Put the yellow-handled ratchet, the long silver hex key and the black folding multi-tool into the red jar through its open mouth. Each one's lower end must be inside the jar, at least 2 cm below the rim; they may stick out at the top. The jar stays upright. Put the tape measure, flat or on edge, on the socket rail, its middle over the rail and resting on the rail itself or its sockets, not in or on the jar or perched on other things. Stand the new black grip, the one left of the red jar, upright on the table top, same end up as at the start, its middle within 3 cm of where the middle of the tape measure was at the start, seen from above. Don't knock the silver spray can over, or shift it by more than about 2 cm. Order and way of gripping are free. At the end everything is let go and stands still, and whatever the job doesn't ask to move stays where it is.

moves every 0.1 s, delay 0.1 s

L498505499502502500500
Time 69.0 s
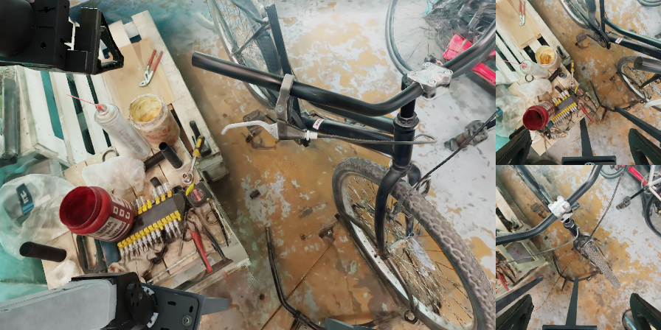C565 R579563293507588547599501484094 L445565318510589544598498481093

L495510498504503500500
L487524490505505501460
L481531483507506501460
L473541476508507501463
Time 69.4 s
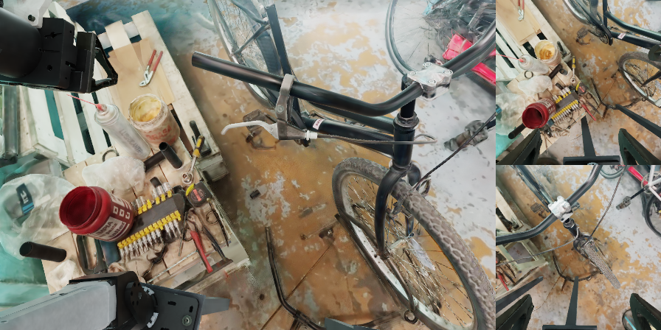C565 R579563293507588547599501484094 L442573315509590542598499481064

L469546474509509501483
L466551474509509502491
L465552476510510503500
L463552477511510504500
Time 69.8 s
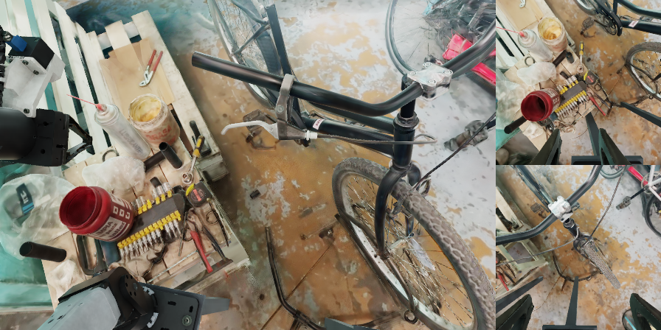C565 R579563293507588547599501484094 L429592302508590543599498484037

L461552479511509506500
L459552480512508507500
L457553480512507508500
L454555479512505509500
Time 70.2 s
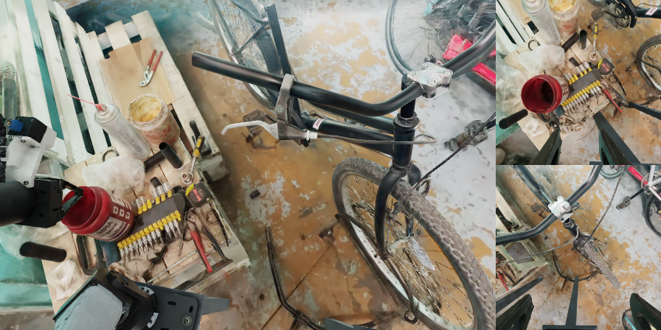C565 R579563293507588547599501484094 L415613290506589545599500488037

L452557479511504510500
L453559477511502511500
L452559476511500512500
L455561474511498512500
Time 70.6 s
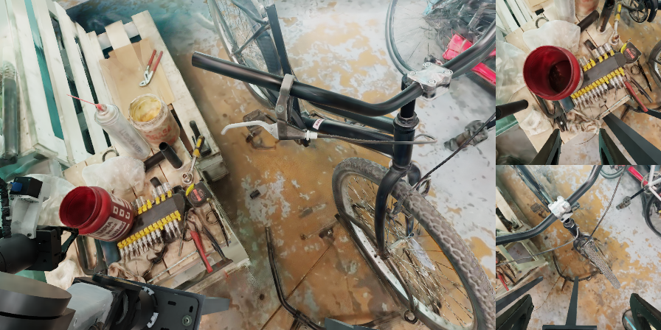C565 R579563293507588547599501484094 L402635278503587549600500495037

L457562473511496512500
L463563472511493511500
L467564471511491511500
L476561473511491509500
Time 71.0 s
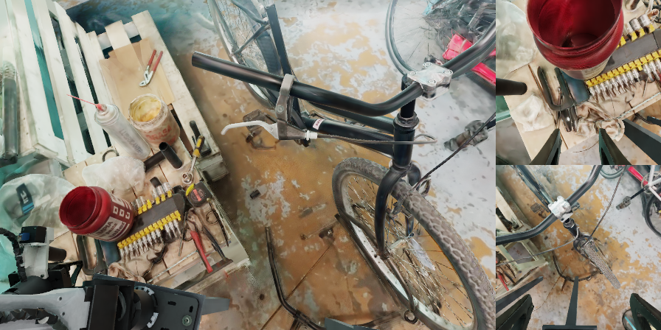C565 R579563293507588547599501484094 L393659266496584554600499507037

L479557475510490508500
L481546480508492508500
L487538485508493507500
L495525495507496504500
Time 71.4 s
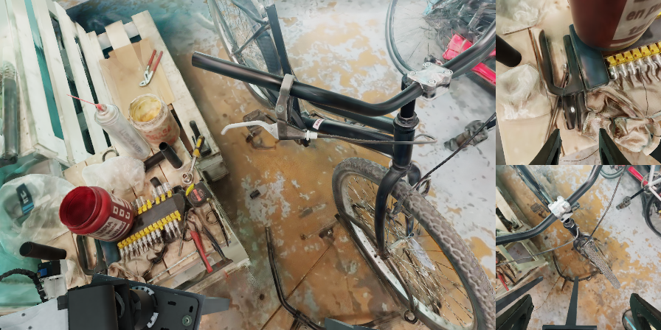C565 R579563293507588547599501484094 L390680256488581558598499521037

L502517503507498501500
L503506507506500500500
L503500508506501500500
L504497509506501500500
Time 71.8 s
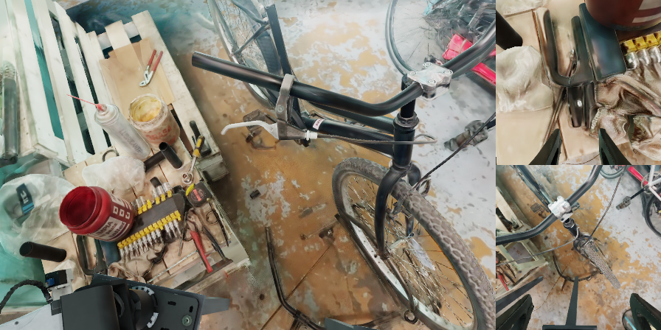C565 R579563293507588547599501484094 L389687253484580558597501525037

L505497509506501499500
L506497510506500499500
L506497510506500498500
L506497508506500498500
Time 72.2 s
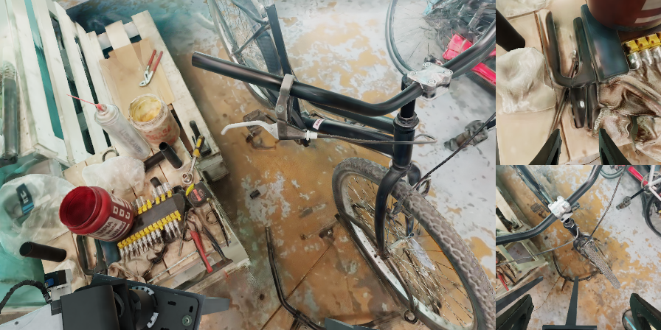C565 R579563293507588547599501484094 L388686254484579559597502525037

L504498506504500499500
L505499504503500498500
L504499503
hold
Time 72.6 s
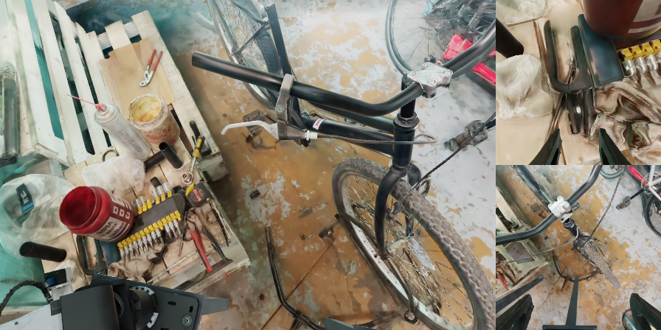C565 R579563293507588547599501484094 L389686255484577562597500525037

hold
hold
hold
hold
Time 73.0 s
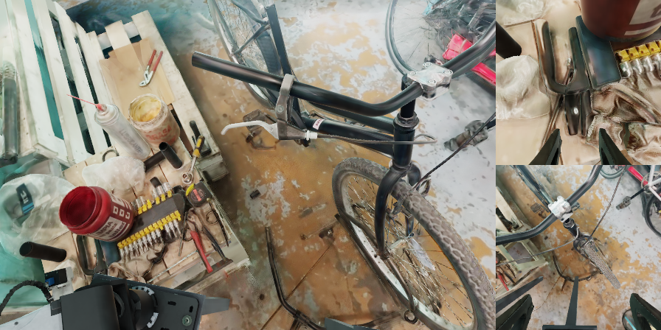C565 R579563293507588547599501484094 L390686256485577562597499524037

L499503498495503499500
L499506498491505497500
L497510499486509497500
L493512499483511498500
L491516498484509499500
L490520496486507501500
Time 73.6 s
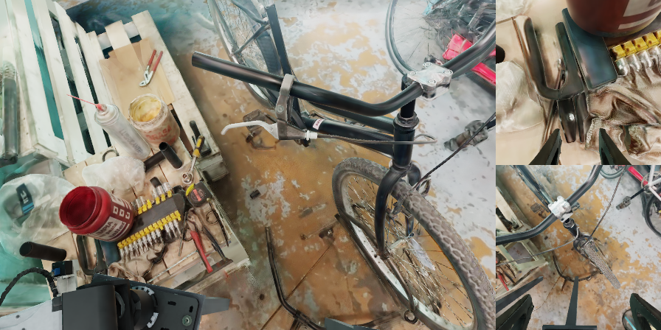C565 R579563293507588547599501484094 L390688258493582557599499513037

L492521494490503501500
L497522494493501500500
L499517494495499499500
L498512495496499500500
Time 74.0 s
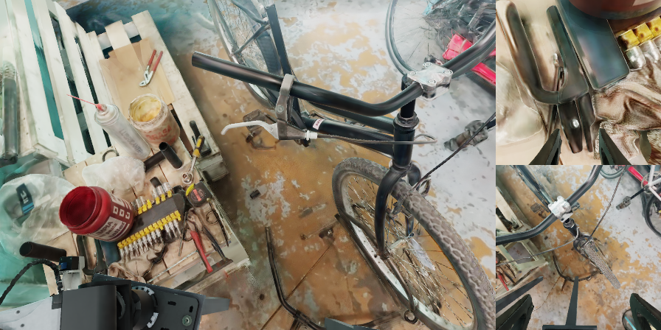C565 R579563293507588547599501484094 L389694259497585552600499508037

L497508495496499500500
L497505495496499501500
L497504495496499501500
L497504495496499501500
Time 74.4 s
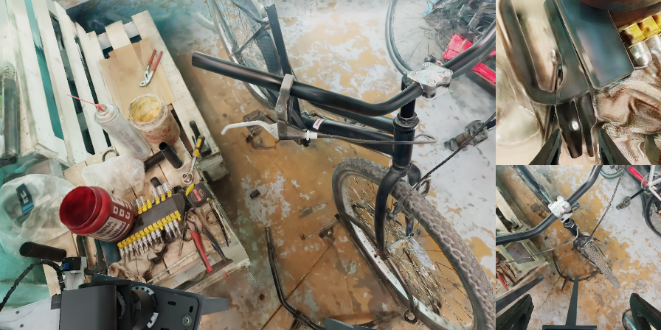C565 R579563293507588547599501484094 L388695259497585552600499508037

L497504495496499501500
L497504495496499500500
L498503496497499500500
L499502497
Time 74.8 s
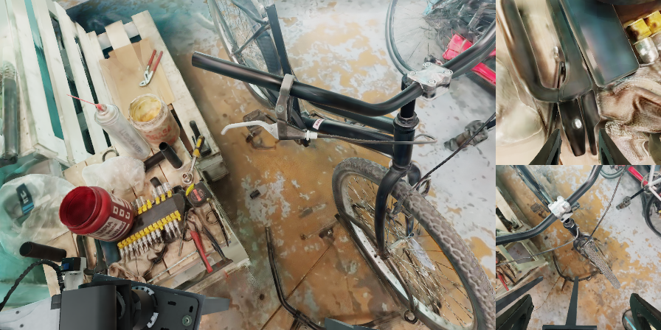C565 R579563293507588547599501484094 L388696258496586550600500509037

hold
hold
hold
hold
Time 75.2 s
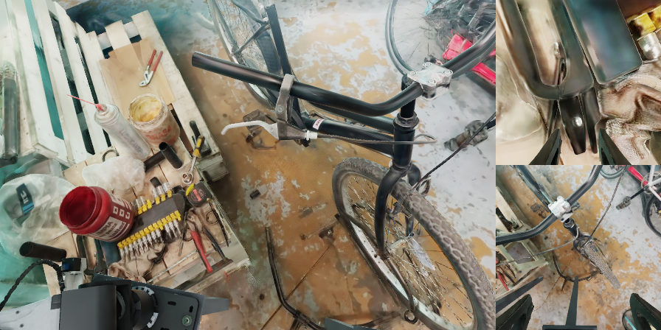C565 R579563293507588547599501484094 L388696257496587549600500509037

hold
L500503500
L500505500
L499506500
L499506499
L497505498503500501500
L496504497506499501500
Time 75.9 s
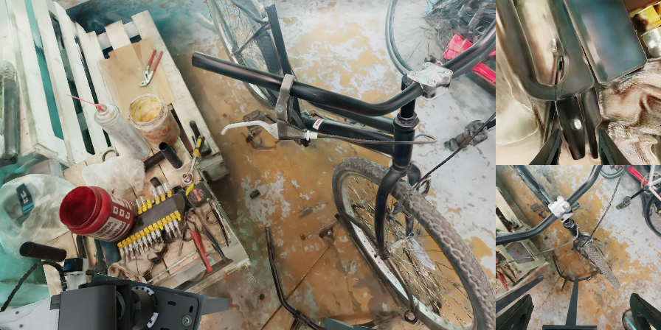C565 R579563293507588547599501484094 L388698257496587549600499509037

L496502496510498501500
L496500495513498502500
L496499495513498503495
L497499496512499503495
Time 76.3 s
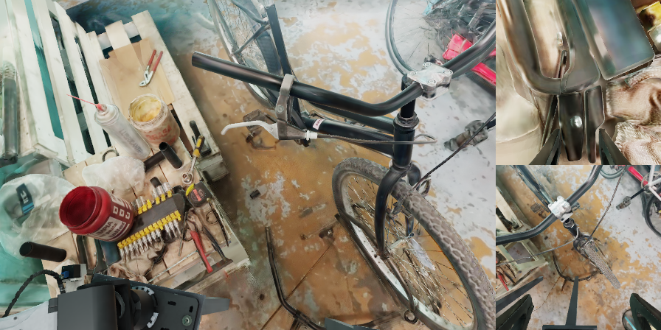C565 R579563293507588547599501484094 L387700256495582557599498512036

L498499497507500503500
L499500498504501502500
hold
hold
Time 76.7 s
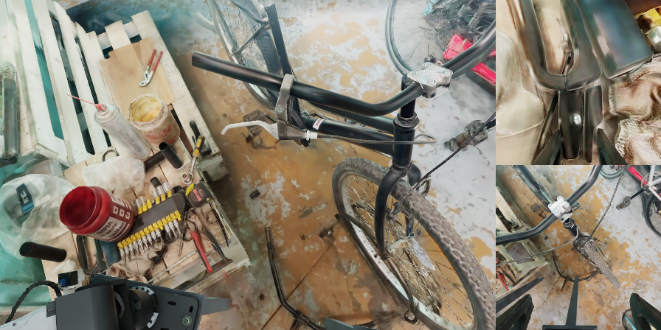C565 R579563293507588547599501484094 L387699255493578562599498514034

hold
hold
hold
hold
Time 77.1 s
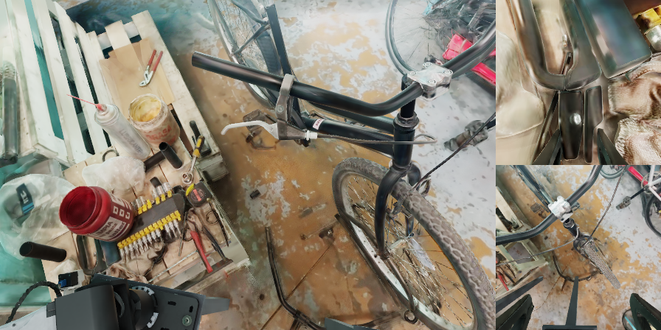C565 R579563293507588547599501484094 L387699255493577563599499513034

hold
hold
hold
L499499498
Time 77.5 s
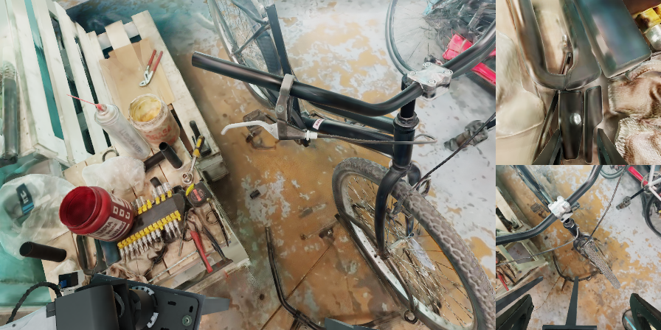C565 R579563293507588547599501484094 L387699255493577563599499513034

L499499496
L499499496500500500466
L500499498500500500466
L501499500500500500468
L502499500500501500468
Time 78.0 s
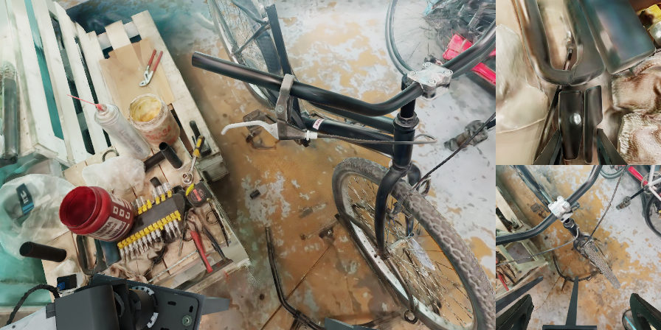C565 R579563293507588547599501484094 L386699254492577563599500513033

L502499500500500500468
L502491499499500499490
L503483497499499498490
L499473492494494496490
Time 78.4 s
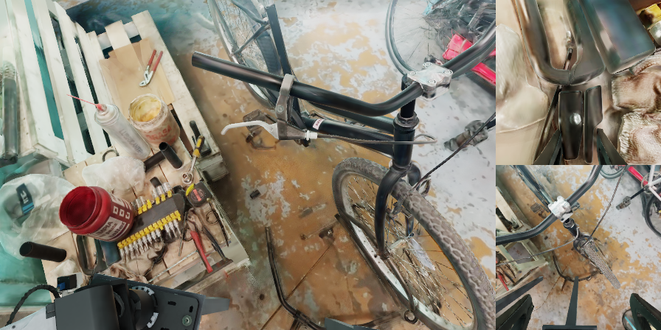C565 R579563293507588547599501484094 L386699254492577563599500513033

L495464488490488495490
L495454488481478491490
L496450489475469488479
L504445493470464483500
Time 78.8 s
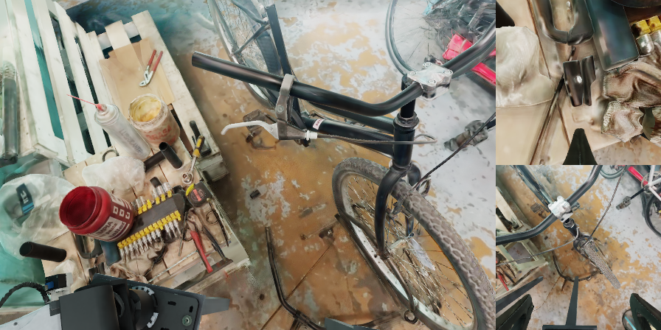C565 R579563293507588547599501484094 L388689251491585552597496525000

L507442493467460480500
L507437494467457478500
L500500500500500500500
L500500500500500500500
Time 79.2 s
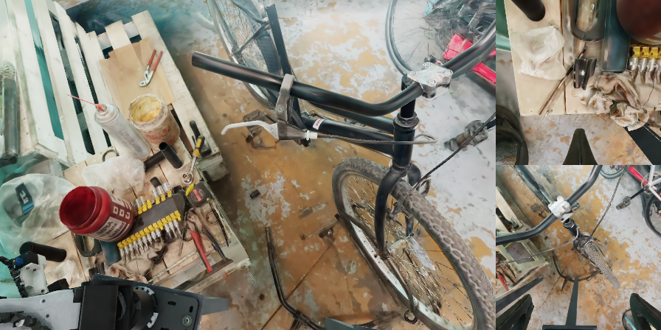C565 R579563293507588547599501484094 L386670253491597524587496550000

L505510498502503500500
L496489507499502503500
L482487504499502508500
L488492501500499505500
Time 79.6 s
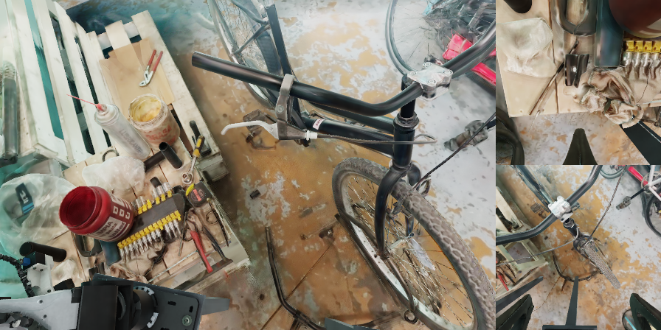C565 R579563293507588547599501484094 L390673252496597526587491548000

L490494500500499504500
L490494500500499504500
L491494500500499504500
L493495501500499503500
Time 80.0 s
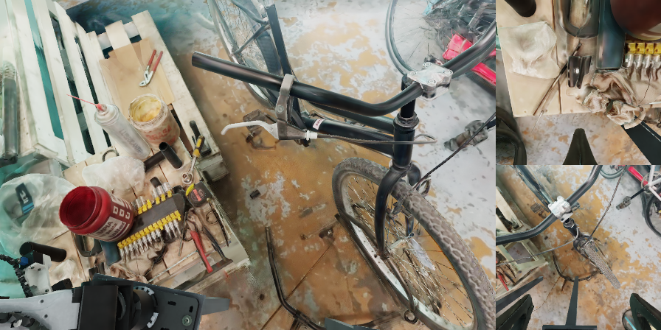C565 R579563293507588547599501484094 L389672252494596526588493548000

L496497501
hold
hold
hold
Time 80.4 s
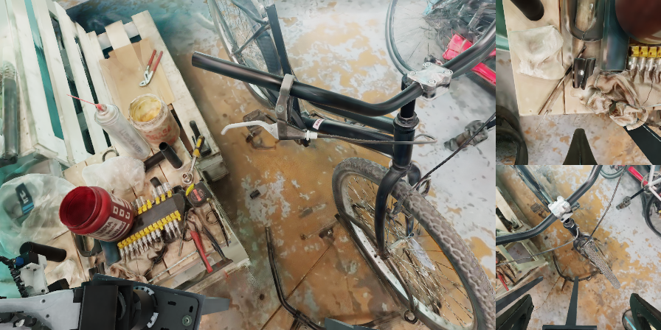C565 R579563293507588547599501484094 L388671252492596526587494549000

L493502505504503506539
L486503509508506511539
L485510515516510517525
L490519519521514518500
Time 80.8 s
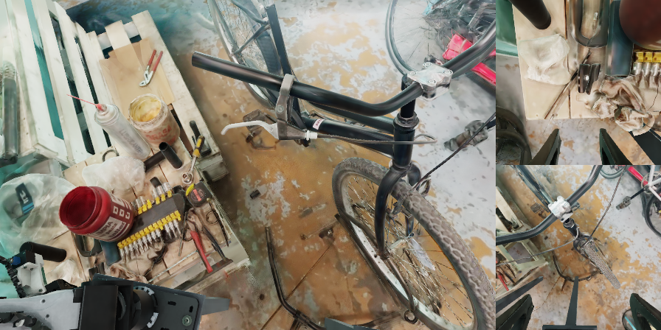C565 R579563293507588547599501484094 L384671253486595529588499547039

L498530520524514516500
L499533521525514517500
L498532517521511514500
L496530513517508512500
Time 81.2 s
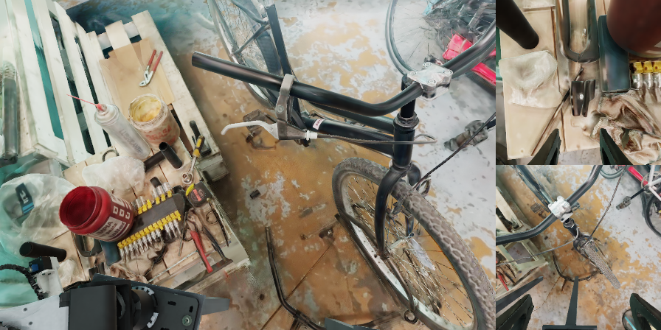C565 R579563293507588547599501484094 L386682257482585549592497540039

L496521509511506508500
L502516508507504504500
L505508507505503502500
L508505507504502500500
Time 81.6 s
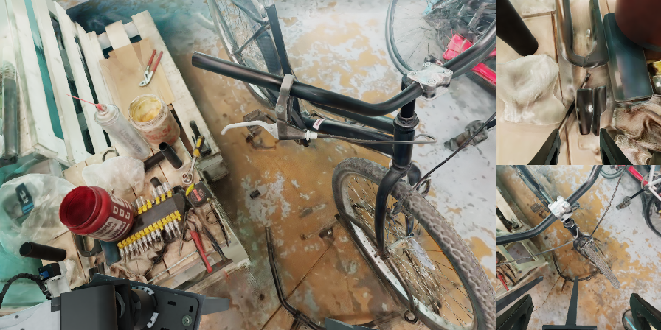C565 R579563293507588547599501484094 L383689258477579557593501536039

L509503506504502500500
L509503506503502499500
L510503506504502499500
L510503506504502498500
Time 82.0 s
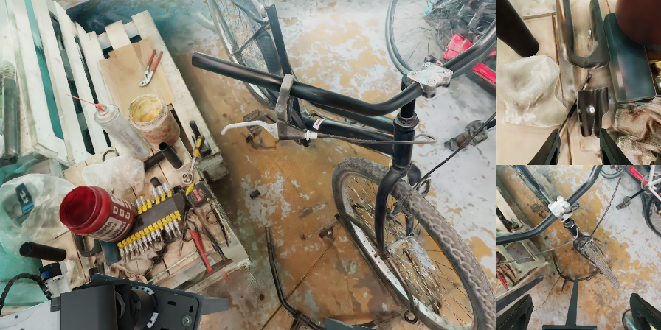C565 R579563293507588547599501484094 L383690258477579557593501536039

L509503505503501499500
L505501504
L502500502
L502499501
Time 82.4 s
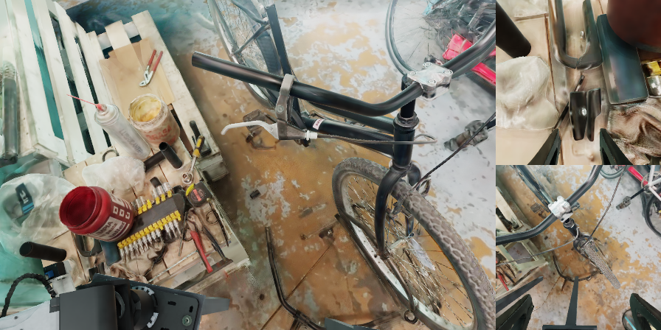C565 R579563293507588547599501484094 L385691259478577560594500535039

L503500501
L503500501
hold
hold
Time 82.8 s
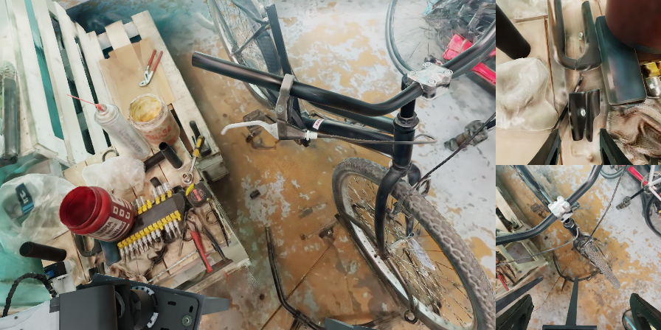C565 R579563293507588547599501484094 L385690259478577560594500535039

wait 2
L501508499
L501515498499500500500
L501521498
L498522497
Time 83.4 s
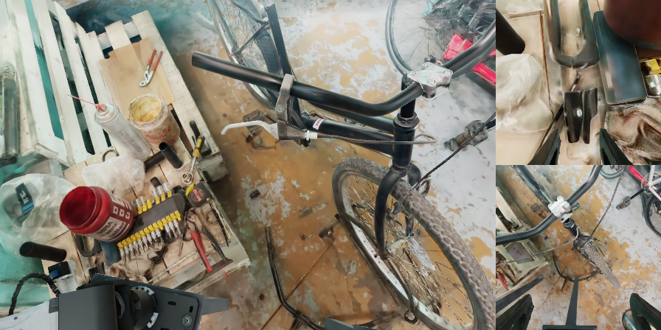C565 R579563293507588547599501484094 L386693260479577560594499535039

L495517496499500502500
L494512496
L493506497
L495504497
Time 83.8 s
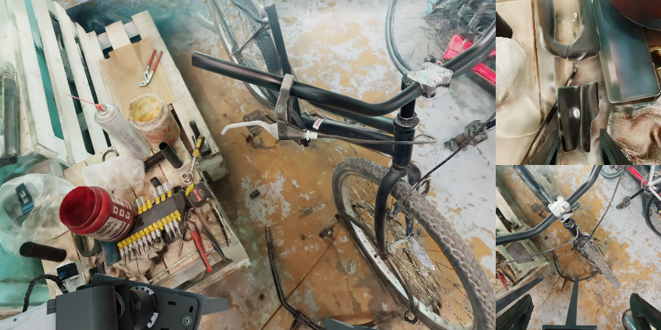C565 R579563293507588547599501484094 L387698260479577560594499535039

L496503498
L496502498
L497502498
L497502498
L497502498
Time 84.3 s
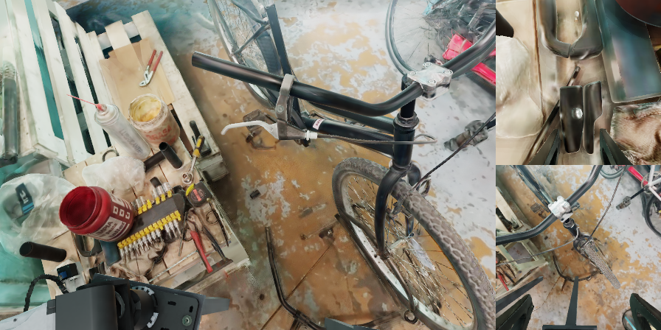C565 R579563293507588547599501484094 L386699260478577560594499535039

L498501498
hold
hold
hold
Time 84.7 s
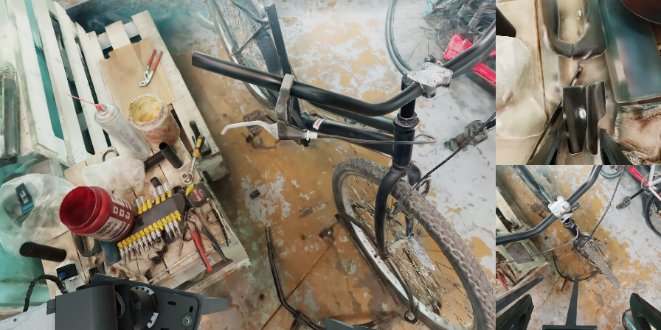C565 R579563293507588547599501484094 L386699259477577560594500535039

hold
hold
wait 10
L500500500500500500461
L500500500500500500461
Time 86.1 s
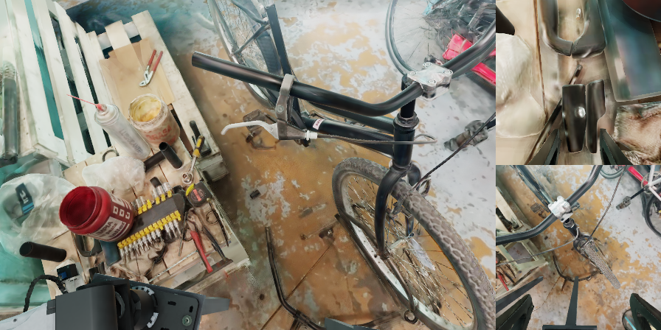C565 R579563293507588547599501484094 L386699259478577560594500535035

L499500500500500500470
L499500500500500500471
L499500500500500500471
L501493500500500499490
L502486500500499497490
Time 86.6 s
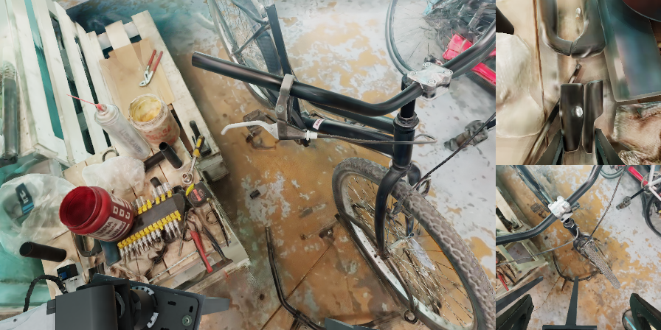C565 R579563293507588547599501484094 L386699259478577560594500535030

L502475497496495494490
L500466494494492492490
L496459491485482487490
L495457489478474481490
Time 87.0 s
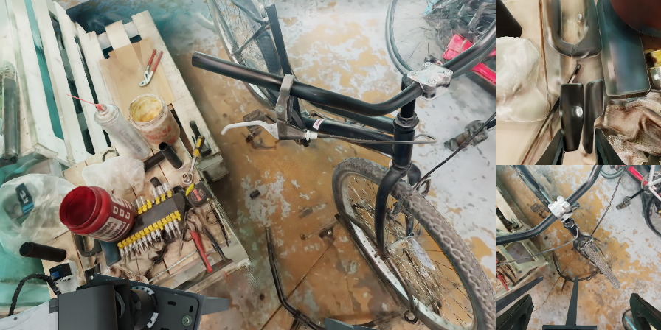C565 R579563293507588547599501484094 L387692257480582554592496539030

L498449493474467477490
L501444493472462475490
L504441496474458476490
L508441499476456476490
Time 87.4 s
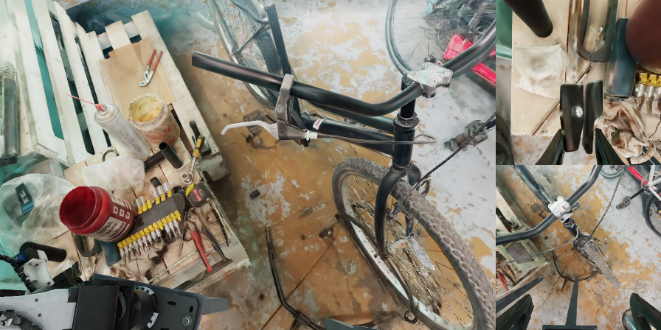C565 R579563293507588547599501484094 L384674258485595529580495560030

L510441504479454477490
L513440508481452477490
L517439517483451478490
L519438524485450479490
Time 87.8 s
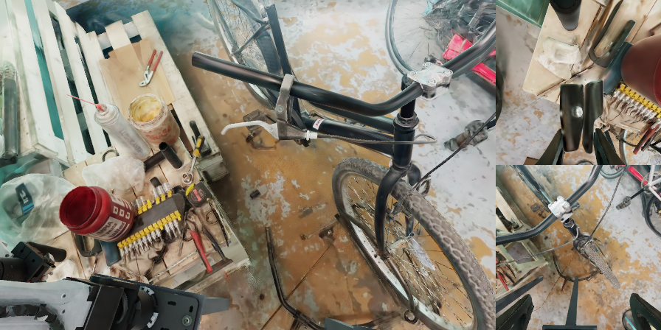C565 R579563293507588547599501484094 L381654263495600507551497586030

L521443534487450479490
L523447541490451479490
L525461546493455478490
L529475549496459476490
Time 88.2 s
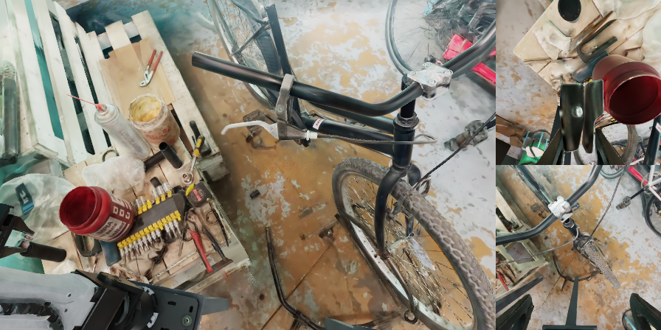C565 R579563293507588547599501484094 L381636278509600500513499599030

L530490547498466476490
L528497546500472478490
L522504537501480483490
L517508531502485487490
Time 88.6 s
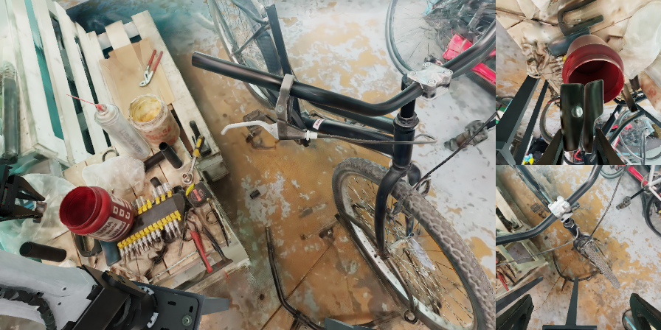C565 R579563293507588547599501484094 L387634293528596504484500599030

L512508519501491491490
L507508511500495495490
L502504508500497498490
L500502506
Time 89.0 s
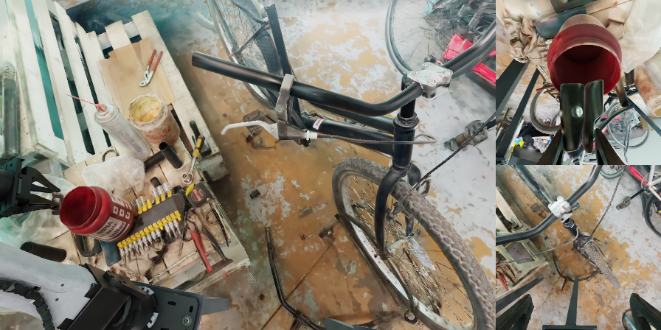C565 R579563293507588547599501484094 L391637297537593507476502597030

L500501506
L501501505
L501500505
L501500505
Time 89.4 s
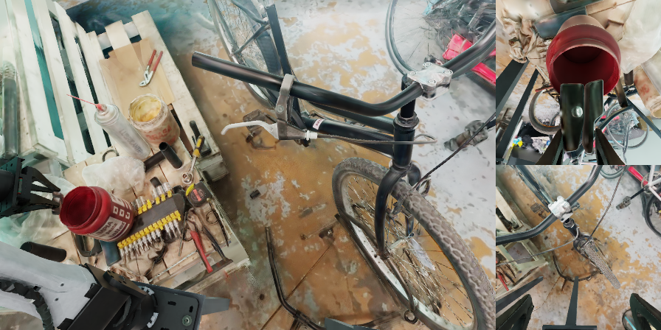C565 R579563293507588547599501484094 L391637297536593507476502597030

L501500504
L499500503
L499499502
L499499501
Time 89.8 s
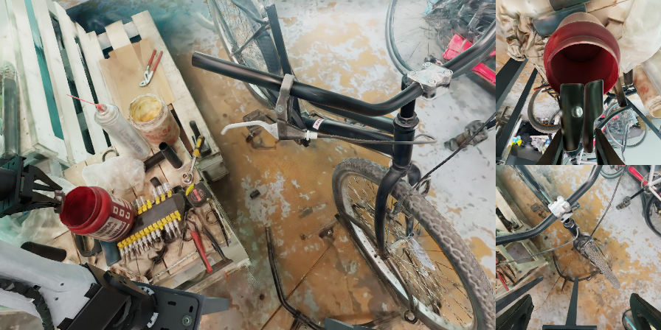C565 R579563293507588547599501484094 L391638298537593508475502597030

hold
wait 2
L499505507502500502490
L499510514503499503490
L500524514503500503490
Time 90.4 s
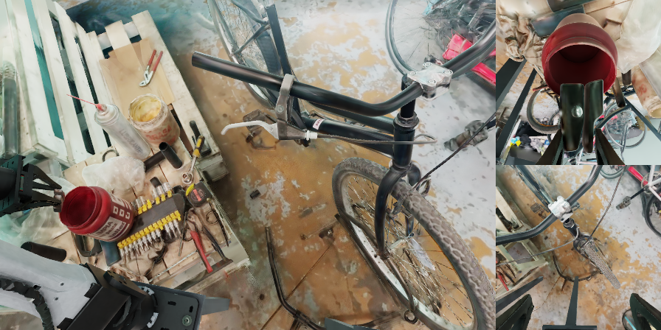C565 R579563293507588547599501484094 L391638299536593509474501597030

L502537510502500503490
L505548501
L506552497
L504547497500499500490
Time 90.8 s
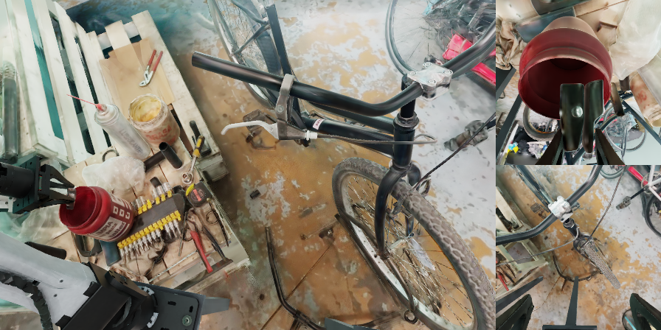C565 R579563293507588547599501484093 L392648302535593510475499597030

L503541498
L503533498
L505527496500500500490
L506519495
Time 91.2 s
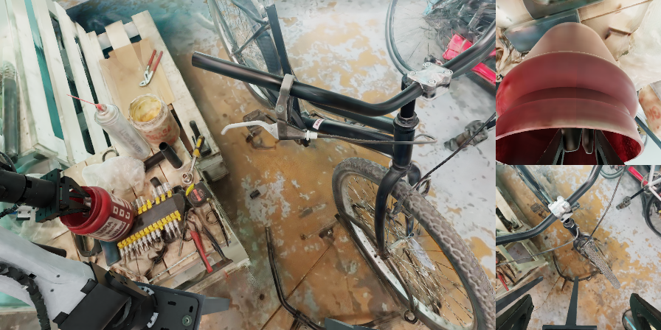C565 R579563293507588547599501484093 L393660301535593509474500597030

L507515495499500498490
L507509495
L507506495
L506504495
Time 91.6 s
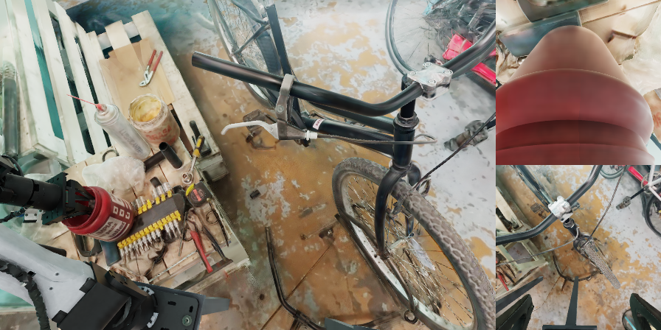C565 R579563293507588547599501484093 L393664301535593509474500597030

L506503495
L506503495
L506503495
L506503495
L504502496
L502501498
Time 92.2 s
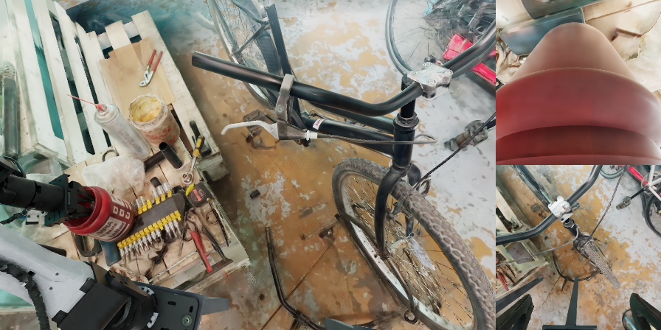C565 R579563293507588547599501484093 L395664300536593509474501597030

hold
hold
L500501500500500500514
L500501500500500500507
L500500500500500500506
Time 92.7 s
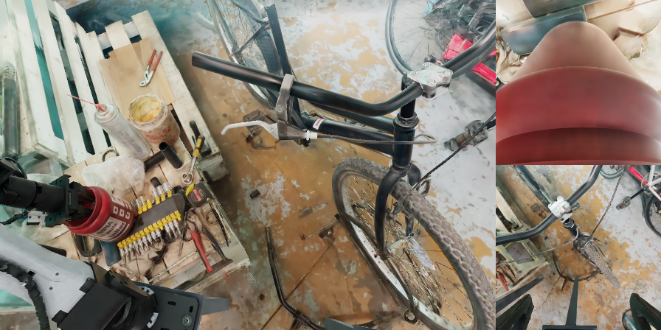C565 R579563293507588547599501484093 L395664300537593509474501597035

hold
hold
hold
hold
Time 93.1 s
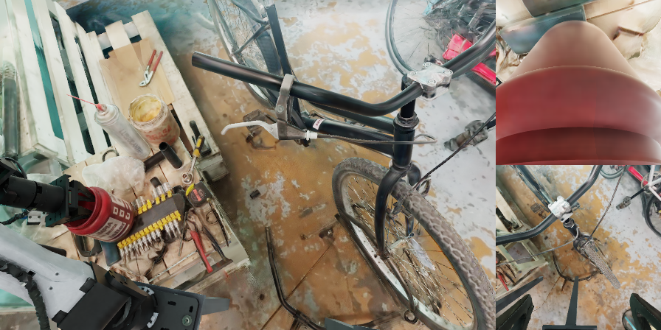C565 R579563293507588547599501484093 L395664300537593509474501597037

L503492497498500499500
L505483495497500497500
L504466495497501497500
L500450497498502499500
L495444500501508503500
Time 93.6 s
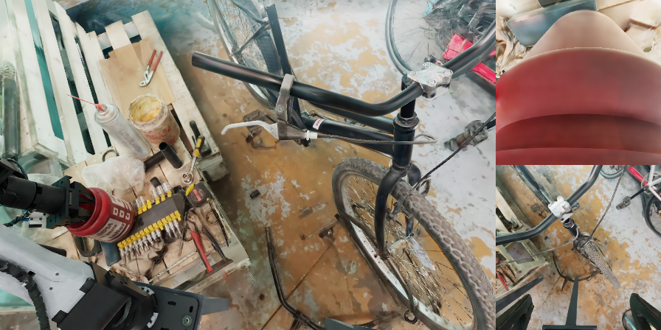C565 R579563293507588547599501484093 L397662298541591506474505597037

L494446500502514505500
L505456493501527506479
L515463487500537507479
L524467484501545508489
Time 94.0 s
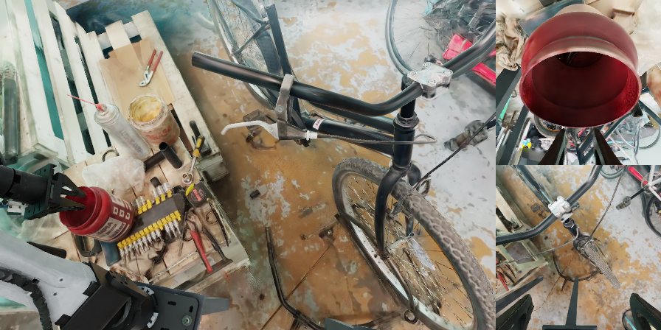C565 R579563293507588547599501484093 L397649299538592503488501599022

L528471481502548509500
L531480479503549510500
L531488479504549510500
L531500481506549511500
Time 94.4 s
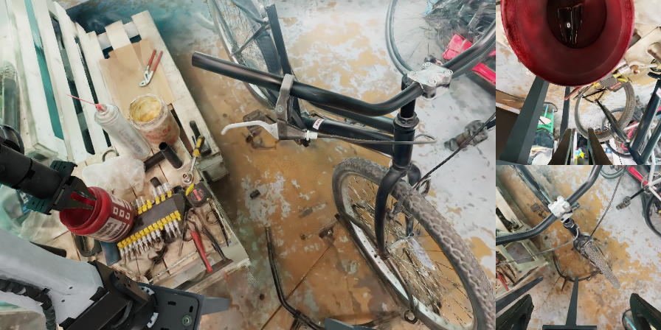C565 R579563293507588547599501484093 L409642294531595490533499594017

L528510486508548512500
L527523490511548513500
L525532495513548513500
L522540500516548512500
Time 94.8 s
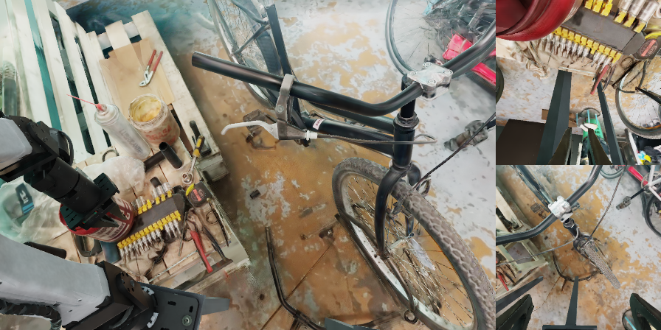C565 R579563293507588547599501484093 L424647285519596480574499567017

L518544507518548511500
L514545513519548509500
L511545518519548508500
L509543519518549506500
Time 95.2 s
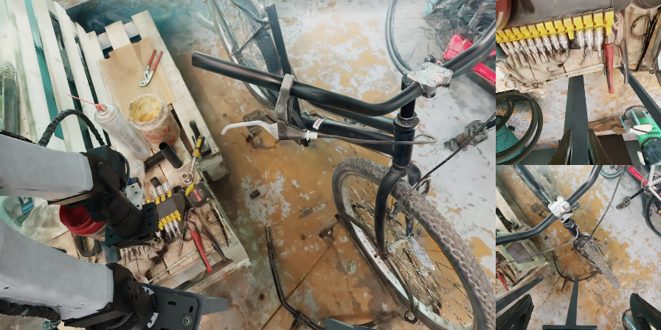C565 R579563293507588547599501484093 L435662278506598482597498523017

L508540521519549505500
L506535523519550503500
L505532525519551502500
L504528525518551501500
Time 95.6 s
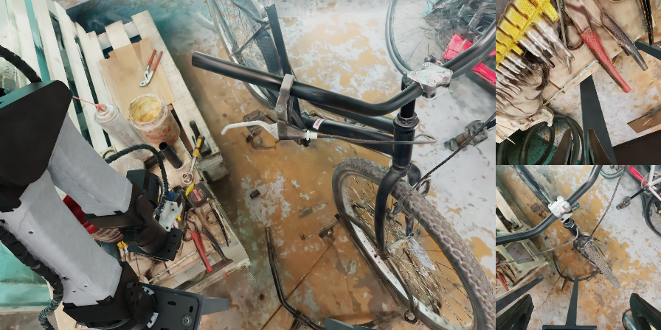C565 R579563293507588547599501484093 L440675274500599487596497474017

L504525524517551500500
L503520523515547499500
L502516518512543498500
L500513516510535498500
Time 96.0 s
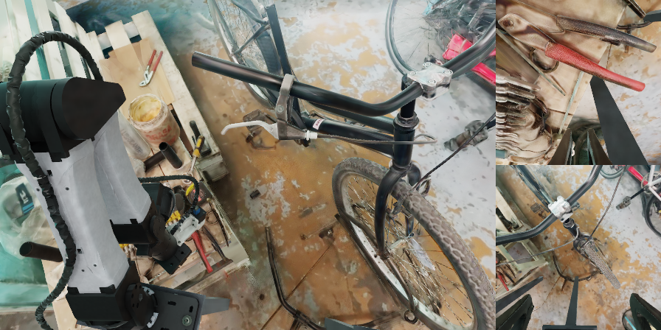C565 R579563293507588547599501484093 L442684274499600494574497433017

L500512513508528498500
L501511509506517499500
L501512507504508499500
L501508510504504499500
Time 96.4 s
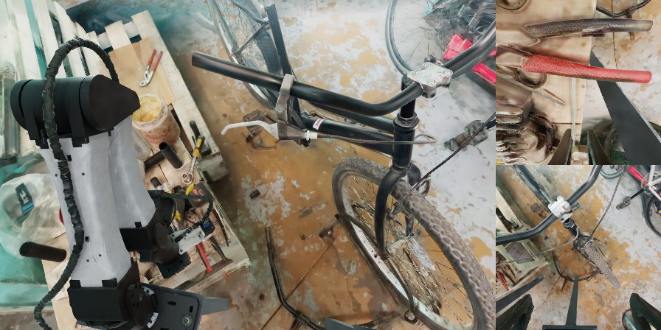C565 R579563293507588547599501484093 L442688273499600496556498417017

L501505513505502499500
L501501515505502499500
L501501512505501499500
L501501510504501499500
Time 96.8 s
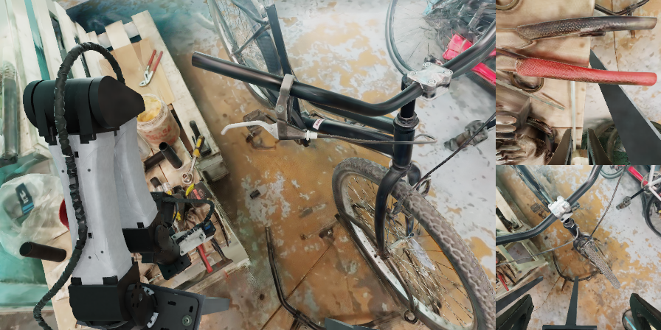C565 R579563293507588547599501484093 L442690273499600497554498416017

L501500509503501499500
L501500507
L501500505
L500500504
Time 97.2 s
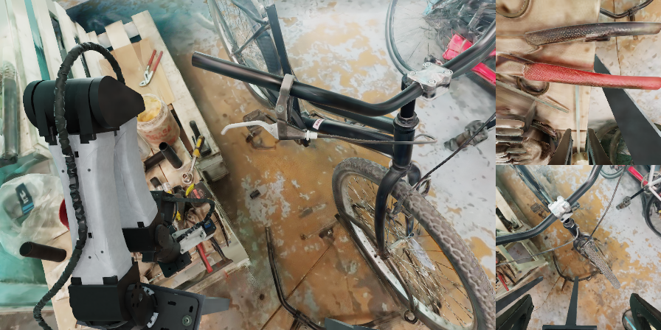C565 R579563293507588547599501484093 L442690275499600499553500415017

L500499503
L500499502
hold
hold
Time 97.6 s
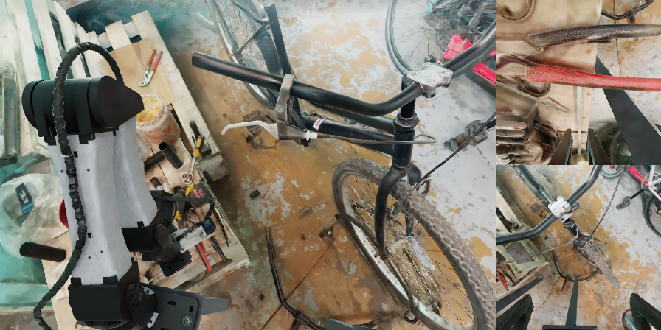C565 R579563293507588547599501484093 L442690275500600499553500415017

hold
hold
hold
hold
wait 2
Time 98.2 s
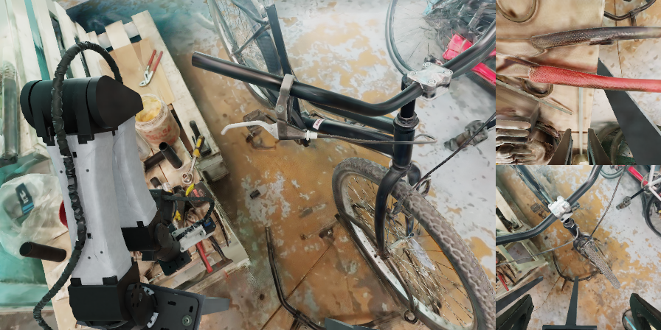C565 R579563293507588547599501484093 L442690276500600500553500415017

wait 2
L500506502502500500500
L501511505503500500500
L501519503
L501524501
L501523500501500500500
L501519500
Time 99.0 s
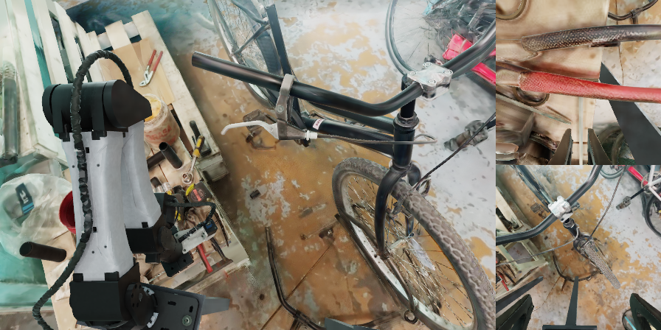C565 R579563293507588547599501484093 L442695275500600500553500415017

L501514501500500500500
L500511499
L500508498
L500505495
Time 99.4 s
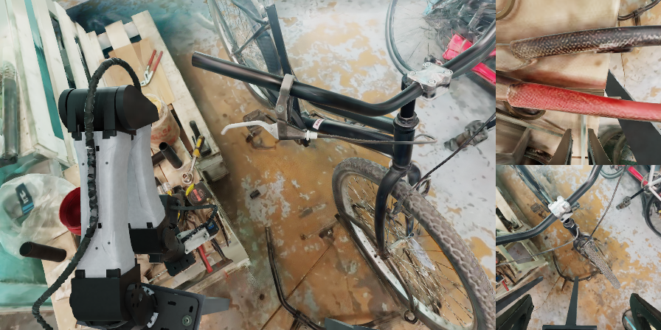C565 R579563293507588547599501484093 L442699277500600501553501415017

L500504494
L500504496
L500504496
L500504496
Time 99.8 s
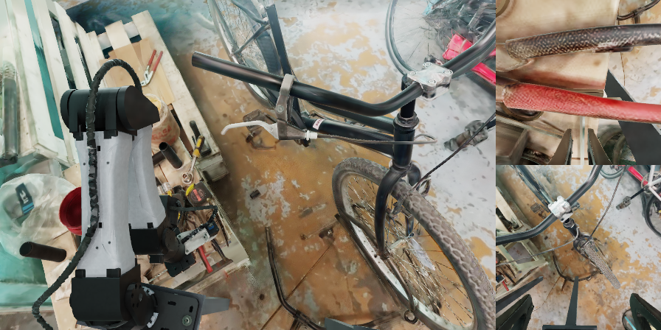C565 R579563293507588547599501484093 L442699276500600501553501415017

L500503497
L500502499
hold
hold
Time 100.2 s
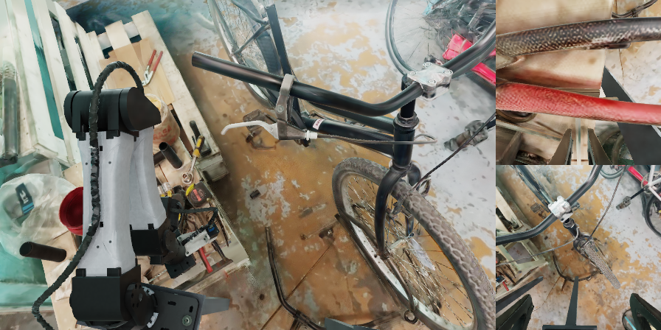C565 R579563293507588547599501484093 L442700275500600500553500415017

hold
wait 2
L501501500
L501502500
L501503500
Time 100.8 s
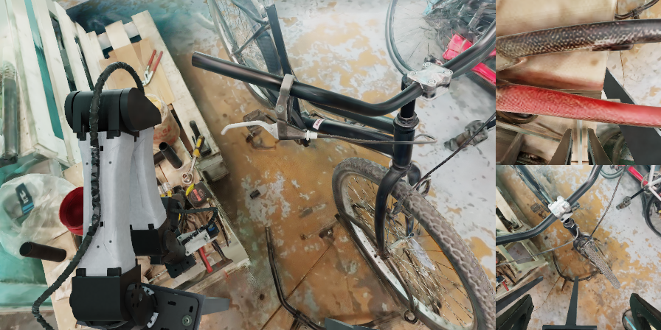C565 R579563293507588547599501484093 L442700275500600500553500415017

L501503499
L501502500
hold
L501502499500499500489
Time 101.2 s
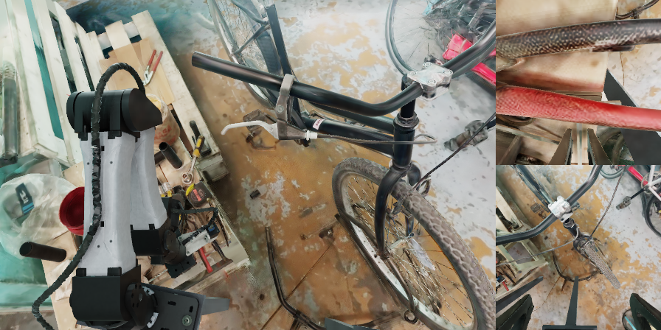C565 R579563293507588547599501484093 L442701275500600500553500415017

L501502499500499500489
hold
L500499501
hold
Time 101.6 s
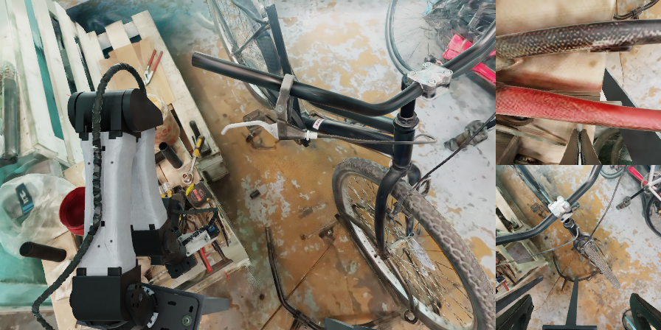C565 R579563293507588547599501484093 L443701275500600500554500416004

hold
L501496497498503498496
L503493494497505495500
L505487490495507488500
L506482487494507481497
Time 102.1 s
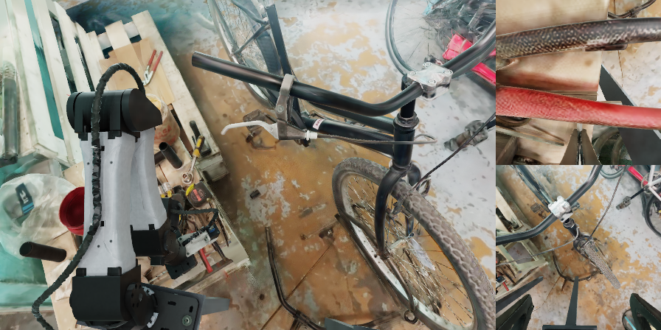C565 R579563293507588547599501484093 L443700274502600499552498415004

L507476490495504477497
L508473490495504475497
L512476495496504479498
L515480500496502484498
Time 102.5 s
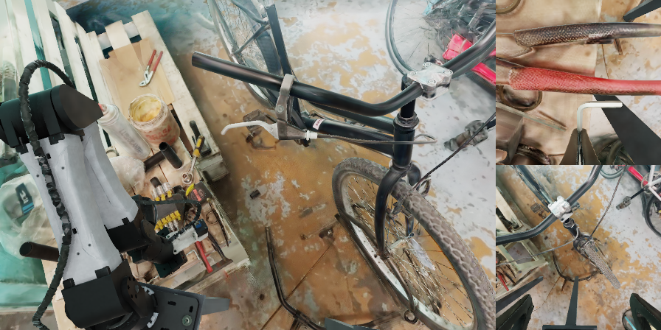C565 R579563293507588547599501484093 L441695275520598497554487417004

L519483503496503490497
L521483504495503493498
L517478499494502495498
L512473494494500496498
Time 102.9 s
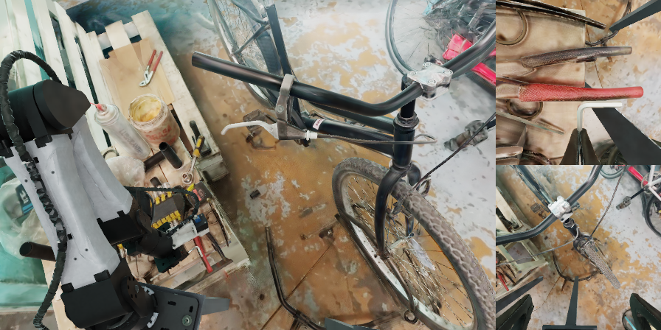C565 R579563293507588547599501484093 L446691277528596494548480415004

L509458489493500495497
L510445483491502493498
L502433490495499488498
L494428497498496483498
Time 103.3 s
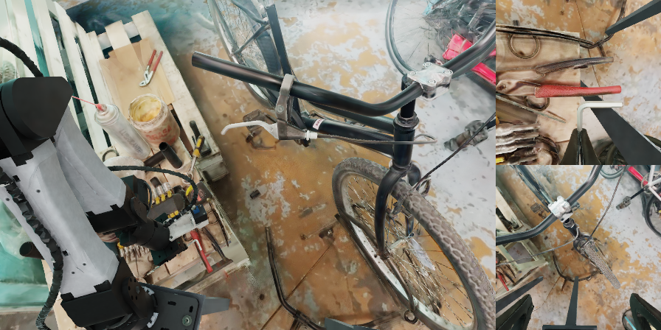C565 R579563293507588547599501484093 L447679280530595494547479414004

L486424500502491480498
L486422502505489478498
L488419504509489478498
L489417507512488477498
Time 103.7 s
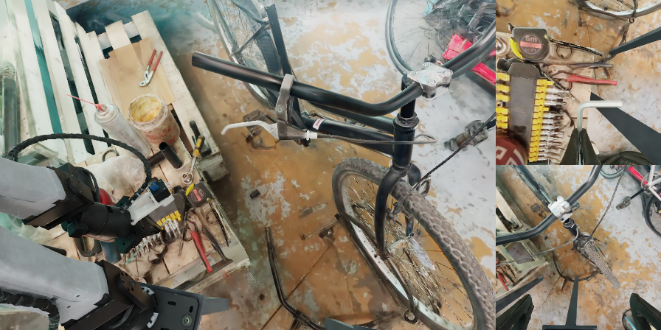C565 R579563293507588547599501484093 L436658286540591509559482421004

L481420513516487478498
L472423520520485478498
L460433525523484479498
L453440529525484480498
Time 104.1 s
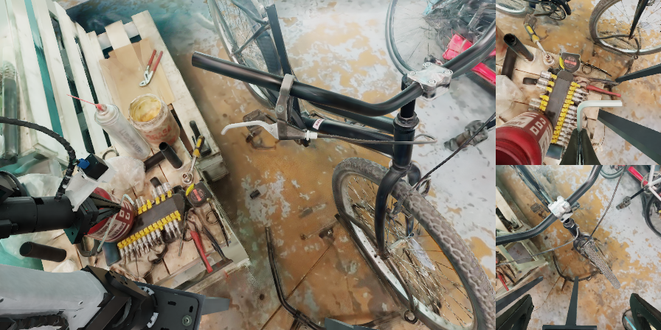C565 R579563293507588547599501484093 L421636293548581534571487431004

L451453530524485481498
L450460530524485484498
L455468527522487487498
L458473525520489489498
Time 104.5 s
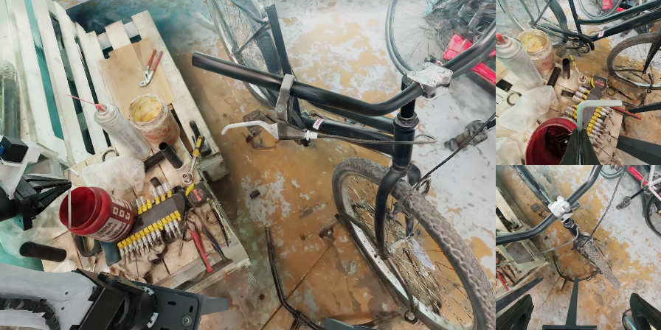C565 R579563293507588547599501484093 L401625302550564558581490442004

L466480520516491491498
L471484517514493493498
L484490509510495495498
L492494504507497496498
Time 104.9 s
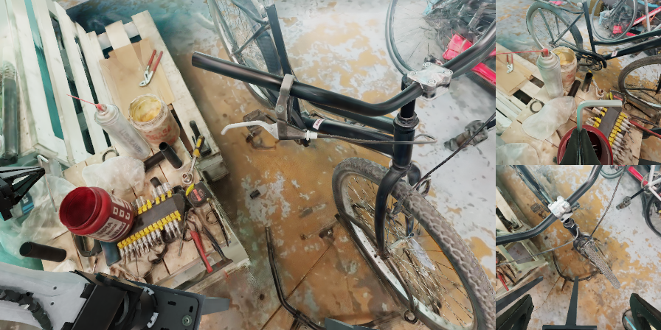C565 R579563293507588547599501484093 L389624308548552570585492448004

L499494502504498497498
L499493501504499498498
L499491501504499499498
L499491501504499499498
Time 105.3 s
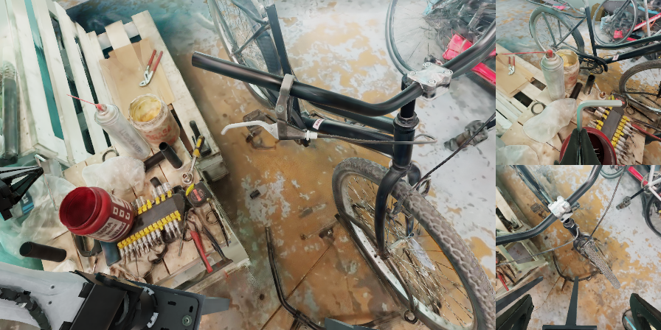C565 R579563293507588547599501484093 L388624308548550572585491449004

L499491501503499499498
L499491501503499499498
L500492501503499499498
L500493500
L501495500
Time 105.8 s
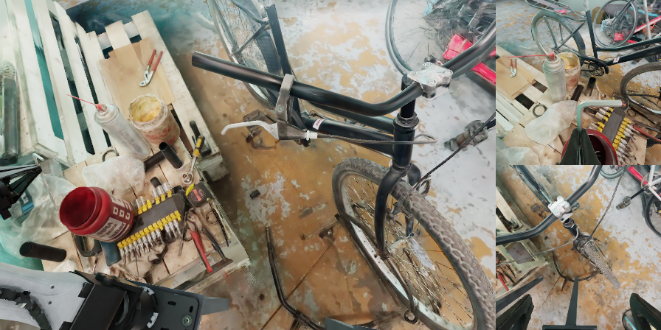C565 R579563293507588547599501484093 L387623309548548573586492449004

L501497500
L500498500
hold
hold
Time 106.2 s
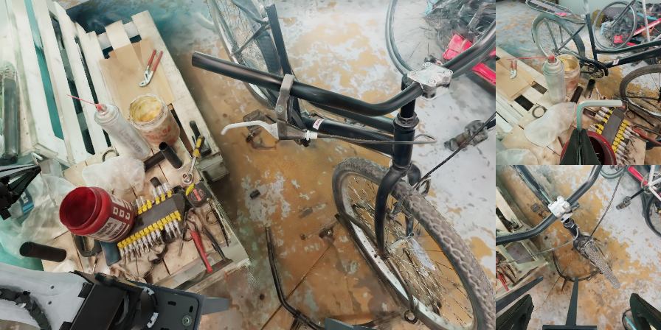C565 R579563293507588547599501484093 L388622309548547574586491449004

L499504505500500502498
L497510509500500503498
L498521509501500504498
L500532507501500504498
L504545501
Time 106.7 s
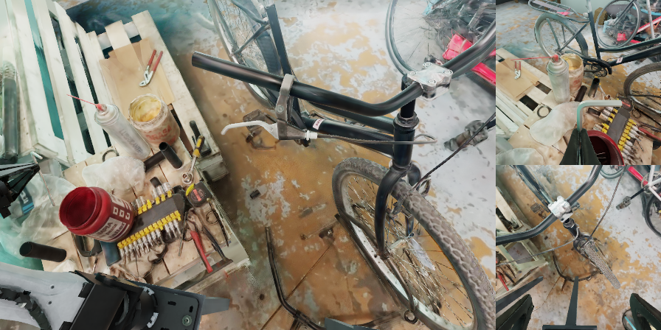C565 R579563293507588547599501484093 L386624310546548575586496450004

L505554495
L504554493499501499498
L504551492
L503545491499501501498
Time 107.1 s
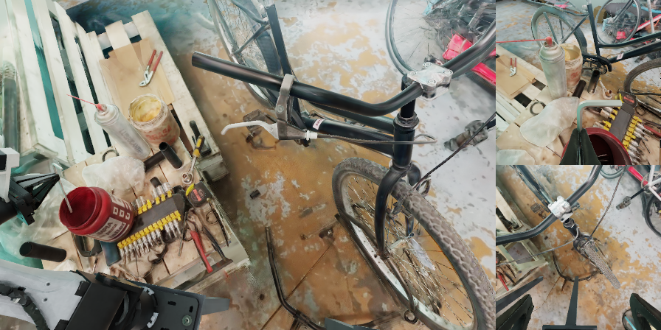C565 R579563293507588547599501484093 L388637309548547574586493449004

L504540491
L505535492499501500498
L506531492
L507526493498501499498
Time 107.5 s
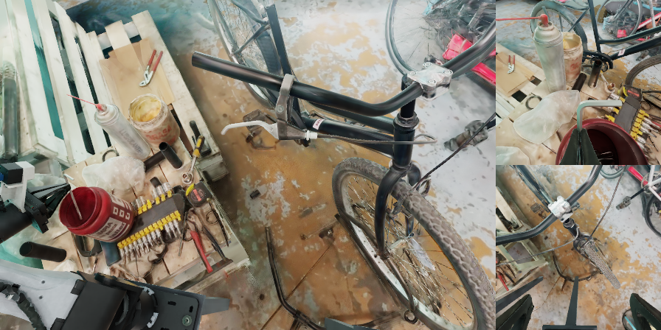C565 R579563293507588547599501484093 L388647308548546575586493449004

L506520494
L506515495
L506513495
L507512495497500499498
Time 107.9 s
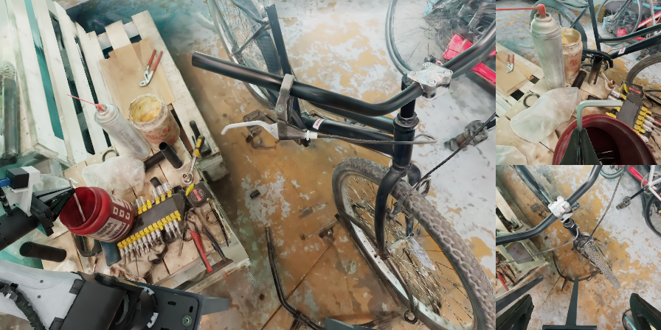C565 R579563293507588547599501484093 L388650307548546575586494449004

L507512495497500498498
L507512495497500498498
L507511495497500498498
L506510496497500498498
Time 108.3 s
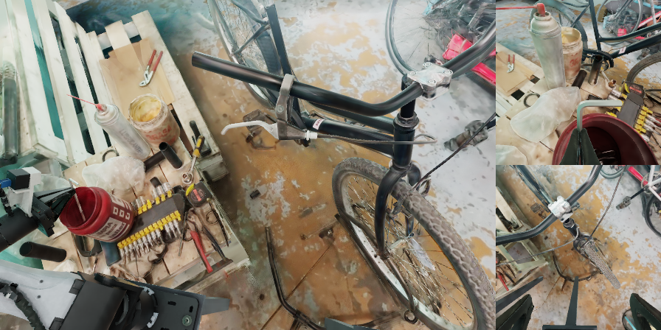C565 R579563293507588547599501484093 L388650307547546575586494449004

L505508497497501499498
L502505498
L501503499
hold
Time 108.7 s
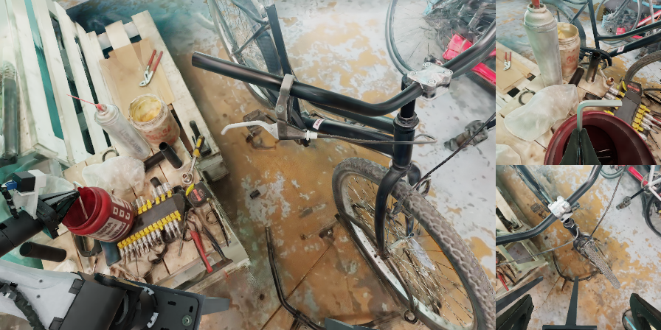C565 R579563293507588547599501484093 L390652306548547574586493449004

hold
hold
hold
L500499500500500499514
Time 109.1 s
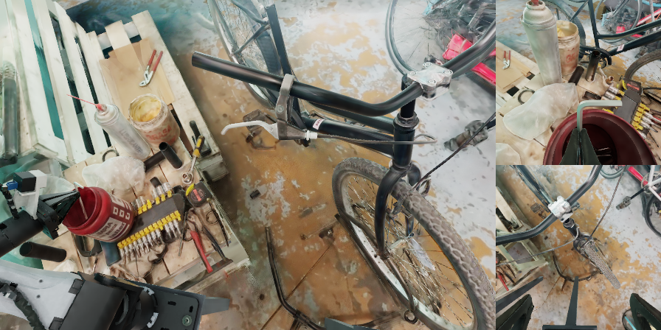C565 R579563293507588547599501484093 L390653306548548573586492449004

L500499500500500499512
L500499500500500500509
hold
hold
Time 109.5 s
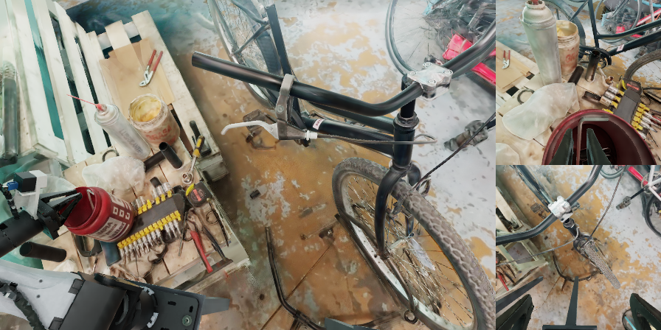C565 R579563293507588547599501484093 L390653306548548573586492449015

hold
L499490498500499499500
L498482496499499498500
L498477502496497500500
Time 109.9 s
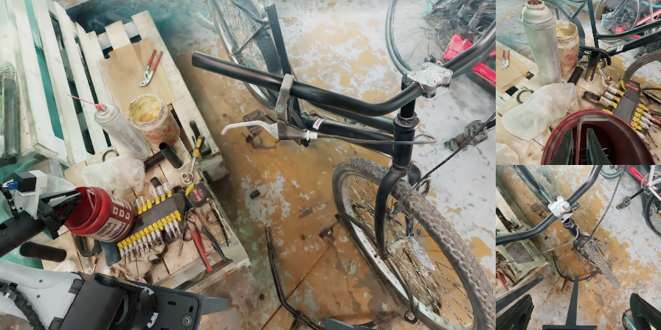C565 R579563293507588547599501484093 L390653305549547573585490449015

L495473509495495504500
L505476526491493509529
L516484540487491511529
L531494550482490512516
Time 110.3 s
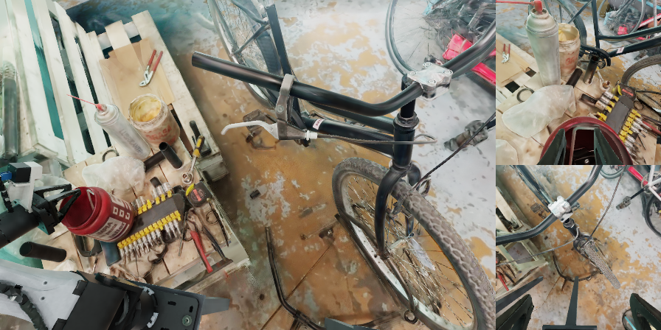C565 R579563293507588547599501484093 L393647308546553571587487453036

L531499554480487513500
L531504555478484516500
L531506555477482518500
L534511553475482522500
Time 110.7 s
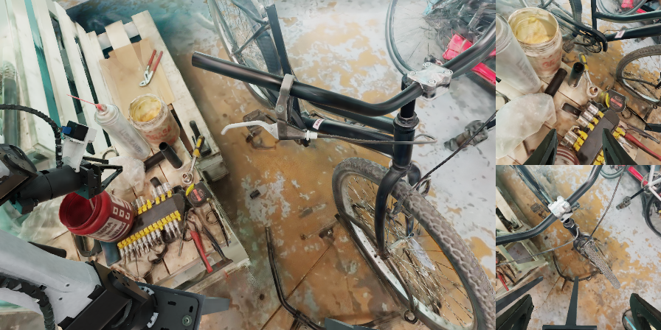C565 R579563293507588547599501484093 L414648322542573554588482456044

L534514550474482524500
L529519550472482529500
L525526549471482531500
L524540543470481532500
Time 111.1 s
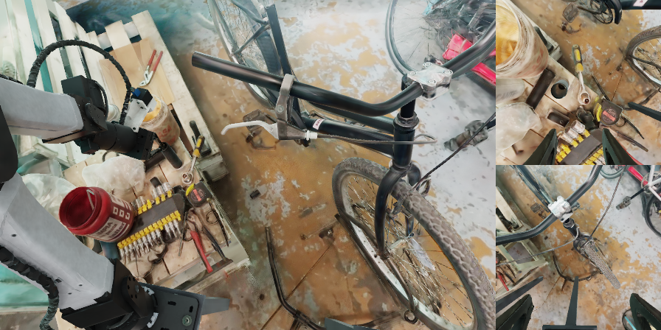C565 R579563293507588547599501484093 L433654338522593530593490463044

L524549535471481533500
L521551534479483526500
L520549536487485520500
L510541530495489512500
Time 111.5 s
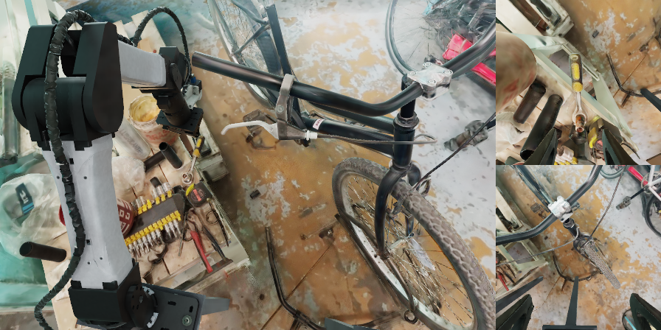C565 R579563293507588547599501484093 L448672353495600504596506472044

L502536527500492507500
L495525515502495505500
L493518511503497504500
L494508510503498503500
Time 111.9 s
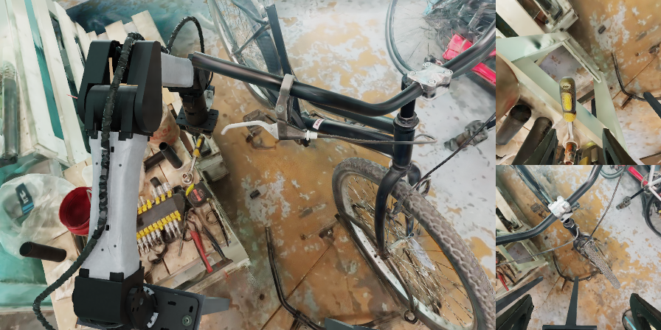C565 R579563293507588547599501484093 L451685358490599498597510478044

L495502513505499503500
L495499514505499503500
L495498513505499503500
L495498513505499503500
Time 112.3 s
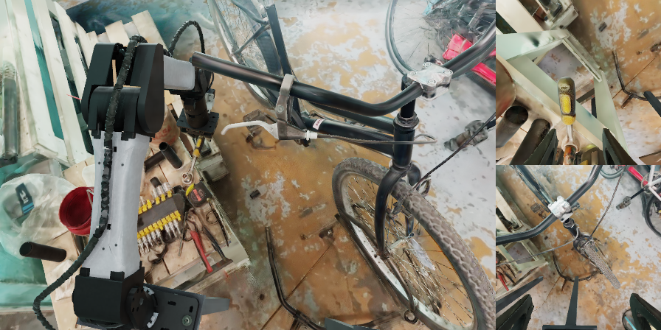C565 R579563293507588547599501484093 L451686358489599497597510478044

L495499513505499503500
L496499511505499502500
L497500507503499501500
L498501504
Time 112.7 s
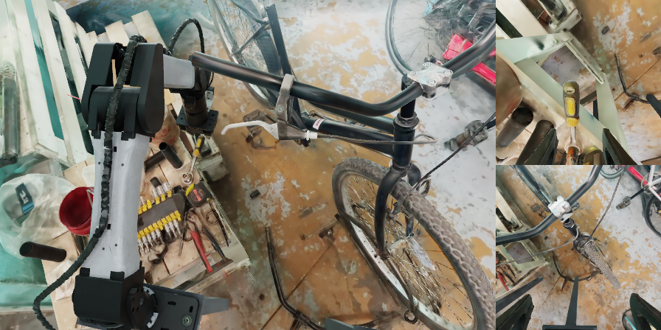C565 R579563293507588547599501484093 L450686360487599499597512479044

L498501502
hold
hold
hold
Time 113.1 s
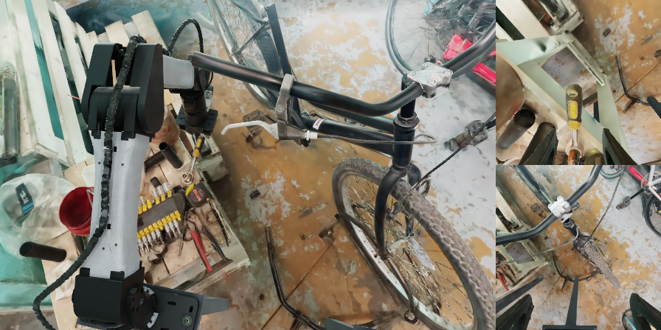C565 R579563293507588547599501484093 L449686360487599500597513479044

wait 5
L497507501502501504500
L492515504504502508500
L491526503503502508500
L491535499501502506500
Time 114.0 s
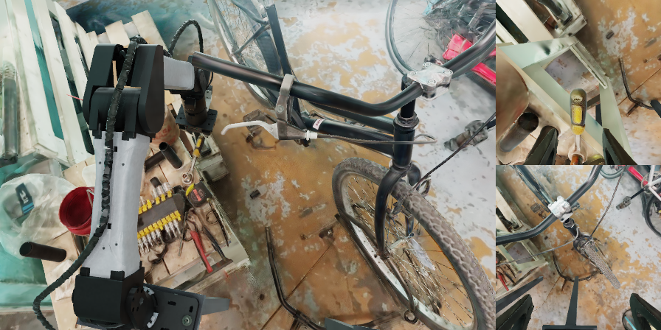C565 R579563293507588547599501484093 L448688362484599503597516480044

L493534498500501503500
L495527500
L496516504
L496509506
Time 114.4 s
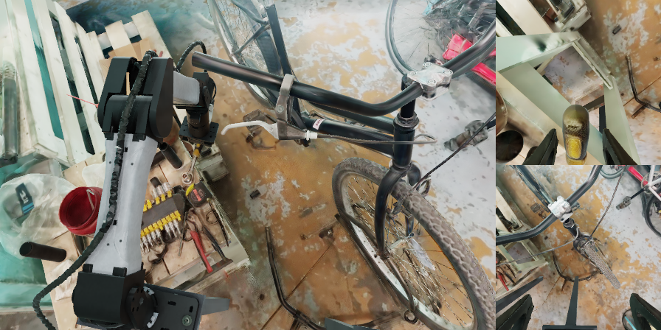C565 R579563293507588547599501484093 L446699359481598501596519479044

L497503506
L498501504
L499500503
L499500502
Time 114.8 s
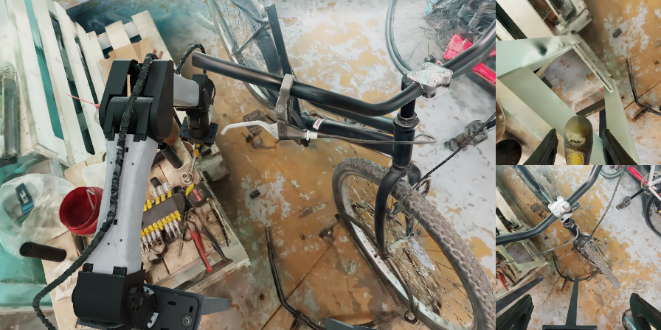C565 R579563293507588547599501484093 L446701360481598503596519480044

hold
hold
hold
hold
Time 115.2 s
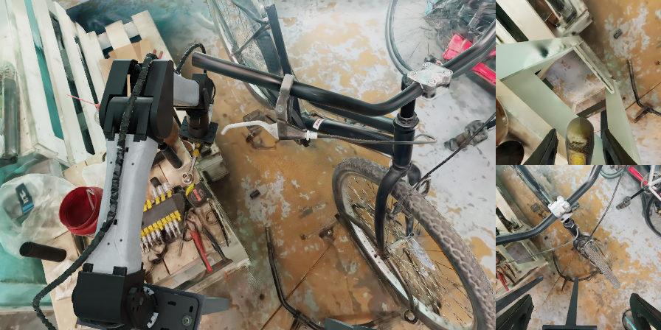C565 R579563293507588547599501484093 L446701361480598503596520479044

hold
hold
L500501499499500500460
L500501499499500500460
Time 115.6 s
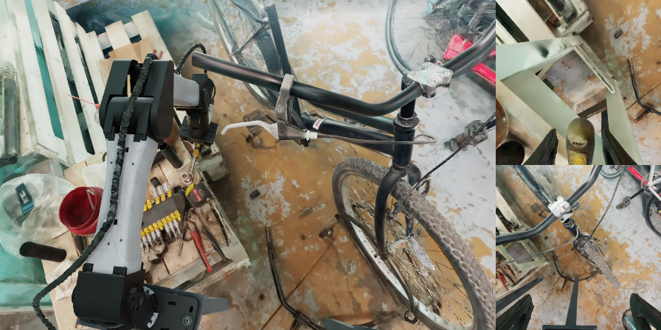C565 R579563293507588547599501484093 L446701361480598503596520479034

L500500499499500500477
L500500499499500500478
L500500499499500500478
hold
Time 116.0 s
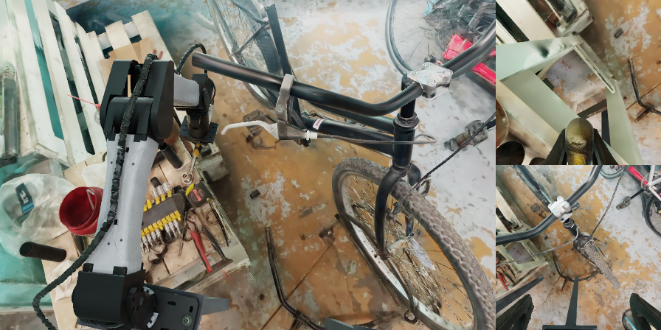C565 R579563293507588547599501484093 L445701361480598503596520479023

L502492498498500500490
L503484497497499500490
L507465503
L512447508
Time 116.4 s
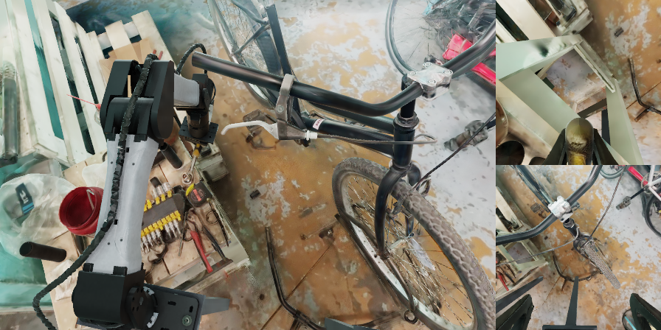C565 R579563293507588547599501484093 L445701360480598502596520478023

L513430516503498498490
L515415524509496496490
L507401520518493490490
L498398506523490485490
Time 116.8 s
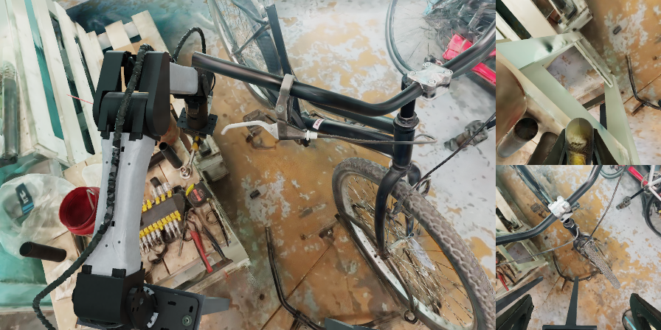C565 R579563293507588547599501484093 L447688362481598502596519480023

L487399491528490481490
L477401493534490479490
L471402496541492479490
L471401498545496479490
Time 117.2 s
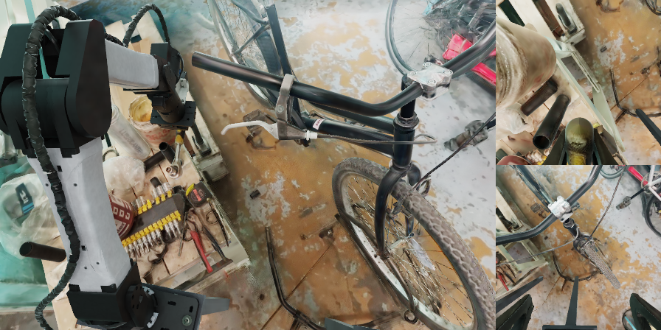C565 R579563293507588547599501484093 L441662353494598520600507494023

L471403496549501482490
L471404493550505484490
L468410486550509488490
L467413481550512491490
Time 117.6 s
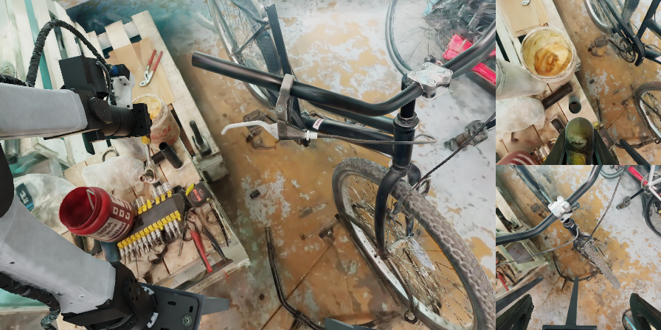C565 R579563293507588547599501484093 L426640343506584554600491503023

L465420473549514495490
L465426467547515499490
L466435463543515502490
L468442461539514505490
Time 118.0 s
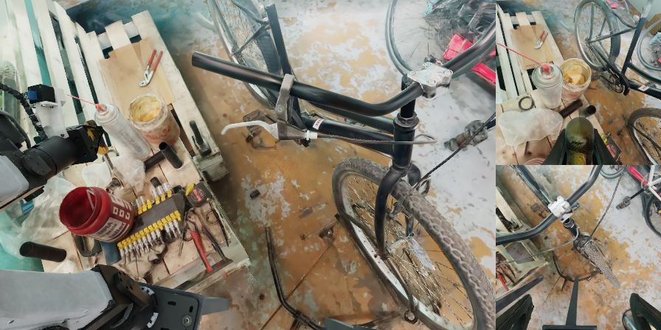C565 R579563293507588547599501484093 L408624329510558580598481501023

L473452463533513507490
L478461465528512508490
L485471472522511508490
L487478478518510506490
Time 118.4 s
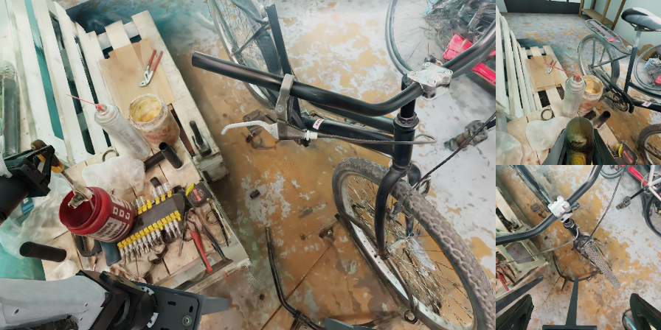C565 R579563293507588547599501484093 L393617314508538592599483499023

L493481488514508506490
L498484495512507505490
L505484500510507505490
L506483503509507504490
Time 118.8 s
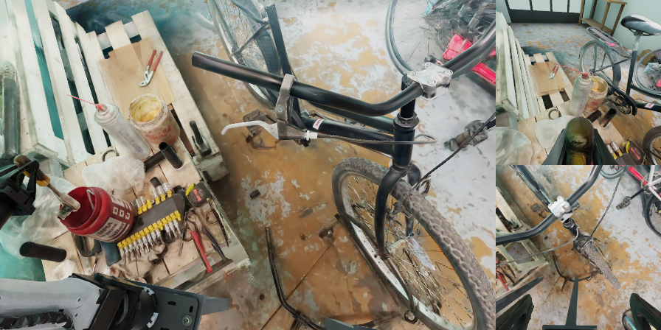C565 R579563293507588547599501484093 L388618309508533594599485497023

L506481504509506504490
L505480504509506504490
L505481504508506503490
L505481504508505503490
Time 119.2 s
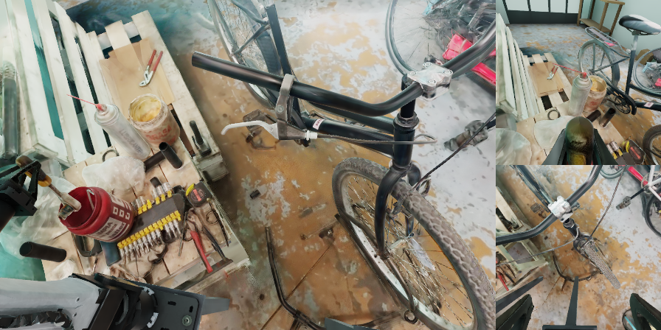C565 R579563293507588547599501484093 L388618309509532594599485496023

L504482503508505503490
L504484502506504503490
L503487502505503503490
L501490501503501503490
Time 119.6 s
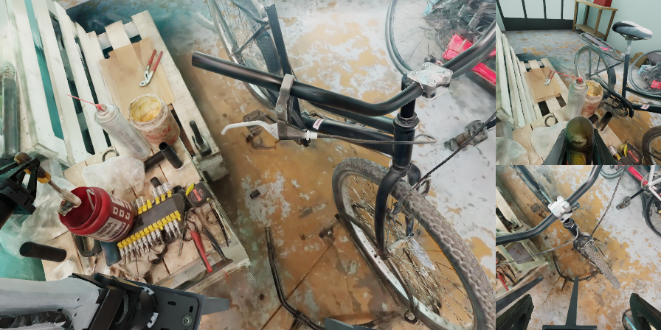C565 R579563293507588547599501484093 L389615309512528595599486492023

L499494501
L499498500
hold
hold
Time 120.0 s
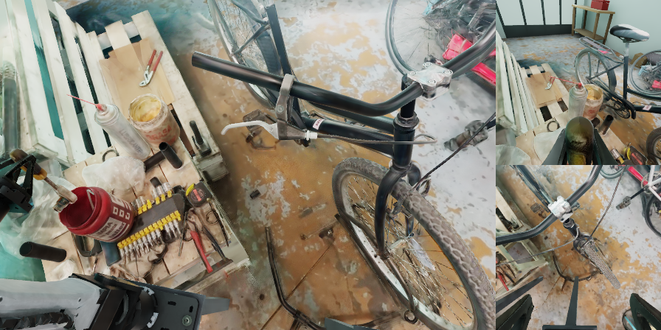C565 R579563293507588547599501484093 L389613310512525596599490490023

hold
hold
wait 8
L499506500500500502490
L497510500501500504490
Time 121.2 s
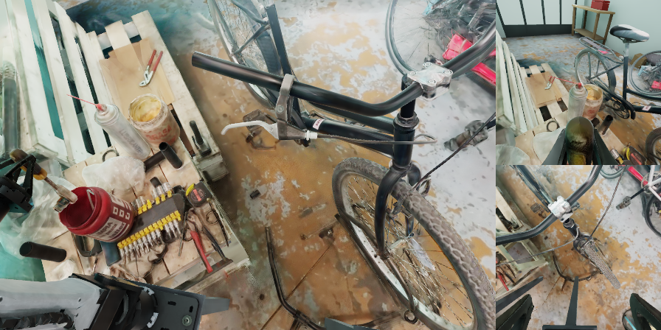C565 R579563293507588547599501484093 L389613310512525596599489490023

L498524498501500505490
L500539496501500504490
L503552494
L505554494501500503490
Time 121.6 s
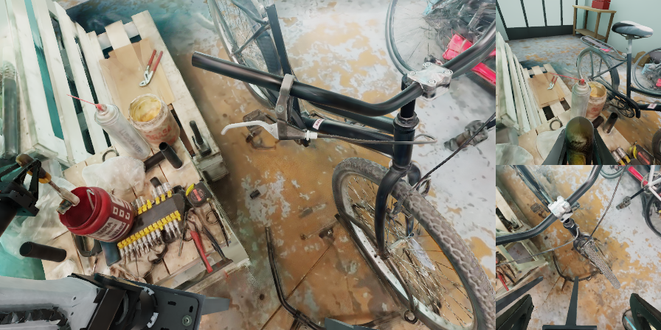C565 R579563293507588547599501484093 L389620309511525596599491491023

L505550494501501504490
L505546494501501505490
L504540495502501504490
L506537495501501503490
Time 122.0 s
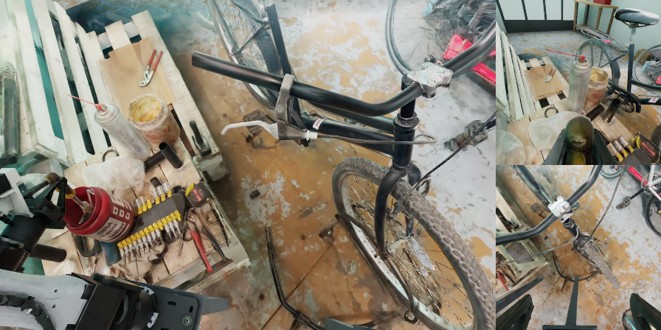C565 R579563293507588547599501484093 L390636307511526596599489492023

L508531495501501501490
L508526495
L508520496501501499490
L508516497
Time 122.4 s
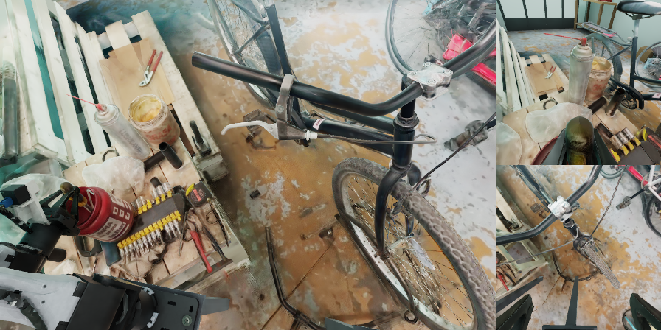C565 R579563293507588547599501484093 L391646306510527596599490492023

L507510498
L507507498
L507505498
L507505498501502498490
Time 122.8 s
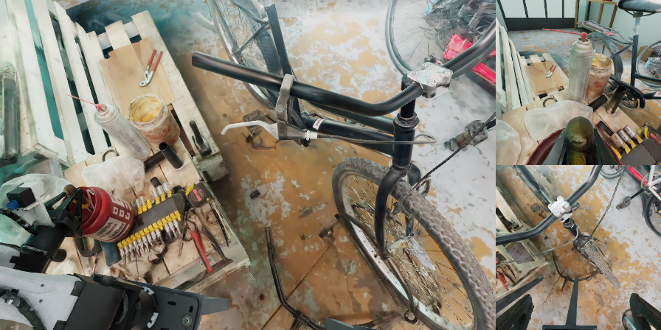C565 R579563293507588547599501484093 L391647306510527596599490493023

L507506498501502497490
L508506498501502497490
L508505498500502496490
L507503499500501496490
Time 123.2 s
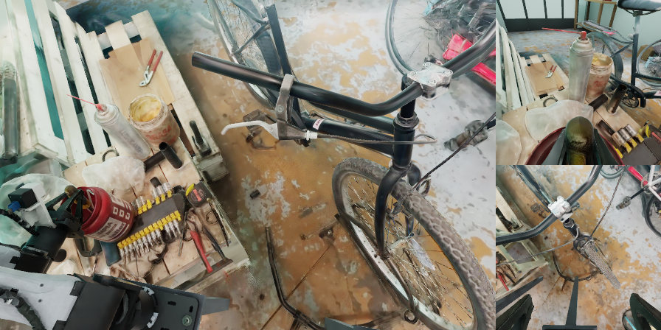C565 R579563293507588547599501484093 L392648305510527596599491492023

L504500499
L502500500
L502500500
hold
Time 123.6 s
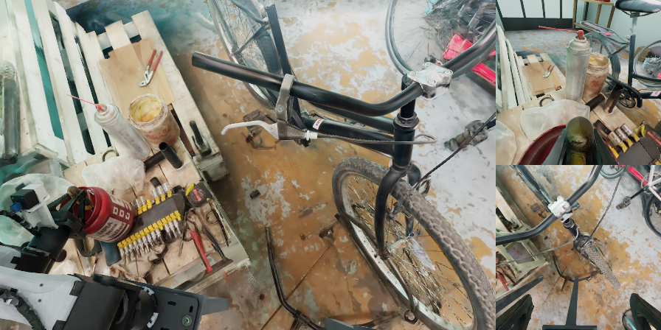C565 R579563293507588547599501484093 L393649305512526596599489491023

hold
L501501500500500499514
L501501500500500499513
L501500500500500500512
L499502499
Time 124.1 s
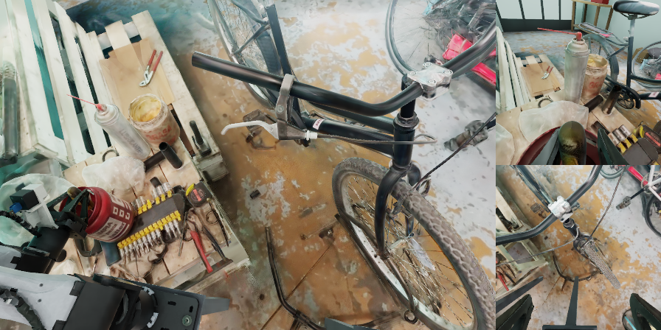C565 R579563293507588547599501484093 L393648305513525596599488490035

L499503499
L499503499
L504497496498500497500
L508492493497500494500
L507479489496500493500
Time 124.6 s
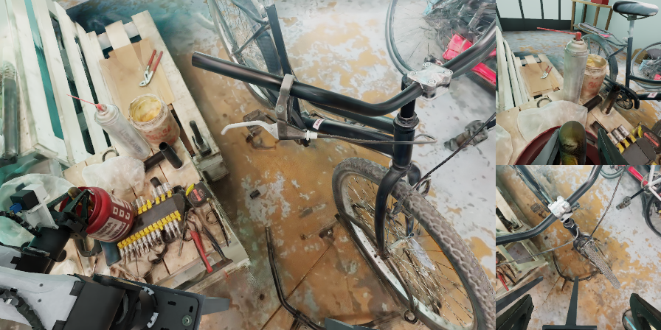C565 R579563293507588547599501484093 L394648305513525596599486490035

L503465488496499496500
L511467497488502497540
L524476506479505496540
L544489516468512499539
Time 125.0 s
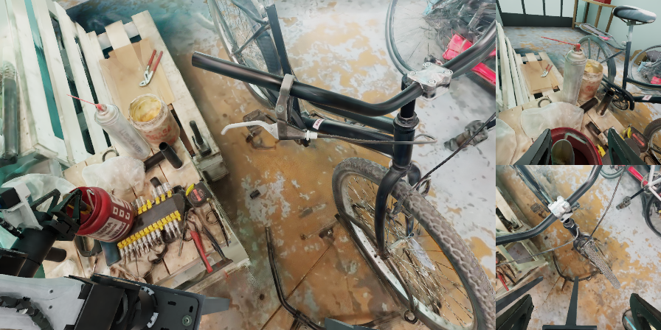C565 R579563293507588547599501484093 L394638303513529595598484491064

L558498520460517503519
L560509519459520511510
L554517515461521517500
L547531509465522523500
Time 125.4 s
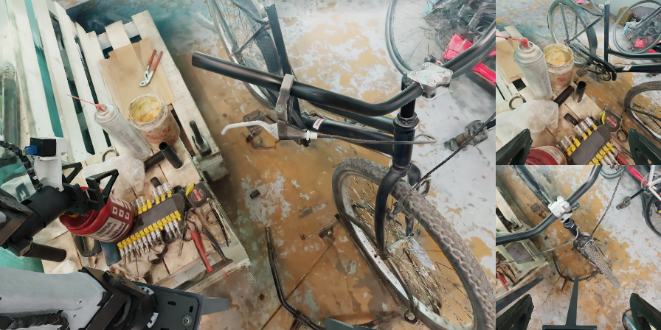C565 R579563293507588547599501484093 L414634313532557576595487470093

L542540505469523527500
L536550501472523530500
L532558499474524531500
L525563497476524533500
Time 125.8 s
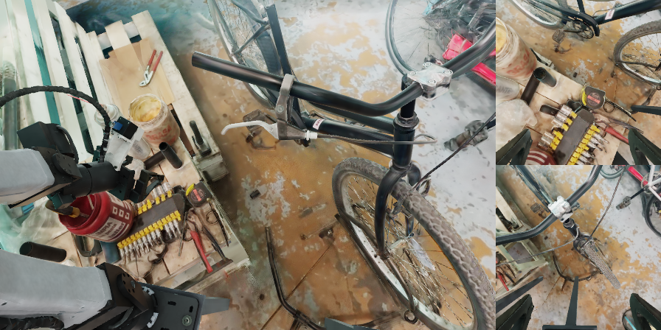C565 R579563293507588547599501484093 L435647315537583543582493444093

L520562499478524534500
L513555504482522533500
L508549507485520531500
L504538511490516527500
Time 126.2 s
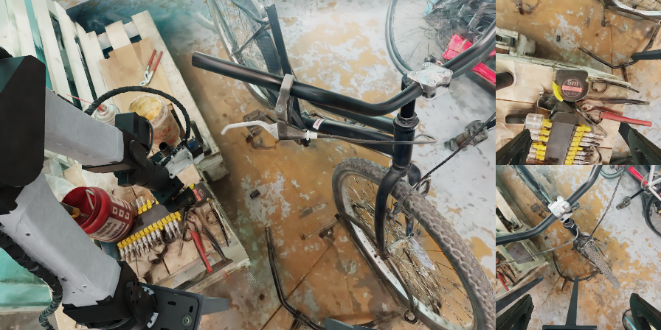C565 R579563293507588547599501484093 L448668312521597509562494422093

L502531512493513523500
L498522508496507516500
L495516505498503510500
L493508502499500506500
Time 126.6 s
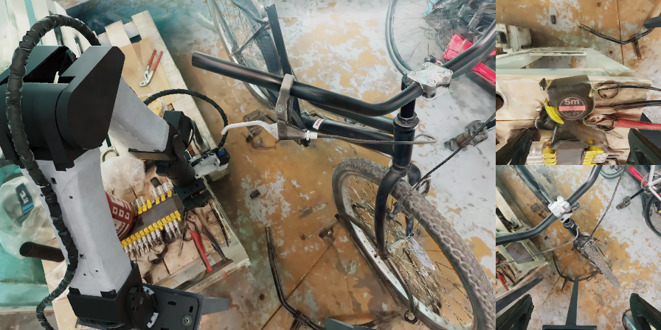C565 R579563293507588547599501484093 L452679314505600499550497414093

L493502503500499505500
L493499506501499505500
L493498506501500505500
L494498505501500504500
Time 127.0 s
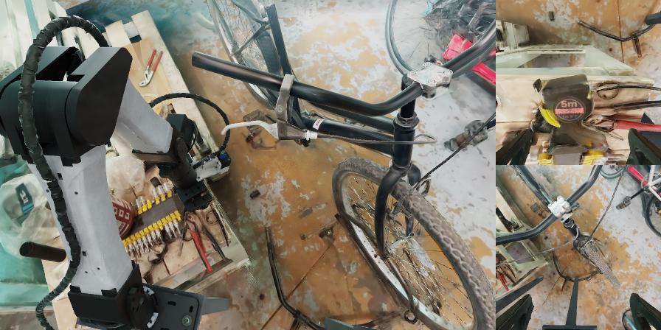C565 R579563293507588547599501484093 L452681314504600498550497414093

L494498505500500504500
L495499503500500504500
L496499501
L497500497
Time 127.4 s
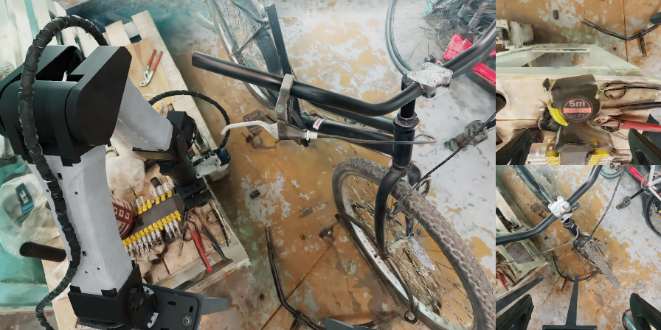C565 R579563293507588547599501484093 L451680316501600500550500414093

L499500496
L500500497
hold
hold
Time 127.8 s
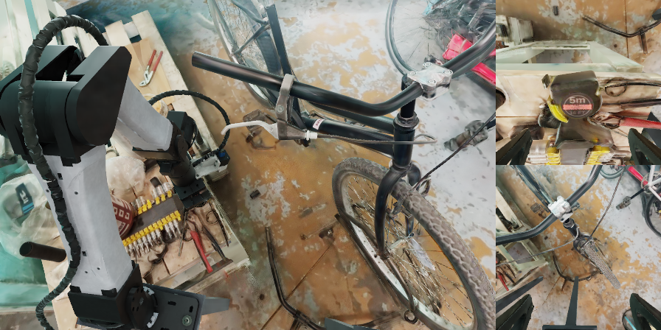C565 R579563293507588547599501484093 L450680315499600499550499414093

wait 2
L501508504502499499500
L501516509503498499500
L501527509503498499500
L501533509503499499500
L501531508503499499500
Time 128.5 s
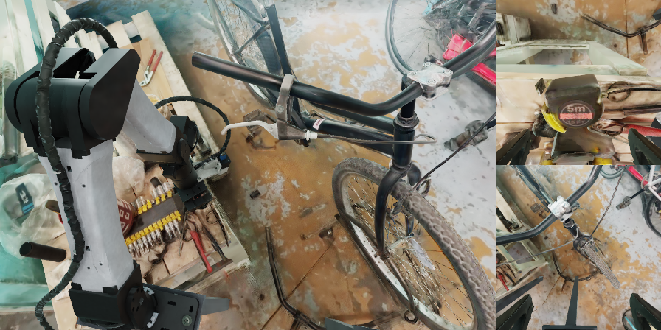C565 R579563293507588547599501484093 L450686315499600498551499414093

L501526507503499499500
L501517507503500499500
L501512507
L501506506
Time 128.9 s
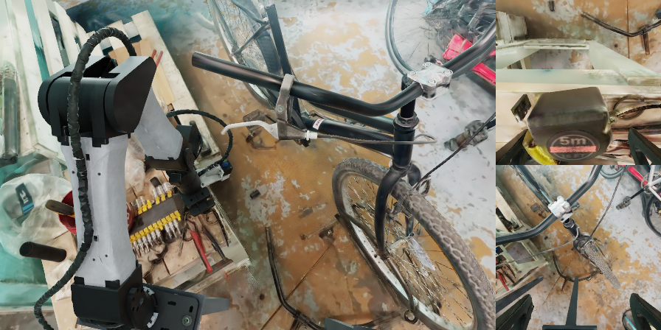C565 R579563293507588547599501484093 L450694314499600497552498414093

L501504505
L501502505
L501502504
L501502503
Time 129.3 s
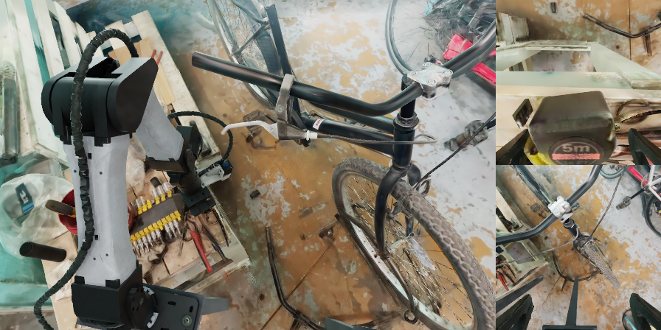C565 R579563293507588547599501484093 L450695315499600499552499414093

L501502503
L501502502
L501501502
hold
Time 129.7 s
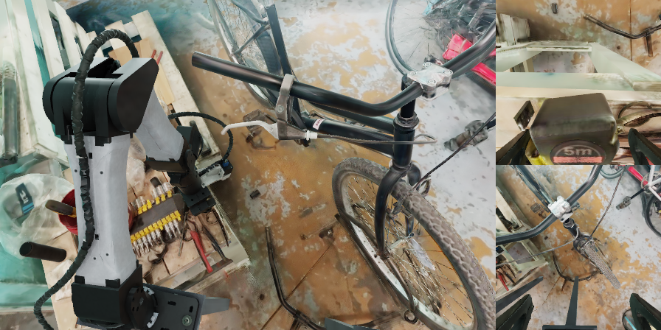C565 R579563293507588547599501484093 L450695315499600499552500414093

hold
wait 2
L500500499499500499495
L500500499499500499495
L500500500499500499490
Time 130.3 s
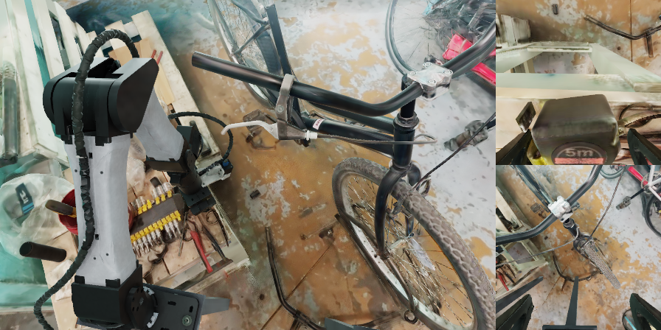C565 R579563293507588547599501484093 L450695316500600500552500414090

L500500499499500500490
L500500498499500500490
L500500497499500500490
L500500497499500500490
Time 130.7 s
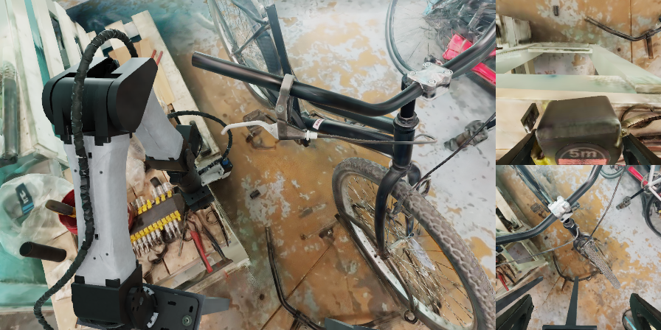C565 R579563293507588547599501484093 L450695317500600500552500415075

L500500497499500500490
L500500498499500500490
L499500499500500501490
L499500499500500501495
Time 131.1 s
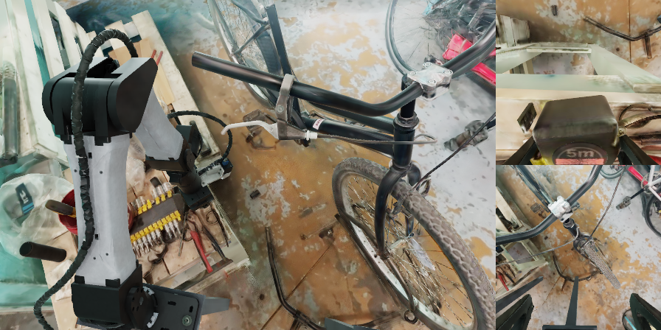C565 R579563293507588547599501484093 L450695316501600499552499415067

L499500499500500501495
L500492495498500501495
L500485491496500501505
L501467492496500501500
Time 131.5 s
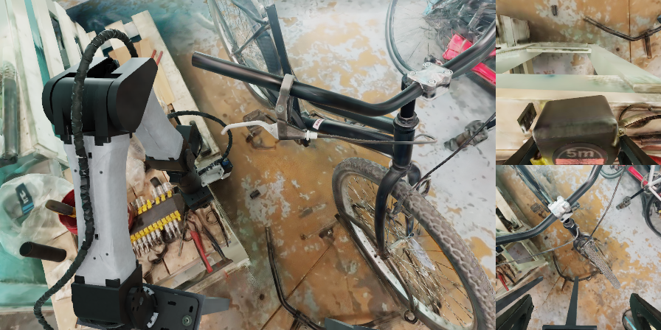C565 R579563293507588547599501484093 L450695316501600499552499415067

L502450495497501500500
L501439505502503496500
L500438512507505493500
L486446503509507490500
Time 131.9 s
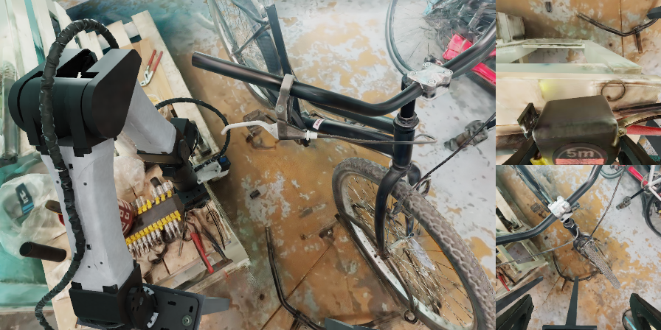C565 R579563293507588547599501484093 L450683314502600496551496414067

L472455493509508489500
L456472485507508491500
L449486485508508493500
L453500488508507496500
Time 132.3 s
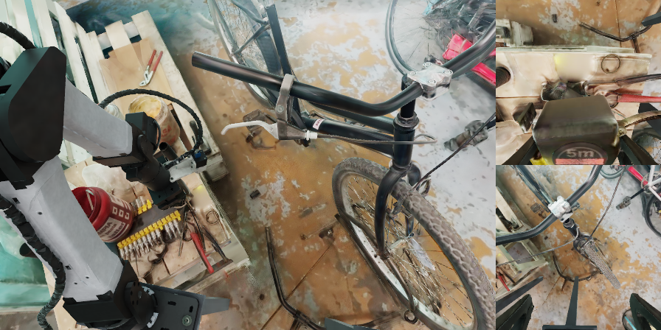C565 R579563293507588547599501484093 L439672310510599502550496413067

L458508491508506497500
L474515500507505498500
L486522504506504499500
L497519506504503499500
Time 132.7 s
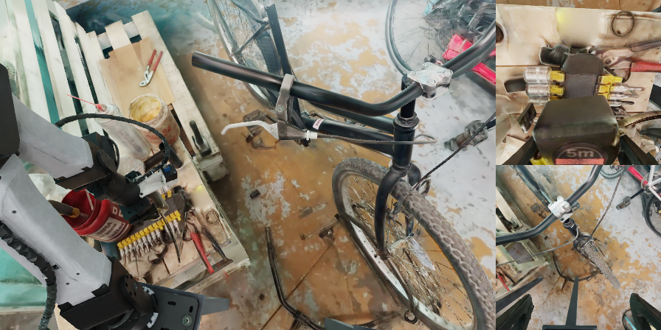C565 R579563293507588547599501484093 L425676303513599503551496414067

L499514509505502499500
L499507512505501499500
L500505512505501499500
L500502511505501499500
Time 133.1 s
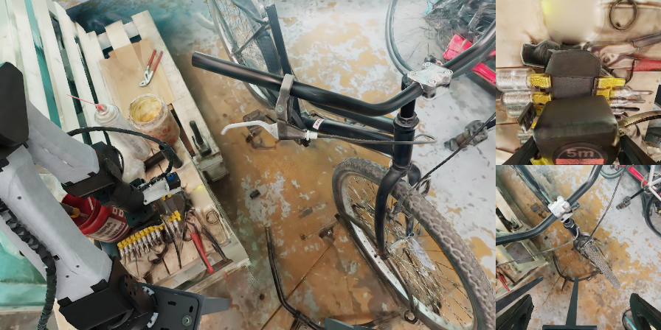C565 R579563293507588547599501484093 L425681301514599502549495413067

L500501511505501499500
L500500510504501499500
L501500510504501499500
L501500510504500499500
L501500509504500499500
L500500509504500499500
L500500509504500499500
L500500509504500499500
L500500509503500499520
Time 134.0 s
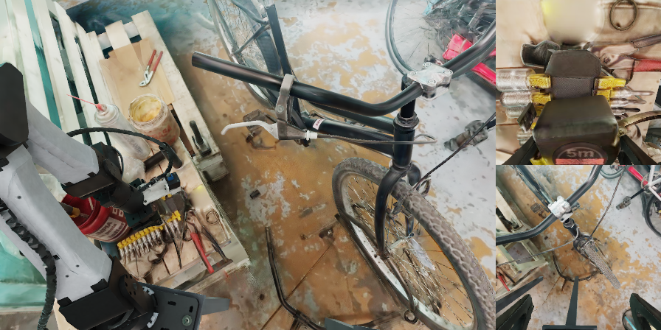C565 R579563293507588547599501484093 L425682301514599502549495413067

L500500509503500500520
L499499508503500500513
L500498503
hold
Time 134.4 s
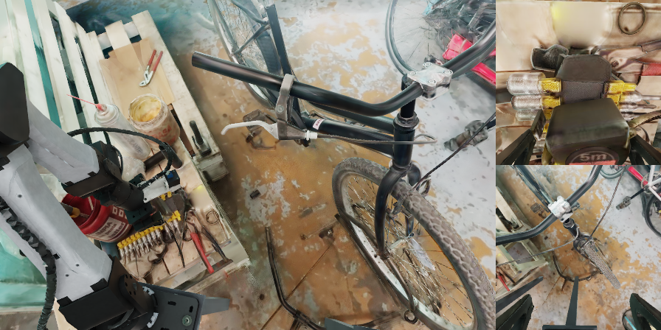C565 R579563293507588547599501484093 L425682304515599505549497413086

hold
L501490495498500499500
L501481489496501498500
L502467487494500498500
L502456485493500498500
L504442485491498499495
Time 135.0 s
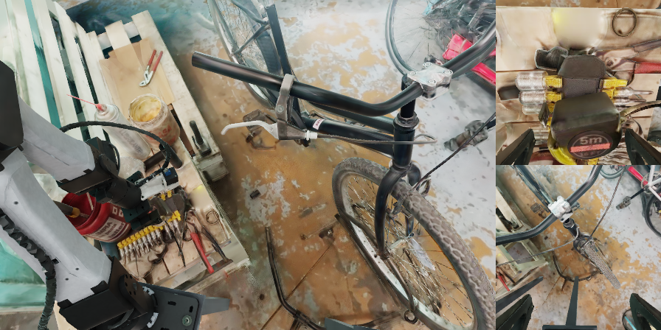C565 R579563293507588547599501484093 L425677304515599505548497413087

L506433484489497499495
L497424484489495501490
L487418484490493502490
L470424476491489504490
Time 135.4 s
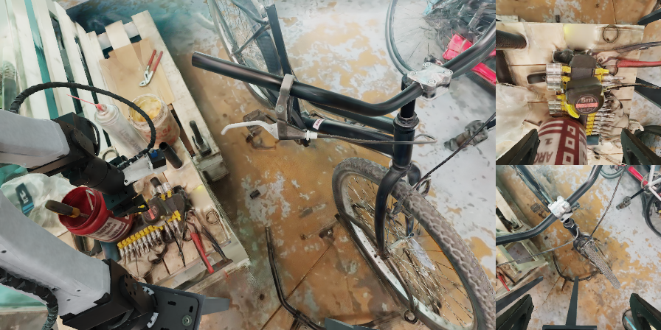C565 R579563293507588547599501484093 L424655306515599505550497413076

L456432468491484504492
L440450459492478504495
L433463457493475505500
L427481455493471505500
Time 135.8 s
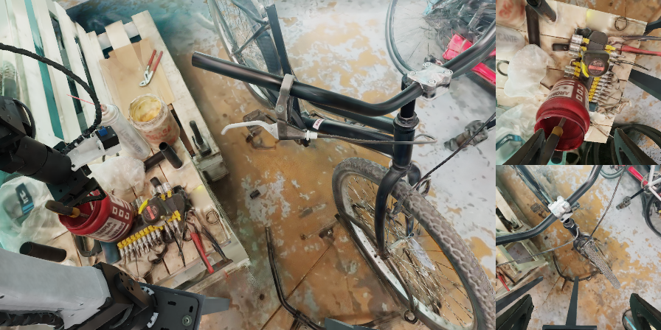C565 R579563293507588547599501484093 L408635302510599508567499426067

L424492457494469505500
L422508459494464504500
L423522460493461503500
L426534464493457503500
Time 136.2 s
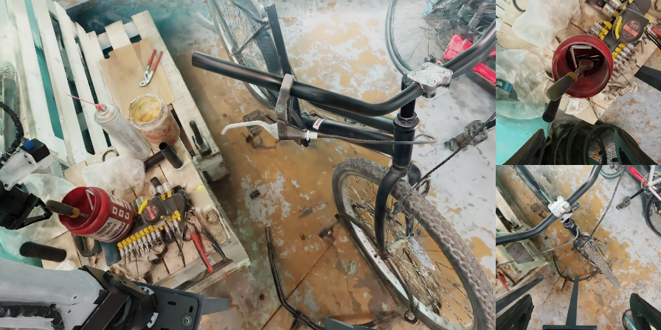C565 R579563293507588547599501484093 L383634290504600507589500455067

L427540469494454504500
L435545476494455504500
L441548481494456504500
L457545488495464503500
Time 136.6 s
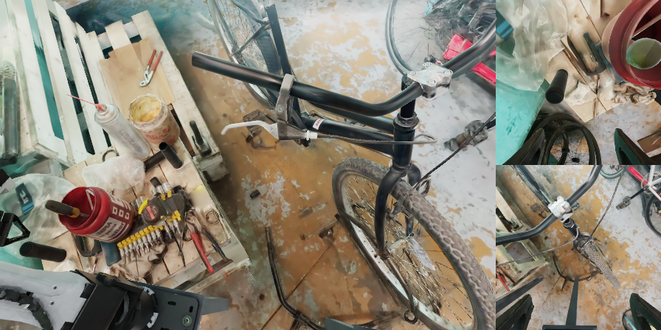C565 R579563293507588547599501484093 L362648281503600504600497498067

L468541492495472503500
L482529493496483502500
L490521493496491501500
L493510492496495502500
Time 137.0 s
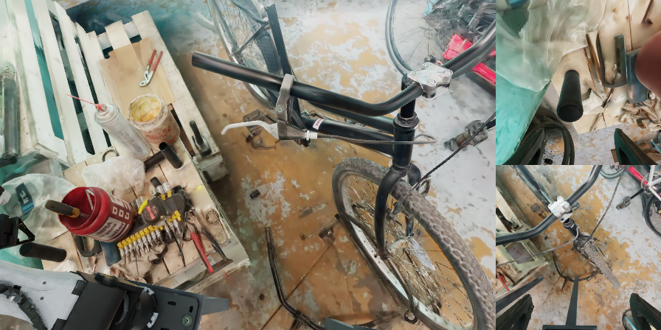C565 R579563293507588547599501484093 L355662280503600502598496522067

L493504492496497502500
L494502492496497502500
L495501492496497501500
L496501492496497501500
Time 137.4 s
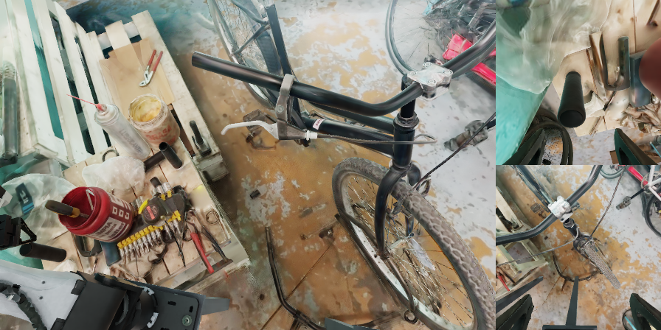C565 R579563293507588547599501484093 L354663280502600502597497523067

L496501491496498501500
L497502492497498500500
L498502494
L500501497
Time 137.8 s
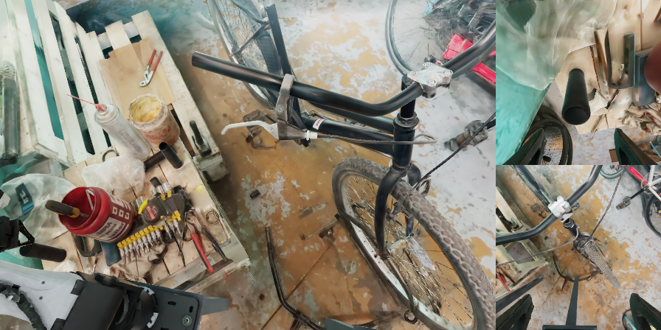C565 R579563293507588547599501484093 L353663278501600500597499525067

L502500499
L503500500
L502500500
L502500501
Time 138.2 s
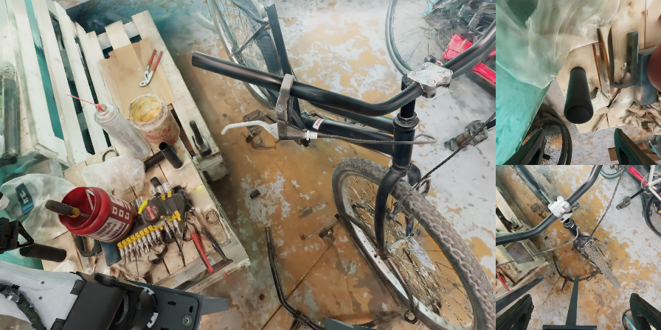C565 R579563293507588547599501484093 L353663278501600499597499526067

hold
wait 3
L497508502501501502500
L493516502501501503500
L493527502501501503500
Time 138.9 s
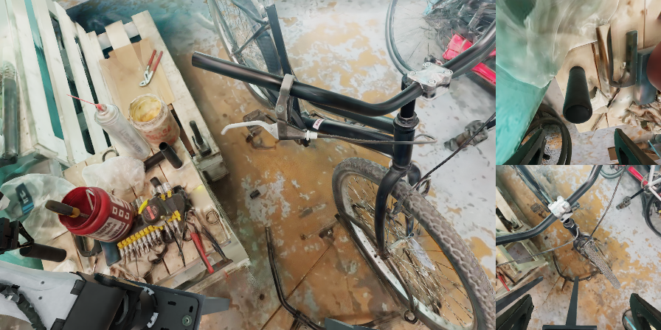C565 R579563293507588547599501484093 L353664278501600499597499526066

L496534501
L498532501
L499527501501501502500
L500519500
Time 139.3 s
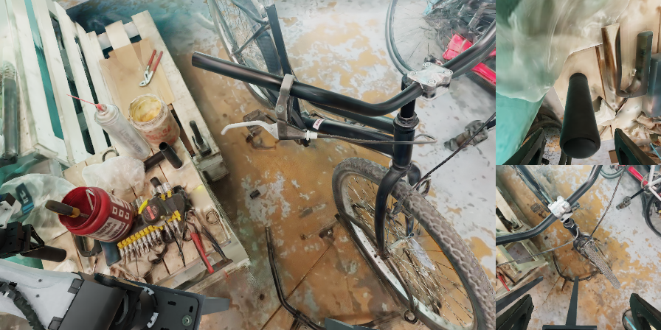C565 R579563293507588547599501484093 L353673278501600499597499526066

L502514499500501500500
L503509499
L503506499
L501504500
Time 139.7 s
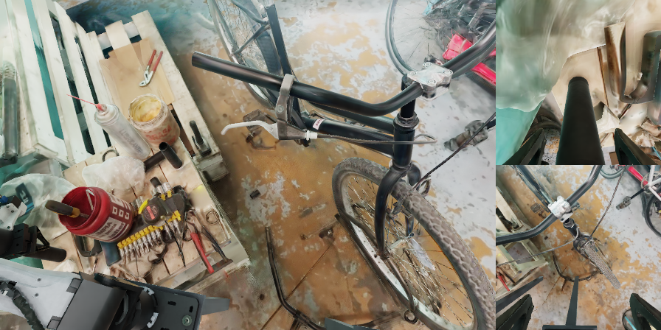C565 R579563293507588547599501484093 L353677278501600499597499526066

L500503500
L501503500
L501502500
L502502500
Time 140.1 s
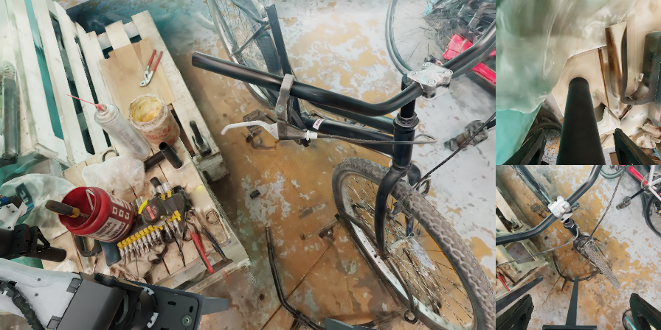C565 R579563293507588547599501484093 L352678278501600499597499526066

L502501499
L503501499
L502501499
hold
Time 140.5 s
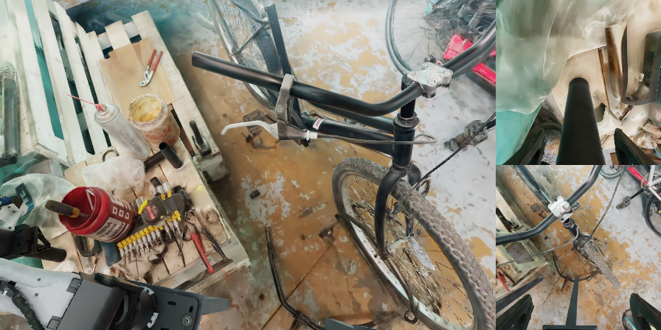C565 R579563293507588547599501484093 L353678278501600499597499525066

hold
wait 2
L500500500500500500495
L500500500500500500495
L500500500500500500490
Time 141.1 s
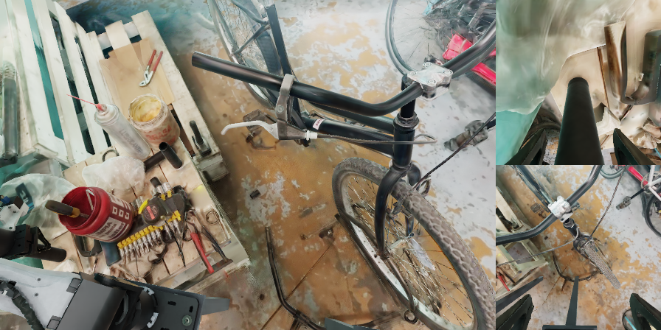C565 R579563293507588547599501484093 L353678278501600499597499525063

L500500500500500500490
L500500500500500500490
L500500500500500500490
L500500500500500500490
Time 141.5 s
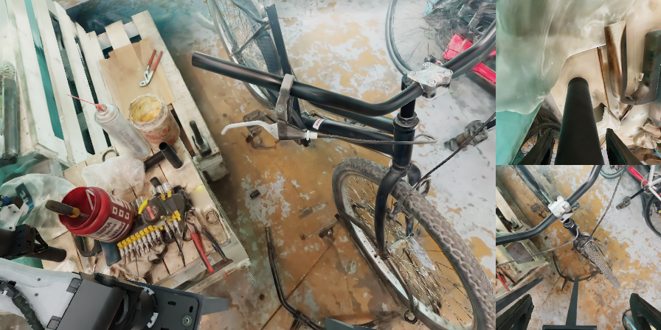C565 R579563293507588547599501484093 L353678278501600499597499525049

L500500500500500500490
L500500500500500500490
L500500500500500500490
L500500500500500500490
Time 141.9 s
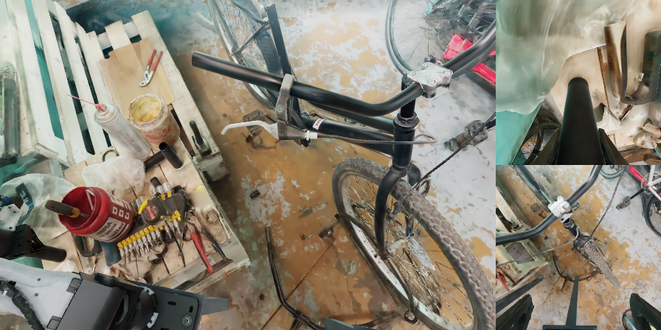C565 R579563293507588547599501484093 L353678278501600499597499525035

L500500500500500500495
L500500500500500500495
L503491499500500499495
L505483498499500498505
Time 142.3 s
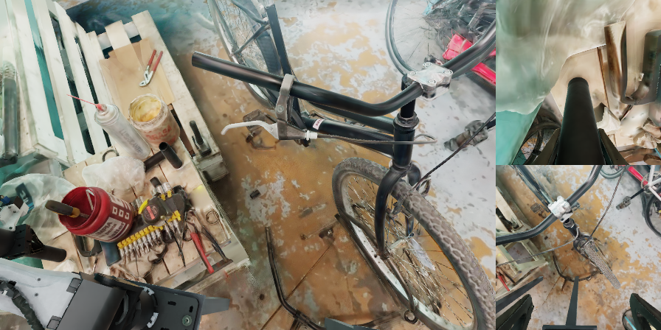C565 R579563293507588547599501484093 L353678278501600499597499525035

L511467495
L517453492
L527435489
L533425487502501504500
L549429486502501503500
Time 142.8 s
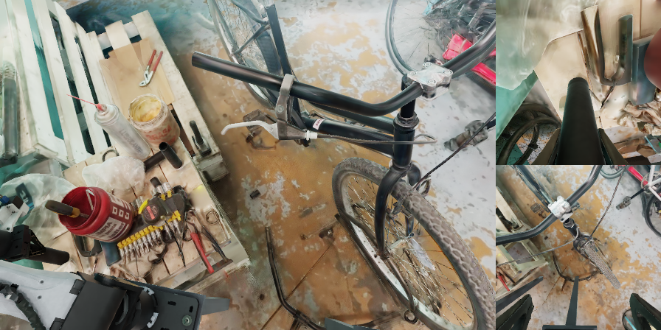C565 R579563293507588547599501484093 L361668275505600498597496525035

L559437487
L568451494
L575460499
L578469510500498501500
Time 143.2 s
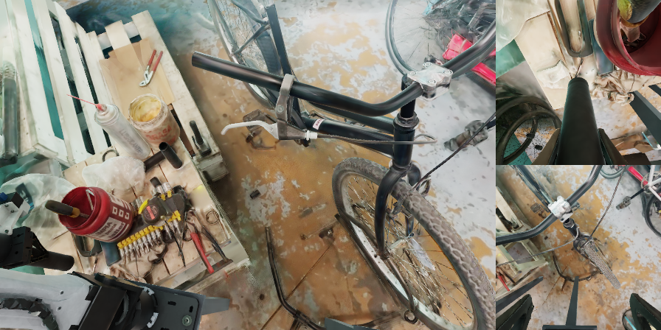C565 R579563293507588547599501484093 L381650270503600498597497523035

L578475516500496501500
L574483526501494502500
L571488531502492502500
L568494540503491502500
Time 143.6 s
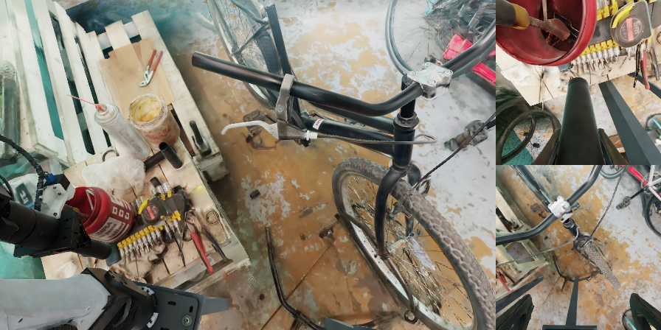C565 R579563293507588547599501484093 L407643277502600498599499516035

L565497547504491502500
L561502555504492501500
L558506561505492501500
L552512571507492501500
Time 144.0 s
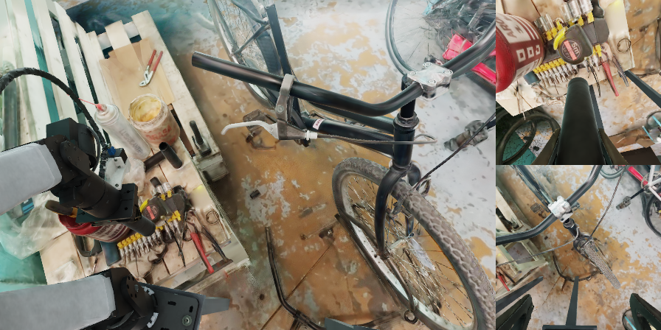C565 R579563293507588547599501484093 L431645289501600495600500508035

L548516581511494500500
L538530577512494500500
L531541569511496499500
L519548547509496499500
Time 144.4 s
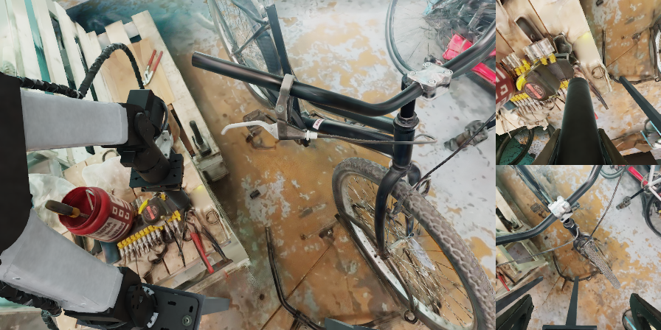C565 R579563293507588547599501484093 L446655308500600497600501506035

L512548533508497499500
L506537522507497499500
L504529518506498499500
L503519516506498499500
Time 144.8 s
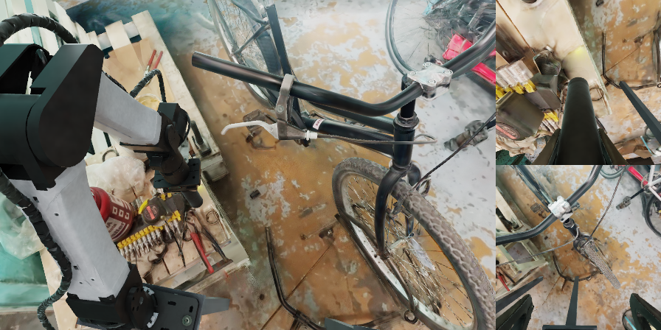C565 R579563293507588547599501484093 L449672312499600496600501507035

L503513515506498499500
L503508513505498499500
L503506511503498499500
L503503509503498500500
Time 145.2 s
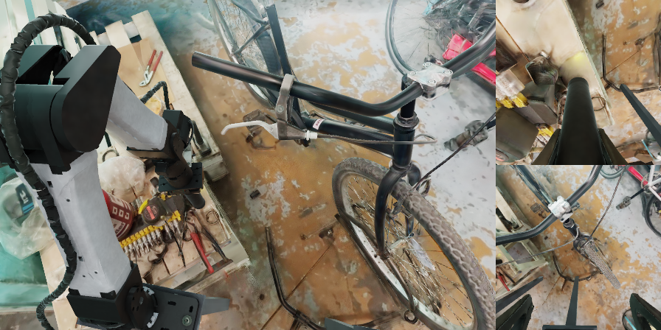C565 R579563293507588547599501484093 L449677313499600497600501507035

L503500509503498500500
L503498510503499499500
L503498509
L503498509
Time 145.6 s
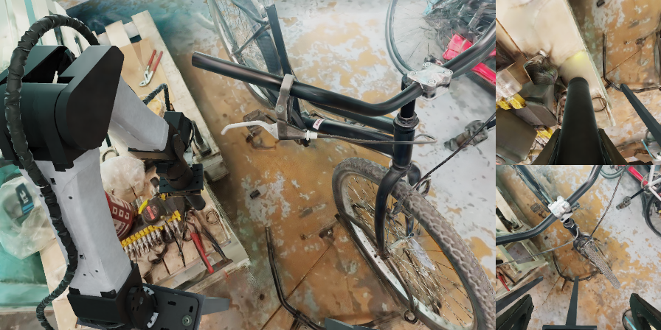C565 R579563293507588547599501484093 L449678313499600496600501508035

L503498509
L503498508
L502498506
L501499502
hold
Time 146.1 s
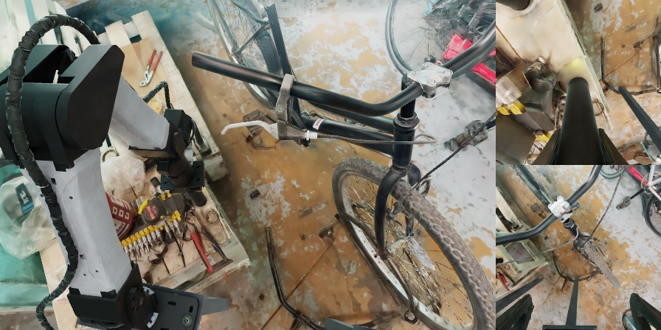C565 R579563293507588547599501484093 L450678315500600499600500508035

hold
hold
L500499500500500500520
L499499500500500500520
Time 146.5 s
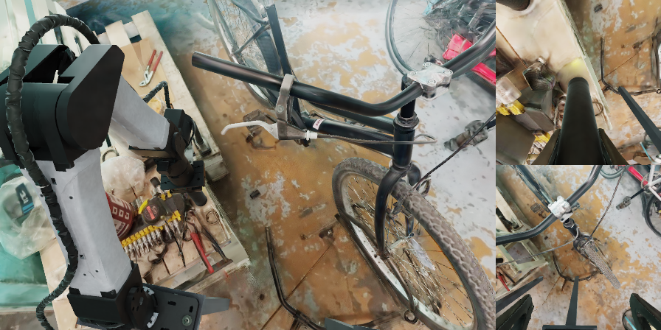C565 R579563293507588547599501484093 L450678315500600499600500508038

L500499500500500500513
hold
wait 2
L499491496498500501500
L499483491496500501500
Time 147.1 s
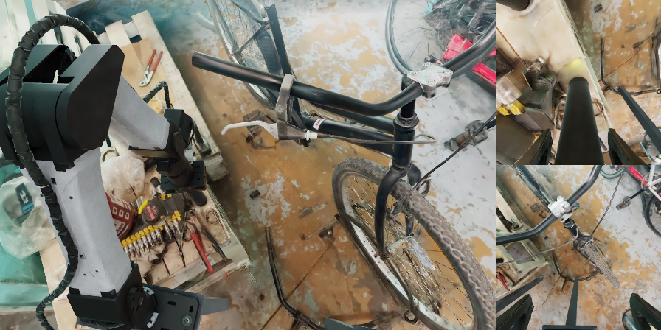C565 R579563293507588547599501484093 L450678315500600498600500508054

L499466491496499501500
L499452495
L495451493499494500500
L491457487498489500500
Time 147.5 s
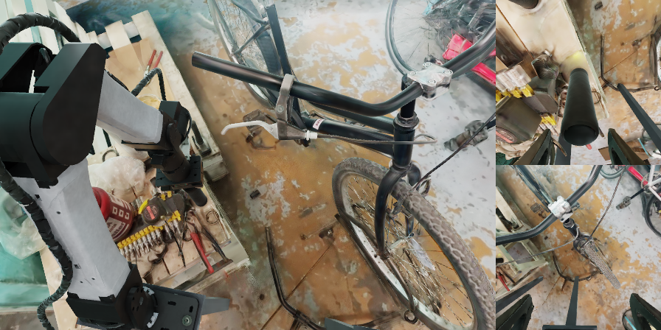C565 R579563293507588547599501484093 L450668314500600498600500509054

L477466469495477500495
L464471452493468499495
L451475438492461499490
L448477436492459498490
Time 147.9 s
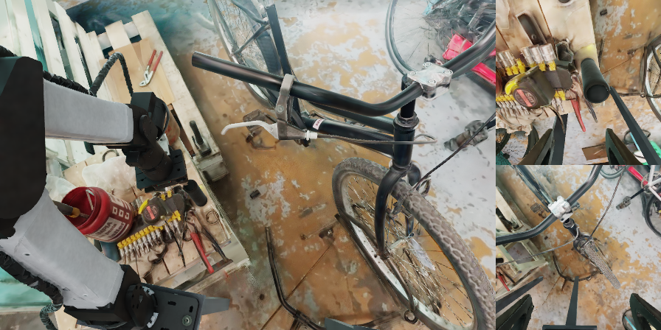C565 R579563293507588547599501484093 L442657308502600498595499531048

L446481439494459497490
L446485441495460497490
L444491442496461497493
L444495445498462496500
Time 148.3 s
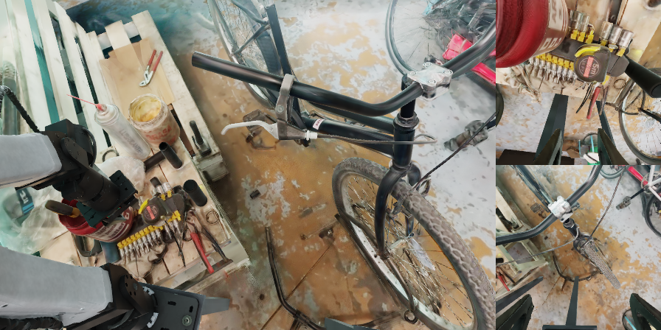C565 R579563293507588547599501484093 L422650291505600497568499573034

L441502449499462496500
L439506454500461497500
L435516465501460497500
L430524474502458498500
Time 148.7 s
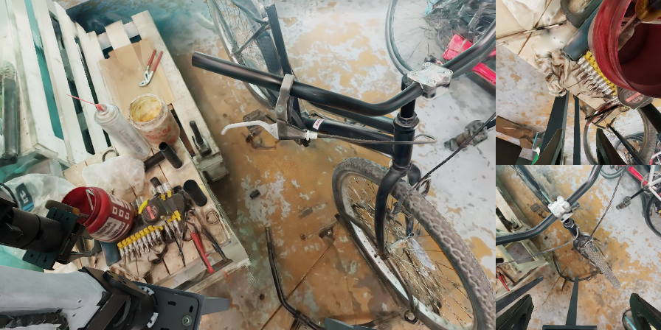C565 R579563293507588547599501484093 L401651273509600499524498597032

L432538489503457499500
L436547501504457500500
L452552516503463500500
L465552525503468500500
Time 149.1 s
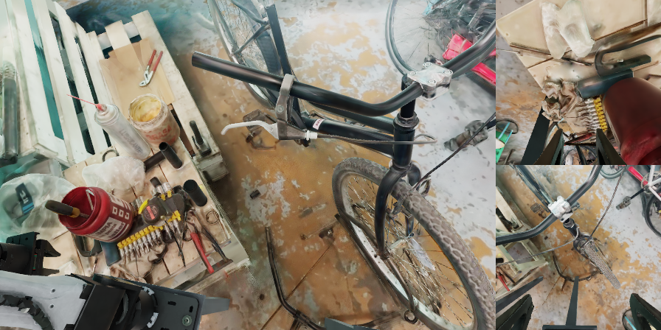C565 R579563293507588547599501484093 L380664268512599505480497598032

L480546527503477500500
L490542527502484500500
L497537518502491500500
L501535510501496500500
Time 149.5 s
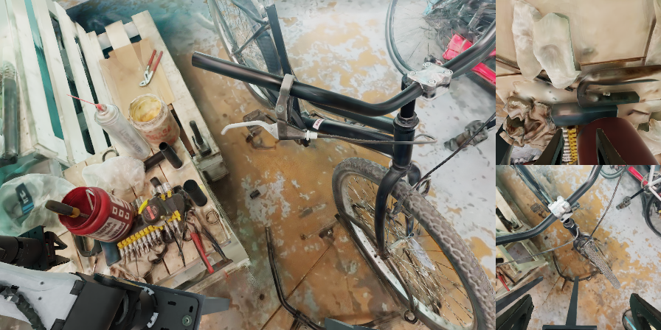C565 R579563293507588547599501484093 L374679276512599509460496591032

L503527503500498499500
L505520500
L503511500
L502507500
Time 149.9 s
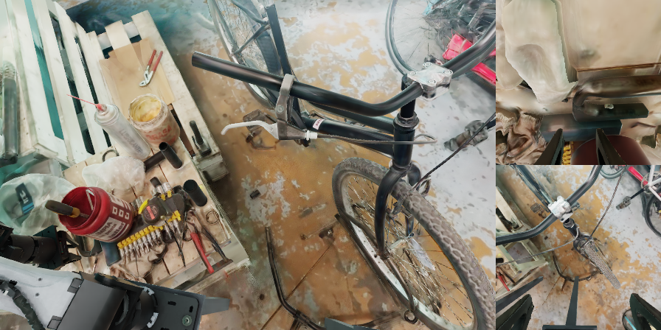C565 R579563293507588547599501484093 L375686277512599510457496590032

L504506499
L505505498
L506505498499500497500
L507505498499500497500
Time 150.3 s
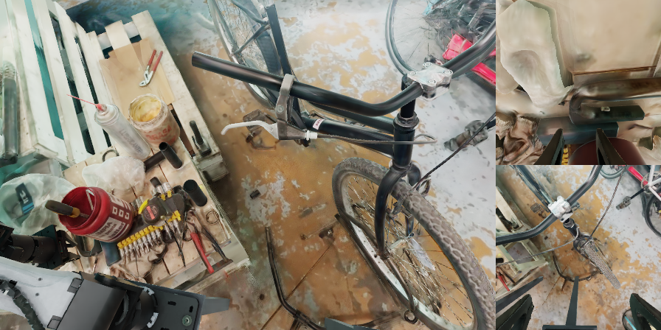C565 R579563293507588547599501484093 L374686278511599511457495590032

L506504498
L505502498
L503501499
L503500499
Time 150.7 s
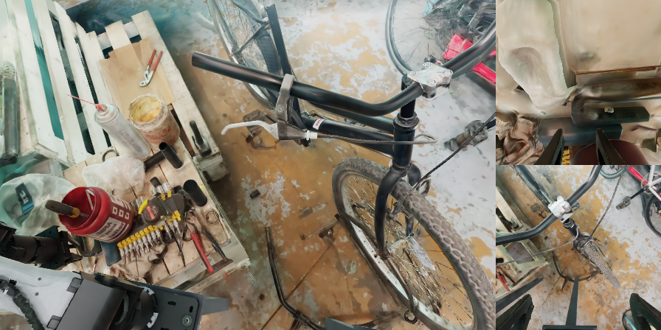C565 R579563293507588547599501484093 L375687277512599510457496590032

L502500499
hold
hold
hold
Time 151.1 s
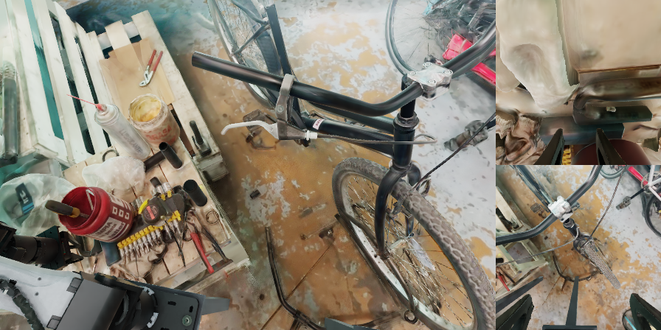C565 R579563293507588547599501484093 L376687277513599510457497590032

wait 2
L500503501
L500506501
L501509501
L500510502
L497506502
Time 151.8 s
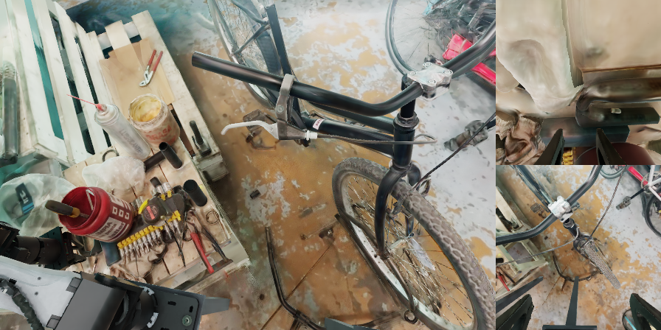C565 R579563293507588547599501484093 L377689277515598509457498590032

L495506503
L494506503
L495509504
L497510503
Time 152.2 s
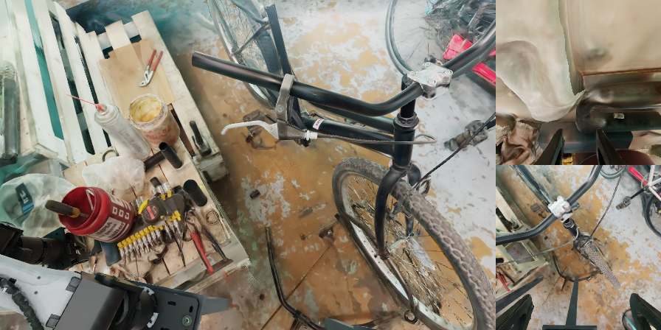C565 R579563293507588547599501484093 L377691277515598509457498590032

L497509503
L496506503
L495506503
L495507504
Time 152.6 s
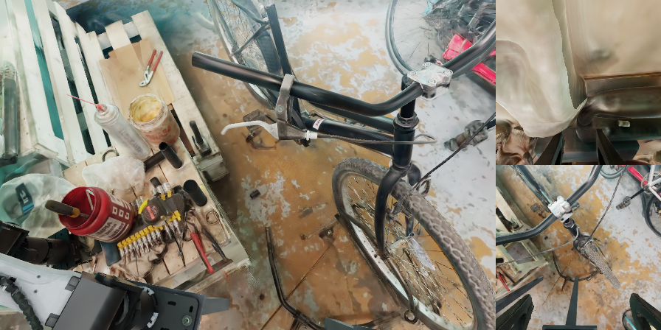C565 R579563293507588547599501484093 L378694277515598509457498590032

L496509503
L497507503
L497507502
L497509501
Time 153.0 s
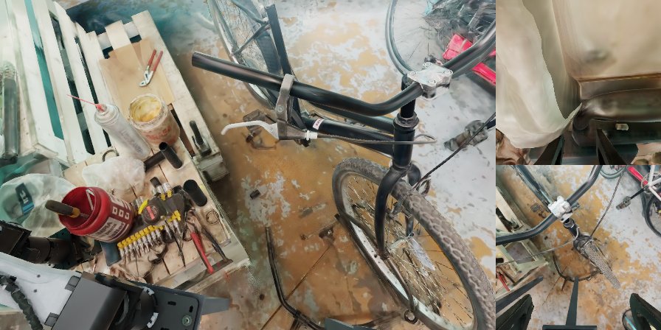C565 R579563293507588547599501484093 L378695278515598510457497590032

L497509501
L500500500500500500500
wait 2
L498501500
L499501498
L500501496
L502501493
L503502490
L504501491
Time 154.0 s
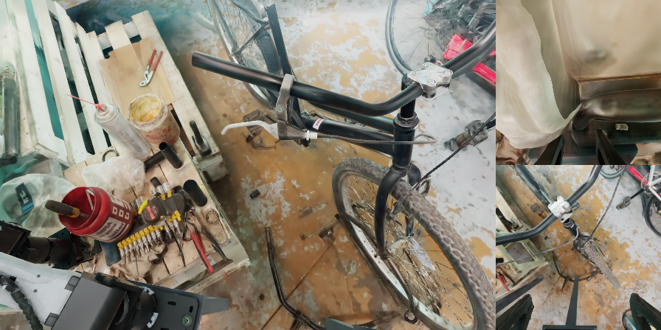C565 R579563293507588547599501484093 L378695278516598511457497590032

L505500489
L507499486
L508499484
L508499484497501500500
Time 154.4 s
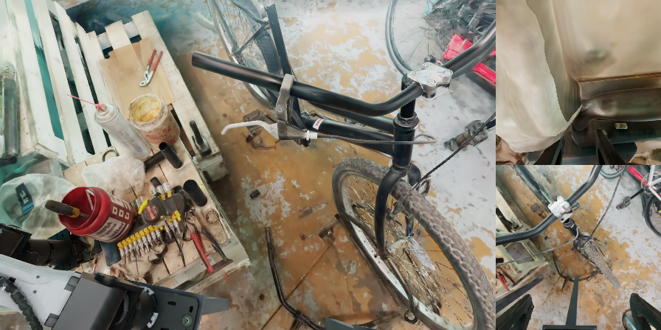C565 R579563293507588547599501484093 L378696278514598514457493590032

L508499482496501499500
L509498481495501499500
L509498482495501499500
L508498483495501499500
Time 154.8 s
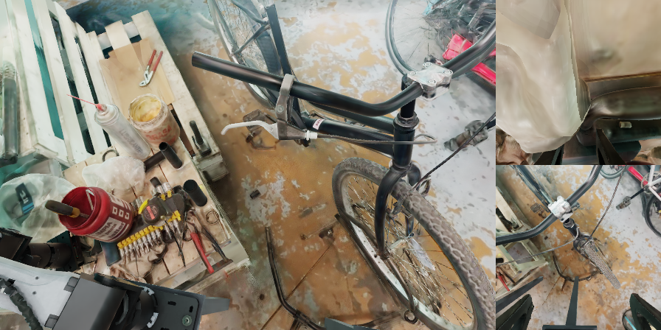C565 R579563293507588547599501484093 L378695277514598515457492590032

L507498485495501499500
L506499486495501499500
L506499487495501499500
L500500500500500500500
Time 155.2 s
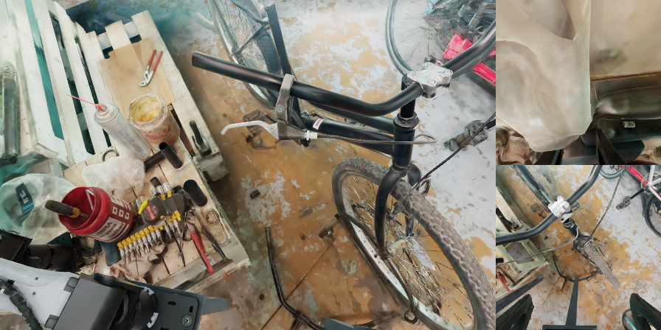C565 R579563293507588547599501484093 L379695276514598515457492590032

L500500500
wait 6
L501496499499500499500
L503493498
L500493502497499498515
L498492507495498498515
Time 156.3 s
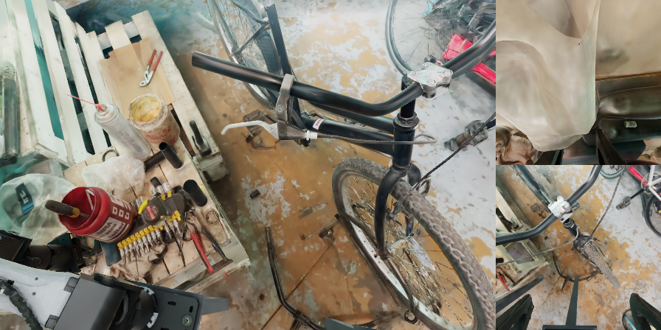C565 R579563293507588547599501484093 L379695276515598515457493590035

L492492514494498498528
L485493521493498500520
L483495523494499501523
L487497519495499501513
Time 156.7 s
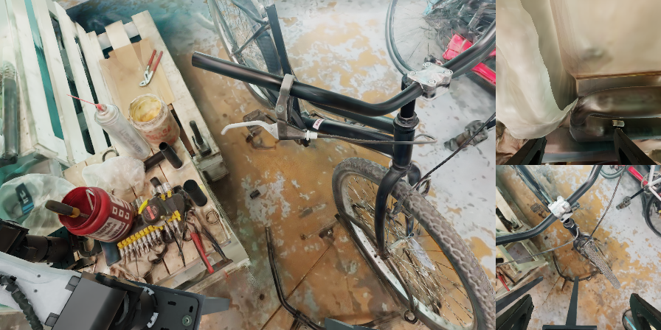C565 R579563293507588547599501484093 L376694280515598510457498590069

L496501509497499499507
L501503502498499498500
L503502499
hold
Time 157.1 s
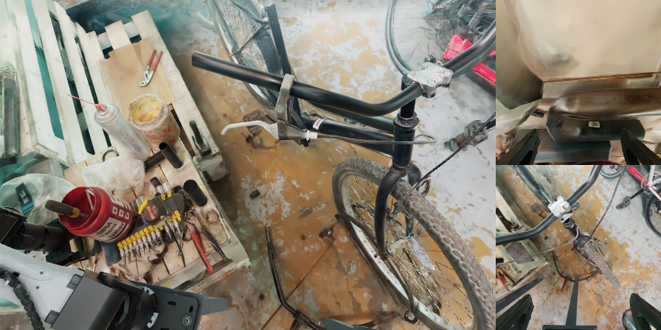C565 R579563293507588547599501484093 L374694284515599508457499590078

hold
L498500501
L498500501
L498501501
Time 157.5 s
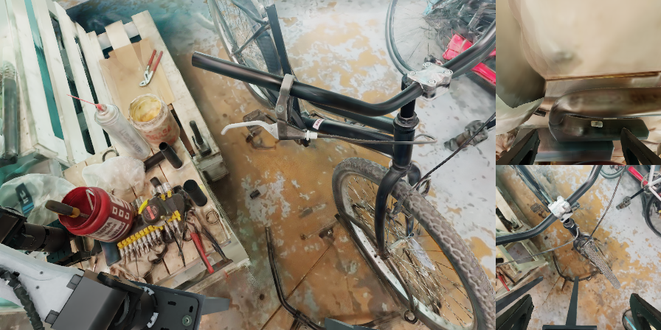C565 R579563293507588547599501484093 L374694284515599507457500590078

hold
hold
hold
hold
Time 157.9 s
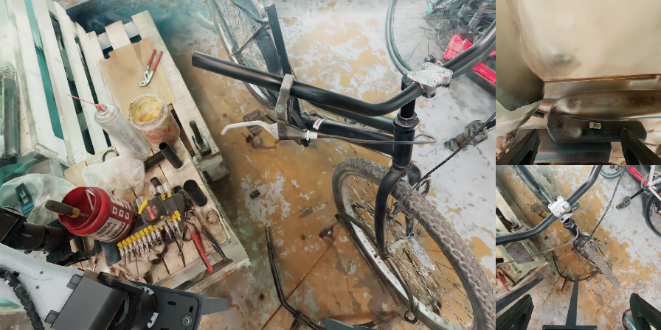C565 R579563293507588547599501484093 L374694284515599507457500590078

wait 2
L500502501
L501505501
L501507501
L500508501
L498508502
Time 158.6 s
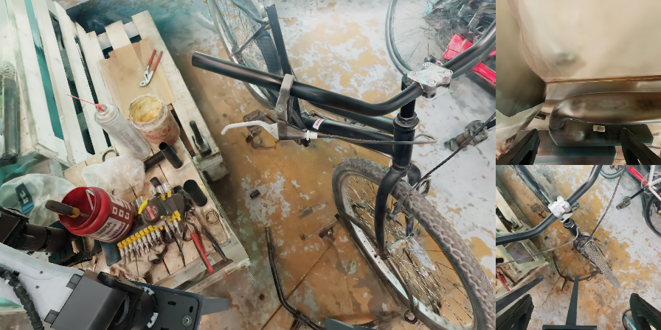C565 R579563293507588547599501484093 L375695283517598506456502590078

L496507503
L496505503
L496503503
L496503503
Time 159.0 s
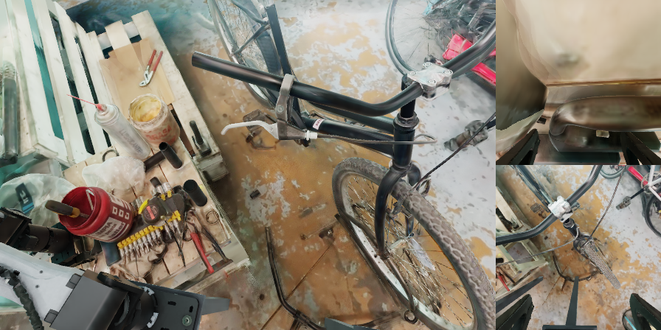C565 R579563293507588547599501484093 L375697283517598506456502590078

L496503503
L496503503
L496503503
L496503503
L497503502
L500500500500500500500
L500500500
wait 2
L499501501503500502495
L499502501505499504495
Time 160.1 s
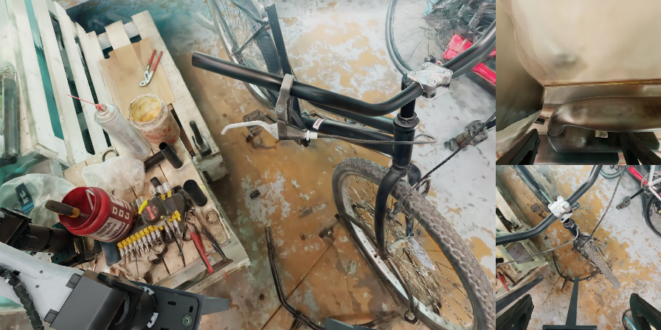C565 R579563293507588547599501484093 L375697283517598507456502590078

L500501500504499503495
L502501499503500502495
L502500499501500501495
L503500497500500501495
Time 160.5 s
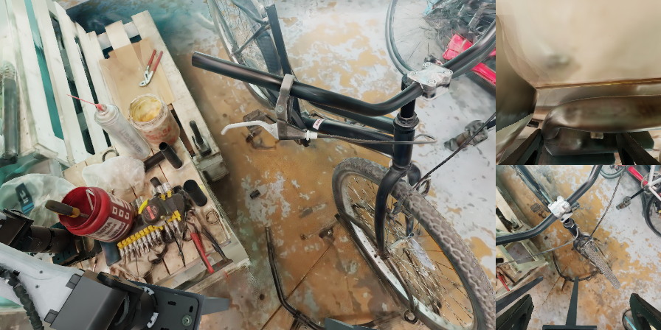C565 R579563293507588547599501484093 L375697284514598510456497590070

L503500496500500500495
L503499496499500500495
L504499496499500500495
L504500496499500500495
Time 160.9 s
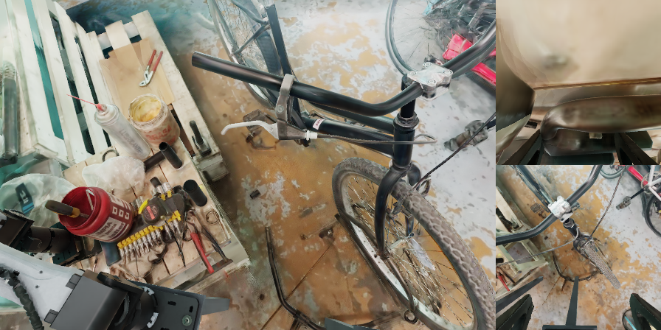C565 R579563293507588547599501484093 L375697285514598511456496590067

L503498494499500500508
L503496493
L505495489
L506494487499501501500
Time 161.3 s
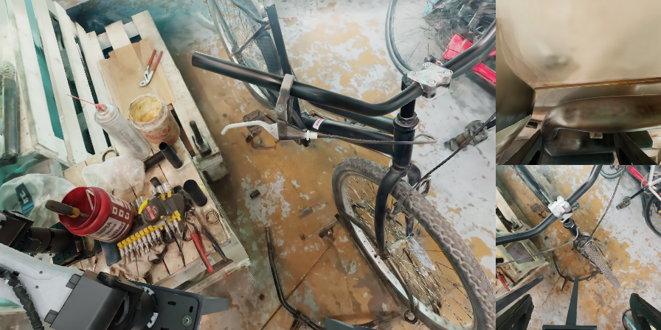C565 R579563293507588547599501484093 L375697285514598512456496590066

L507495485
L509494482
L510494480497500498508
L511494480496500497500
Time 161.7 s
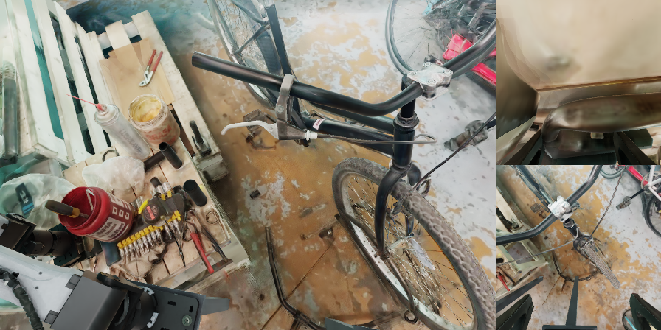C565 R579563293507588547599501484093 L375697284511598514456492590065

L510494482496500497500
L510494483495500497508
L510494484495500497500
L510494485495500497500
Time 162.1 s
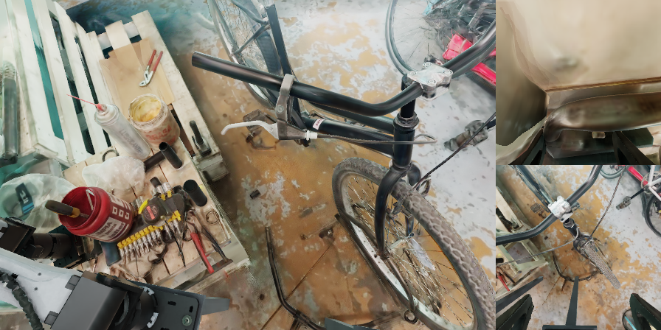C565 R579563293507588547599501484093 L375697283511598515456491589063

L510494485495500497508
L510494485495500497500
L510494485495500497500
L510494484495500497500
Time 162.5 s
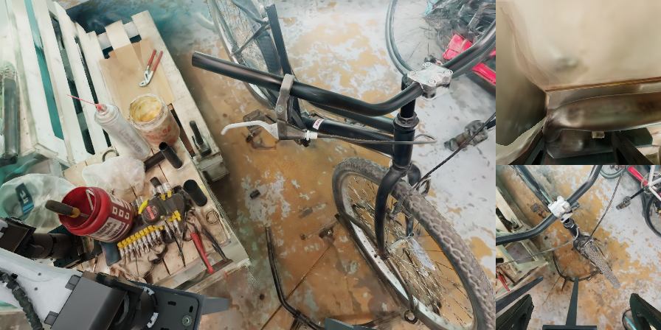C565 R579563293507588547599501484093 L375697283511598515456491589062

L509494487495501497508
L506496492497501497500
L503497497
L502498500
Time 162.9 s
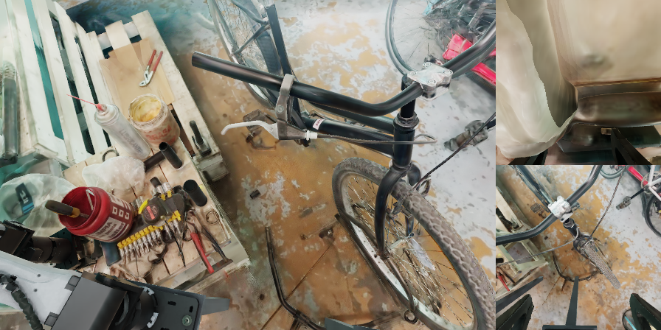C565 R579563293507588547599501484093 L377696279513599511456496589060

L501498502
L500499503
L499499504
L499499504
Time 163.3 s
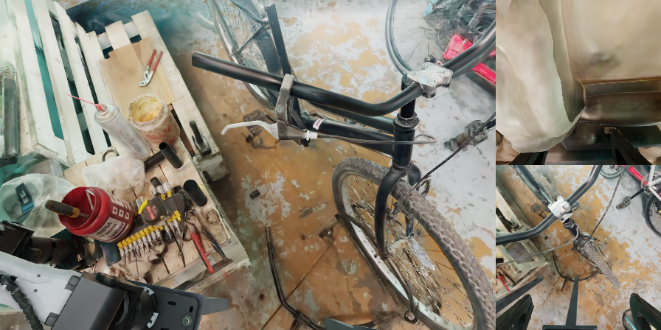C565 R579563293507588547599501484093 L378696278514599509456498590060

L499499504
L499499504
L499499504
L498499504
L498499503
L498499503
L498499503
L498500503
L498500502
L497499503500500501514
L496498505500500501512
L494498507499500501516
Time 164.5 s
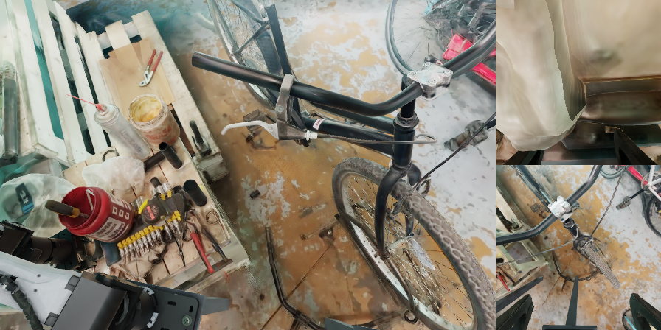C565 R579563293507588547599501484093 L378696278515598510456498590069

L491499508498500502510
L490499509498500502510
L491500508498499502500
L493502504498499502500
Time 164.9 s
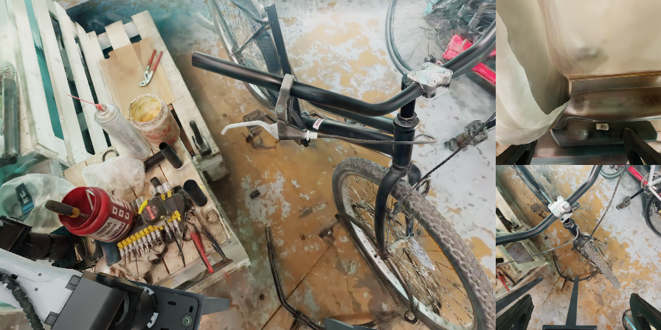C565 R579563293507588547599501484093 L377695280516598509458498591085

L495505502498498501500
L496507501498498501500
L496509501498498502500
L499512499
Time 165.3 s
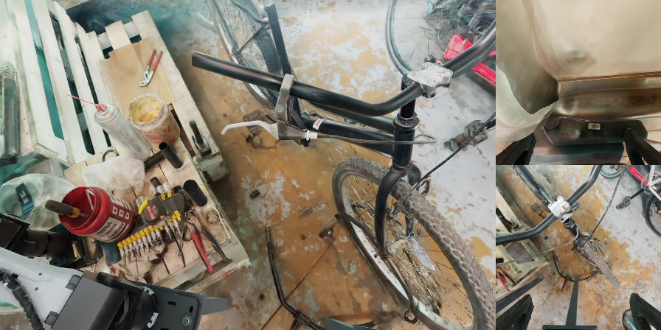C565 R579563293507588547599501484093 L376695282515598509457498590086

L501513498
L500513498
L500513498
L499512498
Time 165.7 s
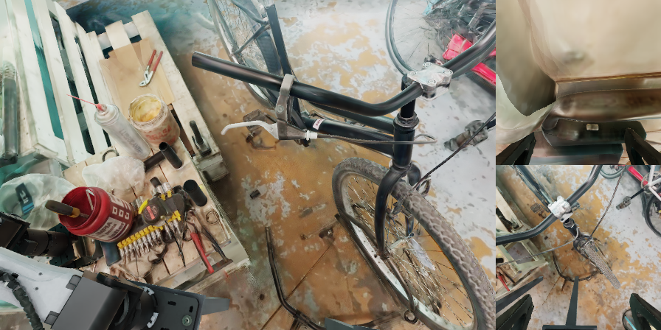C565 R579563293507588547599501484093 L376695282515598509457498590086

L499511498
L498511499
L499511498
L499509498
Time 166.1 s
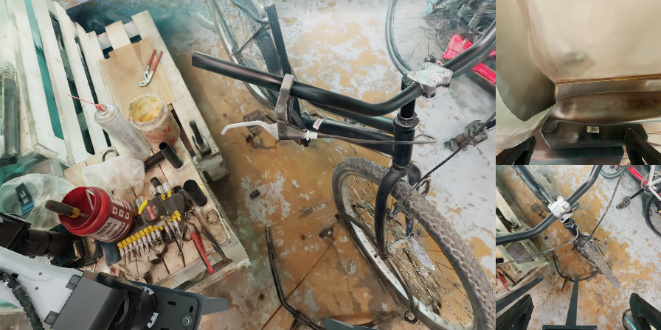C565 R579563293507588547599501484093 L376696282515598509457498590086

L499505498
L497502499
L497501499
L498501499
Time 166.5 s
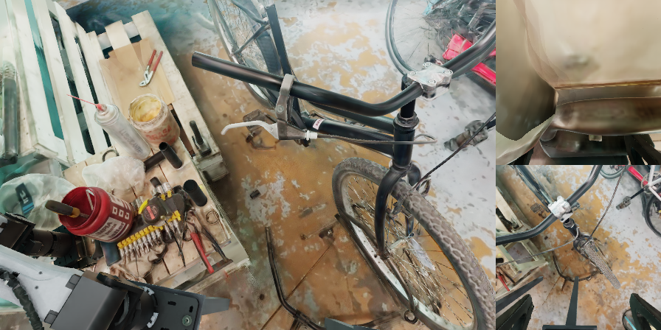C565 R579563293507588547599501484093 L376698282515599508456499590086

L498501499
L498501499
hold
hold
hold
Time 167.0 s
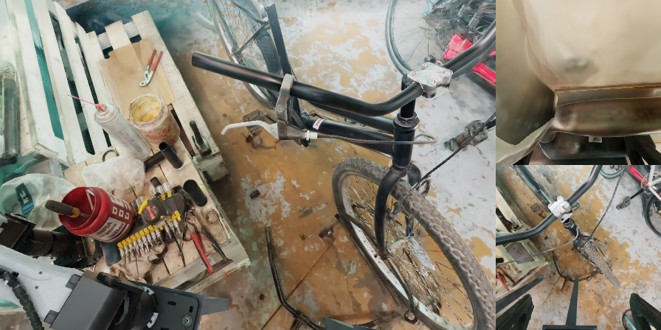C565 R579563293507588547599501484093 L376698282514599508456499590086

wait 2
L501500497
L502500495
L504500493
L506500491500501499500
L507499490
L509499488
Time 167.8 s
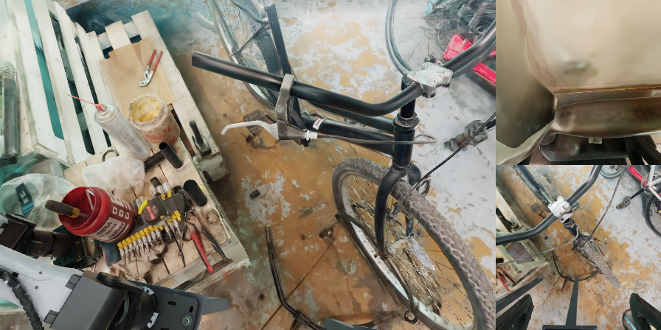C565 R579563293507588547599501484093 L375698281513599508456498590086

L510499485498500497500
L511499485498500497500
L512498483497500497500
L513498481496500497500
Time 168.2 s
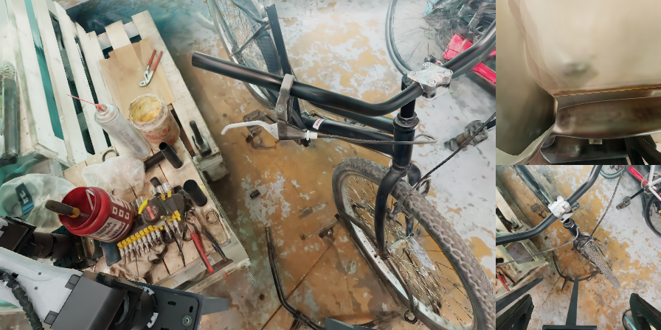C565 R579563293507588547599501484093 L375698281512599510457496590086

L513498481496500496500
L513498482495500496500
L513498483495500496500
L513498484495500496500
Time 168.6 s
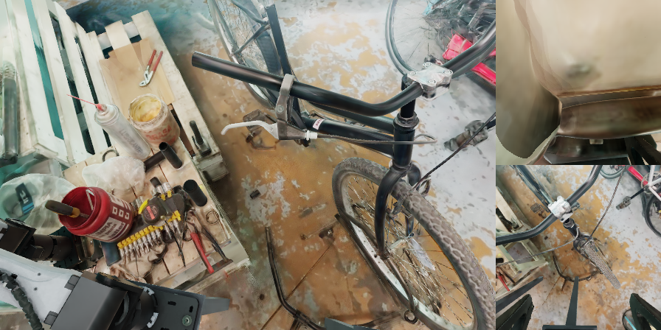C565 R579563293507588547599501484093 L375698281512599512457495590086

L513498484495500496500
L513498484495500496500
L513498484495500496500
L513498484495500496500
L513497482493501495500
L514496481491501494500
L515496479490501494500
L517495477488501493500
L518496476489501493500
L520496474489502494500
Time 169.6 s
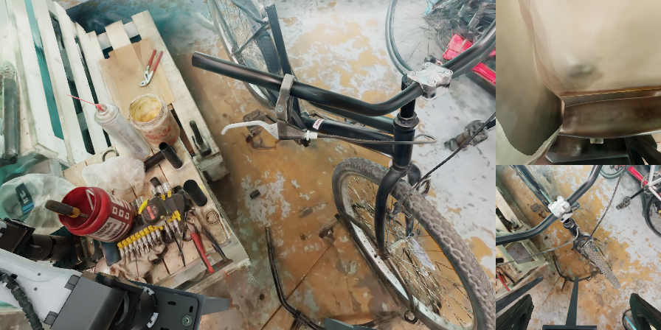C565 R579563293507588547599501484093 L375698280513599510457496590086

L520496473490502494500
L521496472490501494500
L521497474491501494500
L520497477491501494500
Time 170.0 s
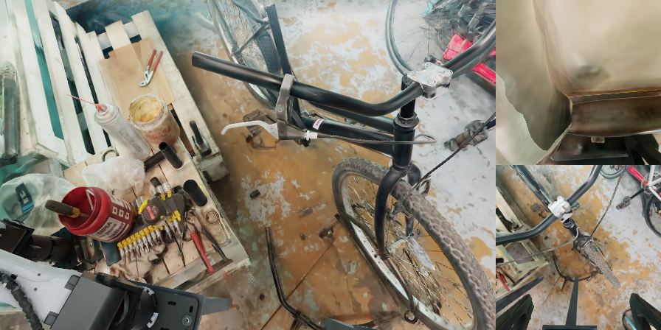C565 R579563293507588547599501484093 L376698279513599508457498590087

L520497479492501494500
L519497479492501494500
L519497479492501494500
L519497479492501494500
L519497479492501494500
L519497479492501494500
L521497477492501494500
L523497474492501493500
L522497474492501494500
L522497474492501494500
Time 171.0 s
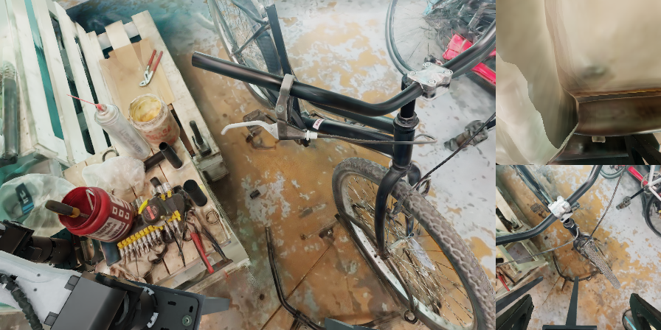C565 R579563293507588547599501484093 L376698277512599508457498590087

L523497474492501494500
L524497473492501493500
L524497473492501493500
L525497472492501493500
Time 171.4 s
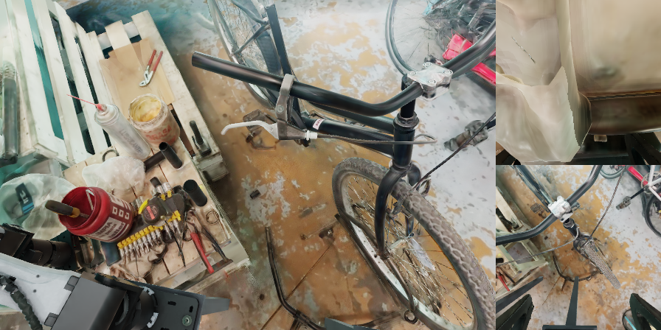C565 R579563293507588547599501484093 L376698275512599507457499591087

L525497473492501493500
L526497474492501493500
L526497475492501493500
L526498477492501493500
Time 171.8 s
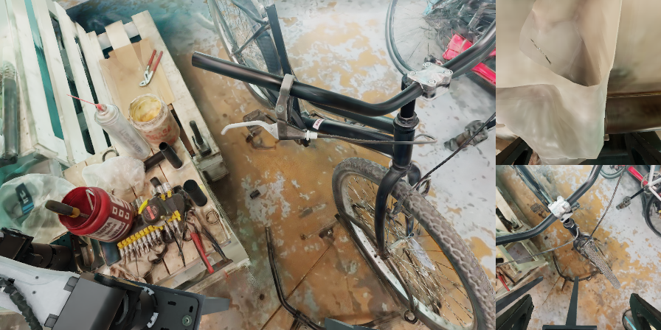C565 R579563293507588547599501484093 L377697273511599506457499590087

L525498478492501492500
L524498479492501492500
L524498479492501492500
L525498479492501492500
L525498479492501492500
L524498479492501492500
L524498479492501492500
L526498479493501491500
L529498478493501491500
L531498477493501490500
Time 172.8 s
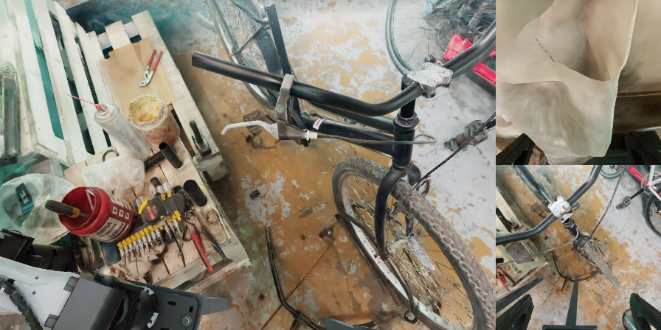C565 R579563293507588547599501484093 L377697273511599506458499591087

L533498477493500490500
L534498478493501489500
L535498478493501489500
L534498479493501489500
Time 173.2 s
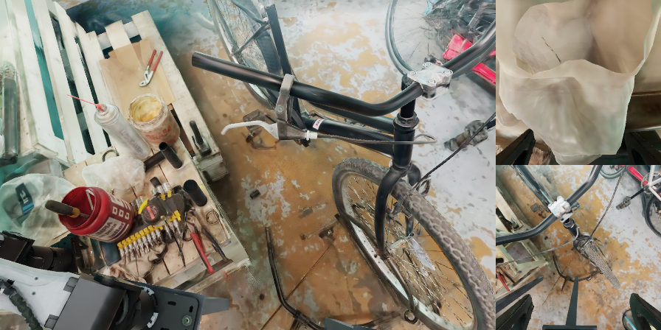C565 R579563293507588547599501484093 L378697272511599507457499590087

L534498479493501489500
L534498480493501489500
L534498480493501489500
L534498480493501489500
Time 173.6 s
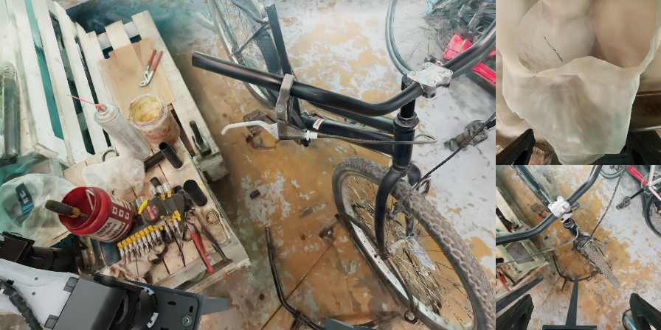C565 R579563293507588547599501484093 L378697272510599507457499590087

L534498480493501489500
L534498480493501489500
L534497480493501488500
L525498485495500492500
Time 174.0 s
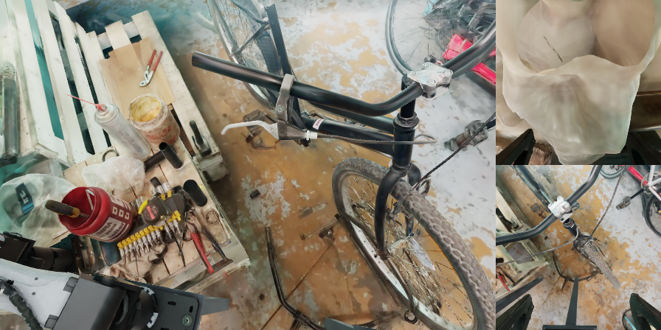C565 R579563293507588547599501484093 L378697272510599507457498590087

L517498490497500495500
L511498494498500497500
L506497497499500499500
L507497497
L507496497
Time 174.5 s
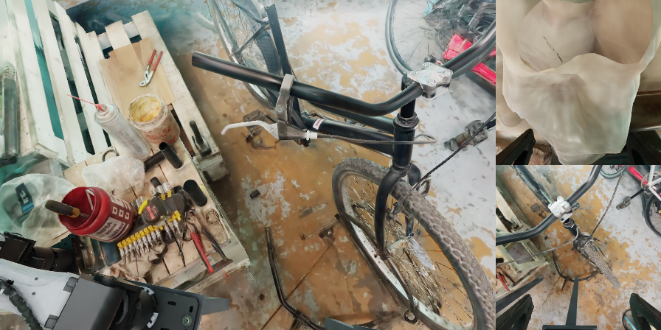C565 R579563293507588547599501484093 L378697272509599507457498590087

L509493496
L510490495499500497500
L510484494498500495500
L510477493497500494500
L507467492497500495507
L502460492499500496507
L496452492
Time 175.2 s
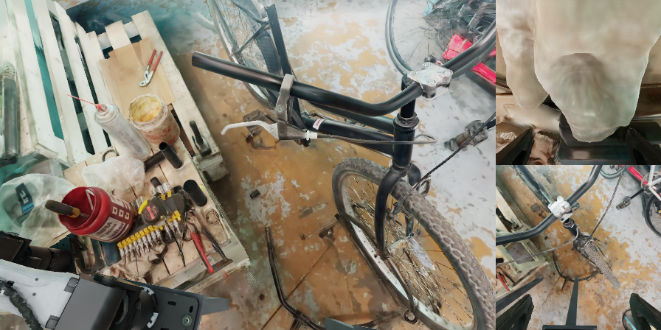C565 R579563293507588547599501484093 L379693270512599504457502590091

L495448491500501498500
L496449492500502499500
L496451494
L495460496501502500500
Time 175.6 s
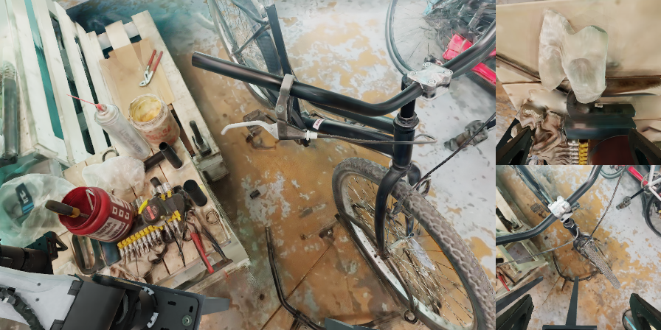C565 R579563293507588547599501484093 L374680268510599503456502590093

L494467497501501501500
L496476499
L498482500
L499487501
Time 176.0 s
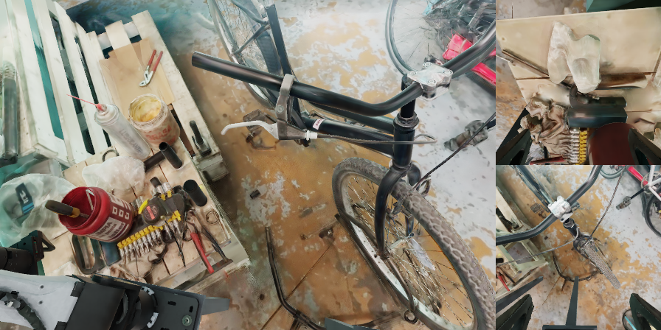C565 R579563293507588547599501484093 L372673267509600502455502589093

L498488501
L497488502502502501500
L497488502502502501500
L497489502502502501500
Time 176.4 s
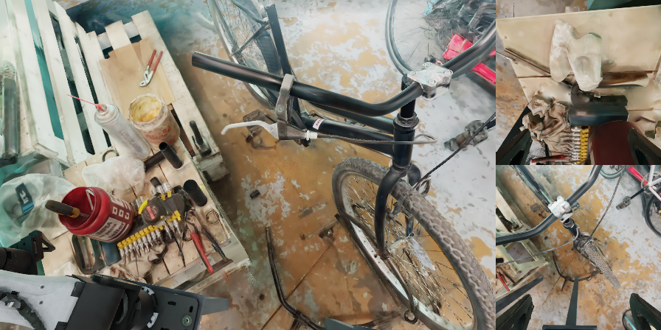C565 R579563293507588547599501484093 L373672266510599502456503590093

L498493502
L500497502
L502500502
L501500502
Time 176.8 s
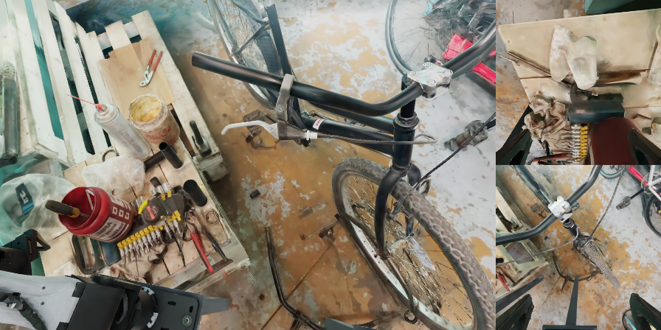C565 R579563293507588547599501484093 L372670266509600502457502590093

hold
hold
hold
hold
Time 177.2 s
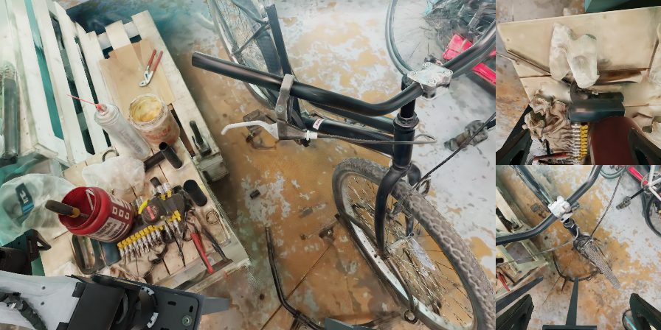C565 R579563293507588547599501484093 L372670267509600503457501590093

hold
hold
hold
hold
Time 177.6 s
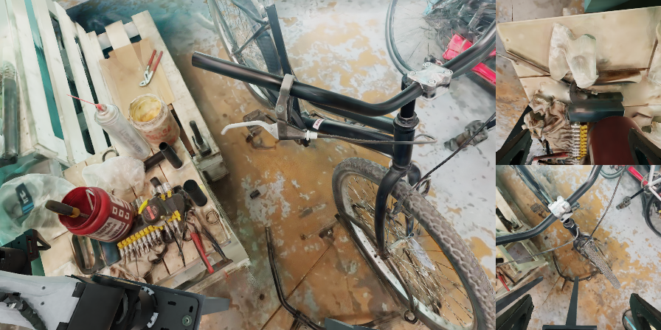C565 R579563293507588547599501484093 L372670267509600503457501590093

hold
hold
hold
hold
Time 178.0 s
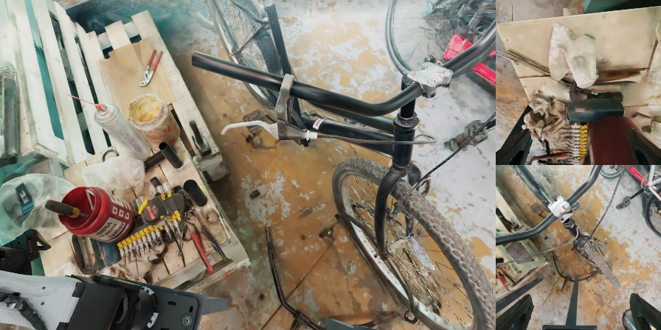C565 R579563293507588547599501484093 L372670267509600503457501590093

hold
hold
hold
hold
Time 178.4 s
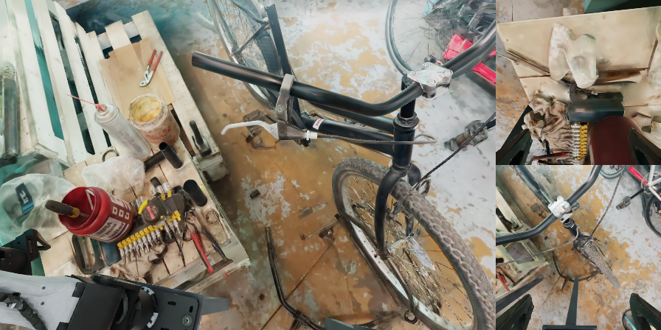C565 R579563293507588547599501484093 L372670267509600503457501590093

done
